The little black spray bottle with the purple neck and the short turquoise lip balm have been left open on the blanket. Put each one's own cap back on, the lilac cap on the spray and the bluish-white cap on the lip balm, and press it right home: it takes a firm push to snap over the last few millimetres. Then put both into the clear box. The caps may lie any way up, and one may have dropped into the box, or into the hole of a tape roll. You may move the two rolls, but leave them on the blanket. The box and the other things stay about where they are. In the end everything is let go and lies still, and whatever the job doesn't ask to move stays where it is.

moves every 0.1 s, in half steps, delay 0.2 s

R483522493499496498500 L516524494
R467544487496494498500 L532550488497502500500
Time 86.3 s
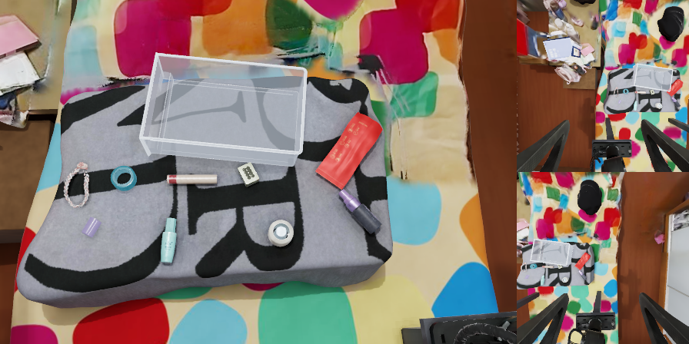C571 R587564314499589546600500502094 L409565303499589546600498505094

R468540485499494498500 L532542488
R467530487503494497500 L533532492507500502500
R467528489507496496500 L533530495514496504500
R457544485506494495500 L540548491511496504500
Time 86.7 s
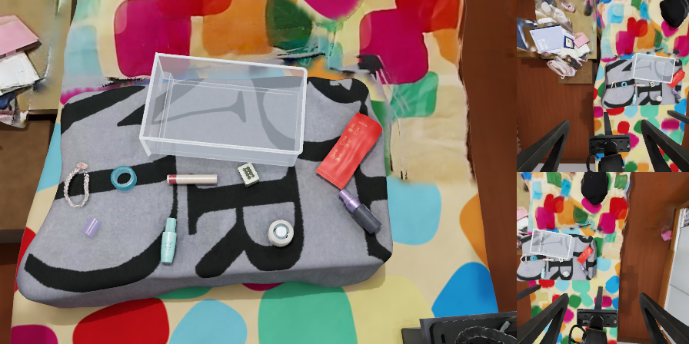C571 R582573311496591541600502508094 L414575300502592540600497502094

R471530491506498495500 L527528497511496504500
R473528494507500496500 L524526503513494502500
R470532497507500496500 L528532505513494502500
R460548488505496496500 L540550497508496501500
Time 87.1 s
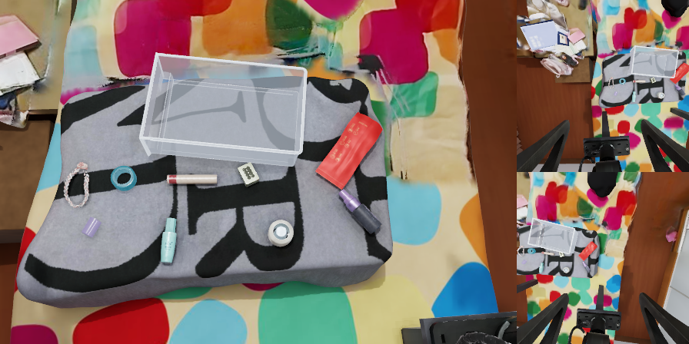C571 R575581308495592539599500513094 L420584297501592539600499500094

R468534491505498496500 L531534499510494499500
R471532494507500496500 L528534502511492501492
R468536494509500498500 L531538502511492501492
R460548488506496498500 L540550497511494501495
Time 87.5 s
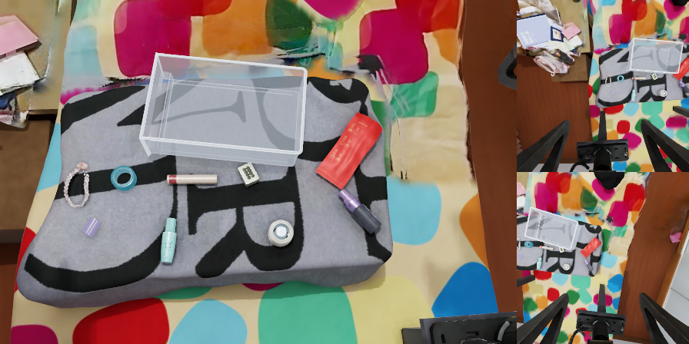C571 R569590305494593536598499518094 L427594294501593537600499498090

R469534492506498498500 L530536500510492499500
R468534497507500499493 L530534503513492499493
R465538496507500499493 L534538505513492499493
R458550489504496499500 L543550500511494498500
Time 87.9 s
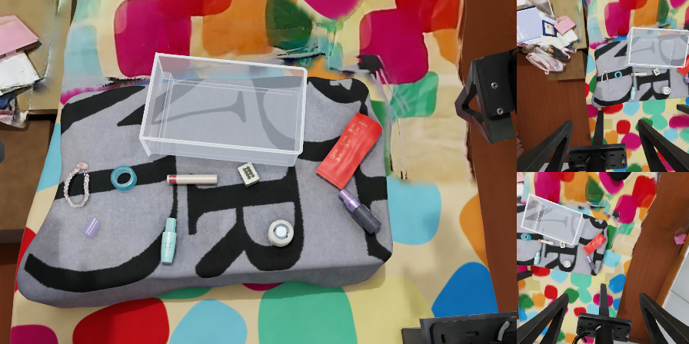C571 R562599302493594534597499524091 L433604291501594535600501496083

R469536495506500498500 L531536505511492498500
R469536498507500499500 L531534508513490497493
R465540499507500499500 L536540508513490497493
R458554492504496499500 L545556500509492498500
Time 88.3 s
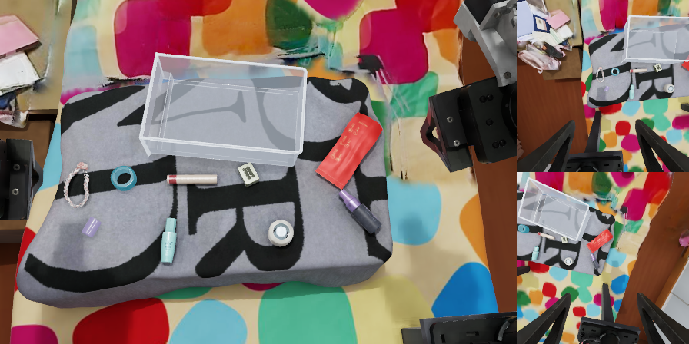C571 R556607299492595532596498528088 L440613288500594535600502495076

R466542495 L535544504507492496500
R466546498504500499492 L535544506507490496493
R462550499503500497492 L538548507509492498493
R454560493502496499500 L547560502506494498500
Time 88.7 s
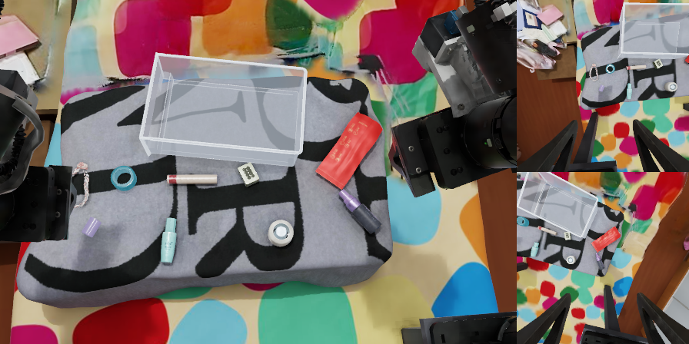C571 R550615296491595531594498533084 L446622286501594534600501494069

R465548496 L537548502506494498500
R463546498503498500500 L538544507507492496493
R459548499503498500500 L543548507509492495493
R452560491502496499500 L549562502507494496500
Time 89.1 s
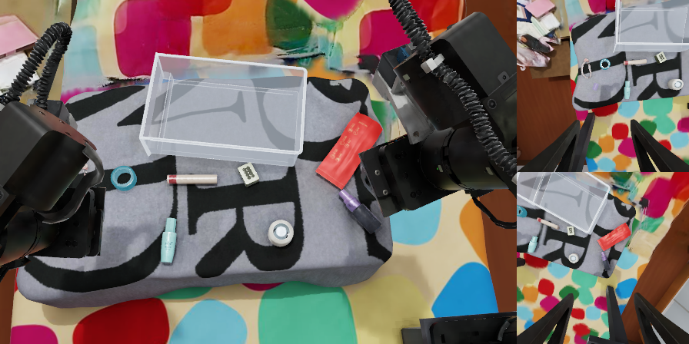C571 R543624293490596528593498538080 L452632283500595533600502492063

R465548494 L537548502507492496500
R462546496503498500493 L539546505509492495494
R458548497504498502493 L546548507509492495494
R452562491503494500500 L551564500507494496500
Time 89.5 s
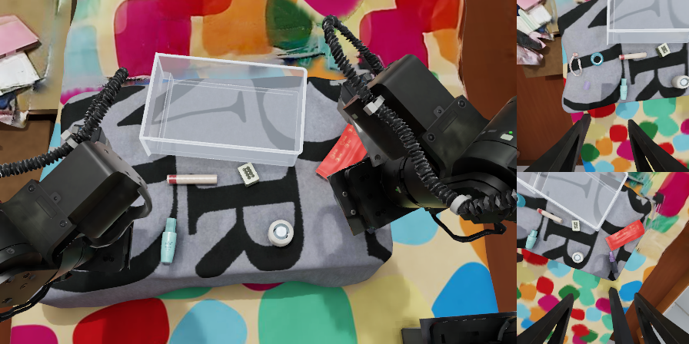C571 R537633291490596525591499542077 L458642281500595531600503491057

R464550492 L540550500506494495500
R461550495503496500500 L537548505508494493500
R455552494504496502500 L539550508508494493500
R450566488503494500500 L542564503505496496500
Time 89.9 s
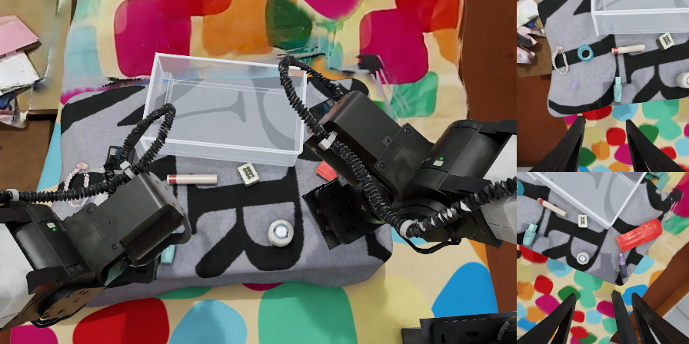C571 R530642288489597523588499547074 L464652279500595531600503491054

R464548492 L532546503506496498500
R466548498504498502500 L530538513508494493500
R469546501503498503500 L528532523511494491500
R469552495500496500500 L523538523509494495500
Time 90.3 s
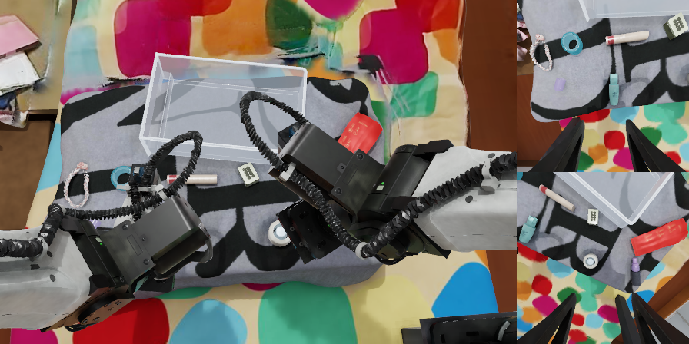C571 R524651286488597521586500551074 L468661277499596529599504490054

R472544495 L520532520509496495500
R473534500503498503500 L519516518509496495500
R474528504 L519502518509496495500
R478524506 L515496517507498496500
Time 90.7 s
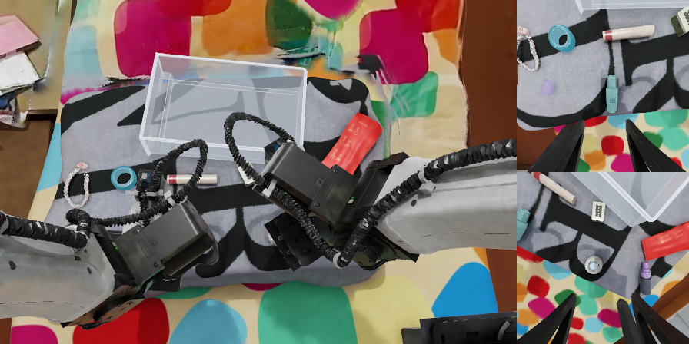C571 R521659284489598519584499554074 L469668277500596529600503491054

R483520505 L509498513507498499500
R484518503501500502500 L508498512506498500500
R486518502 L506498510
R486520502 L505498509
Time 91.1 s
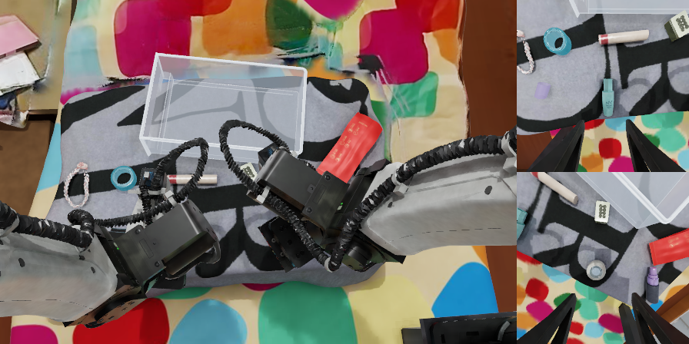C571 R520663285488597520584500554074 L470668278502595531600501491054

R486518502 L505498509
R484510503 L505498509
R484504503 L504498510
R484500503 L504498510
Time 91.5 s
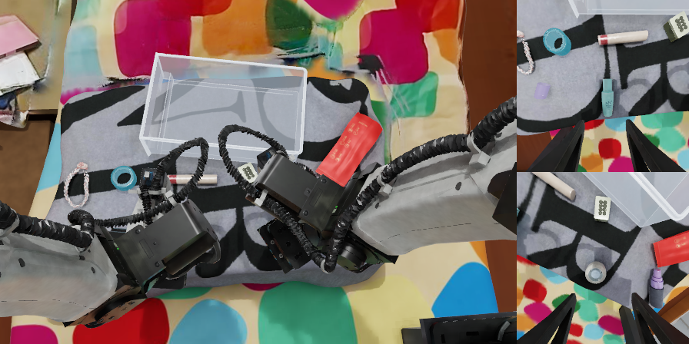C571 R520666285488597520584499554074 L470668278502595531600501491054

R487502503 L502500509
R489502502 L500500506
R489502502 L501500504
R490502501 L502500506
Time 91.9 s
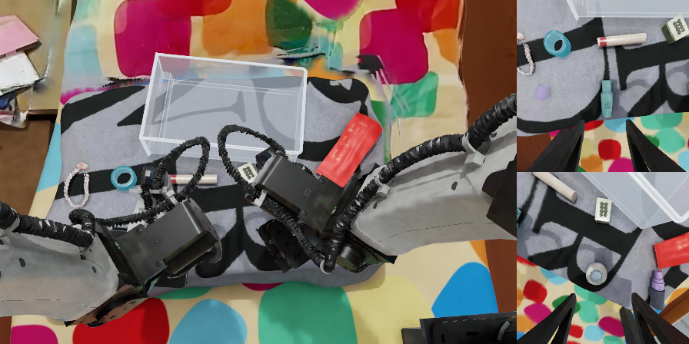C571 R519666285488597520584500554074 L470667279502595531600501491054

R490502501 L502500506
R490502501 L502500506
R490502501 L501500504
R490502501 L500500506
R493502501 L498500504
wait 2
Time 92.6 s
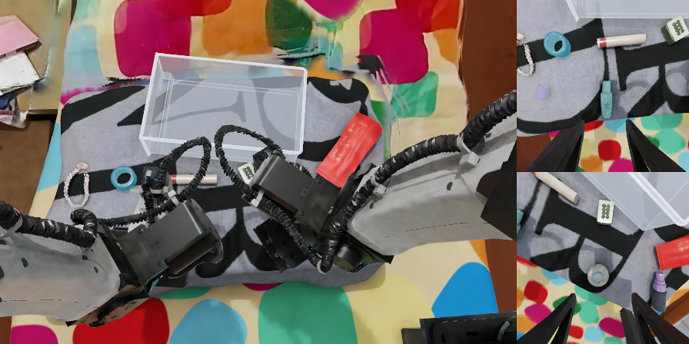C571 R518666285487597520584500554074 L470667279502595532600501491054

hold
hold
hold
hold
hold
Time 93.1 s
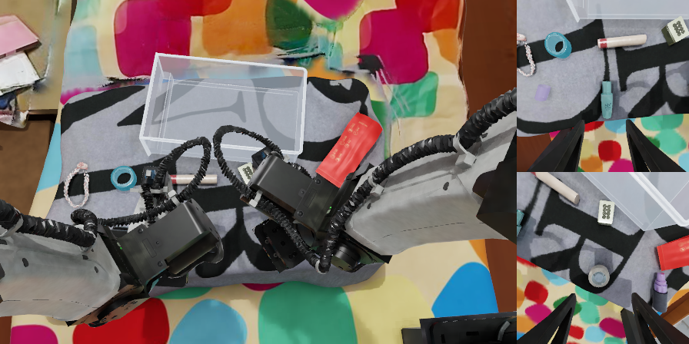C571 R518666285487597520584500554074 L470667279501595532600502492054

hold
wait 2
R493520501 L503520503504500499500
R484536503 L505536506507500499500
R483538505 L509536508509500498500
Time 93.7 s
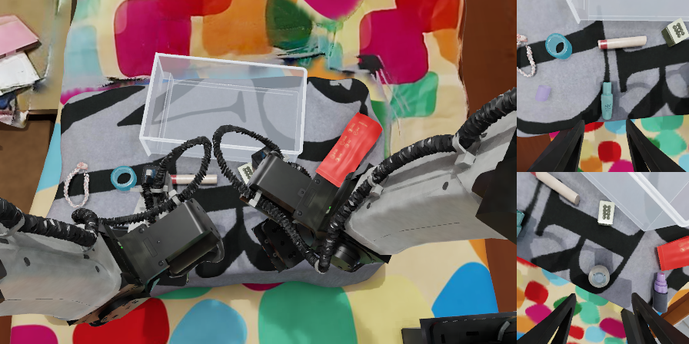C571 R518667285488597520584500554074 L470668280501594533600502492054

R484532506 L515528511509500495500
R484524512505500506500 L519518515512500492500
R484524512505500506500 L519518515512500492500
R488522511504500505500 L513516512510500494500
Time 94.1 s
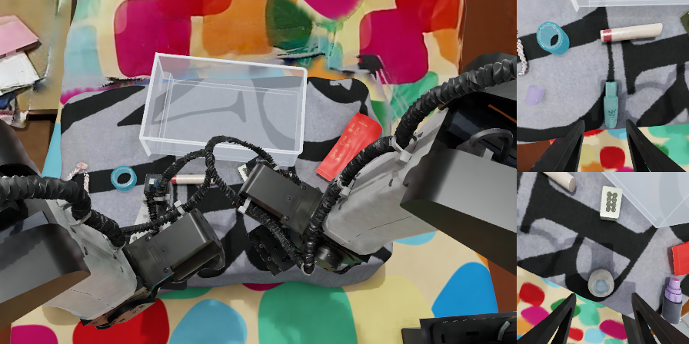C571 R516674285489598518584499554074 L470675280499594535600504492054

R489514509504500505500 L512510511508500493500
R489510509504500505500 L512506511506500495500
R491512508 L511508509505500493500
R494516508 L509512508
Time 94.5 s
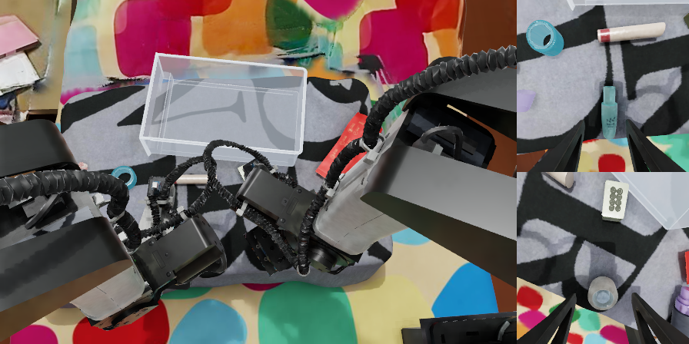C571 R515677285488598519584499554074 L470677280500593537600503492054

R495516507 L505514506
R497510505 L505508506
R495504507 L505502506
R495500507 L507498505
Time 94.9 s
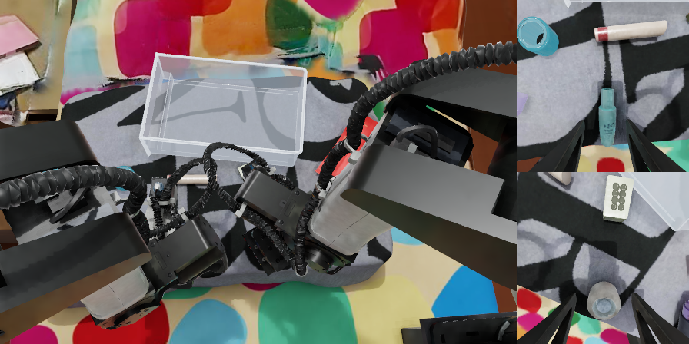C571 R515680285488597519584500554074 L471680281500593538600503492054

R497500505 L505498503
R498500504
hold
hold
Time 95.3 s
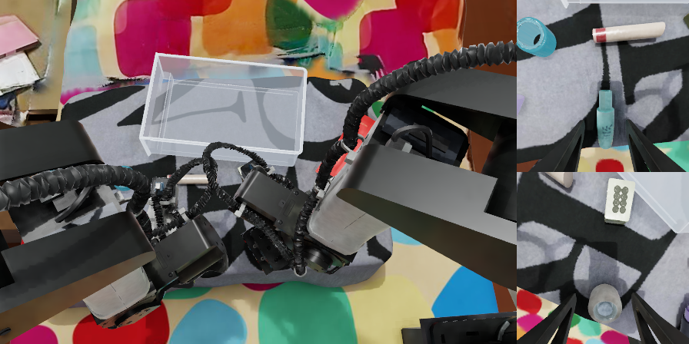C571 R514680286487597520584500554074 L471680281501592538600502492054

hold
R504500502
R506500500
R506500500
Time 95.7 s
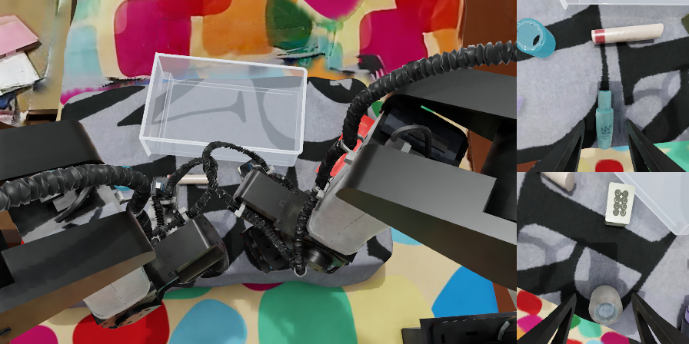C571 R514680286487597520584500554074 L472679281502592539600501492054

R504500499
R504500499
R507502499 L496500498
R504502499 L496500498
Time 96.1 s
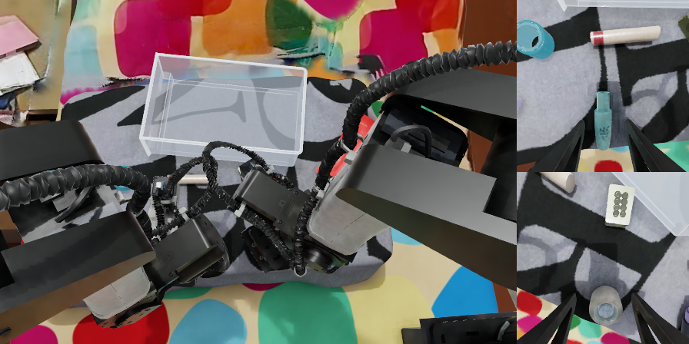C571 R514680286487597520584500554074 L472679282503592539600500492054

R506500498 L496500498
R506500498 L496502498
R506500498 L496502498
R506500498 L496500498
R506500498 L495502497
R506500498 L495502497
R506500498 L495502497
R506500498 L495502497
R504500499 L495502497
R504500499 L495502497
R504500499 L495502497
R504500499 L495502497
R504500499
R504500499
R504500499
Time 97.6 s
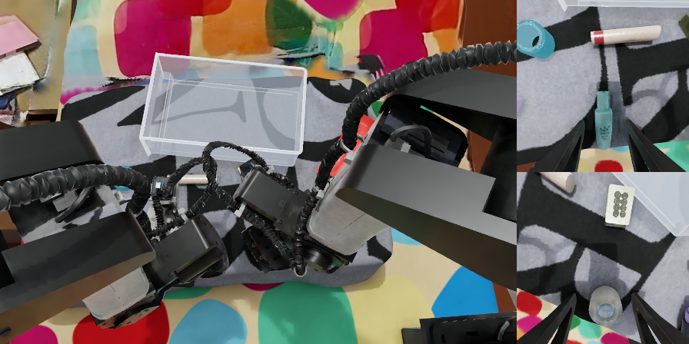C571 R514680286487597520584500554074 L472679281502592539600501492054

hold
hold
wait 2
R500502500500500500485 L500506500498500501488
R500504500500500500485 L501510502498500501488
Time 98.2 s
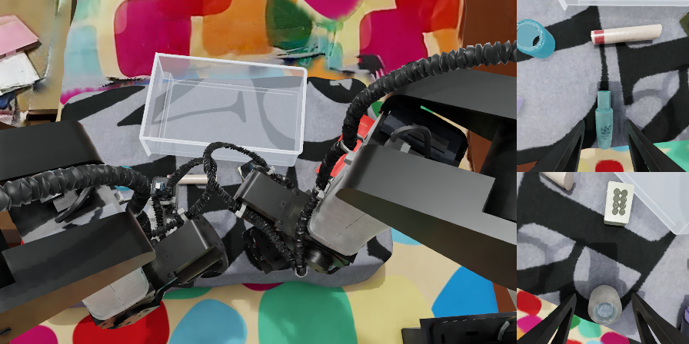C571 R514680286487597520584500554074 L472679281502592539600501492054

R500504500500500500476 L503512503500500500477
R500506500500500500483 L508508506502500499482
R500506500500500500460 L505508506500500500466
R500506500500500500460 L501506504498500501474
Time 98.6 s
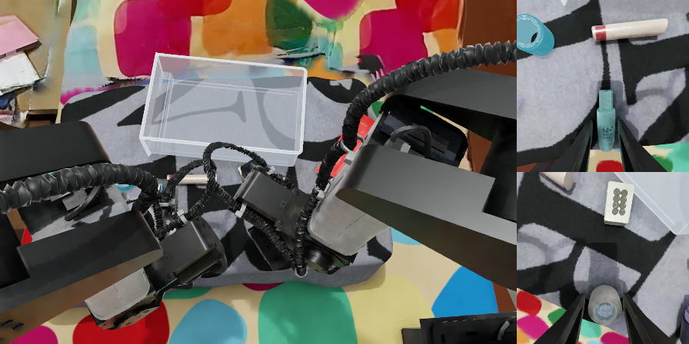C571 R514680286487597520584500554043 L472681281502592539600501492026

R500506500500500500462 L500506500498500501480
R500506500500500500462 L500506500498498501480
R500504500500500500462 L501484502498500501480
R500504500 L501464502
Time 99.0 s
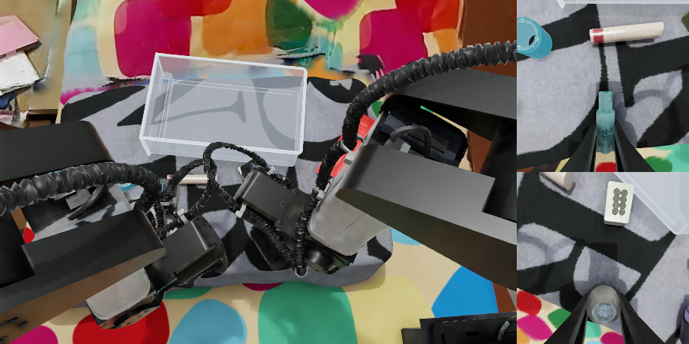C571 R514680286487597520584500554039 L472681282503592540600501491020

R500504500 L501464502
R500504500 L503468503
R500504500 L501480502
R500504500 L499488498
R500504500 L499488498
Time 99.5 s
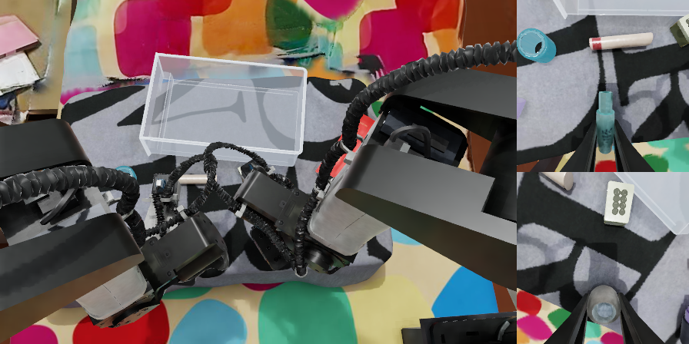C571 R514680286487597520584500554039 L472678282503592540600500491020

R500504500 L501486502
R500504500 L503486500
R500504500 L503486500
R500504500 L503486500
R500504500 L503486500
R500504500 L504486502
R500504500 L504486502
R500504500 L503486500
R500504500 L504486502
R500504500 L504486502
R500504500 L504486502
R500504500 L503486500
R500504500 L503486500
R500504500 L504488502
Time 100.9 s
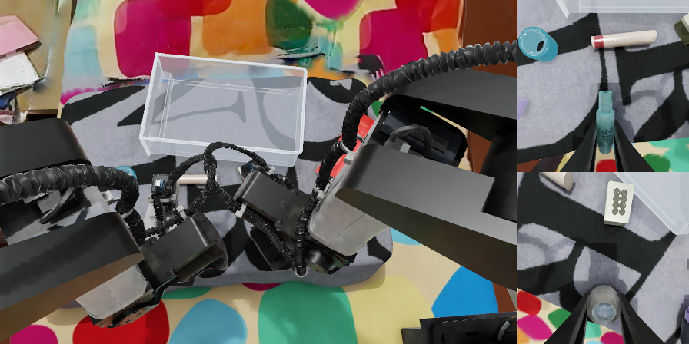C571 R514680286487597520584500554039 L472678282502592539600501491020

R500504500 L504488502
R500504500 L504488502
R500504500 L504488502
R499504498 L504488502
R499504498 L505488503
R500504500 L504490502
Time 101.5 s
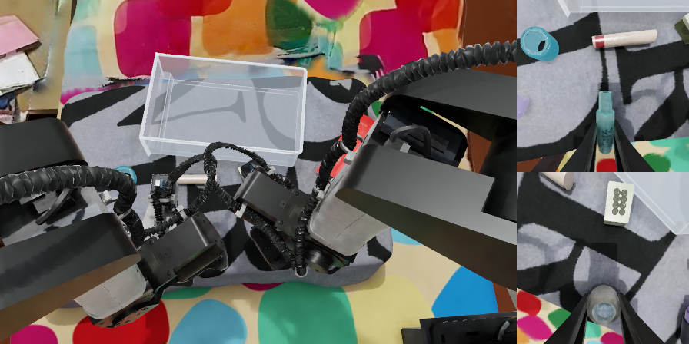C571 R514680286487597520584500554039 L472677282502592539600502491020

R500504500 L503494500
R500504500 L503494500
R500504500 L503494500
R500504500 L503494500
R500492500 L496474501
R500480500 L487452501
R500462500 L484426503496506495490
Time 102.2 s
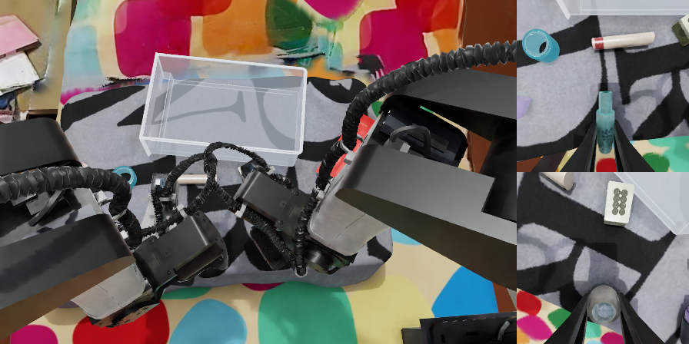C571 R514680286487597520584500554039 L472676282502592539600502491020

R500442500 L484414506493510495490
R497420500 L490418506485522489490
R493406504 L497428503475534484490
R511420504500494500490 L508442503470542481490
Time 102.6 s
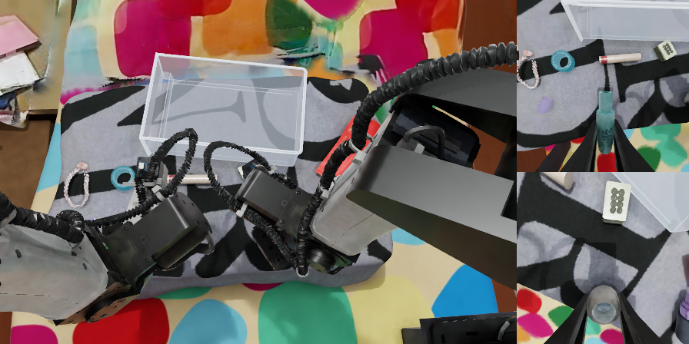C571 R514675286487597520584500554039 L470662286508591541599496490020

R534442502499490498490 L524446503467550478490
R565476504498478494490 L546448510471552473490
R582500508496470495490 L563442517475554466490
R555500505497472500490 L556452509482544471490
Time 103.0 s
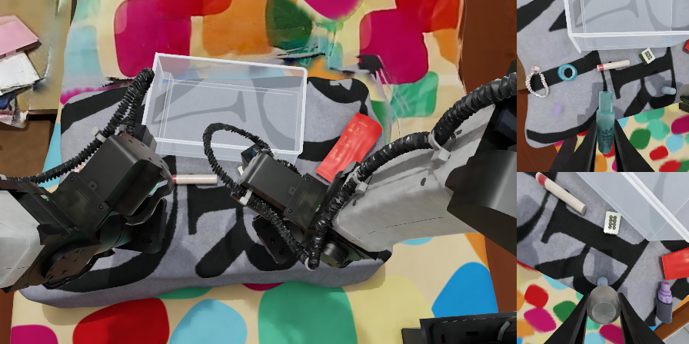C571 R518667287487597521582499557039 L469654290521594527596485477020

R529508509499466508490 L558452508482544468490
R509516516503460516490 L560448514480544465490
R499532514502466517490 L566442527480546459490
R495546510501474513490 L569444530480548456490
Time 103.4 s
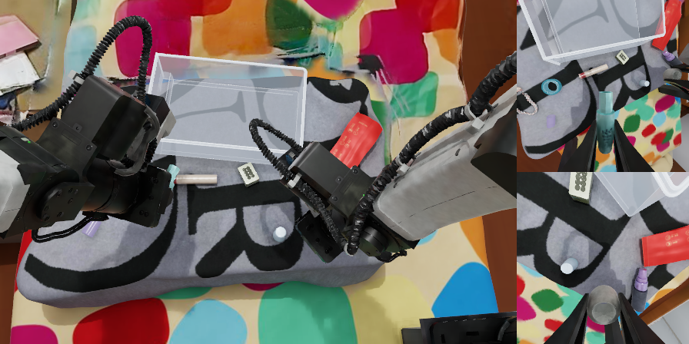C571 R531671288490598518575496566039 L475647294537592514588471462020

R478540506502480514490 L567458521480544462490
R470528508503486516490 L564466515480540465490
R470510511503490516490 L549476502483528475490
R471500512502494514490 L535484491486520481490
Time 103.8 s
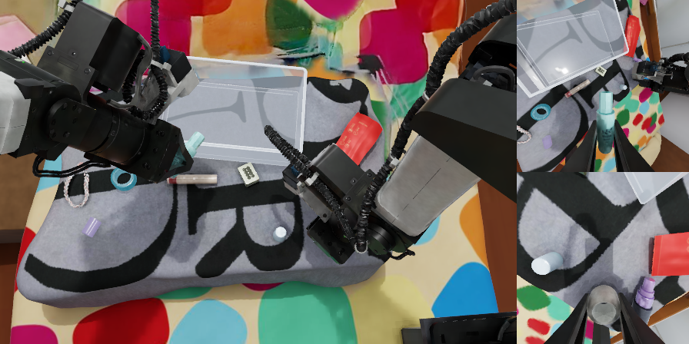C571 R534680287489598516569496572039 L483640303552585502574455450020

R474500510501496513518 L522490483488512486490
R475500508501496513518 L518492487489508488490
R475498508501496513516 L519494494492506488490
R477492507499498511500 L517494495494506490490
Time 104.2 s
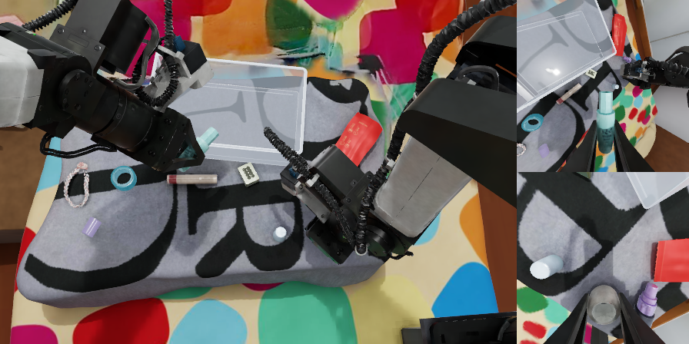C571 R533681288487598517568496573055 L485639303555583496570451448020

R477464507499498511500 L517494495494506490490
R478440506499498511500 L516494497494504490490
R470412502505498517500 L516494497494504490490
R465398496510498523500 L519494497494504490490
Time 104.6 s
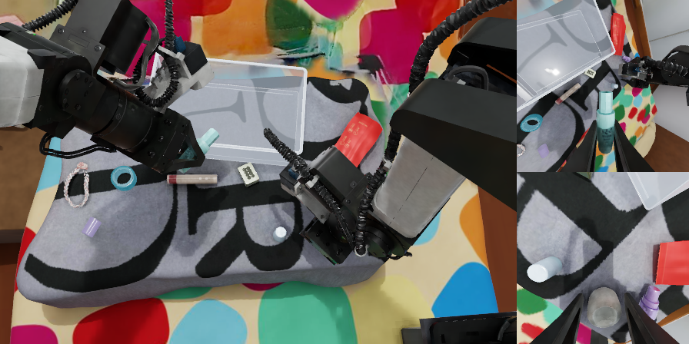C571 R533679289486597518568496574055 L485639302556583496569451447020

R471418488507498520500 L517494495494504490490
R459452478505498517500 L517494495494504490490
R452480473503498516500 L519494497494504490490
R446490475503500516500 L519494497494504490490
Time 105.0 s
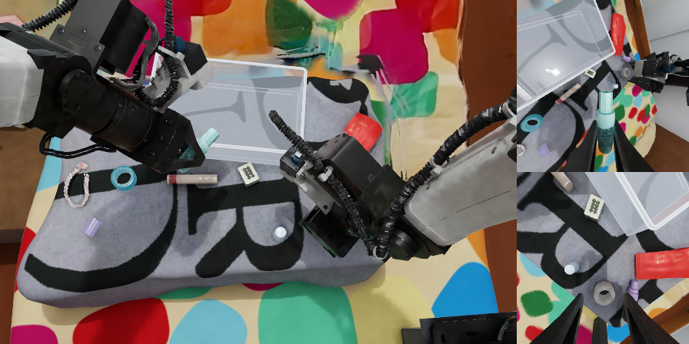C571 R529667290477594525567497574055 L485639302556583496569451447020

R448490487506502519500 L517494495494504490490
R459490499506506516500 L517494495494504490490
R464490502508506515500 L517494495494504490490
R467490502506506513500 L519494497494504490490
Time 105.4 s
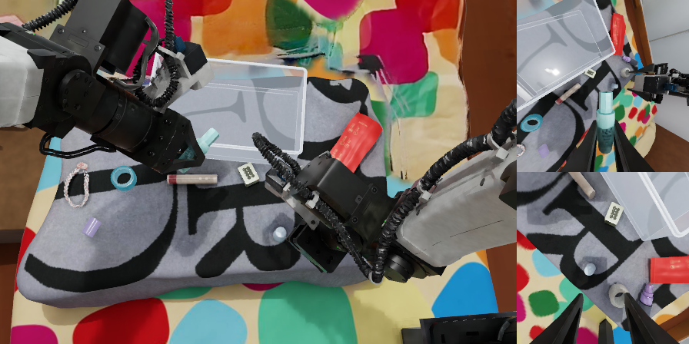C571 R523667285473593525565499576055 L485639302556583496569451447020

R467492499506504513500 L517494495494504490490
R467492499505504512500 L514494498495504491490
R467492499508502512500 L516494500495504491490
R466492501508502512500 L514496501496504493490
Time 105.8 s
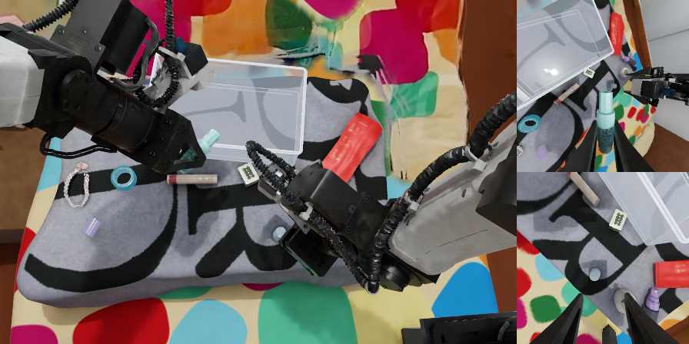C571 R520667285471592527566499575055 L486639302557582495568450447020

R469490501505502512500 L514496501496502493490
R474488504504504510500 L513494502496502493490
R478486506504504510500 L513494502496502493490
R478488506504502510500 L514494501496502493490
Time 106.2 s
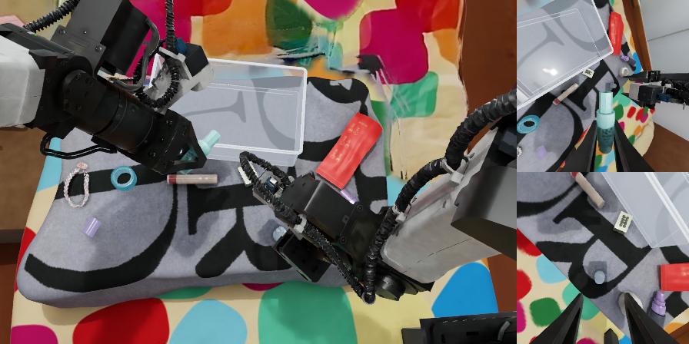C571 R518668284470591528566499575055 L486639302557582494568449447020

R478488506504502510500 L513494502496502493490
R480488504502500509500 L513494502496502493490
R481488503502500509500 L514494501496502493490
R481488503502500509500 L514494501496502493490
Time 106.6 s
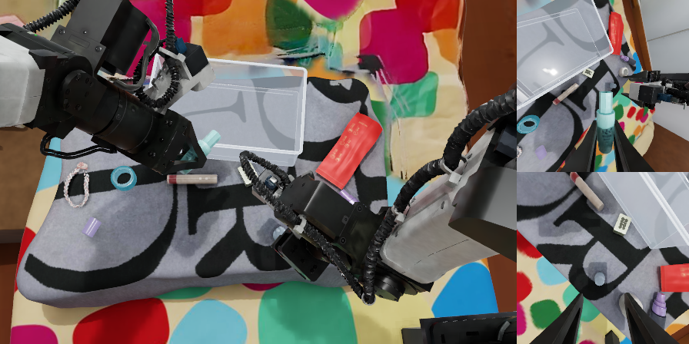C571 R518668284469591529567499574055 L486639302557582494568449447020

R481488503502500509500 L513494502496502493490
R483488502501500507500 L513494502496502493490
R483488502501500507500 L514494501496502493490
R483490502501500507500 L513494502496502493490
R483490502501500507500 L513494502496502493490
R483488502501500507500 L514494501496502493490
R483488502501500507500 L514494501496502493490
R483488502501500507500 L513494502496502493490
R483488502501500507500 L513494502496502493490
R483488502501500507500 L514494501496502493490
R483490502502500506500 L514494501496502493490
R484490503502500506500 L513494502496502493490
R486490505502500506500 L513494502496502493490
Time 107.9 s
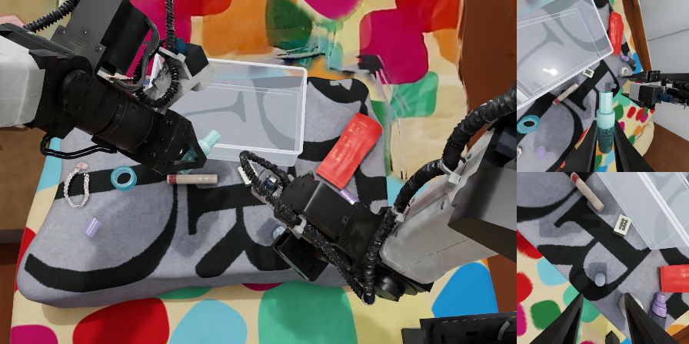C571 R518668284469590529567499574055 L486639302557582494568449447020

R487490506502502506500 L514494501496502493490
R488490508502502506500 L513494502496502493490
R488490508502502506500 L513494502496502493490
R488490508 L514494501496502493490
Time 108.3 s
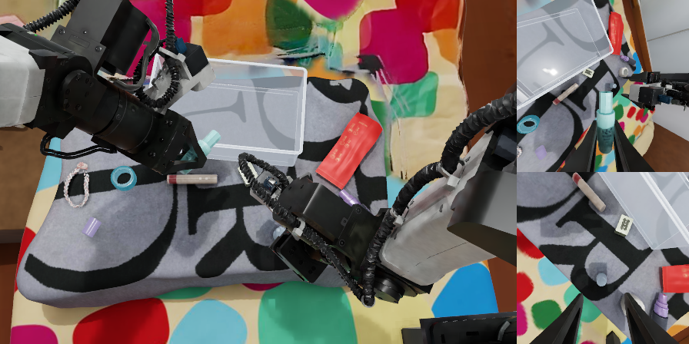C571 R517668284468590529567499574055 L486639302557582494568449447020

R488490508 L513494502496502493490
R483508507502500506500 L513494502496502493490
R478522509504500507500 L513494502496502493490
R480528507502500506500 L513494502496502493490
R480528507502500506500 L514494501496502493490
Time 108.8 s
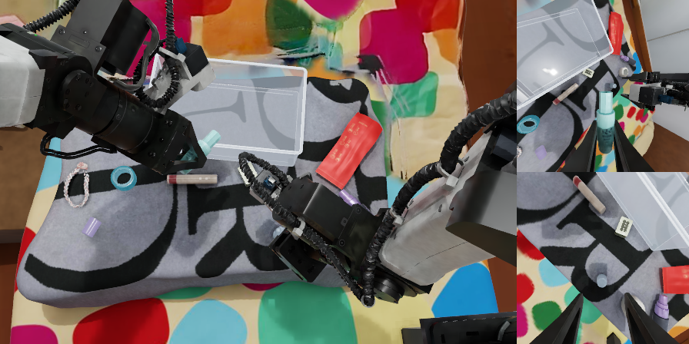C571 R517669284467590530567500574055 L486639302557582494568449447020

R474518513505500509500 L511494501498502494490
R474516513505500509500 L508496501
R478514511504500507500 L506496500
R482510510502500506500 L506496500
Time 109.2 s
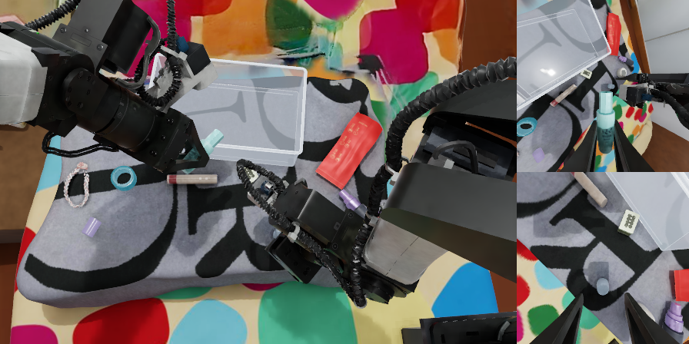C571 R516674284467590530567500574055 L487639302558581493567447447020

R484510509502500506500 L506496500
R487512509 L506496500
R488516508 L504498502
R488514508 L504498502
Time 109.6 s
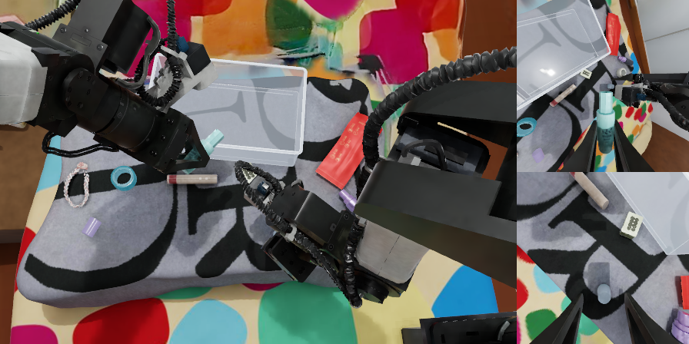C571 R515676285466589530567500574055 L487639302559581493567447447020

R488508508
R490504506
R491502505
R493502504
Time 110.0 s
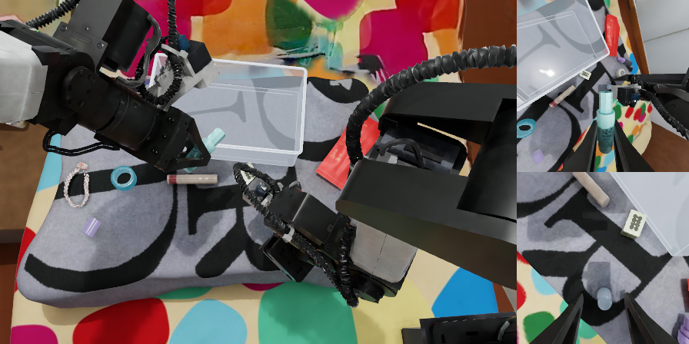C571 R514677285465589531567501574055 L487638302559580493566447447020

R495504504
R495504504
R495504504
R495504504
R495504504
R497502503
R497502503
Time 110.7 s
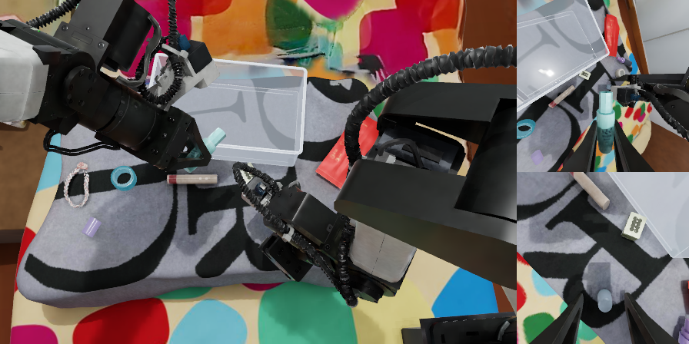C571 R513678286465588531567501574055 L488638302559580493566446447020

R497502503
R497502503
hold
hold
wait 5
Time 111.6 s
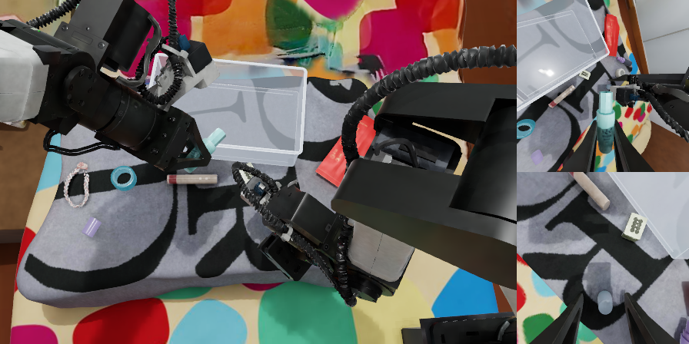C571 R513678286465588531567501574055 L487638302559580493566446447020

hold
R503504495499500498500
R508508493499498496500
R510508494
R509506495
R506502495
R506502498
R506502498
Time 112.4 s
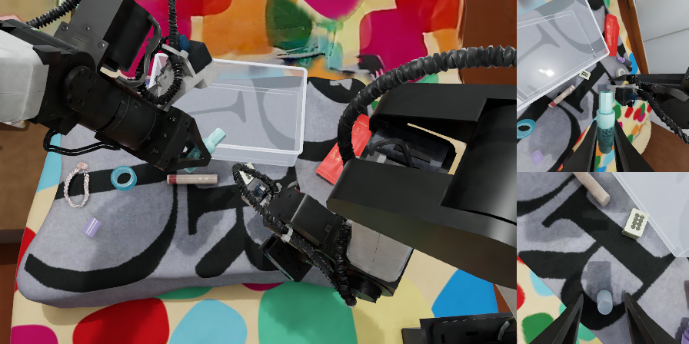C571 R514679285466589531567500574055 L487638302559580493566446447020

R506502498
R506502498
R506502498
R505502496
R505502496
R505500496
R505500496
R506500498
R506500498
R505500496
R505500496
R506500498
R506500498
R505500496
R506500498
R505500496
R505500496
R506500498
R506500498
R505500496
R505500496
R507502496499500498486
R509504495499500498486
R509504495499500498476
R508506493499500498482
R508504493499500498467
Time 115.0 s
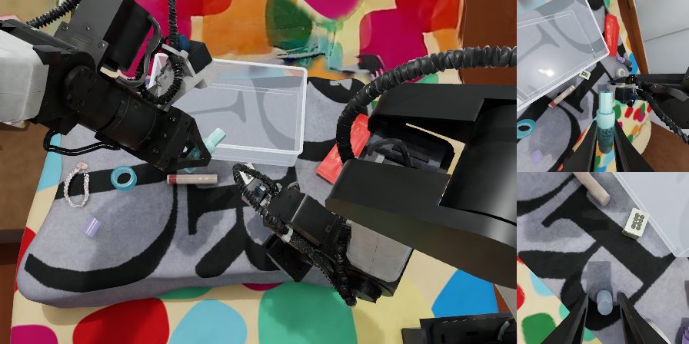C571 R514679285466589531567500574033 L487638302559580493566446447020

R506504495499500498475
R507502496500500497481
R507502496500500497482
R507480496497502500482
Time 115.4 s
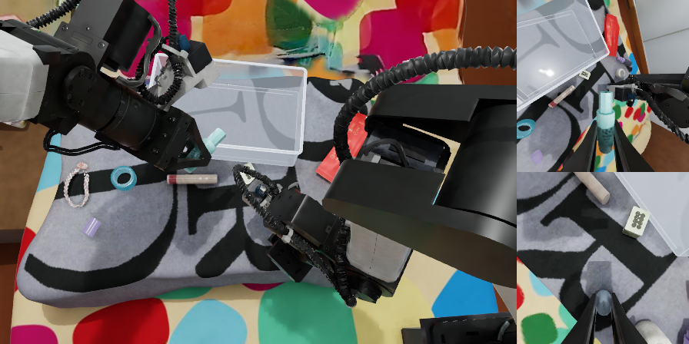C571 R514679285466589531567500574019 L487638302559580493566446447020

R506460498495502504490
R504444502485508516490
R498432507477512528490
R495436515467516535490
R493444514461516537490
R489448512456512538490
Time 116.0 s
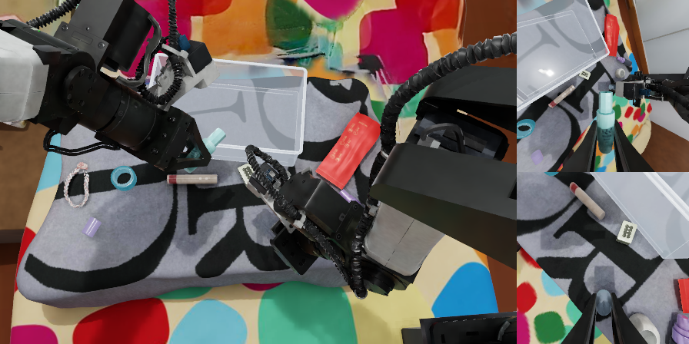C571 R514671289458586528571512570019 L487638302559580493566446447020

R482450513455510540490
R475446517453508541490
R466440525453508544490
R466438525452506542490
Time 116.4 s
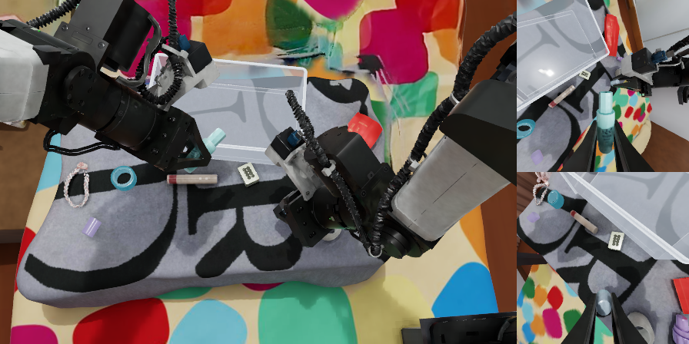C571 R514666294446582517573536558019 L487638302559580493566446447020

R469436525451506541490
R470438521448504541490
R473440518445504538490
R476444516441502536490
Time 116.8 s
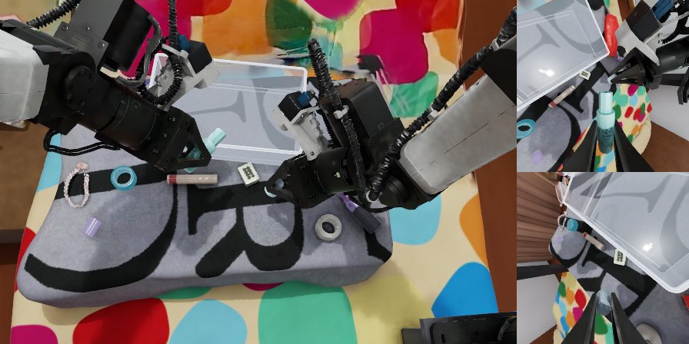C571 R510659302431572506567560544019 L487638302559580493566446447020

R481450512437502534490
R485458508434500531490
R488458505430498530490
R487456506430498530490
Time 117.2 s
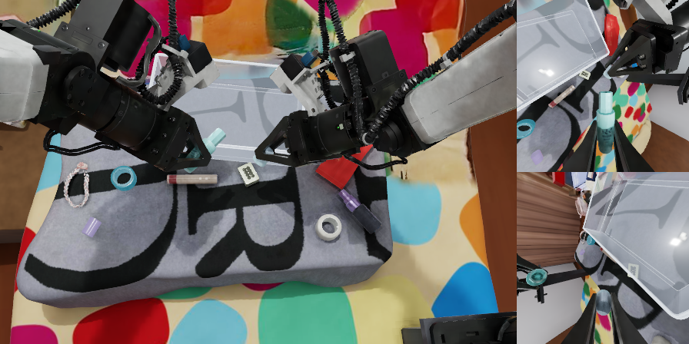C571 R506652310420560496557578527019 L487638302559580493566446447020

R487452509430496530490
R488450505429496528490
R487448506427494527490
R486444505426492525490
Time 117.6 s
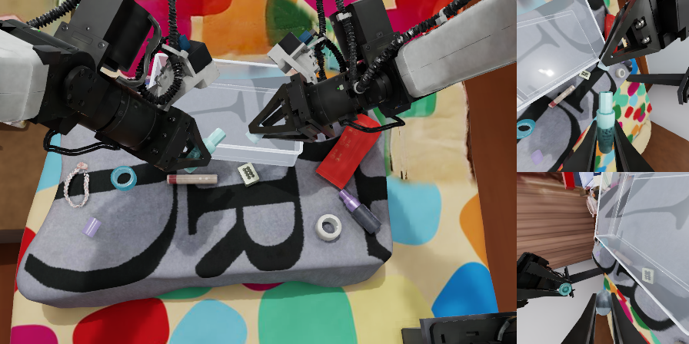C571 R504647317413546483546589506019 L487638302559580493566446447020

R486442505423492525490
R487450488436494519490
R492460473450496512490
R494468463460498509490
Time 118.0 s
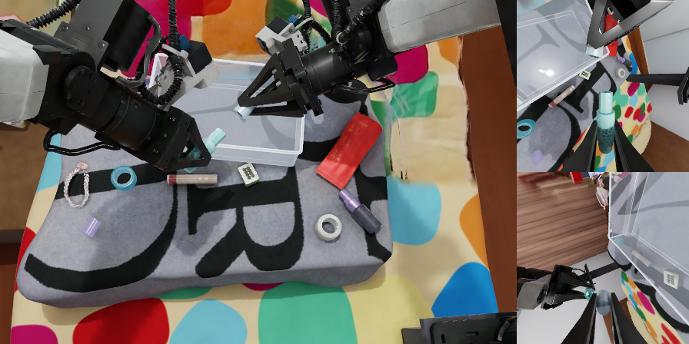C571 R500642323410532471537592486019 L487638302559580493566446447020

R489472470467498508490
R486472472473498508490
R485474471475496508490
R488476471481496509490
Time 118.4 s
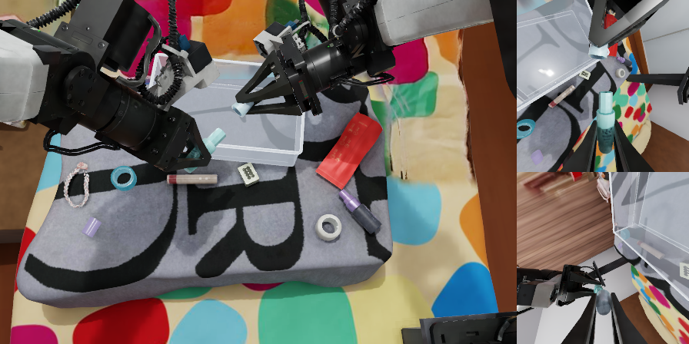C571 R499640322409528468536590475019 L487638302559580493566446447020

R490476477484496509490
R494478478487496509490
R496476480488496508490
R496478480488496508490
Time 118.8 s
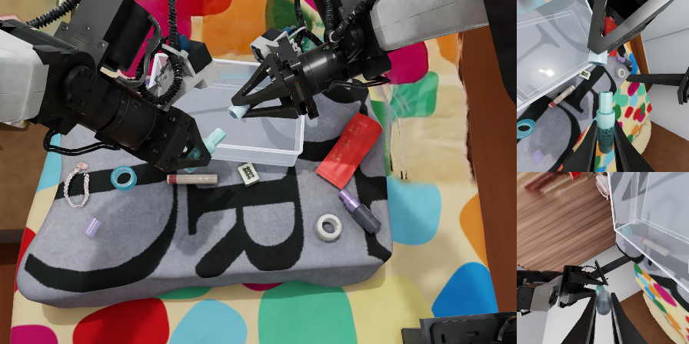C571 R498640321409526467536589472019 L487638302559580493566446447020

R496478480488496508490
R496478480488496508490
R497478479488496508490
R497478479488496508490
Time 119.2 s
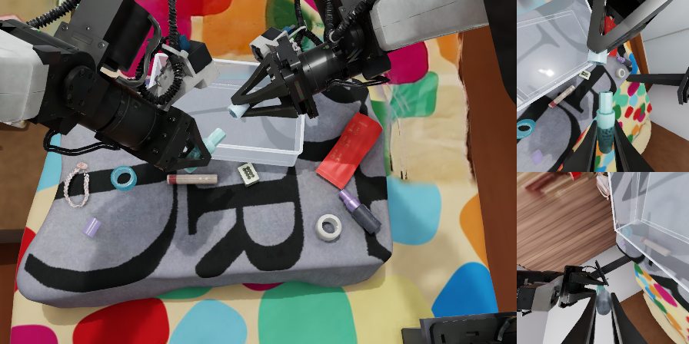C571 R498640321409526468536589472019 L487638302559580493566446447020

R497478479488494508490
R497478479488494508490
R497478479488494508490
R496476480491496508490
R496476480491496508490
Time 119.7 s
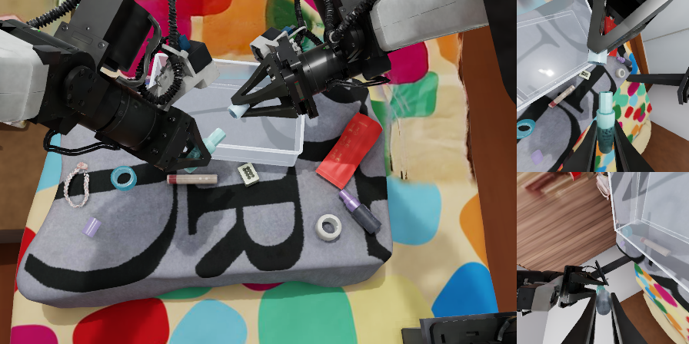C571 R498640321409526468536589472019 L487638302559580493566446447020

R496478480488496508490
R496476480488496508490
R496476480488496508490
R496476480490494506490
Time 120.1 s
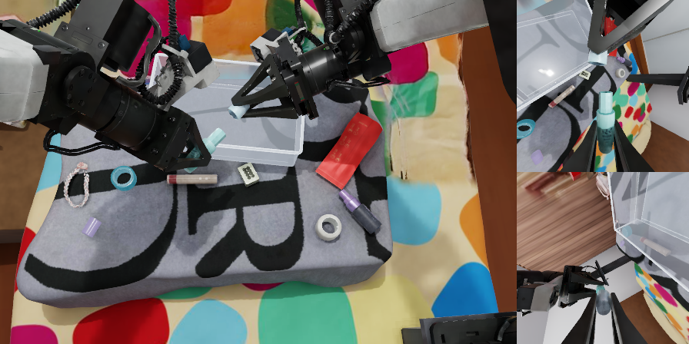C571 R498640320409526468536589471019 L487638302559580493566446447020

R496476480490494506490
R496476480491494508490
R495476483491496508490
R495476483491496508490
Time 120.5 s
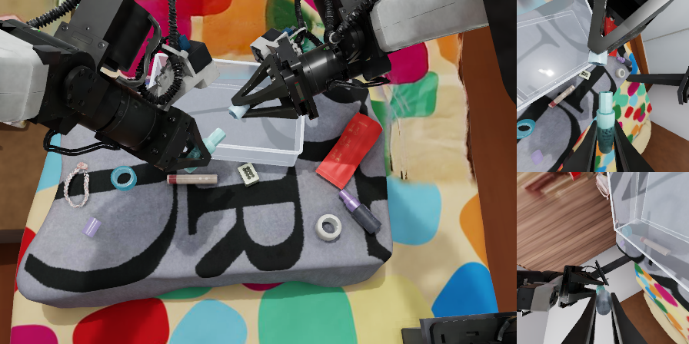C571 R498640320409526468536589471019 L487638302559580493566446447020

R495476483491496508490
R496476480490494506490
R496476480490494506490
R492474473485492510490
R488472465481490514490
R487472461479488516490
R486476459481488514490
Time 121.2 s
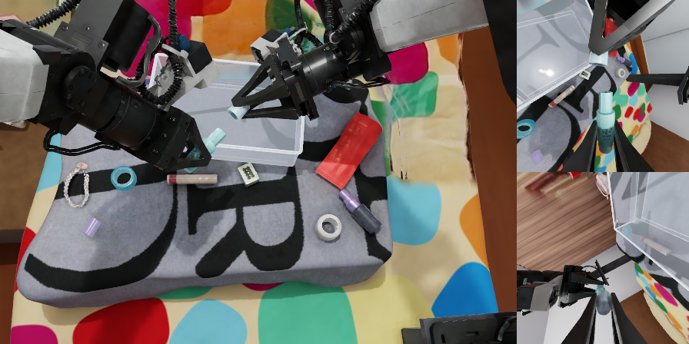C571 R498640320409525467535589471019 L487638302559580493566446447020

R488484462481488512490
R489486470484490512490
R490490477488492508490
R491494481492494507490
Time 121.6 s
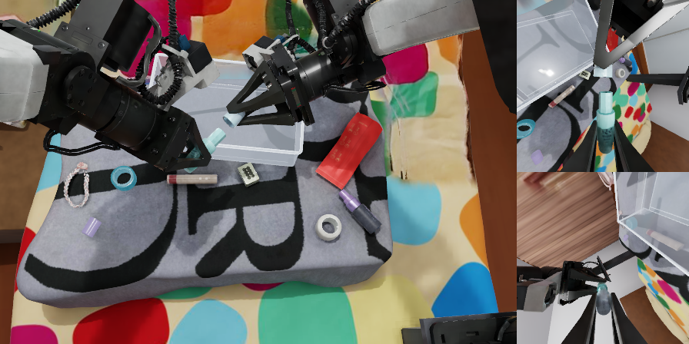C571 R496639317410521462534589469019 L487638302559580493566446447020

R492492485494496505490
R492492485494496505490
R495492486493496504490
R497492484490496504490
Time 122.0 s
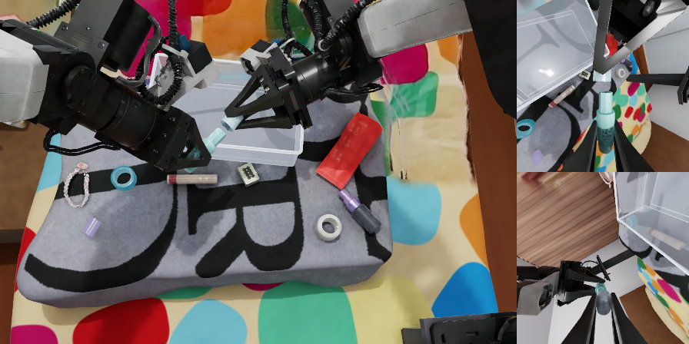C571 R496640316410521462533589470019 L487638302559580493566446447020

R497494484490496504490
R495492486490496504490
R495492486490496504490
R495492486490496504490
R495492486490496504490
R495492486490496504490
R495490486490496504490
R496490490493498504490
R500490494
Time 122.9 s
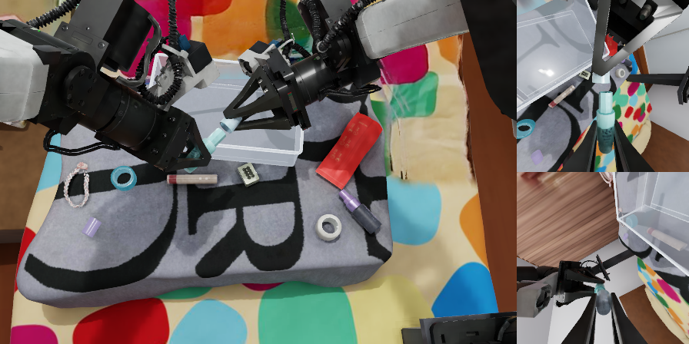C571 R495640315410520461534589469019 L487638302559580493566446447020

R500492497
R500492497
R500494497
R500494497
R500492497
R500492497
R502494496
R502494496
R500494497
R502494499
R500494497
R500494497
R502494499
R501486492492498507490
R499480487488498508490
R498480486488496508490
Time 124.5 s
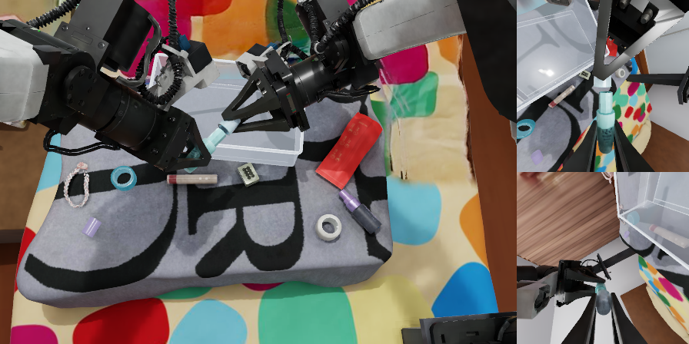C571 R495639315410519460533589468019 L488638302559580493566446447020

R497484484490496506490
R497488484491496505490
R494490484494496502490
R490492482495494504490
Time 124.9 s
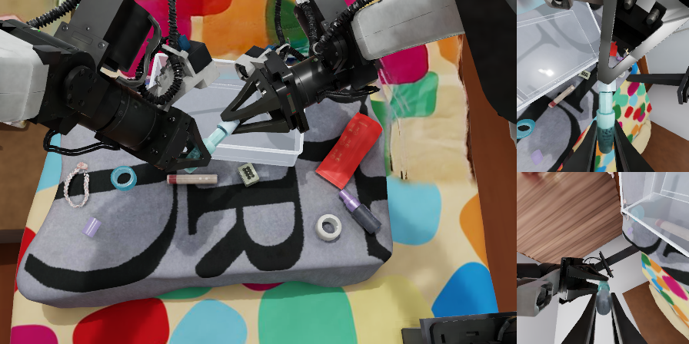C571 R495638313410516458532589466019 L487638302559580492566446448020

R487494479497494503490
R484496479500494500490
R483498480502494499490 L501500504
R487500485503496497490 L501500504
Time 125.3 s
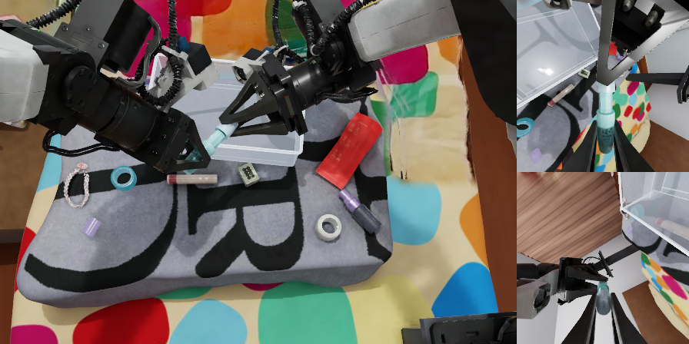C571 R493639312411516457532589467019 L487638301559580492566446448020

R493500492 L502500506
R493500492 L502498506
R493500492 L502498506
R493500492 L502498506
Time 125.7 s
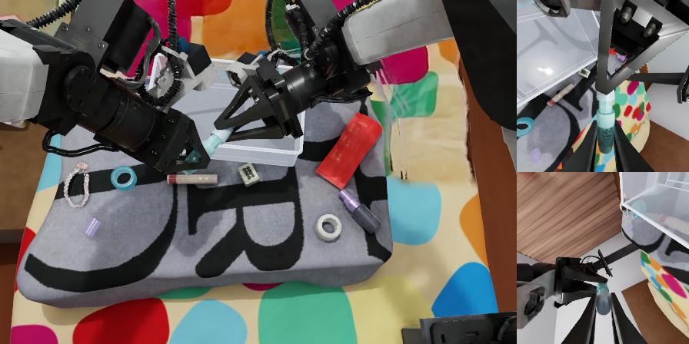C571 R493639311412516456533588467019 L487638301559580491566446448020

R493500492 L502498506
R495500491 L502498506
R495500491 L502498506
R495500491 L502498506
R495500491 L502498506
R495500491 L502498506
R495500491 L504498505
R496498493 L504498505
R496498493 L504498505
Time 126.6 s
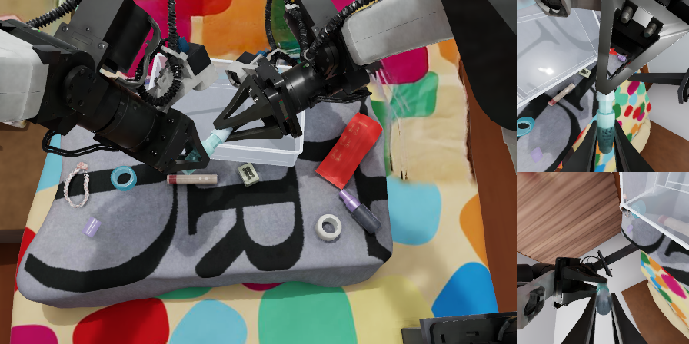C571 R492639311412516456533589467019 L487639301558581492567447448020

R498498491 L504498505
R498498491 L505496503
R498498491 L505498503
R498498491 L505498503
R498498491 L504498505
R498498491 L504496505
R498498491 L504496505
R498498491 L505498503
R498498494 L505496503
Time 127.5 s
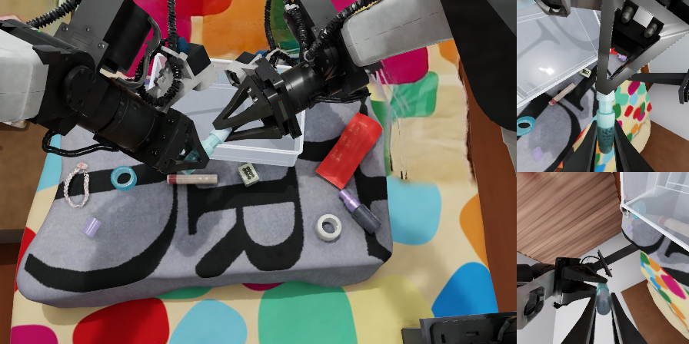C571 R492639311412516456533589468019 L487639301558581491567447448020

R499496496 L505496506
R500496497 L507496508
R500496497 L507496508
R492500485499498498490 L516488521508500493490
R486504475497498497490 L525482537511502491490
R485506468495496497490 L536468553519502486490
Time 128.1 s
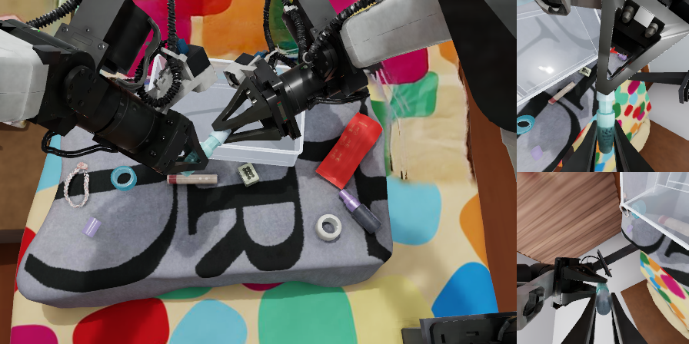C571 R492639310412517456533589468019 L486639301558581491567446449020

R484504466493494495490 L548448575531502478490
R478492450489486499490 L566408620557500465490
R470488430484480500490 L586374658579500454490
R464482401476474503490 L608320701606500439490
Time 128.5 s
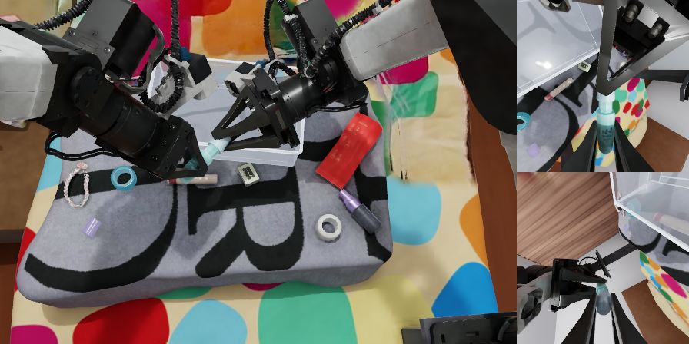C571 R492642309412518456535587466019 L486641299556582487568445451020

R457476373467466505490 L629264743634500425490
R461478377470468505490 L627266740632500426490
R462478381473468505490 L627266740632500426490
R467484390477470504490 L621268737629500429490
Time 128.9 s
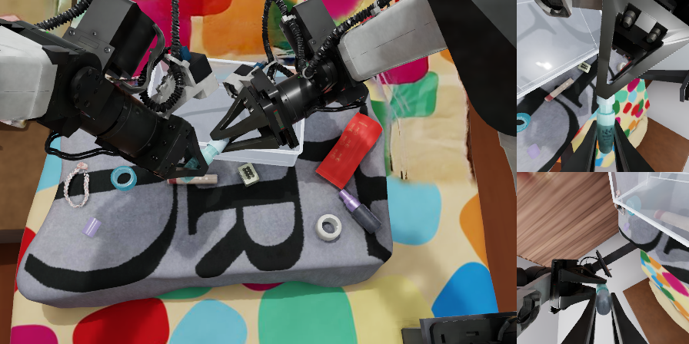C571 R490641307413516454535586463019 L487640300557581488567445450021

R471484395477472504490 L621268740632500429490
R476488415483478505490 L607306712613500438490
R481492434489482502490 L595342686595500448490
R486496451493488501490 L580374654578500458490
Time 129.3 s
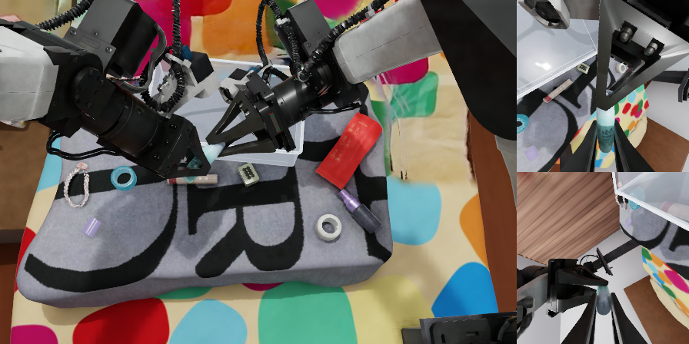C571 R490641306413516453536586463019 L487640299557581487567445451020

R492500470498492501490 L563406623560500466490
R496498490504496502490 L544434589541500477490
R501496507508500501490 L525464553523500487490
R507494526514504501490 L505484517506500498490
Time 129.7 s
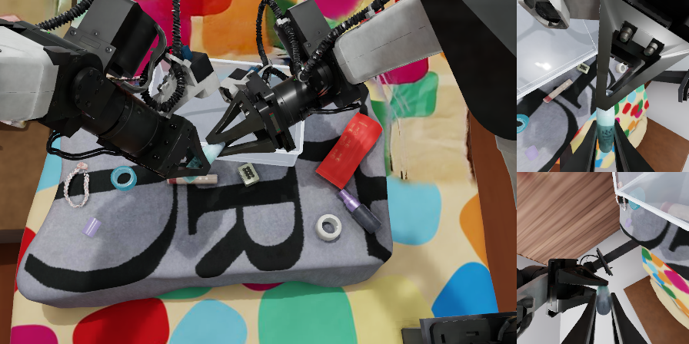C571 R490641306413516453535586463019 L487640299557581487567445451020

R513492545518510503490 L483504478487500509490
R514492543518510503490 L484504479487500509490
R513492542518508503490 L486504481488500508490
R512492538517508501490 L485502483490500506490
R510492536517508501490 L487502482490500506490
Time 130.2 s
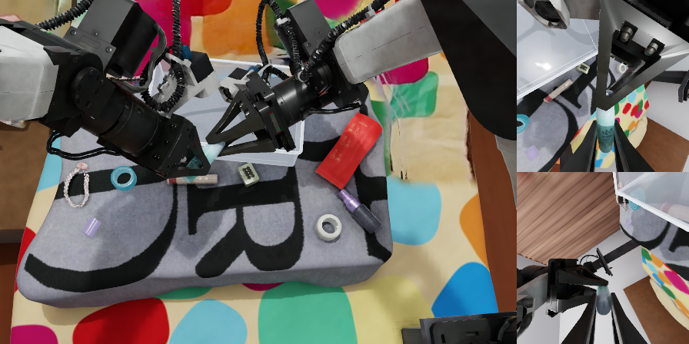C571 R490640306413516453535586464019 L487640300557581488567445451020

R510492539517508501490 L487502482490500506490
R512492538517508501490 L485502483490500506490
R512492538517508501490 L485502483490500506490
R510492536517508501490 L485502483490500506490
R510492536517508501490 L487502482490500506490
R512492538517508501490 L487502482490500506490
R512492538517508501490 L487504482490500506490
R512492538517508501490 L487504482490500506490
R510492536517508501490 L487504482490500506490
R510492536517508501490 L487502482490500506490
R509494535514508501490 L487504482490500506490
R511496533514506501490 L486506481490500506490
R509496532514506501490 L486506481490500506490
R509496532514506501490 L486506481490500506490
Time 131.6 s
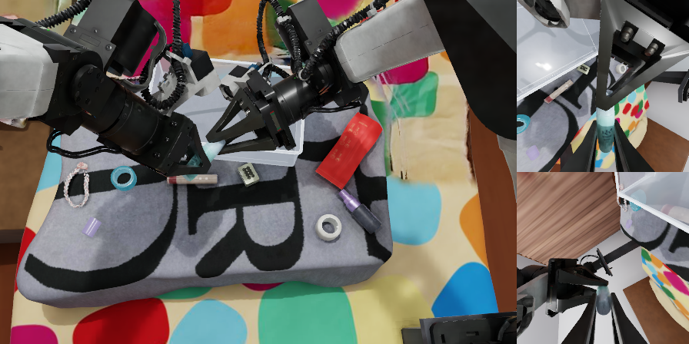C571 R490640307413516454535587464019 L487640300557581488567445450020

R508496533514508501490 L486506481488500508490
R508496533514508501490 L487506479488500508490
R509496532513508499490 L486506481490500506490
R511496530513506499490 L487506479490500506490
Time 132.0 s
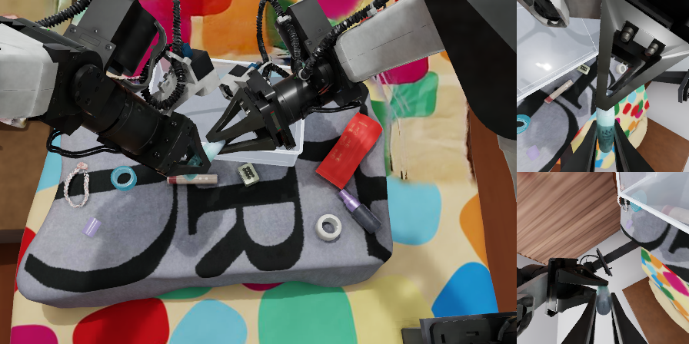C571 R490640307413516454534587465019 L487640300557581488567445450020

R511498530513506499490 L486506478488500508490
R511498530513506499490 L486506478488500508490
R509496532511506501490 L486506478488500508490
R508498530511508501490 L486508478488500508490
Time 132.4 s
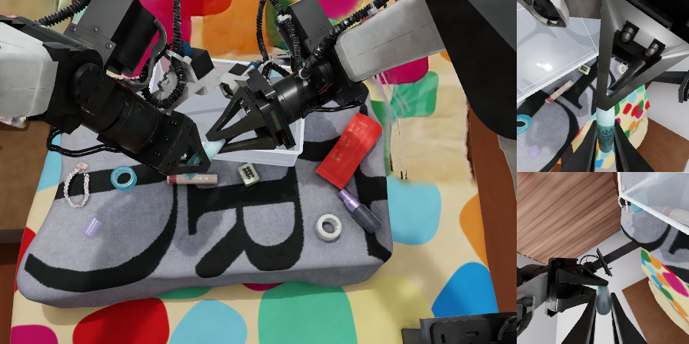C571 R490640307413516454534588466019 L487640300557581488567446450020

R508498530511508501490 L486508478488500508490
R505500514504504499514 L494502490494500502490
R500500497499500498510 L503498500499502498490
R503500500499500498522
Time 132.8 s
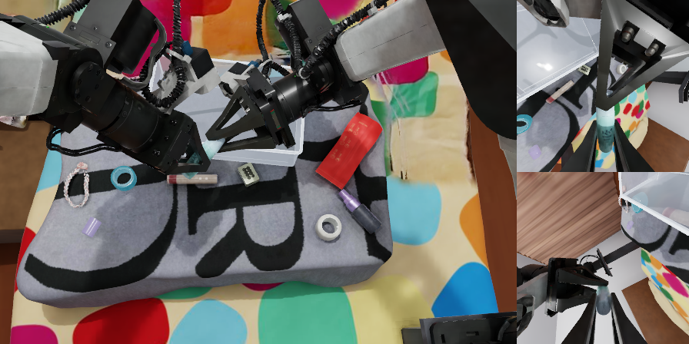C571 R490640308413516454534588466020 L487640301557582488568446450020

R507496505498500501512
R533492519501500502507 L495512512503512500490
R558490532503502500500 L490522528508522503490
R572496530517504493500 L490532549514534504490
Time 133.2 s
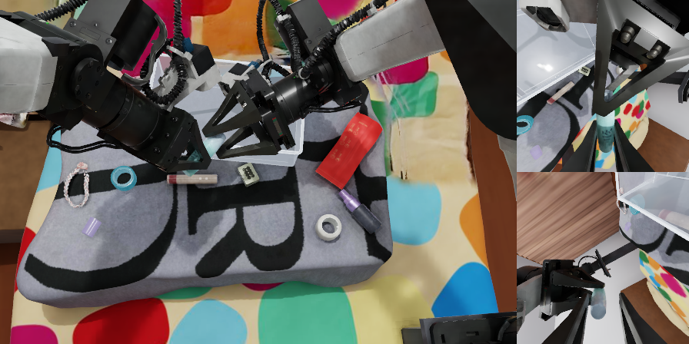C571 R490640307413518454536588468041 L487639302557582488567446448020

R587518517524510484500 L492536558518542505490
R590532493529510475500 L493540559521548506490
R579520487538508474500 L492542555521552506490
R567506497550504478500 L487550549521554508490
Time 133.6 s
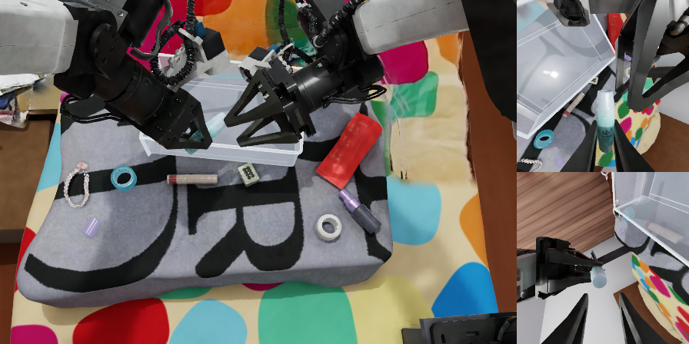C571 R501643309414529458541588476041 L488644313555583486556452433020

R563508508557504479500 L484554546519554510490
R563516511558504478500 L483562539516554510490
R565522507555504475500 L484568533515554511490
R563524508555502475500 L483574526514556509490
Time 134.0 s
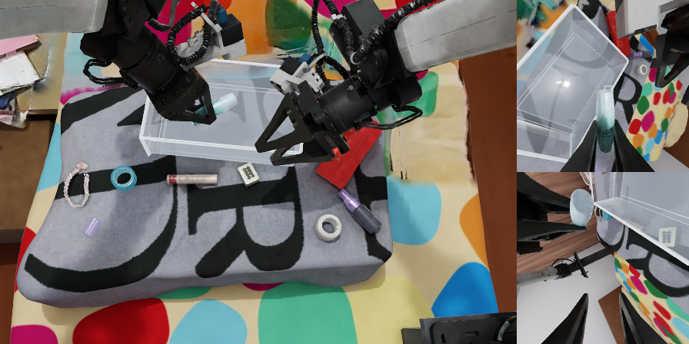C571 R510644303419549466553585496041 L489651325550585484537462415020

R563522511555500475500 L482580519514556509490
R564522513556500472500 L482584510511556509490
R566522511554498471500 L483586505511556509490
R564520513553498469505 L486588496508548509490
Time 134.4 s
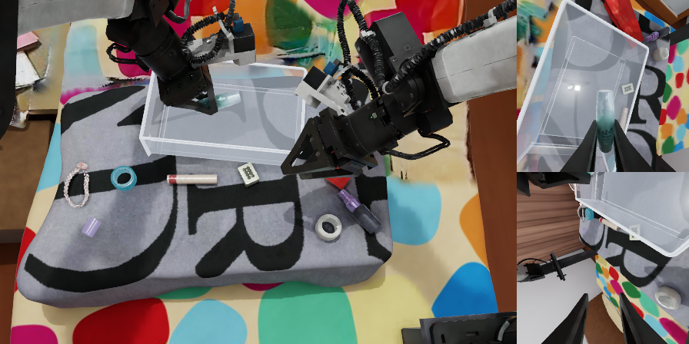C571 R519648299428566478564575516041 L490662332544587481513472405020

R564522513553496469505 L488588486505542509490
R566522511552494468500 L490580477499530508490
R565522510552494465500 L493570474497518508490
R563520511550492463500 L493546477495510507490
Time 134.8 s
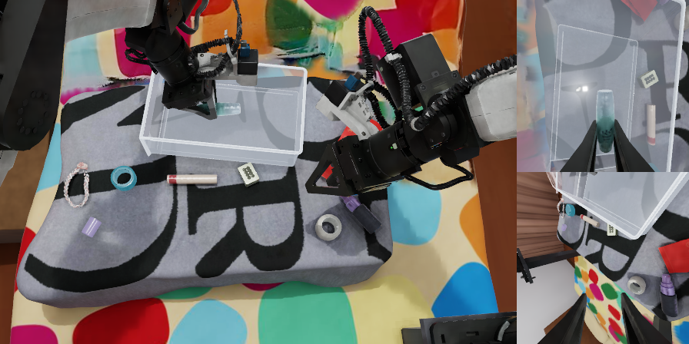C571 R529652295441580491574558534046 L489675335539589478493479403020

R559520509549492462500 L497526481497506505490
R557522511546490462500 L499514487
R559524509545490460500 L501512489
R554526513542490460500 L501512489
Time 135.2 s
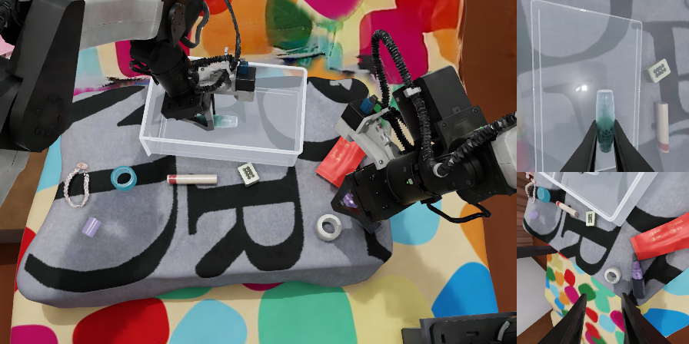C571 R538656291458591505580535548046 L488679333538589475490477403020

R546524516541492464500 L501512489
R535516522536494471500 L501512489
R525516526529498482500 L501512489
R517514528522502489500 L499512490
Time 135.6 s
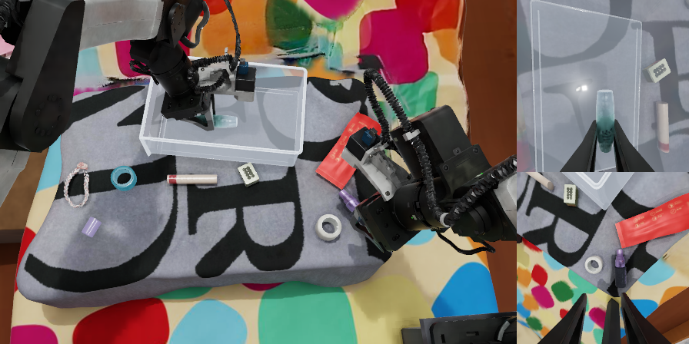C571 R546661287475595516580512558046 L488679333537589475490477403020

R511516525516504494500 L498510491
R510518518512504495500 L496510493
R509518513509502498500 L496508495
R508518512509502498500 L496506495
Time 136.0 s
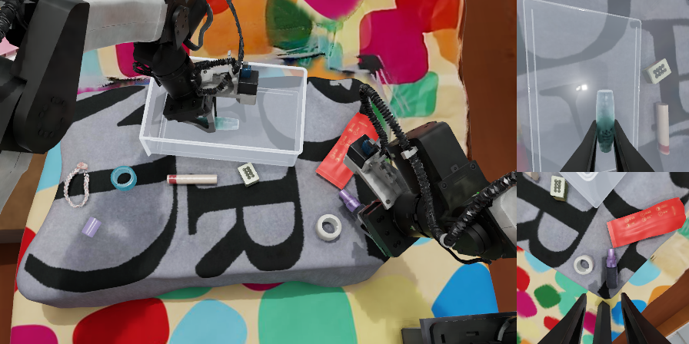C571 R548664288479595523580504560046 L488680332536590475489477403020

R506518510507502499500 L496506495
R505514512507504499500 L496506495
R503508513507502499500 L496506495
R502504514506504500500 L496506495
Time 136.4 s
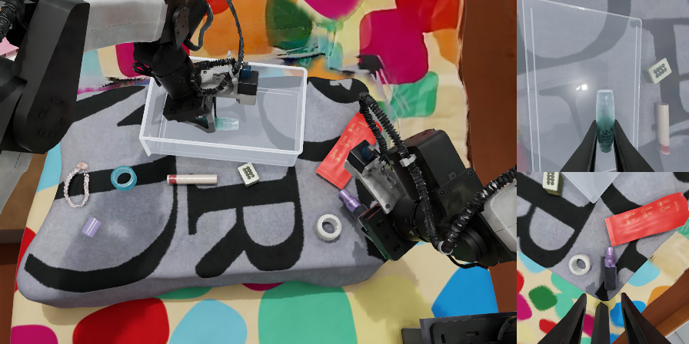C571 R549666288480595523580502560046 L488680332536590475489477403020

R503504513 L496506495
R505504509 L497504497
R507504508 L497502497
R507504508
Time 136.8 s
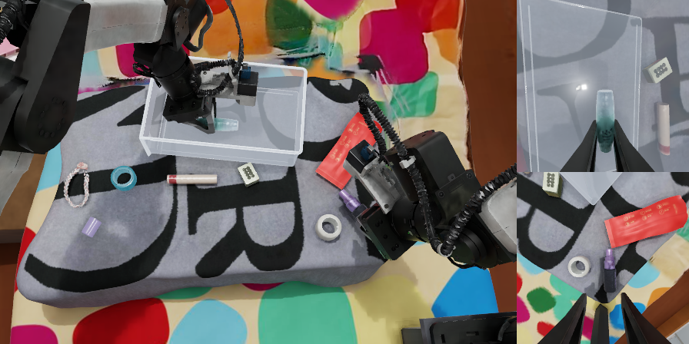C571 R548666289479595525580502560046 L488680332536590475489477403020

R507504508
R507504508
R507504508
R505504506
R504504505
R504502505
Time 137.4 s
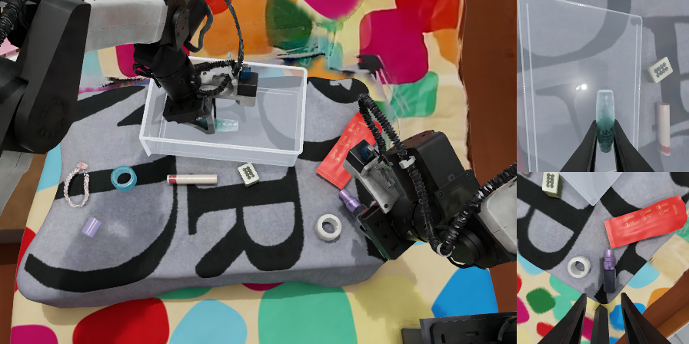C571 R548666289479595525580501560046 L488680332536590475489477403020

R503500503
R503500503
hold
hold
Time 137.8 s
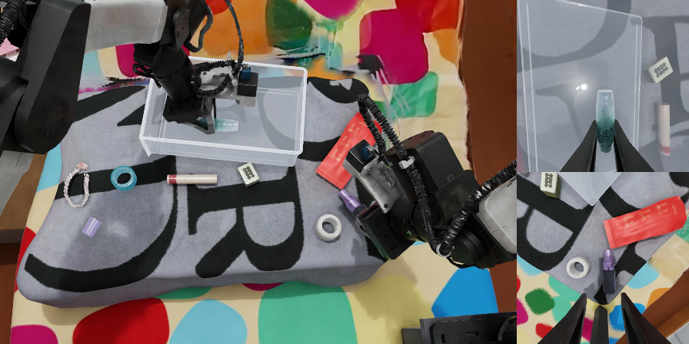C571 R548667289480594526580501560046 L488680332536590475489477403020

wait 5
R507522508500498500500 L500500497500500500518
R509546513502494499500 L500500497500500500518
R505560514503492500500 L500498500500500500515
R488554526508488506500 L499498508
R475534541515490511500 L495468510504496502500
R469524546516492512500 L489438509505494503500
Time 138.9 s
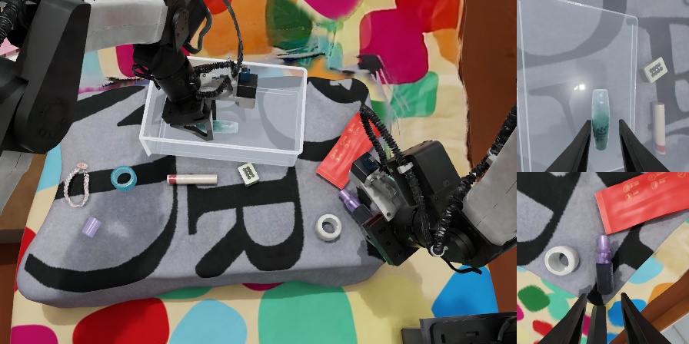C571 R553677286485597520580500560046 L488680331536589473489475404037

R469510538513494512500 L488438508505494503500
R474502525509494511500 L487412506507484505500
R479496519507494508500 L485388508511476506500
R482498510504494507500 L480370507512468508500
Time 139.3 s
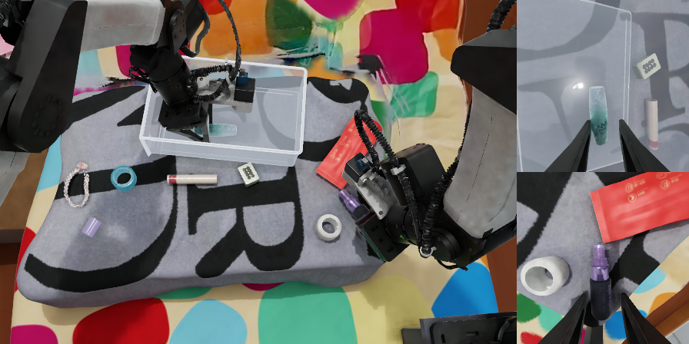C571 R552681290482595525580499561046 L486678328533590471491473404037

R484500506501494507500 L493392525517472504500
R486500505500494506500 L490400525518470503500
R487500503500496506500 L483406515515466505500
R487500503500496506500 L473398500514462507500
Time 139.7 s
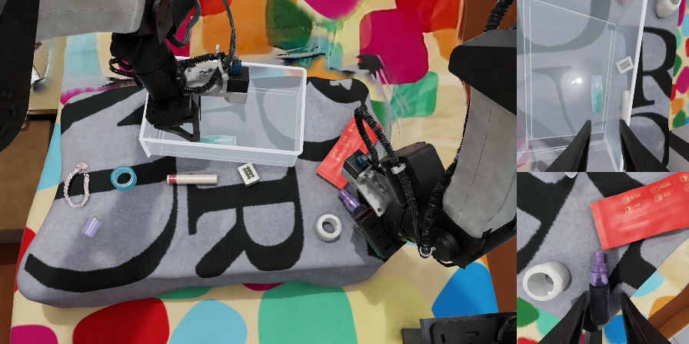C571 R551680291482595527579498561046 L483665325532592476502475403037

R487500503500496506500 L483404515517468504500
R487500503500496506500 L482400516520466501500
R487500503500496506500 L475404508520464504500
R487500503498496504500 L464402492515460505500
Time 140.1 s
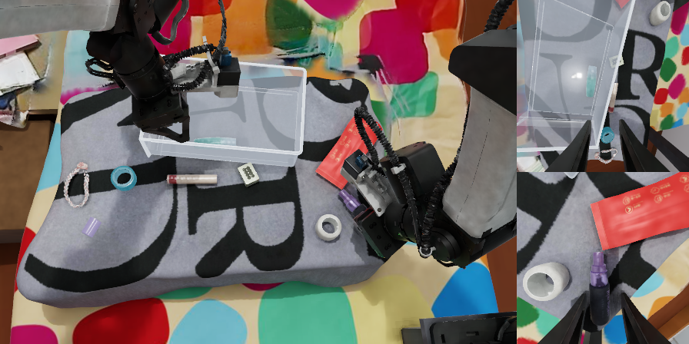C571 R551680292482595527579498561046 L479655321530594482515476404037

R489500502498496504500 L474414507517466504500
R492500499 L469422501520466501507
R493502495 L458436486518464503507
R495502494 L444438470517460504500
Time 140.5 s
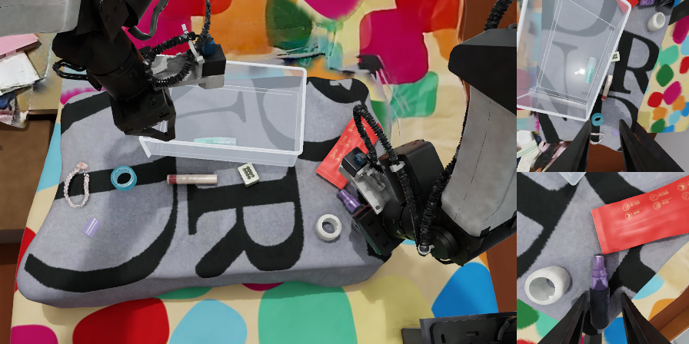C571 R550680293480594528579498561046 L474645317528595489529480406040

R493502495 L461442492520466501500
R493502495 L462452496521466500500
R495502494 L457466490523464499500
R495502494 L445474474521462500500
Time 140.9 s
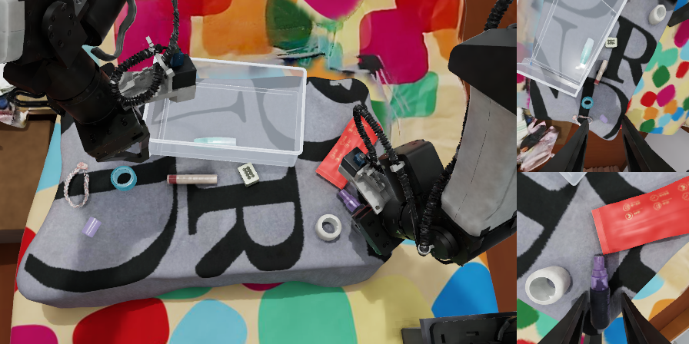C571 R550680293480594528579499561046 L466640308525597494543483411043

R495502494 L457470490521468500500
R495502494 L463482501526466499505
R495502494 L462496499527464497505
R496502495 L450510483526460499500
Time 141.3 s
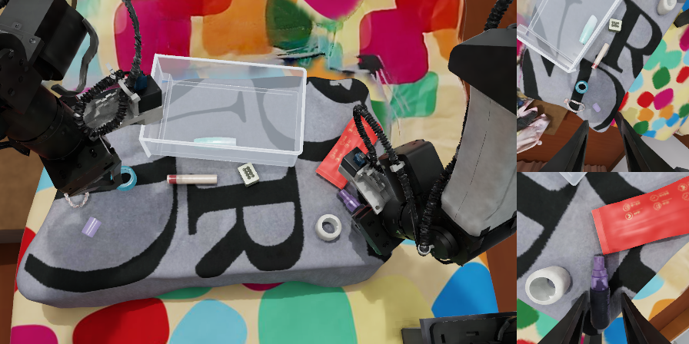C571 R550680293480594527579499561046 L457640298523597499555486418046

R496502495 L463500501524466497500
L472510517529466496500
L477524523531466496500
L471540512530462498500
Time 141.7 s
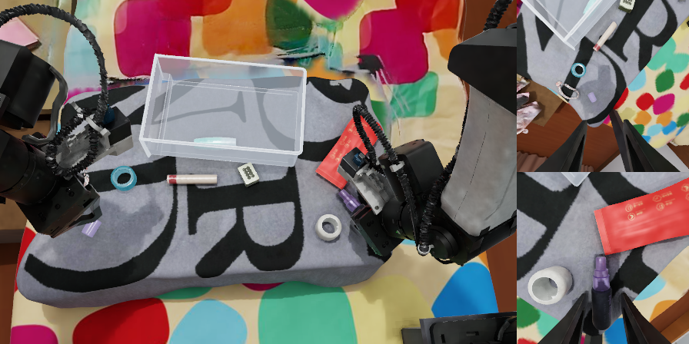C571 R550680292479594527579500562046 L450645289521598503566488426048

L479524524529468496500
L485522540533466495500
L490524549536466495500
L489532542533466495500
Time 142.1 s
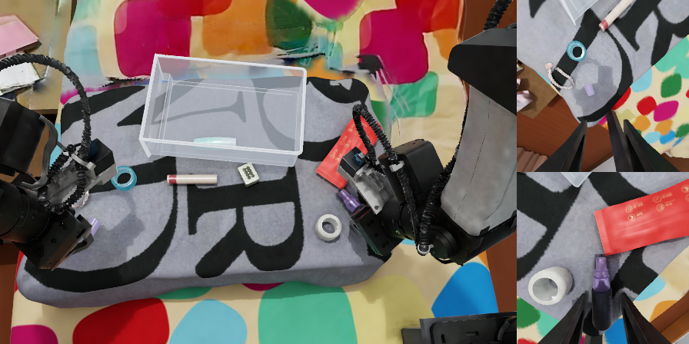C571 R549680293479594527579500562046 L445654283518598508575491435048

L489532539529470496500
L495522549527476495500
L501512555527480495500
L503508558527484495500
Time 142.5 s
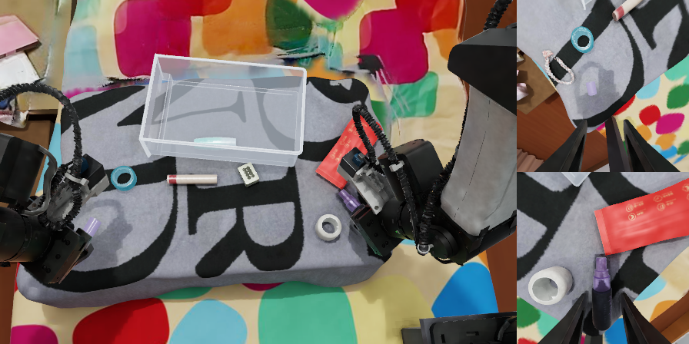C571 R550680292479594526579500562046 L442662280516598513582494443048

L502504551524486494500
L503504546523488496500
L501502544521488497500
L502502541519488497500
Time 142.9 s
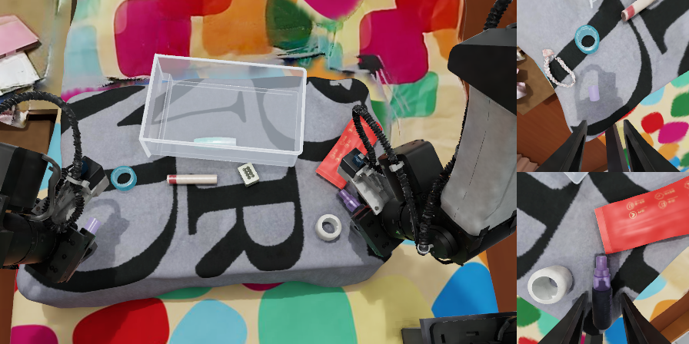C571 R550680292479594526579500562046 L442666282517597518584495446048

L503502540519490497500
L503496540519490497500
L503492537517492498500
L503488537517492498500
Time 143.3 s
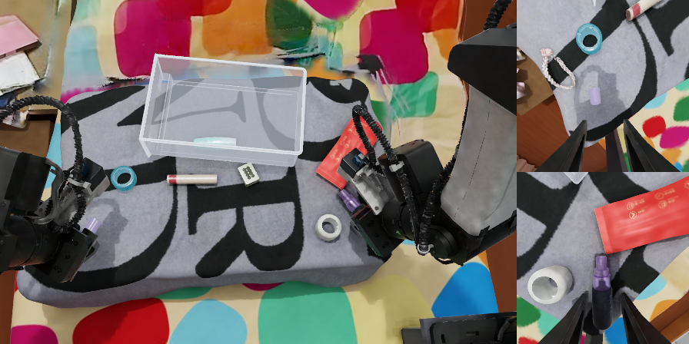C571 R550680292479594526579500562046 L442669282516597519585496447048

L502488536516492497500
L502488533514492498500
L502488530514492498500
L502490530513492497500
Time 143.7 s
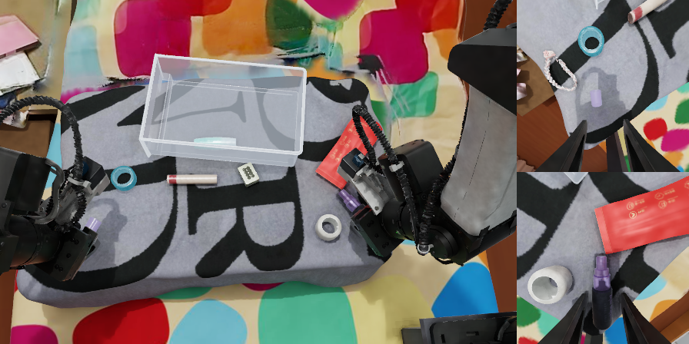C571 R550680292479594526579500562046 L442668283516596521585497447048

L502490530513492497500
L502488530513494497500
L502488530513494497500
L502488530513494497500
L502488530513494497500
L502488530513494497500
L502488530513494497500
L503490527511494498500
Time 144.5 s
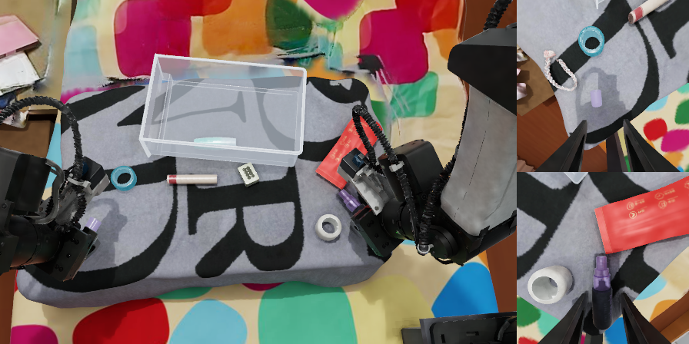C571 R550680292479594526579500562046 L442669283516596521585497448048

L503490521510494499500
L500492516507496499500
L501494513
L501494510
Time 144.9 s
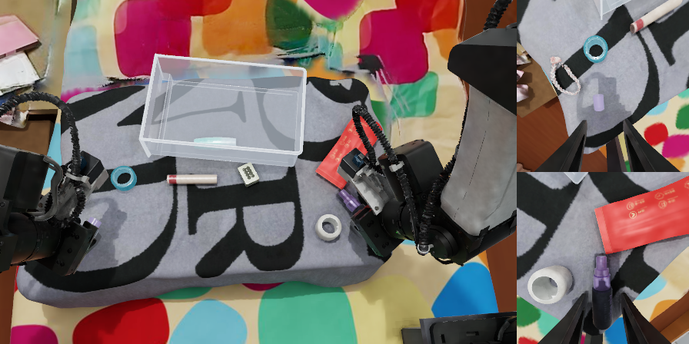C571 R550680292479594526579500562046 L442668285517595524586498449048

L501494510
L499494508
L499494508
L499494508
L499496508
L499494508
L499496508
L500496506
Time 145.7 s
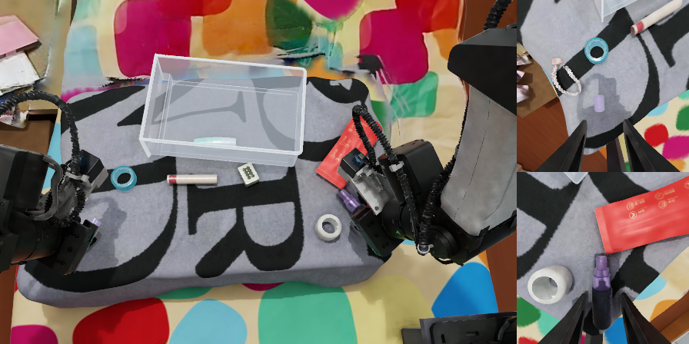C571 R550680292479594526579500562046 L442668286517595525586498449048

L500496506
L500496506
L500496506
L496514511501496502500
L493528517501494502500
L493532517501492502500
L498528525504492502500
L505520536510494499500
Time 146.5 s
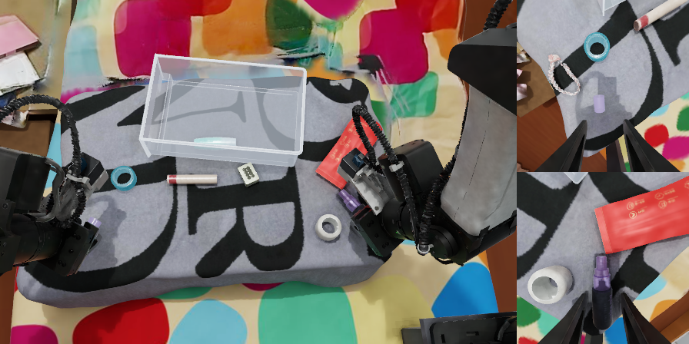C571 R550680292479594526579500562046 L441672284516596522587497451048

L505520536510494499500
L505518527507496499500
L504512523507496499500
L504510523507498499500
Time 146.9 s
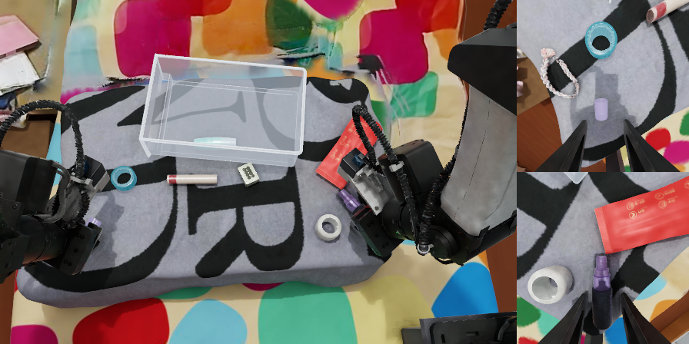C571 R550680292479594526579500562046 L441676286515596523588497453048

L504512520506498500500
L503516519
L505516517
L503510516
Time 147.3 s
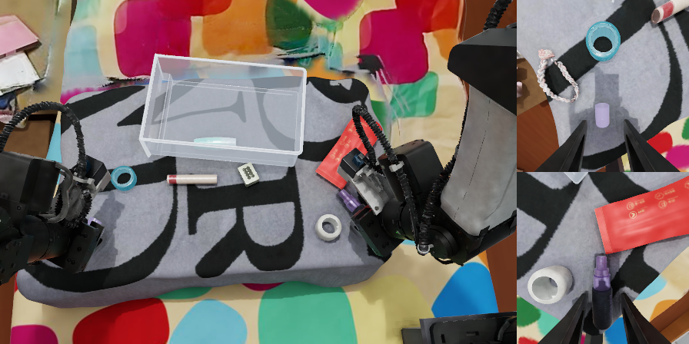C571 R550680292479594526579500562046 L441678287515596525589498454048

L505504514
L503502513
L502502511
L502502511
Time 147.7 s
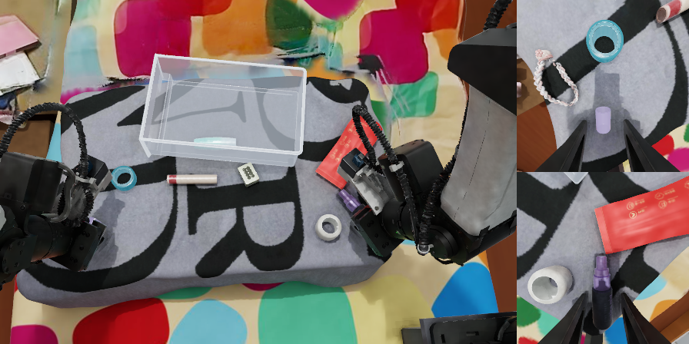C571 R550680292479594526579500562046 L441679288515595525589498454048

L504502510
L504502510
L502502509
L502504509
L502502509
L502502509
L502504509
L502504509
L502502509
L502504509
L502504509
L502504509
L502504509
L504504507
L502502506
hold
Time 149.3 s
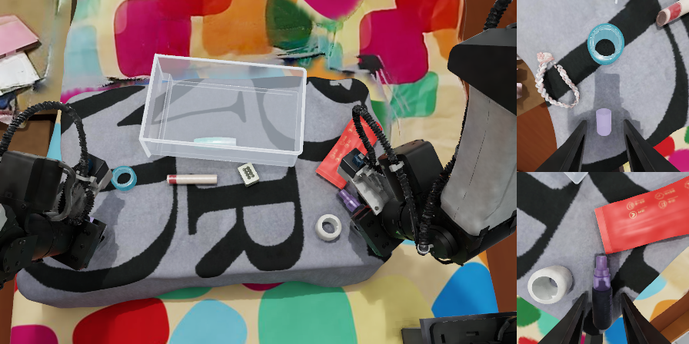C571 R550680292479594526579500562046 L441679289515595526589498454048

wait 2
R500504500 L501506502500500500491
R500510503 L501512504500500500491
R500512503500500500482 L503512503500500500478
R497510505501500502482 L501510504502500499482
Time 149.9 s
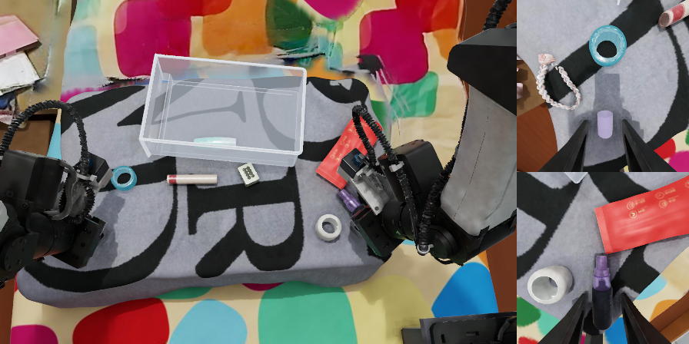C571 R550681292480595525579500562046 L441680289515595526589498455040

R498506510504500499462 L501504504503500500470
R503506513506502498471 L504504502502500499478
R506502510505502496476 L504504499499502498482
R508502512506502495476 L503504497499502498482
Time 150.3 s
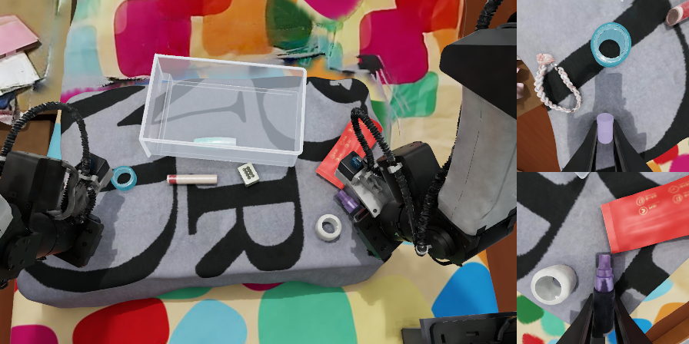C571 R549682291477594524578503563024 L441680290514595527589500455018

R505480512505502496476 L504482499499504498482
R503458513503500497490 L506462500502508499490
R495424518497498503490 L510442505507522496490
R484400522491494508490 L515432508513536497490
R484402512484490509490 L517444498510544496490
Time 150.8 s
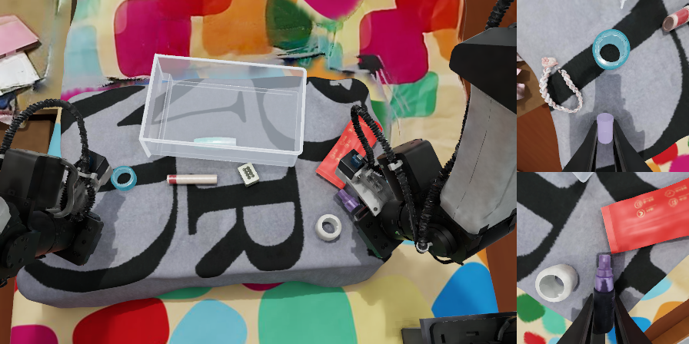C571 R547677293476594525577503563024 L442676292515594531589501454018

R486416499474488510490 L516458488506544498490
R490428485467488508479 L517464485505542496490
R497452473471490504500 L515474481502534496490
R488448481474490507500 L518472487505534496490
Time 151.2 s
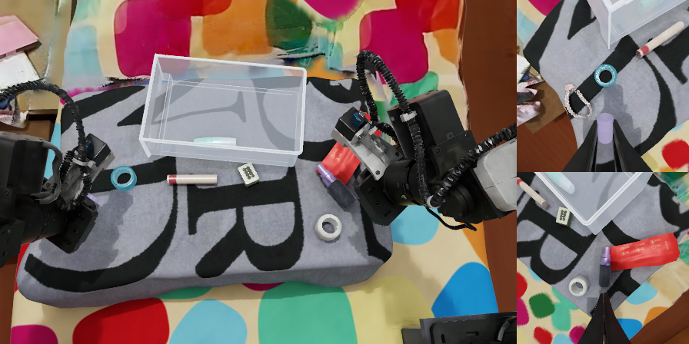C571 R542661300468592521574510566000 L443668296521591536580505440018

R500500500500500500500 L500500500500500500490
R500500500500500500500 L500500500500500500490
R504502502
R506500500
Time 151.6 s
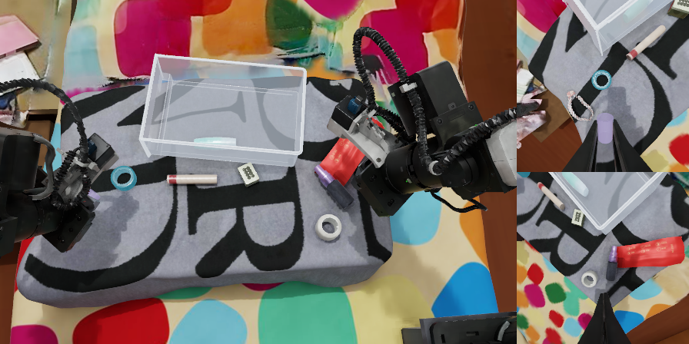C571 R541657299466593515572516568000 L444667296523590536576507435018

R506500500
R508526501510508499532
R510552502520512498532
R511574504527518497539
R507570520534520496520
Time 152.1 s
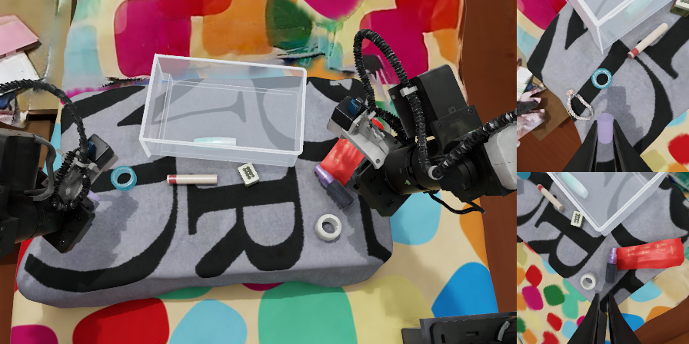C571 R541661297466593516572515568031 L444667296523590536576507435018

R496546546542522503509
R490524562543520507500
R489512563539518508500
R492506555534516505500
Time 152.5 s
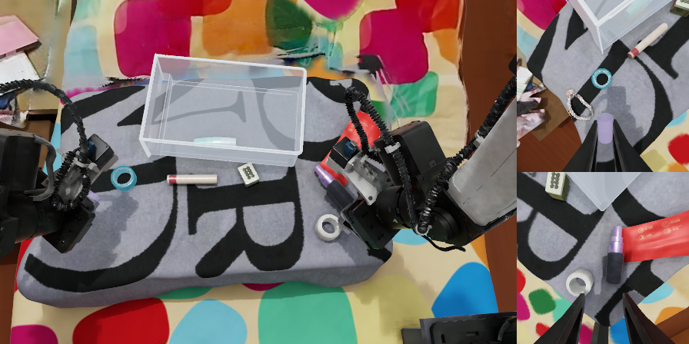C571 R543675293471593523576508565050 L444667296523590536576507435018

R497512542527514500500
R508516527517512495500
R517522517511512491500
R522528507504510489500
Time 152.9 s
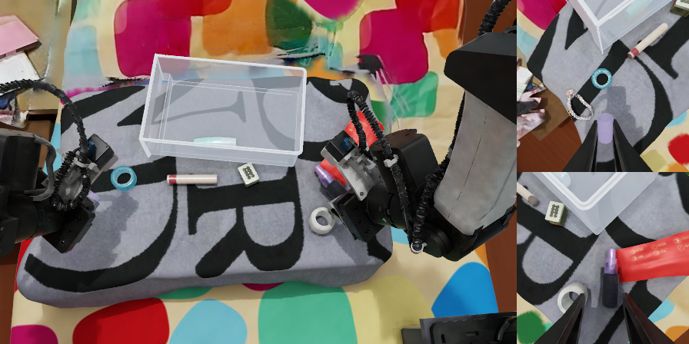C571 R539675300464586537577505563050 L444667296523590536576507435018

R521534500499508487500
R519532491495506488500
R510516505502506493500
R506506513505506496500
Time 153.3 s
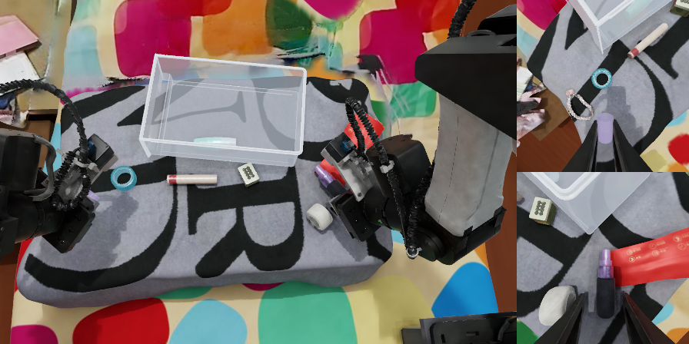C571 R541680299468587537579502562050 L444667296523590536576507435018

R509502511505506496500
R508498512505506496500
R508498512506506498500
R508498512506506498500
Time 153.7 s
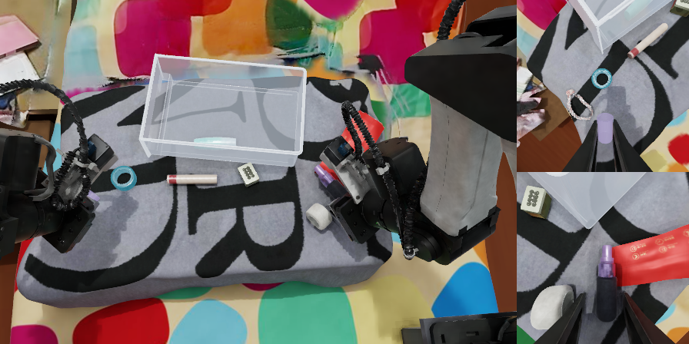C571 R541681299469588537579502562050 L444667296523590536576507435018

R508498512506506498500
R508496512506506498500
R506496513506506498500
R505496512504504499500
R504496510504504499500
R504496510504504499500
R504496510504504499500
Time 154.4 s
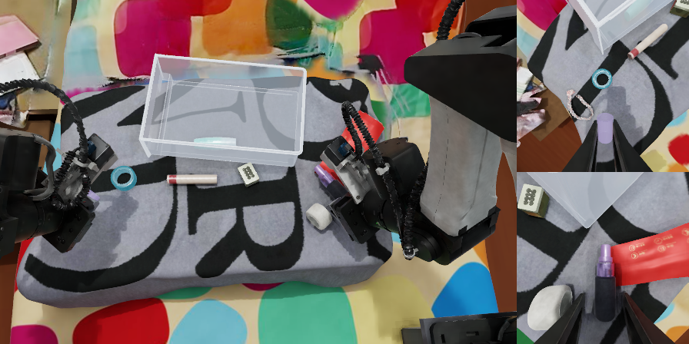C571 R541681300470588537579501561050 L444667296523590536576507435018

R504496510504504499500
R504496510504504499500
R504496510
R502496509
R499496508
R498496507
R498496507
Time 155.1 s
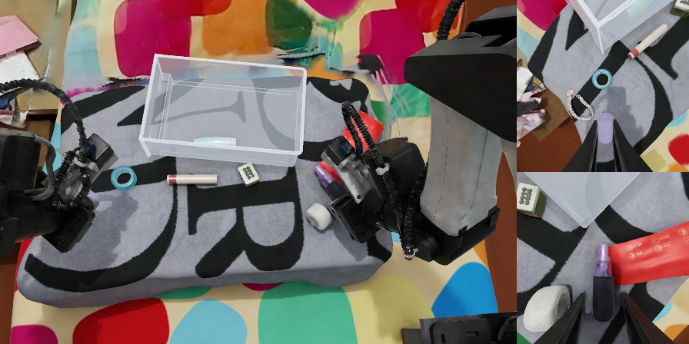C571 R542681300471588538579500561050 L444667296523590536576507435018

R498496507
R498496507
R498496507
R498496507
R500496506
R498498504
R500498503
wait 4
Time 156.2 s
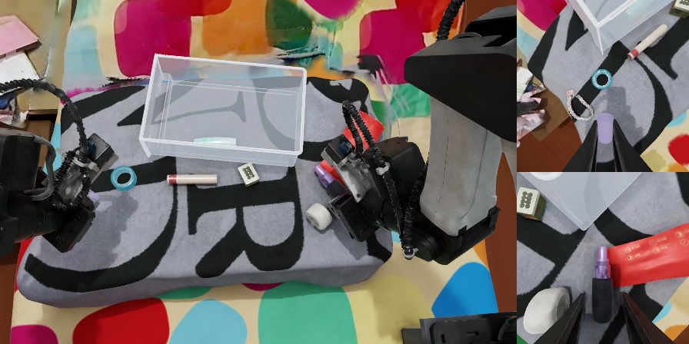C571 R541681301471587539580500560050 L444667296523590536576507435018

R500504500500500500494 L507482508507512499490
R500510500500500500494 L513464518513526499490
R500512500500500500480 L520448525521536500490
R502514499500500500483 L523448523520544501490
R503512497499500498464 L528456523520546504490
R505512496497500497471 L532460528518548505490
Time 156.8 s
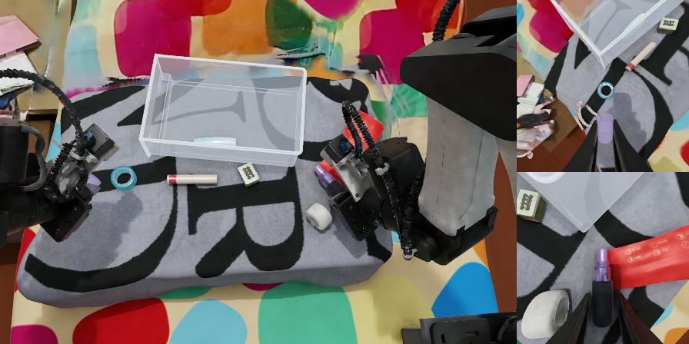C571 R541681301470586540580500560029 L447658302530584545567515427018

R505512493496500495476 L538464534521548506490
R506512492496500495476 L540466539524548506490
R508490493495502497477 L544472544527546506490
R508468493 L547476547528546505490
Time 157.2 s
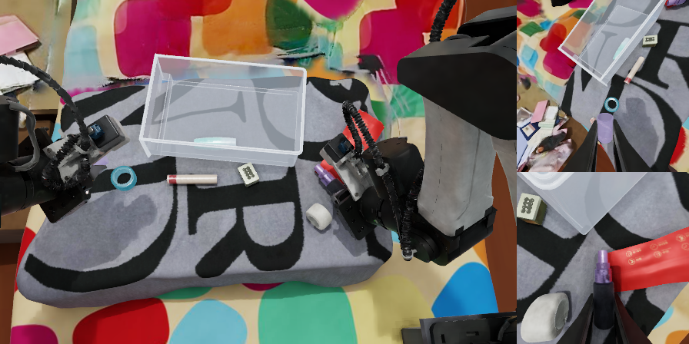C571 R541681302469586541580500560024 L452651308539578548548527417018

R506440492 L548486548528544505490
R505416493 L548494551531542505490
R510432484495500497490 L541498541525532504490
R514442474488498495490 L540496539524530503490
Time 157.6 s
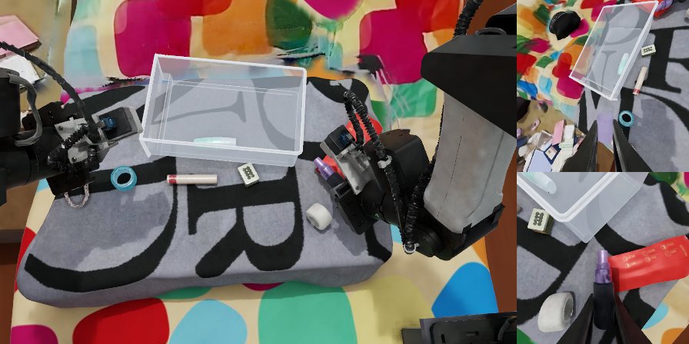C571 R539672304468584544580500560024 L457648316547572551531541414018

R516448467479496494490 L541494541525528502490
R515434468479492497490 L543496545527528503490
R501434483474488504490 L544498544528530502490
R483442493465480509490 L545496545530530503490
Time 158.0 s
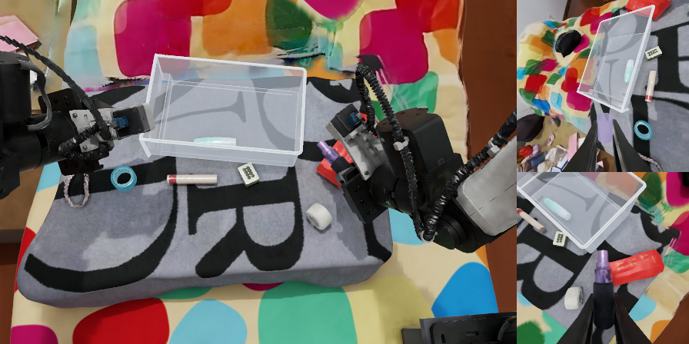C571 R539659305467584544580500559024 L461646322552567553519552416018

R469450498462474512490 L543496545530528503490
R454460503462472517490 L544496544530526503490
R446468505463470519490 L543496542530526503490
R441476512463470522490 L543498542530526503490
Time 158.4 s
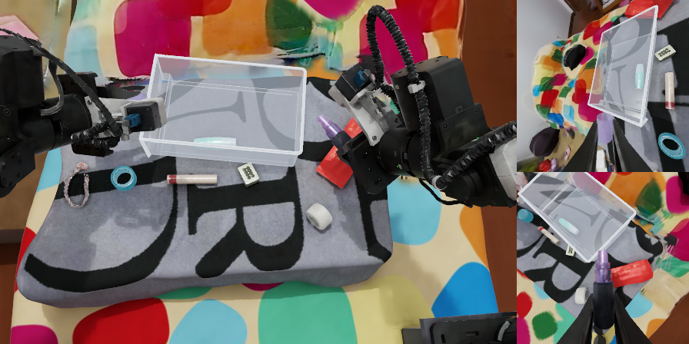C571 R536649311461585534577510563024 L466645329558560555507564423018

R438486517463470522490 L543498542531526505490
R438490517462470523490 L544500544532526503490
R439488516463472522490 L543502540530524503490
R438484517463472525490 L548500543534524505490
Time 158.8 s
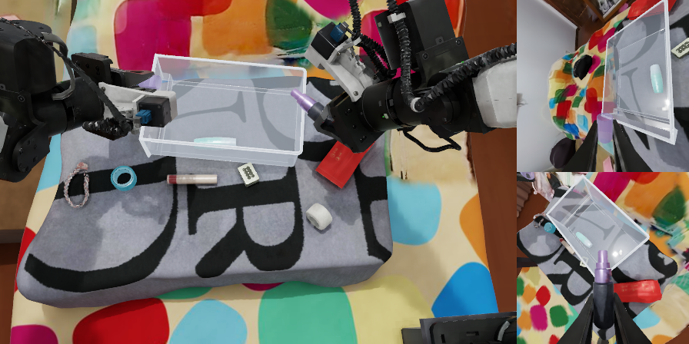C571 R526646320450584520569525568024 L470643335563553557497575434018

R440484513466474525490 L548500543537524505490
R453488501468476521490 L545500535532522503490
R461490492471480518490 L545502533531520505490
R468492488474484515490 L545504527530518503490
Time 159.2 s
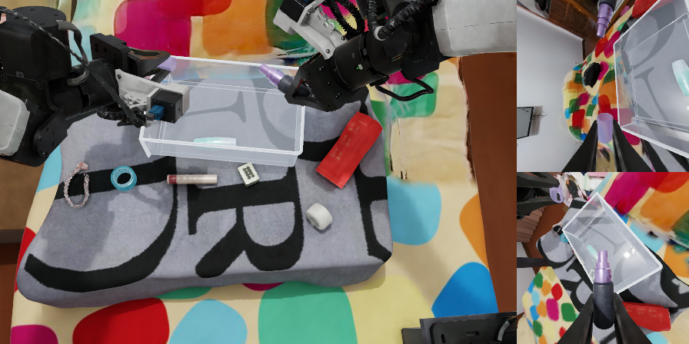C571 R516644330441581506559537571024 L476642342568545558489585448018

R469492490478486514490 L546506528528518505490
R475492487481488512490 L538510519521514503490
R483494480484488509490 L534512508515510502490
R489494475485490508490 L531512499510508502490
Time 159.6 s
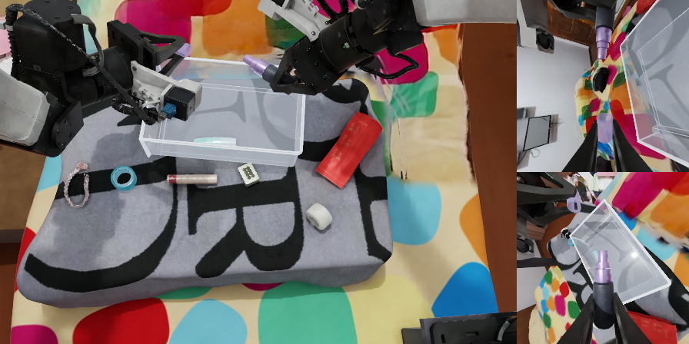C571 R512643332438579500555544571024 L481641347571538559483591461018

R492496473485490508490 L531516496506506500490
R492496475488492508490 L530518498
R491496478488492508490 L527520500503502500490
R491496478489492509490 L525522502
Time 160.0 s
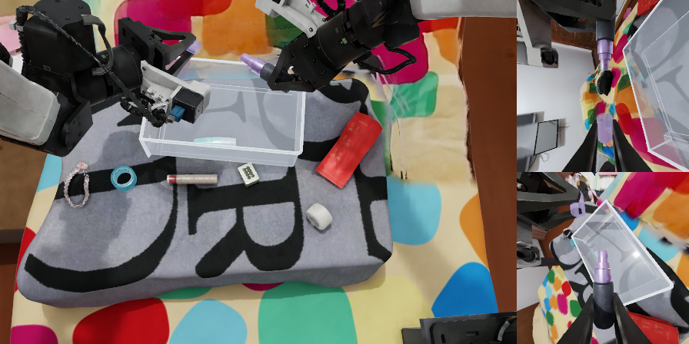C571 R512643332438579498555545570024 L484639346573535558482592466018

R491496478489492509490 L522522504503500500490
R491496478491492508490 L515522505
R491496478490492506490 L508522509
R491496478490492506490 L505522509
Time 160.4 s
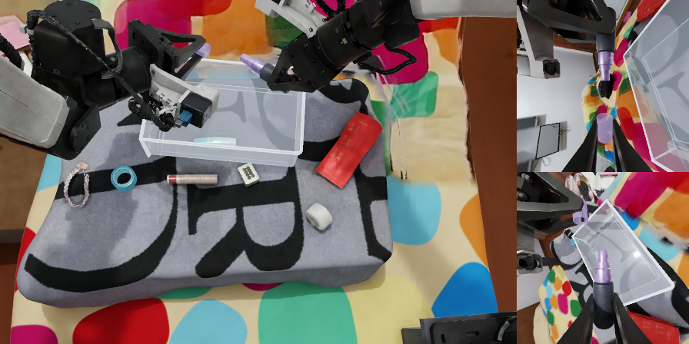C571 R512643332438578498555545570024 L487639345575534557482593468018

R493496480490492506490 L505522509
R493496480490492506490 L505524509
R493496480490492506490 L505524509
R493496480490492506490 L505524509
R493496480491492508490 L504524507
R493496483492494507490 L504524507
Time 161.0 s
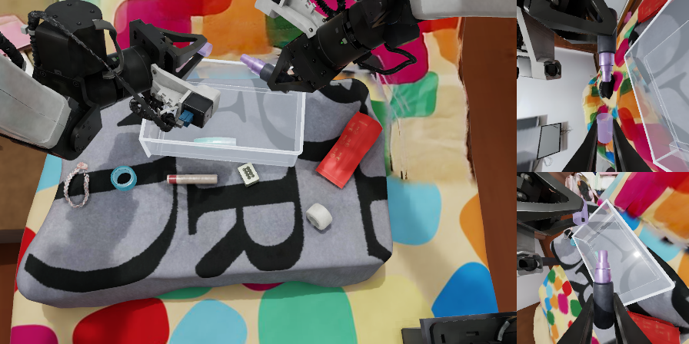C571 R512643332438578497554546570024 L487639345575534557482593469018

R495498486494494505490 L504524507
R496500490495496504490 L504524507
R499500490494496502490 L504524507
R498500491494498502490 L504522507
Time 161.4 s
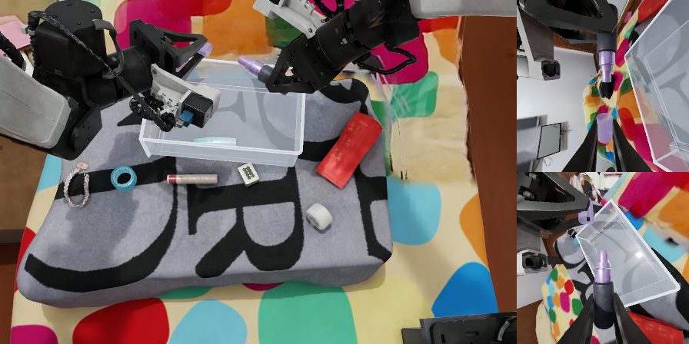C571 R511642331436577495552548571024 L487639345575534557482593469018

R498498491495498504490 L504512505
R496498493 L501502504
R496498493 L501498504
R498498491
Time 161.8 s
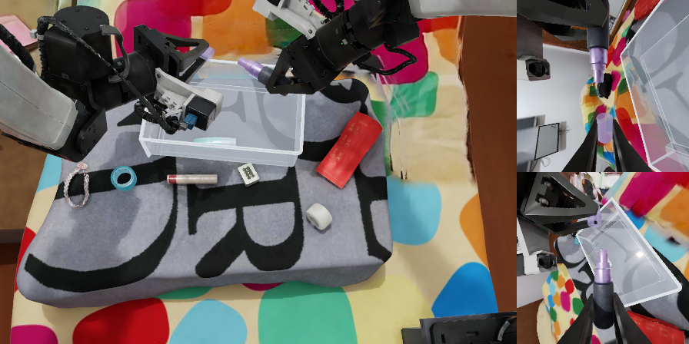C571 R511643331436577494552548571024 L488642346574535557481593468018

R496500490
R496500490
R498500491
R498500491
R498500491
R498500491
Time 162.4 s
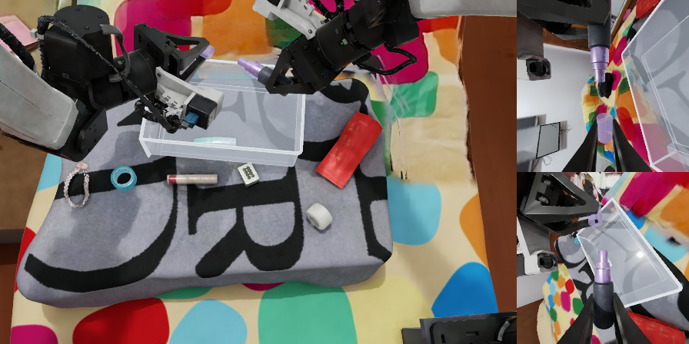C571 R511642331436577494552548571024 L488642346574534558481593469018

R498500491
R498500491
R498500491
R499502493
R500502494
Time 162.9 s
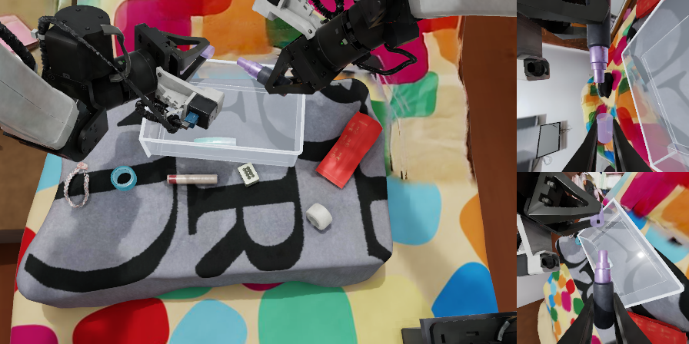C571 R511642330435576494551549570024 L488642346574535558481593469018

R500502494
R502502496
R502502496 L510496496500502500490
R502502496 L520494493500504500490
R502502496 L525492492500506500490
R502502496 L520492493
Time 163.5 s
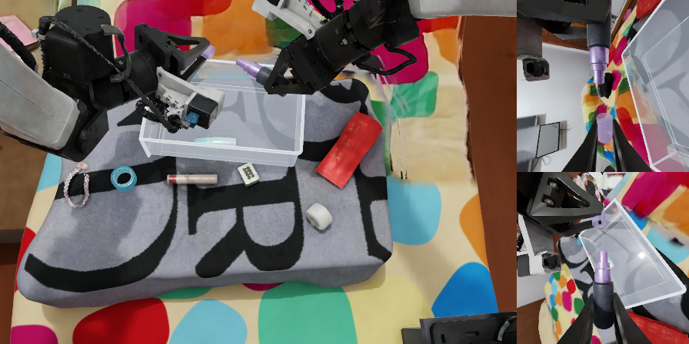C571 R511642330435576493551550570024 L489642346574534557481593469018

R502502496 L513494494
R500502497 L510496494497502503490
L512496492498504501490
L513496491
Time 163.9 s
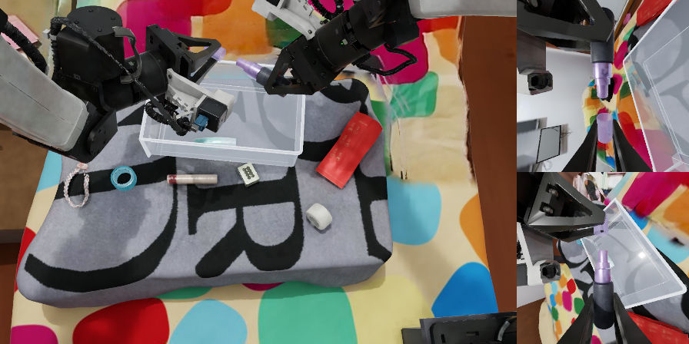C571 R511642330435576493551550570024 L493641345576534556481593470018

L515496490497504503490
L510496494
L505496496
hold
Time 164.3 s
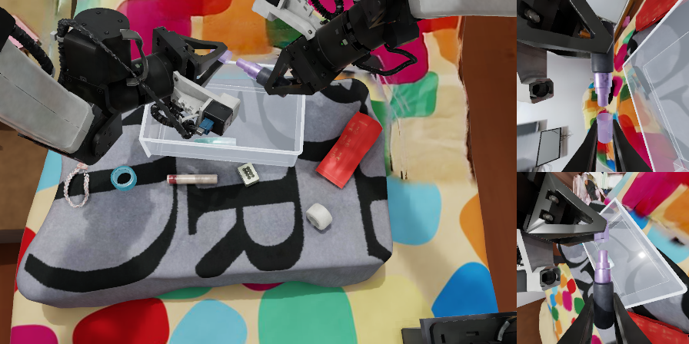C571 R511642330435576493551550570024 L495641343577534554480593470018

hold
hold
hold
L497496500
L498492501
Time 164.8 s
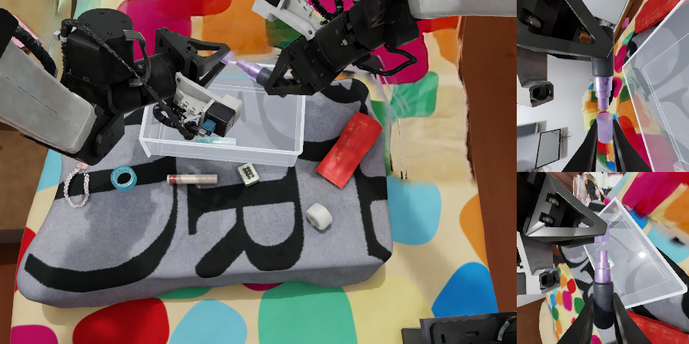C571 R511642330435576493551550570024 L495642343577535554480593469018

L500486503
L500484503
L501482504
L501484504
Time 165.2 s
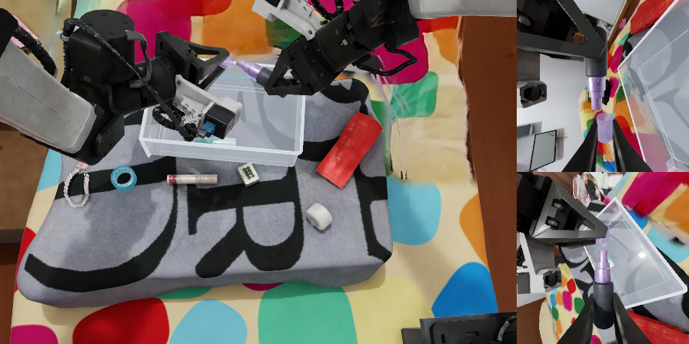C571 R511642330435576493551550570024 L495643342576537553479592467018

L501484504
L501484504506502498490
L501482504506502498490
L501482504506502498490
L501482504506502498490
L503482503506502498490
L503482503506502498490
L504484502506502498490
L503484503506502498490
L503484503506502498490
L503484503
L504484502506502498490
L503484503506502498490
L503484503506502498490
L503480503
L504478505506502498490
L504478505
L503482503
L504488502
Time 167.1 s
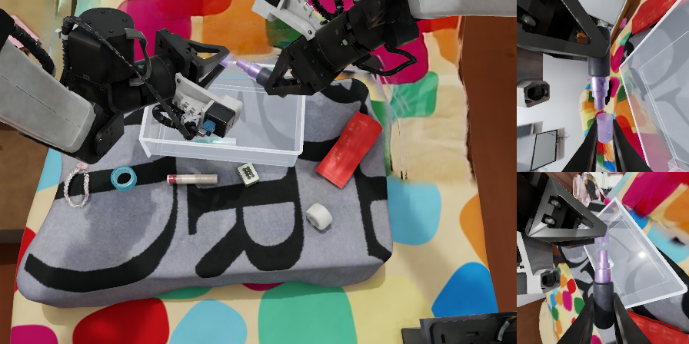C571 R511642330435576493551550570024 L495641343576536553479592468018

L503490500
L503492500
L503492500
L503492500
L501492502
L501492502
L503492500
L503492500
L503492500
L501492502
L502492499
L502492499
L502492499
L502494499
L502494499
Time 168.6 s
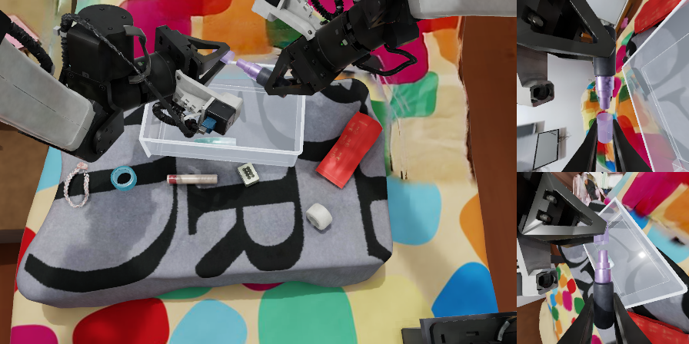C571 R511642330435576493551550570024 L495641343577535554479593468018

L502496499
L502496499
L502496499
L502496499
L502496499
L502496499
L502496499
L502496499
L503496497
L504498499
L507500499
L510500496500504500490
L512500495
L516502491500506500490
L521504487500506500490
L518504487500506500490
L519504486500506500490
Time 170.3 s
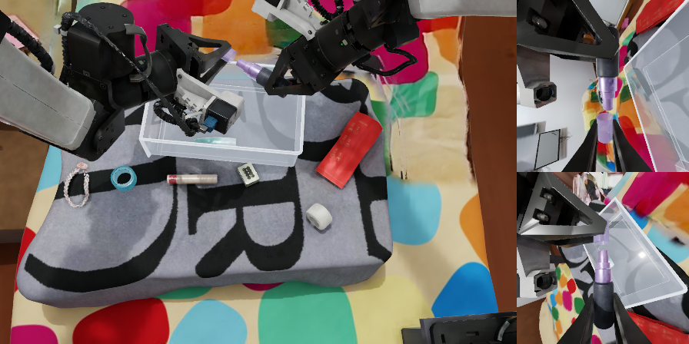C571 R511642330435576493551550570024 L496640343577535553479593469018

L524504484500508500490
L522504483500508500490
L522504483500506500490
R498500504 L522502486500506500490
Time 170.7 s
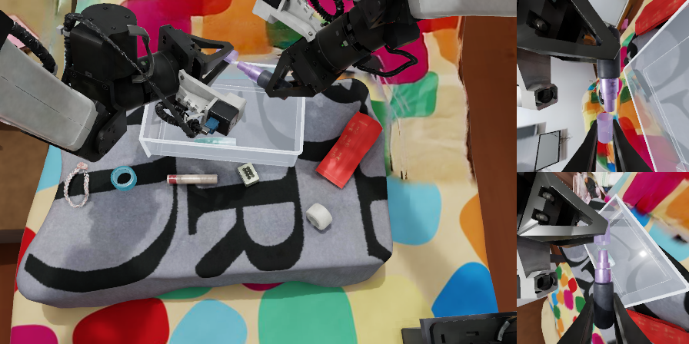C571 R511642329435576491551551569024 L497640343577535553479593470018

L521502484500506500490
L521502484499508498490
R498500504 L521502484499508498490
R500500506 L521502484499506498490
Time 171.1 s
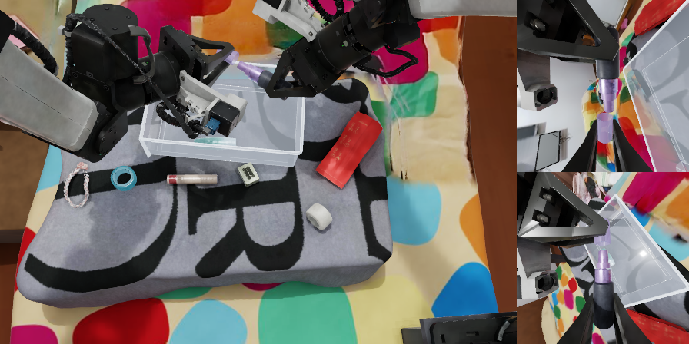C571 R511642329435576492551551569024 L497640343577535553478593470018

R500500503 L521500484499506498490
R500500503 L519500486499506498490
L521500487500506497490
R498500504 L519498488502506499490
R501500504 L519496488502506499490
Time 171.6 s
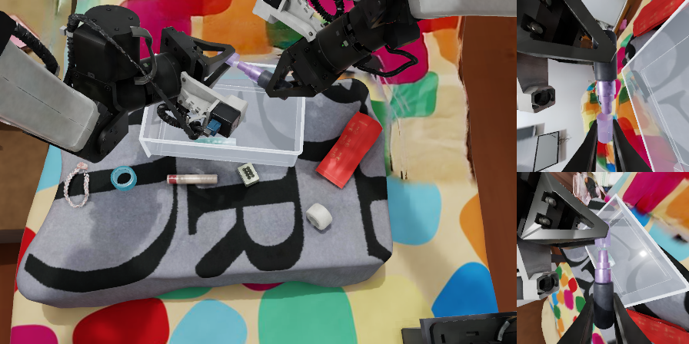C571 R511642329435576492551551569024 L497641342577536553478592469018

R500500503 L519496488502506499490
R500500503 L519498488502506499490
L519496488502506499490
R498498504 L518496490502506499490
R498498504 L518496490502506499490
R498498504 L518496490502506499490
R500498506 L518496490500506497490
R500498506 L518496490500506497490
R498498504 L518496490500506497490
R498498504 L518496490500506497490
R498498504 L518496490500506497490
R498498504 L518496490500506497490
R498498504 L516496491500506497490
R500498506 L516496491500506497490
R500498506 L513494491502506496490
R500498503 L510492496503504497490
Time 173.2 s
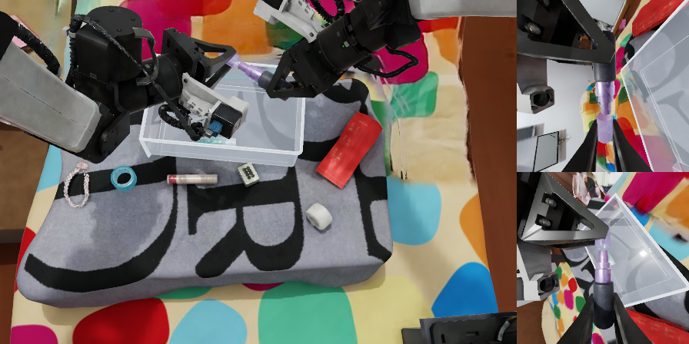C571 R511643329435576492551551569024 L498641341577537552477592468018

L497494503
L497494503
R493494514506500500490 L514494488500506497490
R486488526510502505490 L530494471500510497490
R475478535515500508490 L541494459499518496490
R467468545522498513490 L544494450498522494490
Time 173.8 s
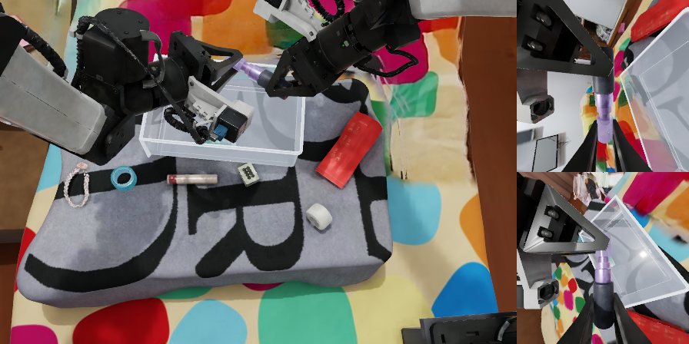C571 R511642329435575492550551570024 L501641340578537550477592468018

R445438570540494524490 L566492412494544490490
R422410593556492536490 L589492377489562488490
R393360618578486552490 L613488320485588483490
R365312643601480566490 L638486264477612477490
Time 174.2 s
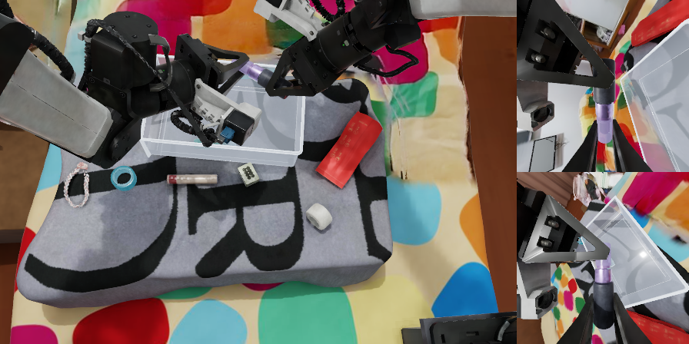C571 R511642329435575492551551569024 L502641339578537550478592467018

R368314640599480564490 L635486266479610479490
R371318638598482563490 L629488271479608479490
R372318637598482563490 L628488273479608479490
R372318637598482563490 L626488271479608479490
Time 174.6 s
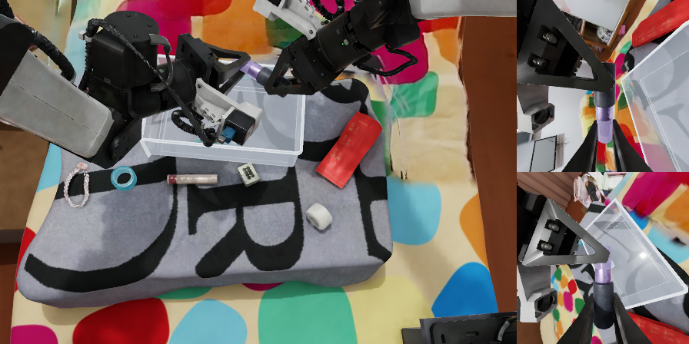C571 R511642330434575493550551570024 L502641339578537550477592468018

R410380603567488542490 L590492346487574485490
R448440568538494522490 L552496420495542494490
R487484519508500503490 L501496483502510499490
R529528472480504483490 L449496545508478506490
R526526472481504485490 L455496540508480506490
R523524475482504486490 L459496536508482506490
R520522474484502485490 L462496533508482506490
R520522474485502486490 L462496533508482506490
R520522474485502486490 L462496533508482506490
R521522476484502485490 L462496533508482506490
R520522474484502485490 L461496534508482506490
R520522474485502486490 L465496530507484505490
R521522476485502486490 L467496529507484505490
R521522476484502485490 L467496529507484505490
R520522474484502485490 L467496529507484505490
R520522474484502485490 L467496529507484505490
R521522476484502485490 L467496529507484505490
R523522475482502486490 L468498528507486505490
R522524473482502486490 L470498524505486503490
R522524470481502485490 L473500521503488503490
R523526469480502483490 L475502520503488503490
R525526468480504483490 L475502520503488503490
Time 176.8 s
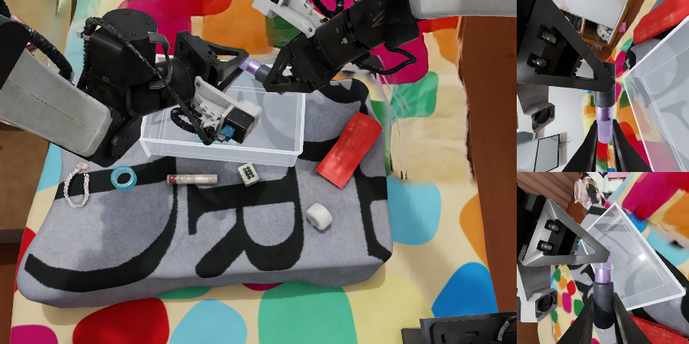C571 R510642331433574494550550571024 L502640340578536552477592470018

R525526468480504483490 L475504520501488502490
R523526466480504483490 L476502518501488502490
R525526465480504483490 L476504518501488502490
R526528466480504483490 L476504518501488502490
R526528466480504483490 L476504518501488502490
R526528466478504484490 L476504518500488503490
R526528463478502484490 L478504517500488503490
R526528463477502483490 L478504514498488501490
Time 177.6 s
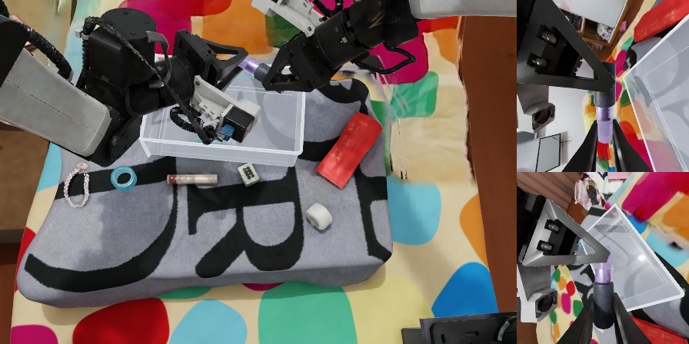C571 R510642331433574495549550571024 L501640341577536552477593470018

R526528463477504483490 L478506514498490501490
R526528463477504483490 L478506514498490501490
R517514483489502491490 L490500506500496500514
R508500503502502499490 L502494499502500499510
R510502502 L500494497502500499522
R510502499 L513498481497508497513
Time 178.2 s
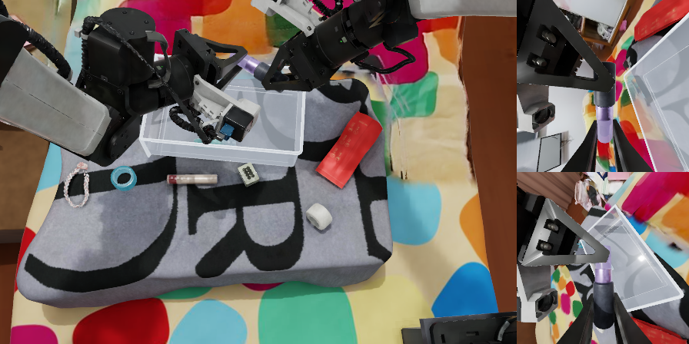C571 R510642331433574495549550571024 L499639343574536556477593471029

R510502499 L497496463495514497507
R510500499 L469496450490516498500
R508500501 L472500450490516498500
R506514500505498496490 L469500450490520495500
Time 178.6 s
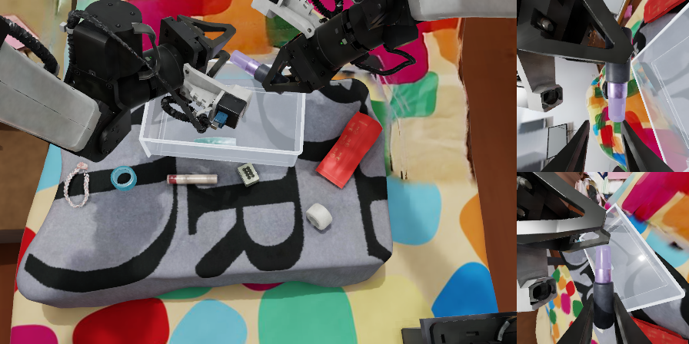C571 R510642331433574495549550571024 L493636345571534561478594473041

R503528500510492494490 L472506444488524495500
R503540500516488491490 L464510438488526495500
R493556504521482487490 L455504443488526495500
R485566508525478483490 L455504443488528495500
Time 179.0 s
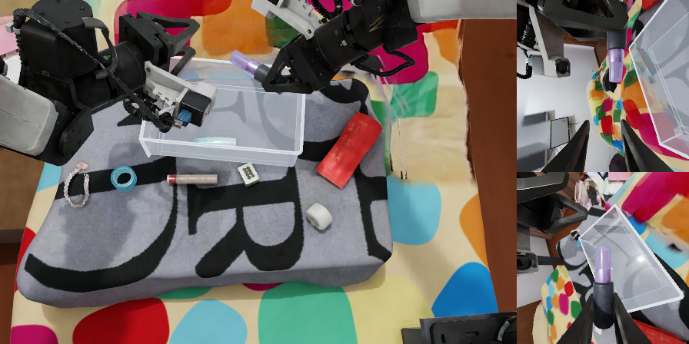C571 R510644332433574496548547574024 L481633344569534564478594474041

R480558507526478485490 L474510443486528493500
R471556515531472484490 L480518441482530495500
R466554528538468485490 L483526438478530493500
R461562534541466483490 L501530438476530494500
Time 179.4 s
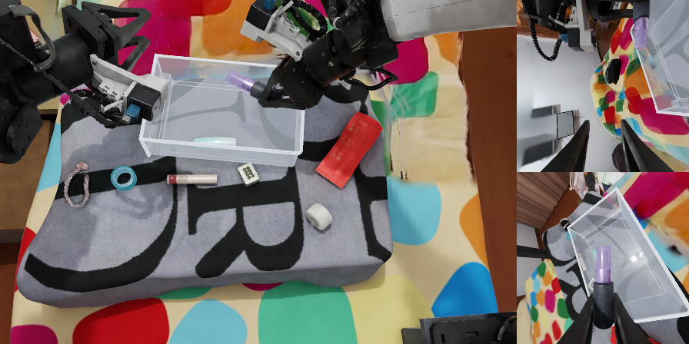C571 R508654330438579496542538582024 L468628345568531566478595478041

R461566534542464481490 L519534440475528493500
R462566533544462480490 L541536440475530493500
R464566535544460480490 L546538441474528491500
R470566532538466483490 L546536443476526491500
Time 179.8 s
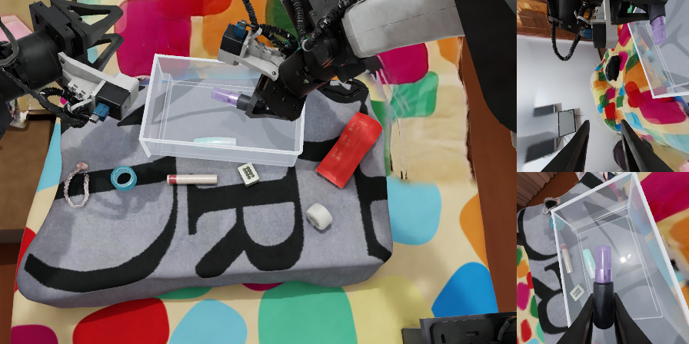C571 R502666332445583498529521593024 L461627344569531565477595478041

R473566529532472485490 L545534445476526491500
R480558526525482489490 L543534446476524491500
R483550523517490493490 L542534447476524491500
R486528520513494494490 L542534447476524491500
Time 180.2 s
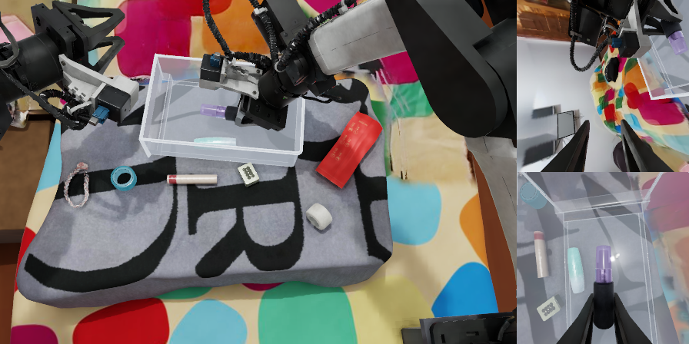C571 R499678334450587501515507599024 L462628344569532565477595478041

R487510522510496496490 L542534447476524491500
R490504516510498496490 L543534446476524491500
R492504509507498496490 L543534446476524491500
R494504508505498496517 L543534446476524491500
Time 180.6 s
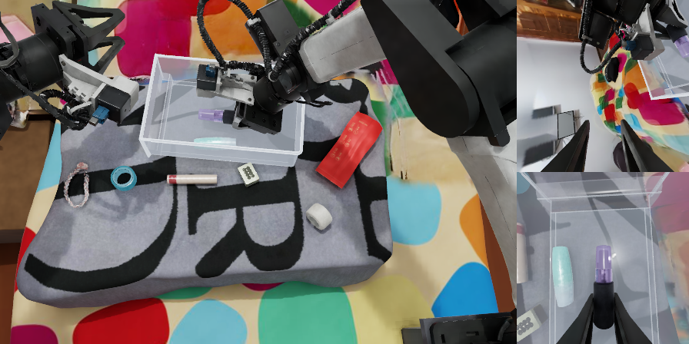C571 R498681336451587503513504599024 L462628344569532565477595478041

R494504505505498496517 L542534447476524491500
R497500505503498495515 L542532447476524491500
R497498505503498495500 L538530453479522492500
R501472504503498495500 L537526457481520490500
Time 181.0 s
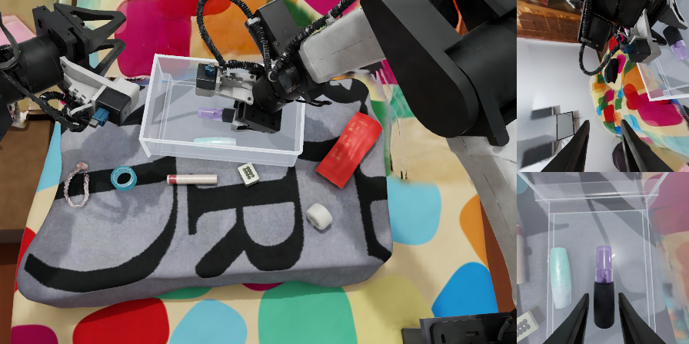C571 R498681336450587504513503599040 L462628343570533563477595477041

R505444503503498495500 L535524458482520492500
R507416502 L535524458482520492500
R507390505 L534524460482520492500
R504388510506500498500 L534524460482520492500
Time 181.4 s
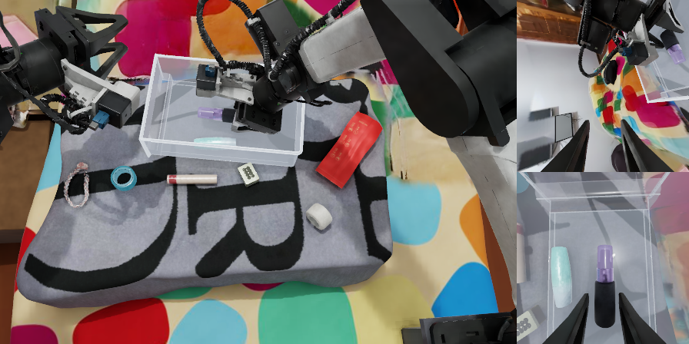C571 R498680335451587502512504599040 L463629342571533563477594477041

R504396507 L534524460482520492500
R510418496 L534524460482518492500
R513432491498500491500 L532524461482518492500
R515440492498502491500 L532524461482518492500
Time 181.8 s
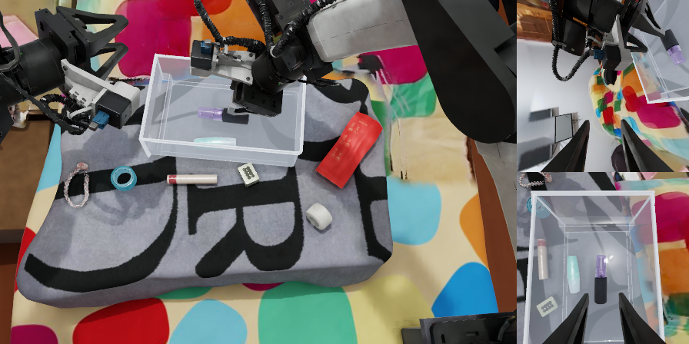C571 R497666337449586506512500599040 L463629342571533562477595477041

R512440495499502493500 L534524462482518492500
R508440501 L534524462482518492500
R507442502 L534524462482518492500
R505444503 L534524462482518492500
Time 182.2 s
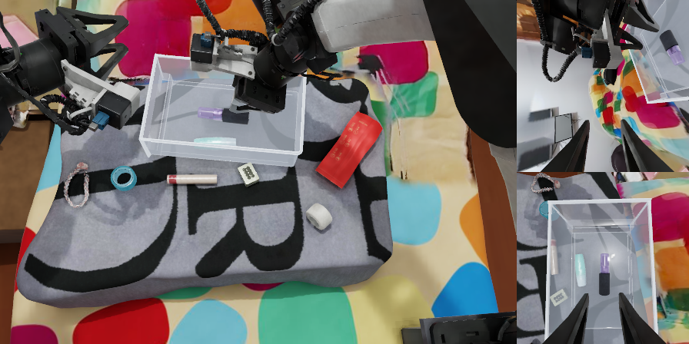C571 R498662336450587504512503599040 L463629342571533562477594477041

R507444505 L534524462482518492500
R505442506 L528524465483516493500
R504442507 L519522473485512495500
R502446509 L508518482489506496500
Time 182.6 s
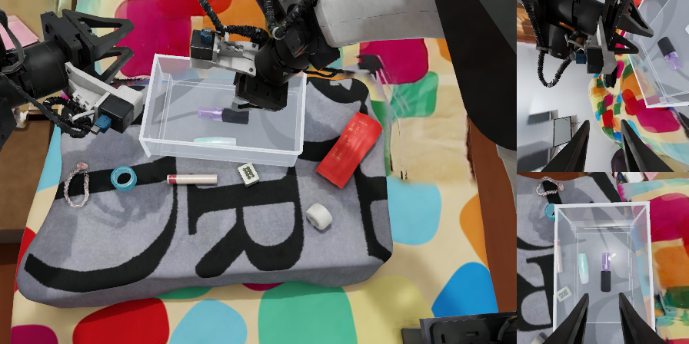C571 R498660335451587503512504599040 L466629340575533558477594475041

R504452510 L505514488492504497500
R501454510 L505514490492504497500
R502456511506500498500 L505512490492504497500
R502454511506502498500 L503512492493502498500
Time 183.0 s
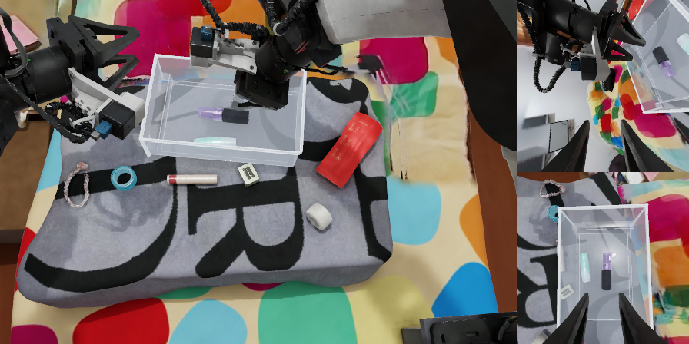C571 R498658335451587502512504599040 L466630338576534556478594474041

R501454513506502498500 L503512492493502498500
R501454513506500498500 L503512492493502498500
R501454513507502499500 L503512492493502498500
R499454514507502499500 L503512492493502498500
R499454514507500499500 L505512493493502498500
R501454513507502499500 L505512493493502498500
R499454514507502499500 L503510495
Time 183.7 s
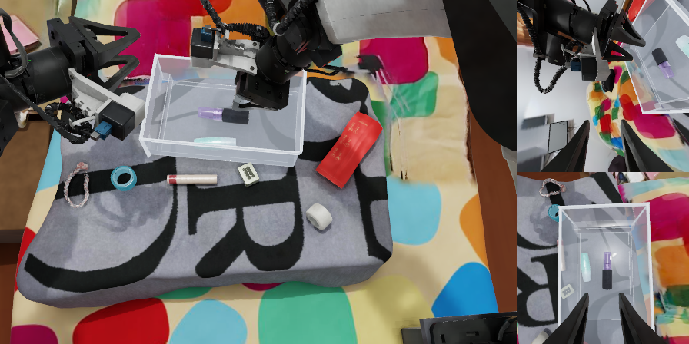C571 R498659335452587502512504599040 L467630338576534555478594473041

R499454514507500499500 L502510496
R499454514507500499500 L502508496
R501454513507502499500 L500508497
R499454514507500499500 L500508497
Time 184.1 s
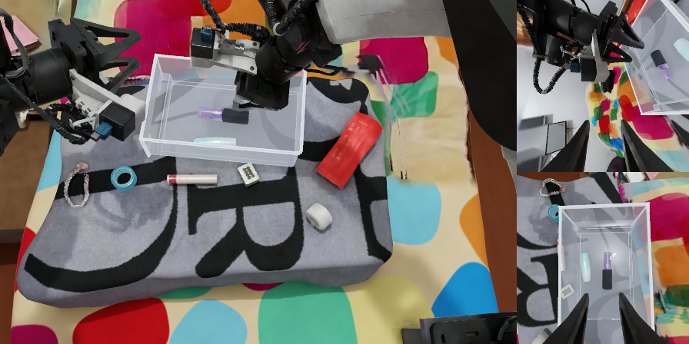C571 R498659335452587502512504599040 L467630338577534554478594472041

R499454514507500499500 L500508497
R501454513507502499500 L500508497
R499454511507500499500 L500508497
R498454513507500499500 L500508497
R499454514507502499500 L502508499
R501454513507502499500 L499508498
R501454513507502499500 L499508498
R501454513506502498500 L499508498
R501454513507502499500 L500508500
R499454514507502499500 L500508500
R499454514507502499500 L500508500
R501454513507502499500 L500506500
R501454513507502499500 L500508500
R501454513507502499500 L500506500
R501454513507502499500 L500506500
R501454513506502498500 L500506500
R501460513506502498500 L500506500
R499474508 L500506500
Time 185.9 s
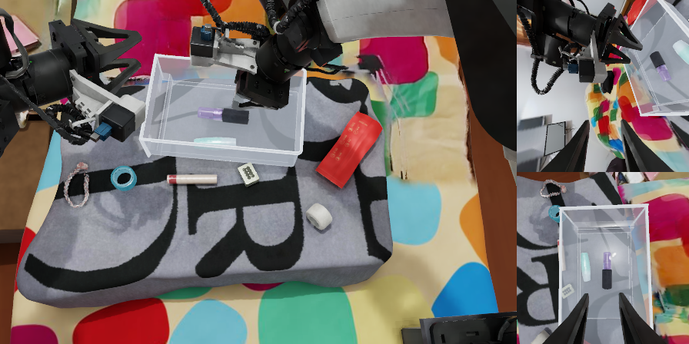C571 R498656335451587503512503599040 L467631337577534554478593472041

R501488507 L500506500
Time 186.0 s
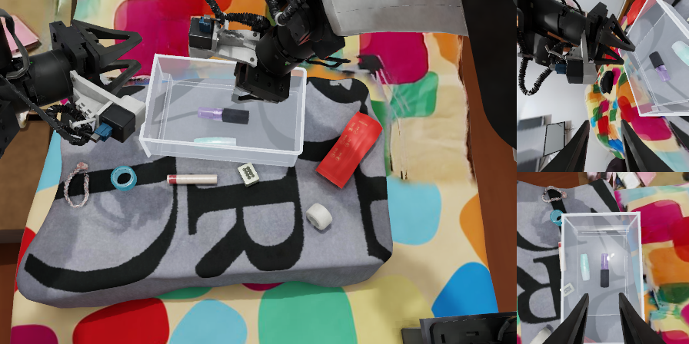C571 R498654336451587504512502599040 L467631337577535554478593471041

done
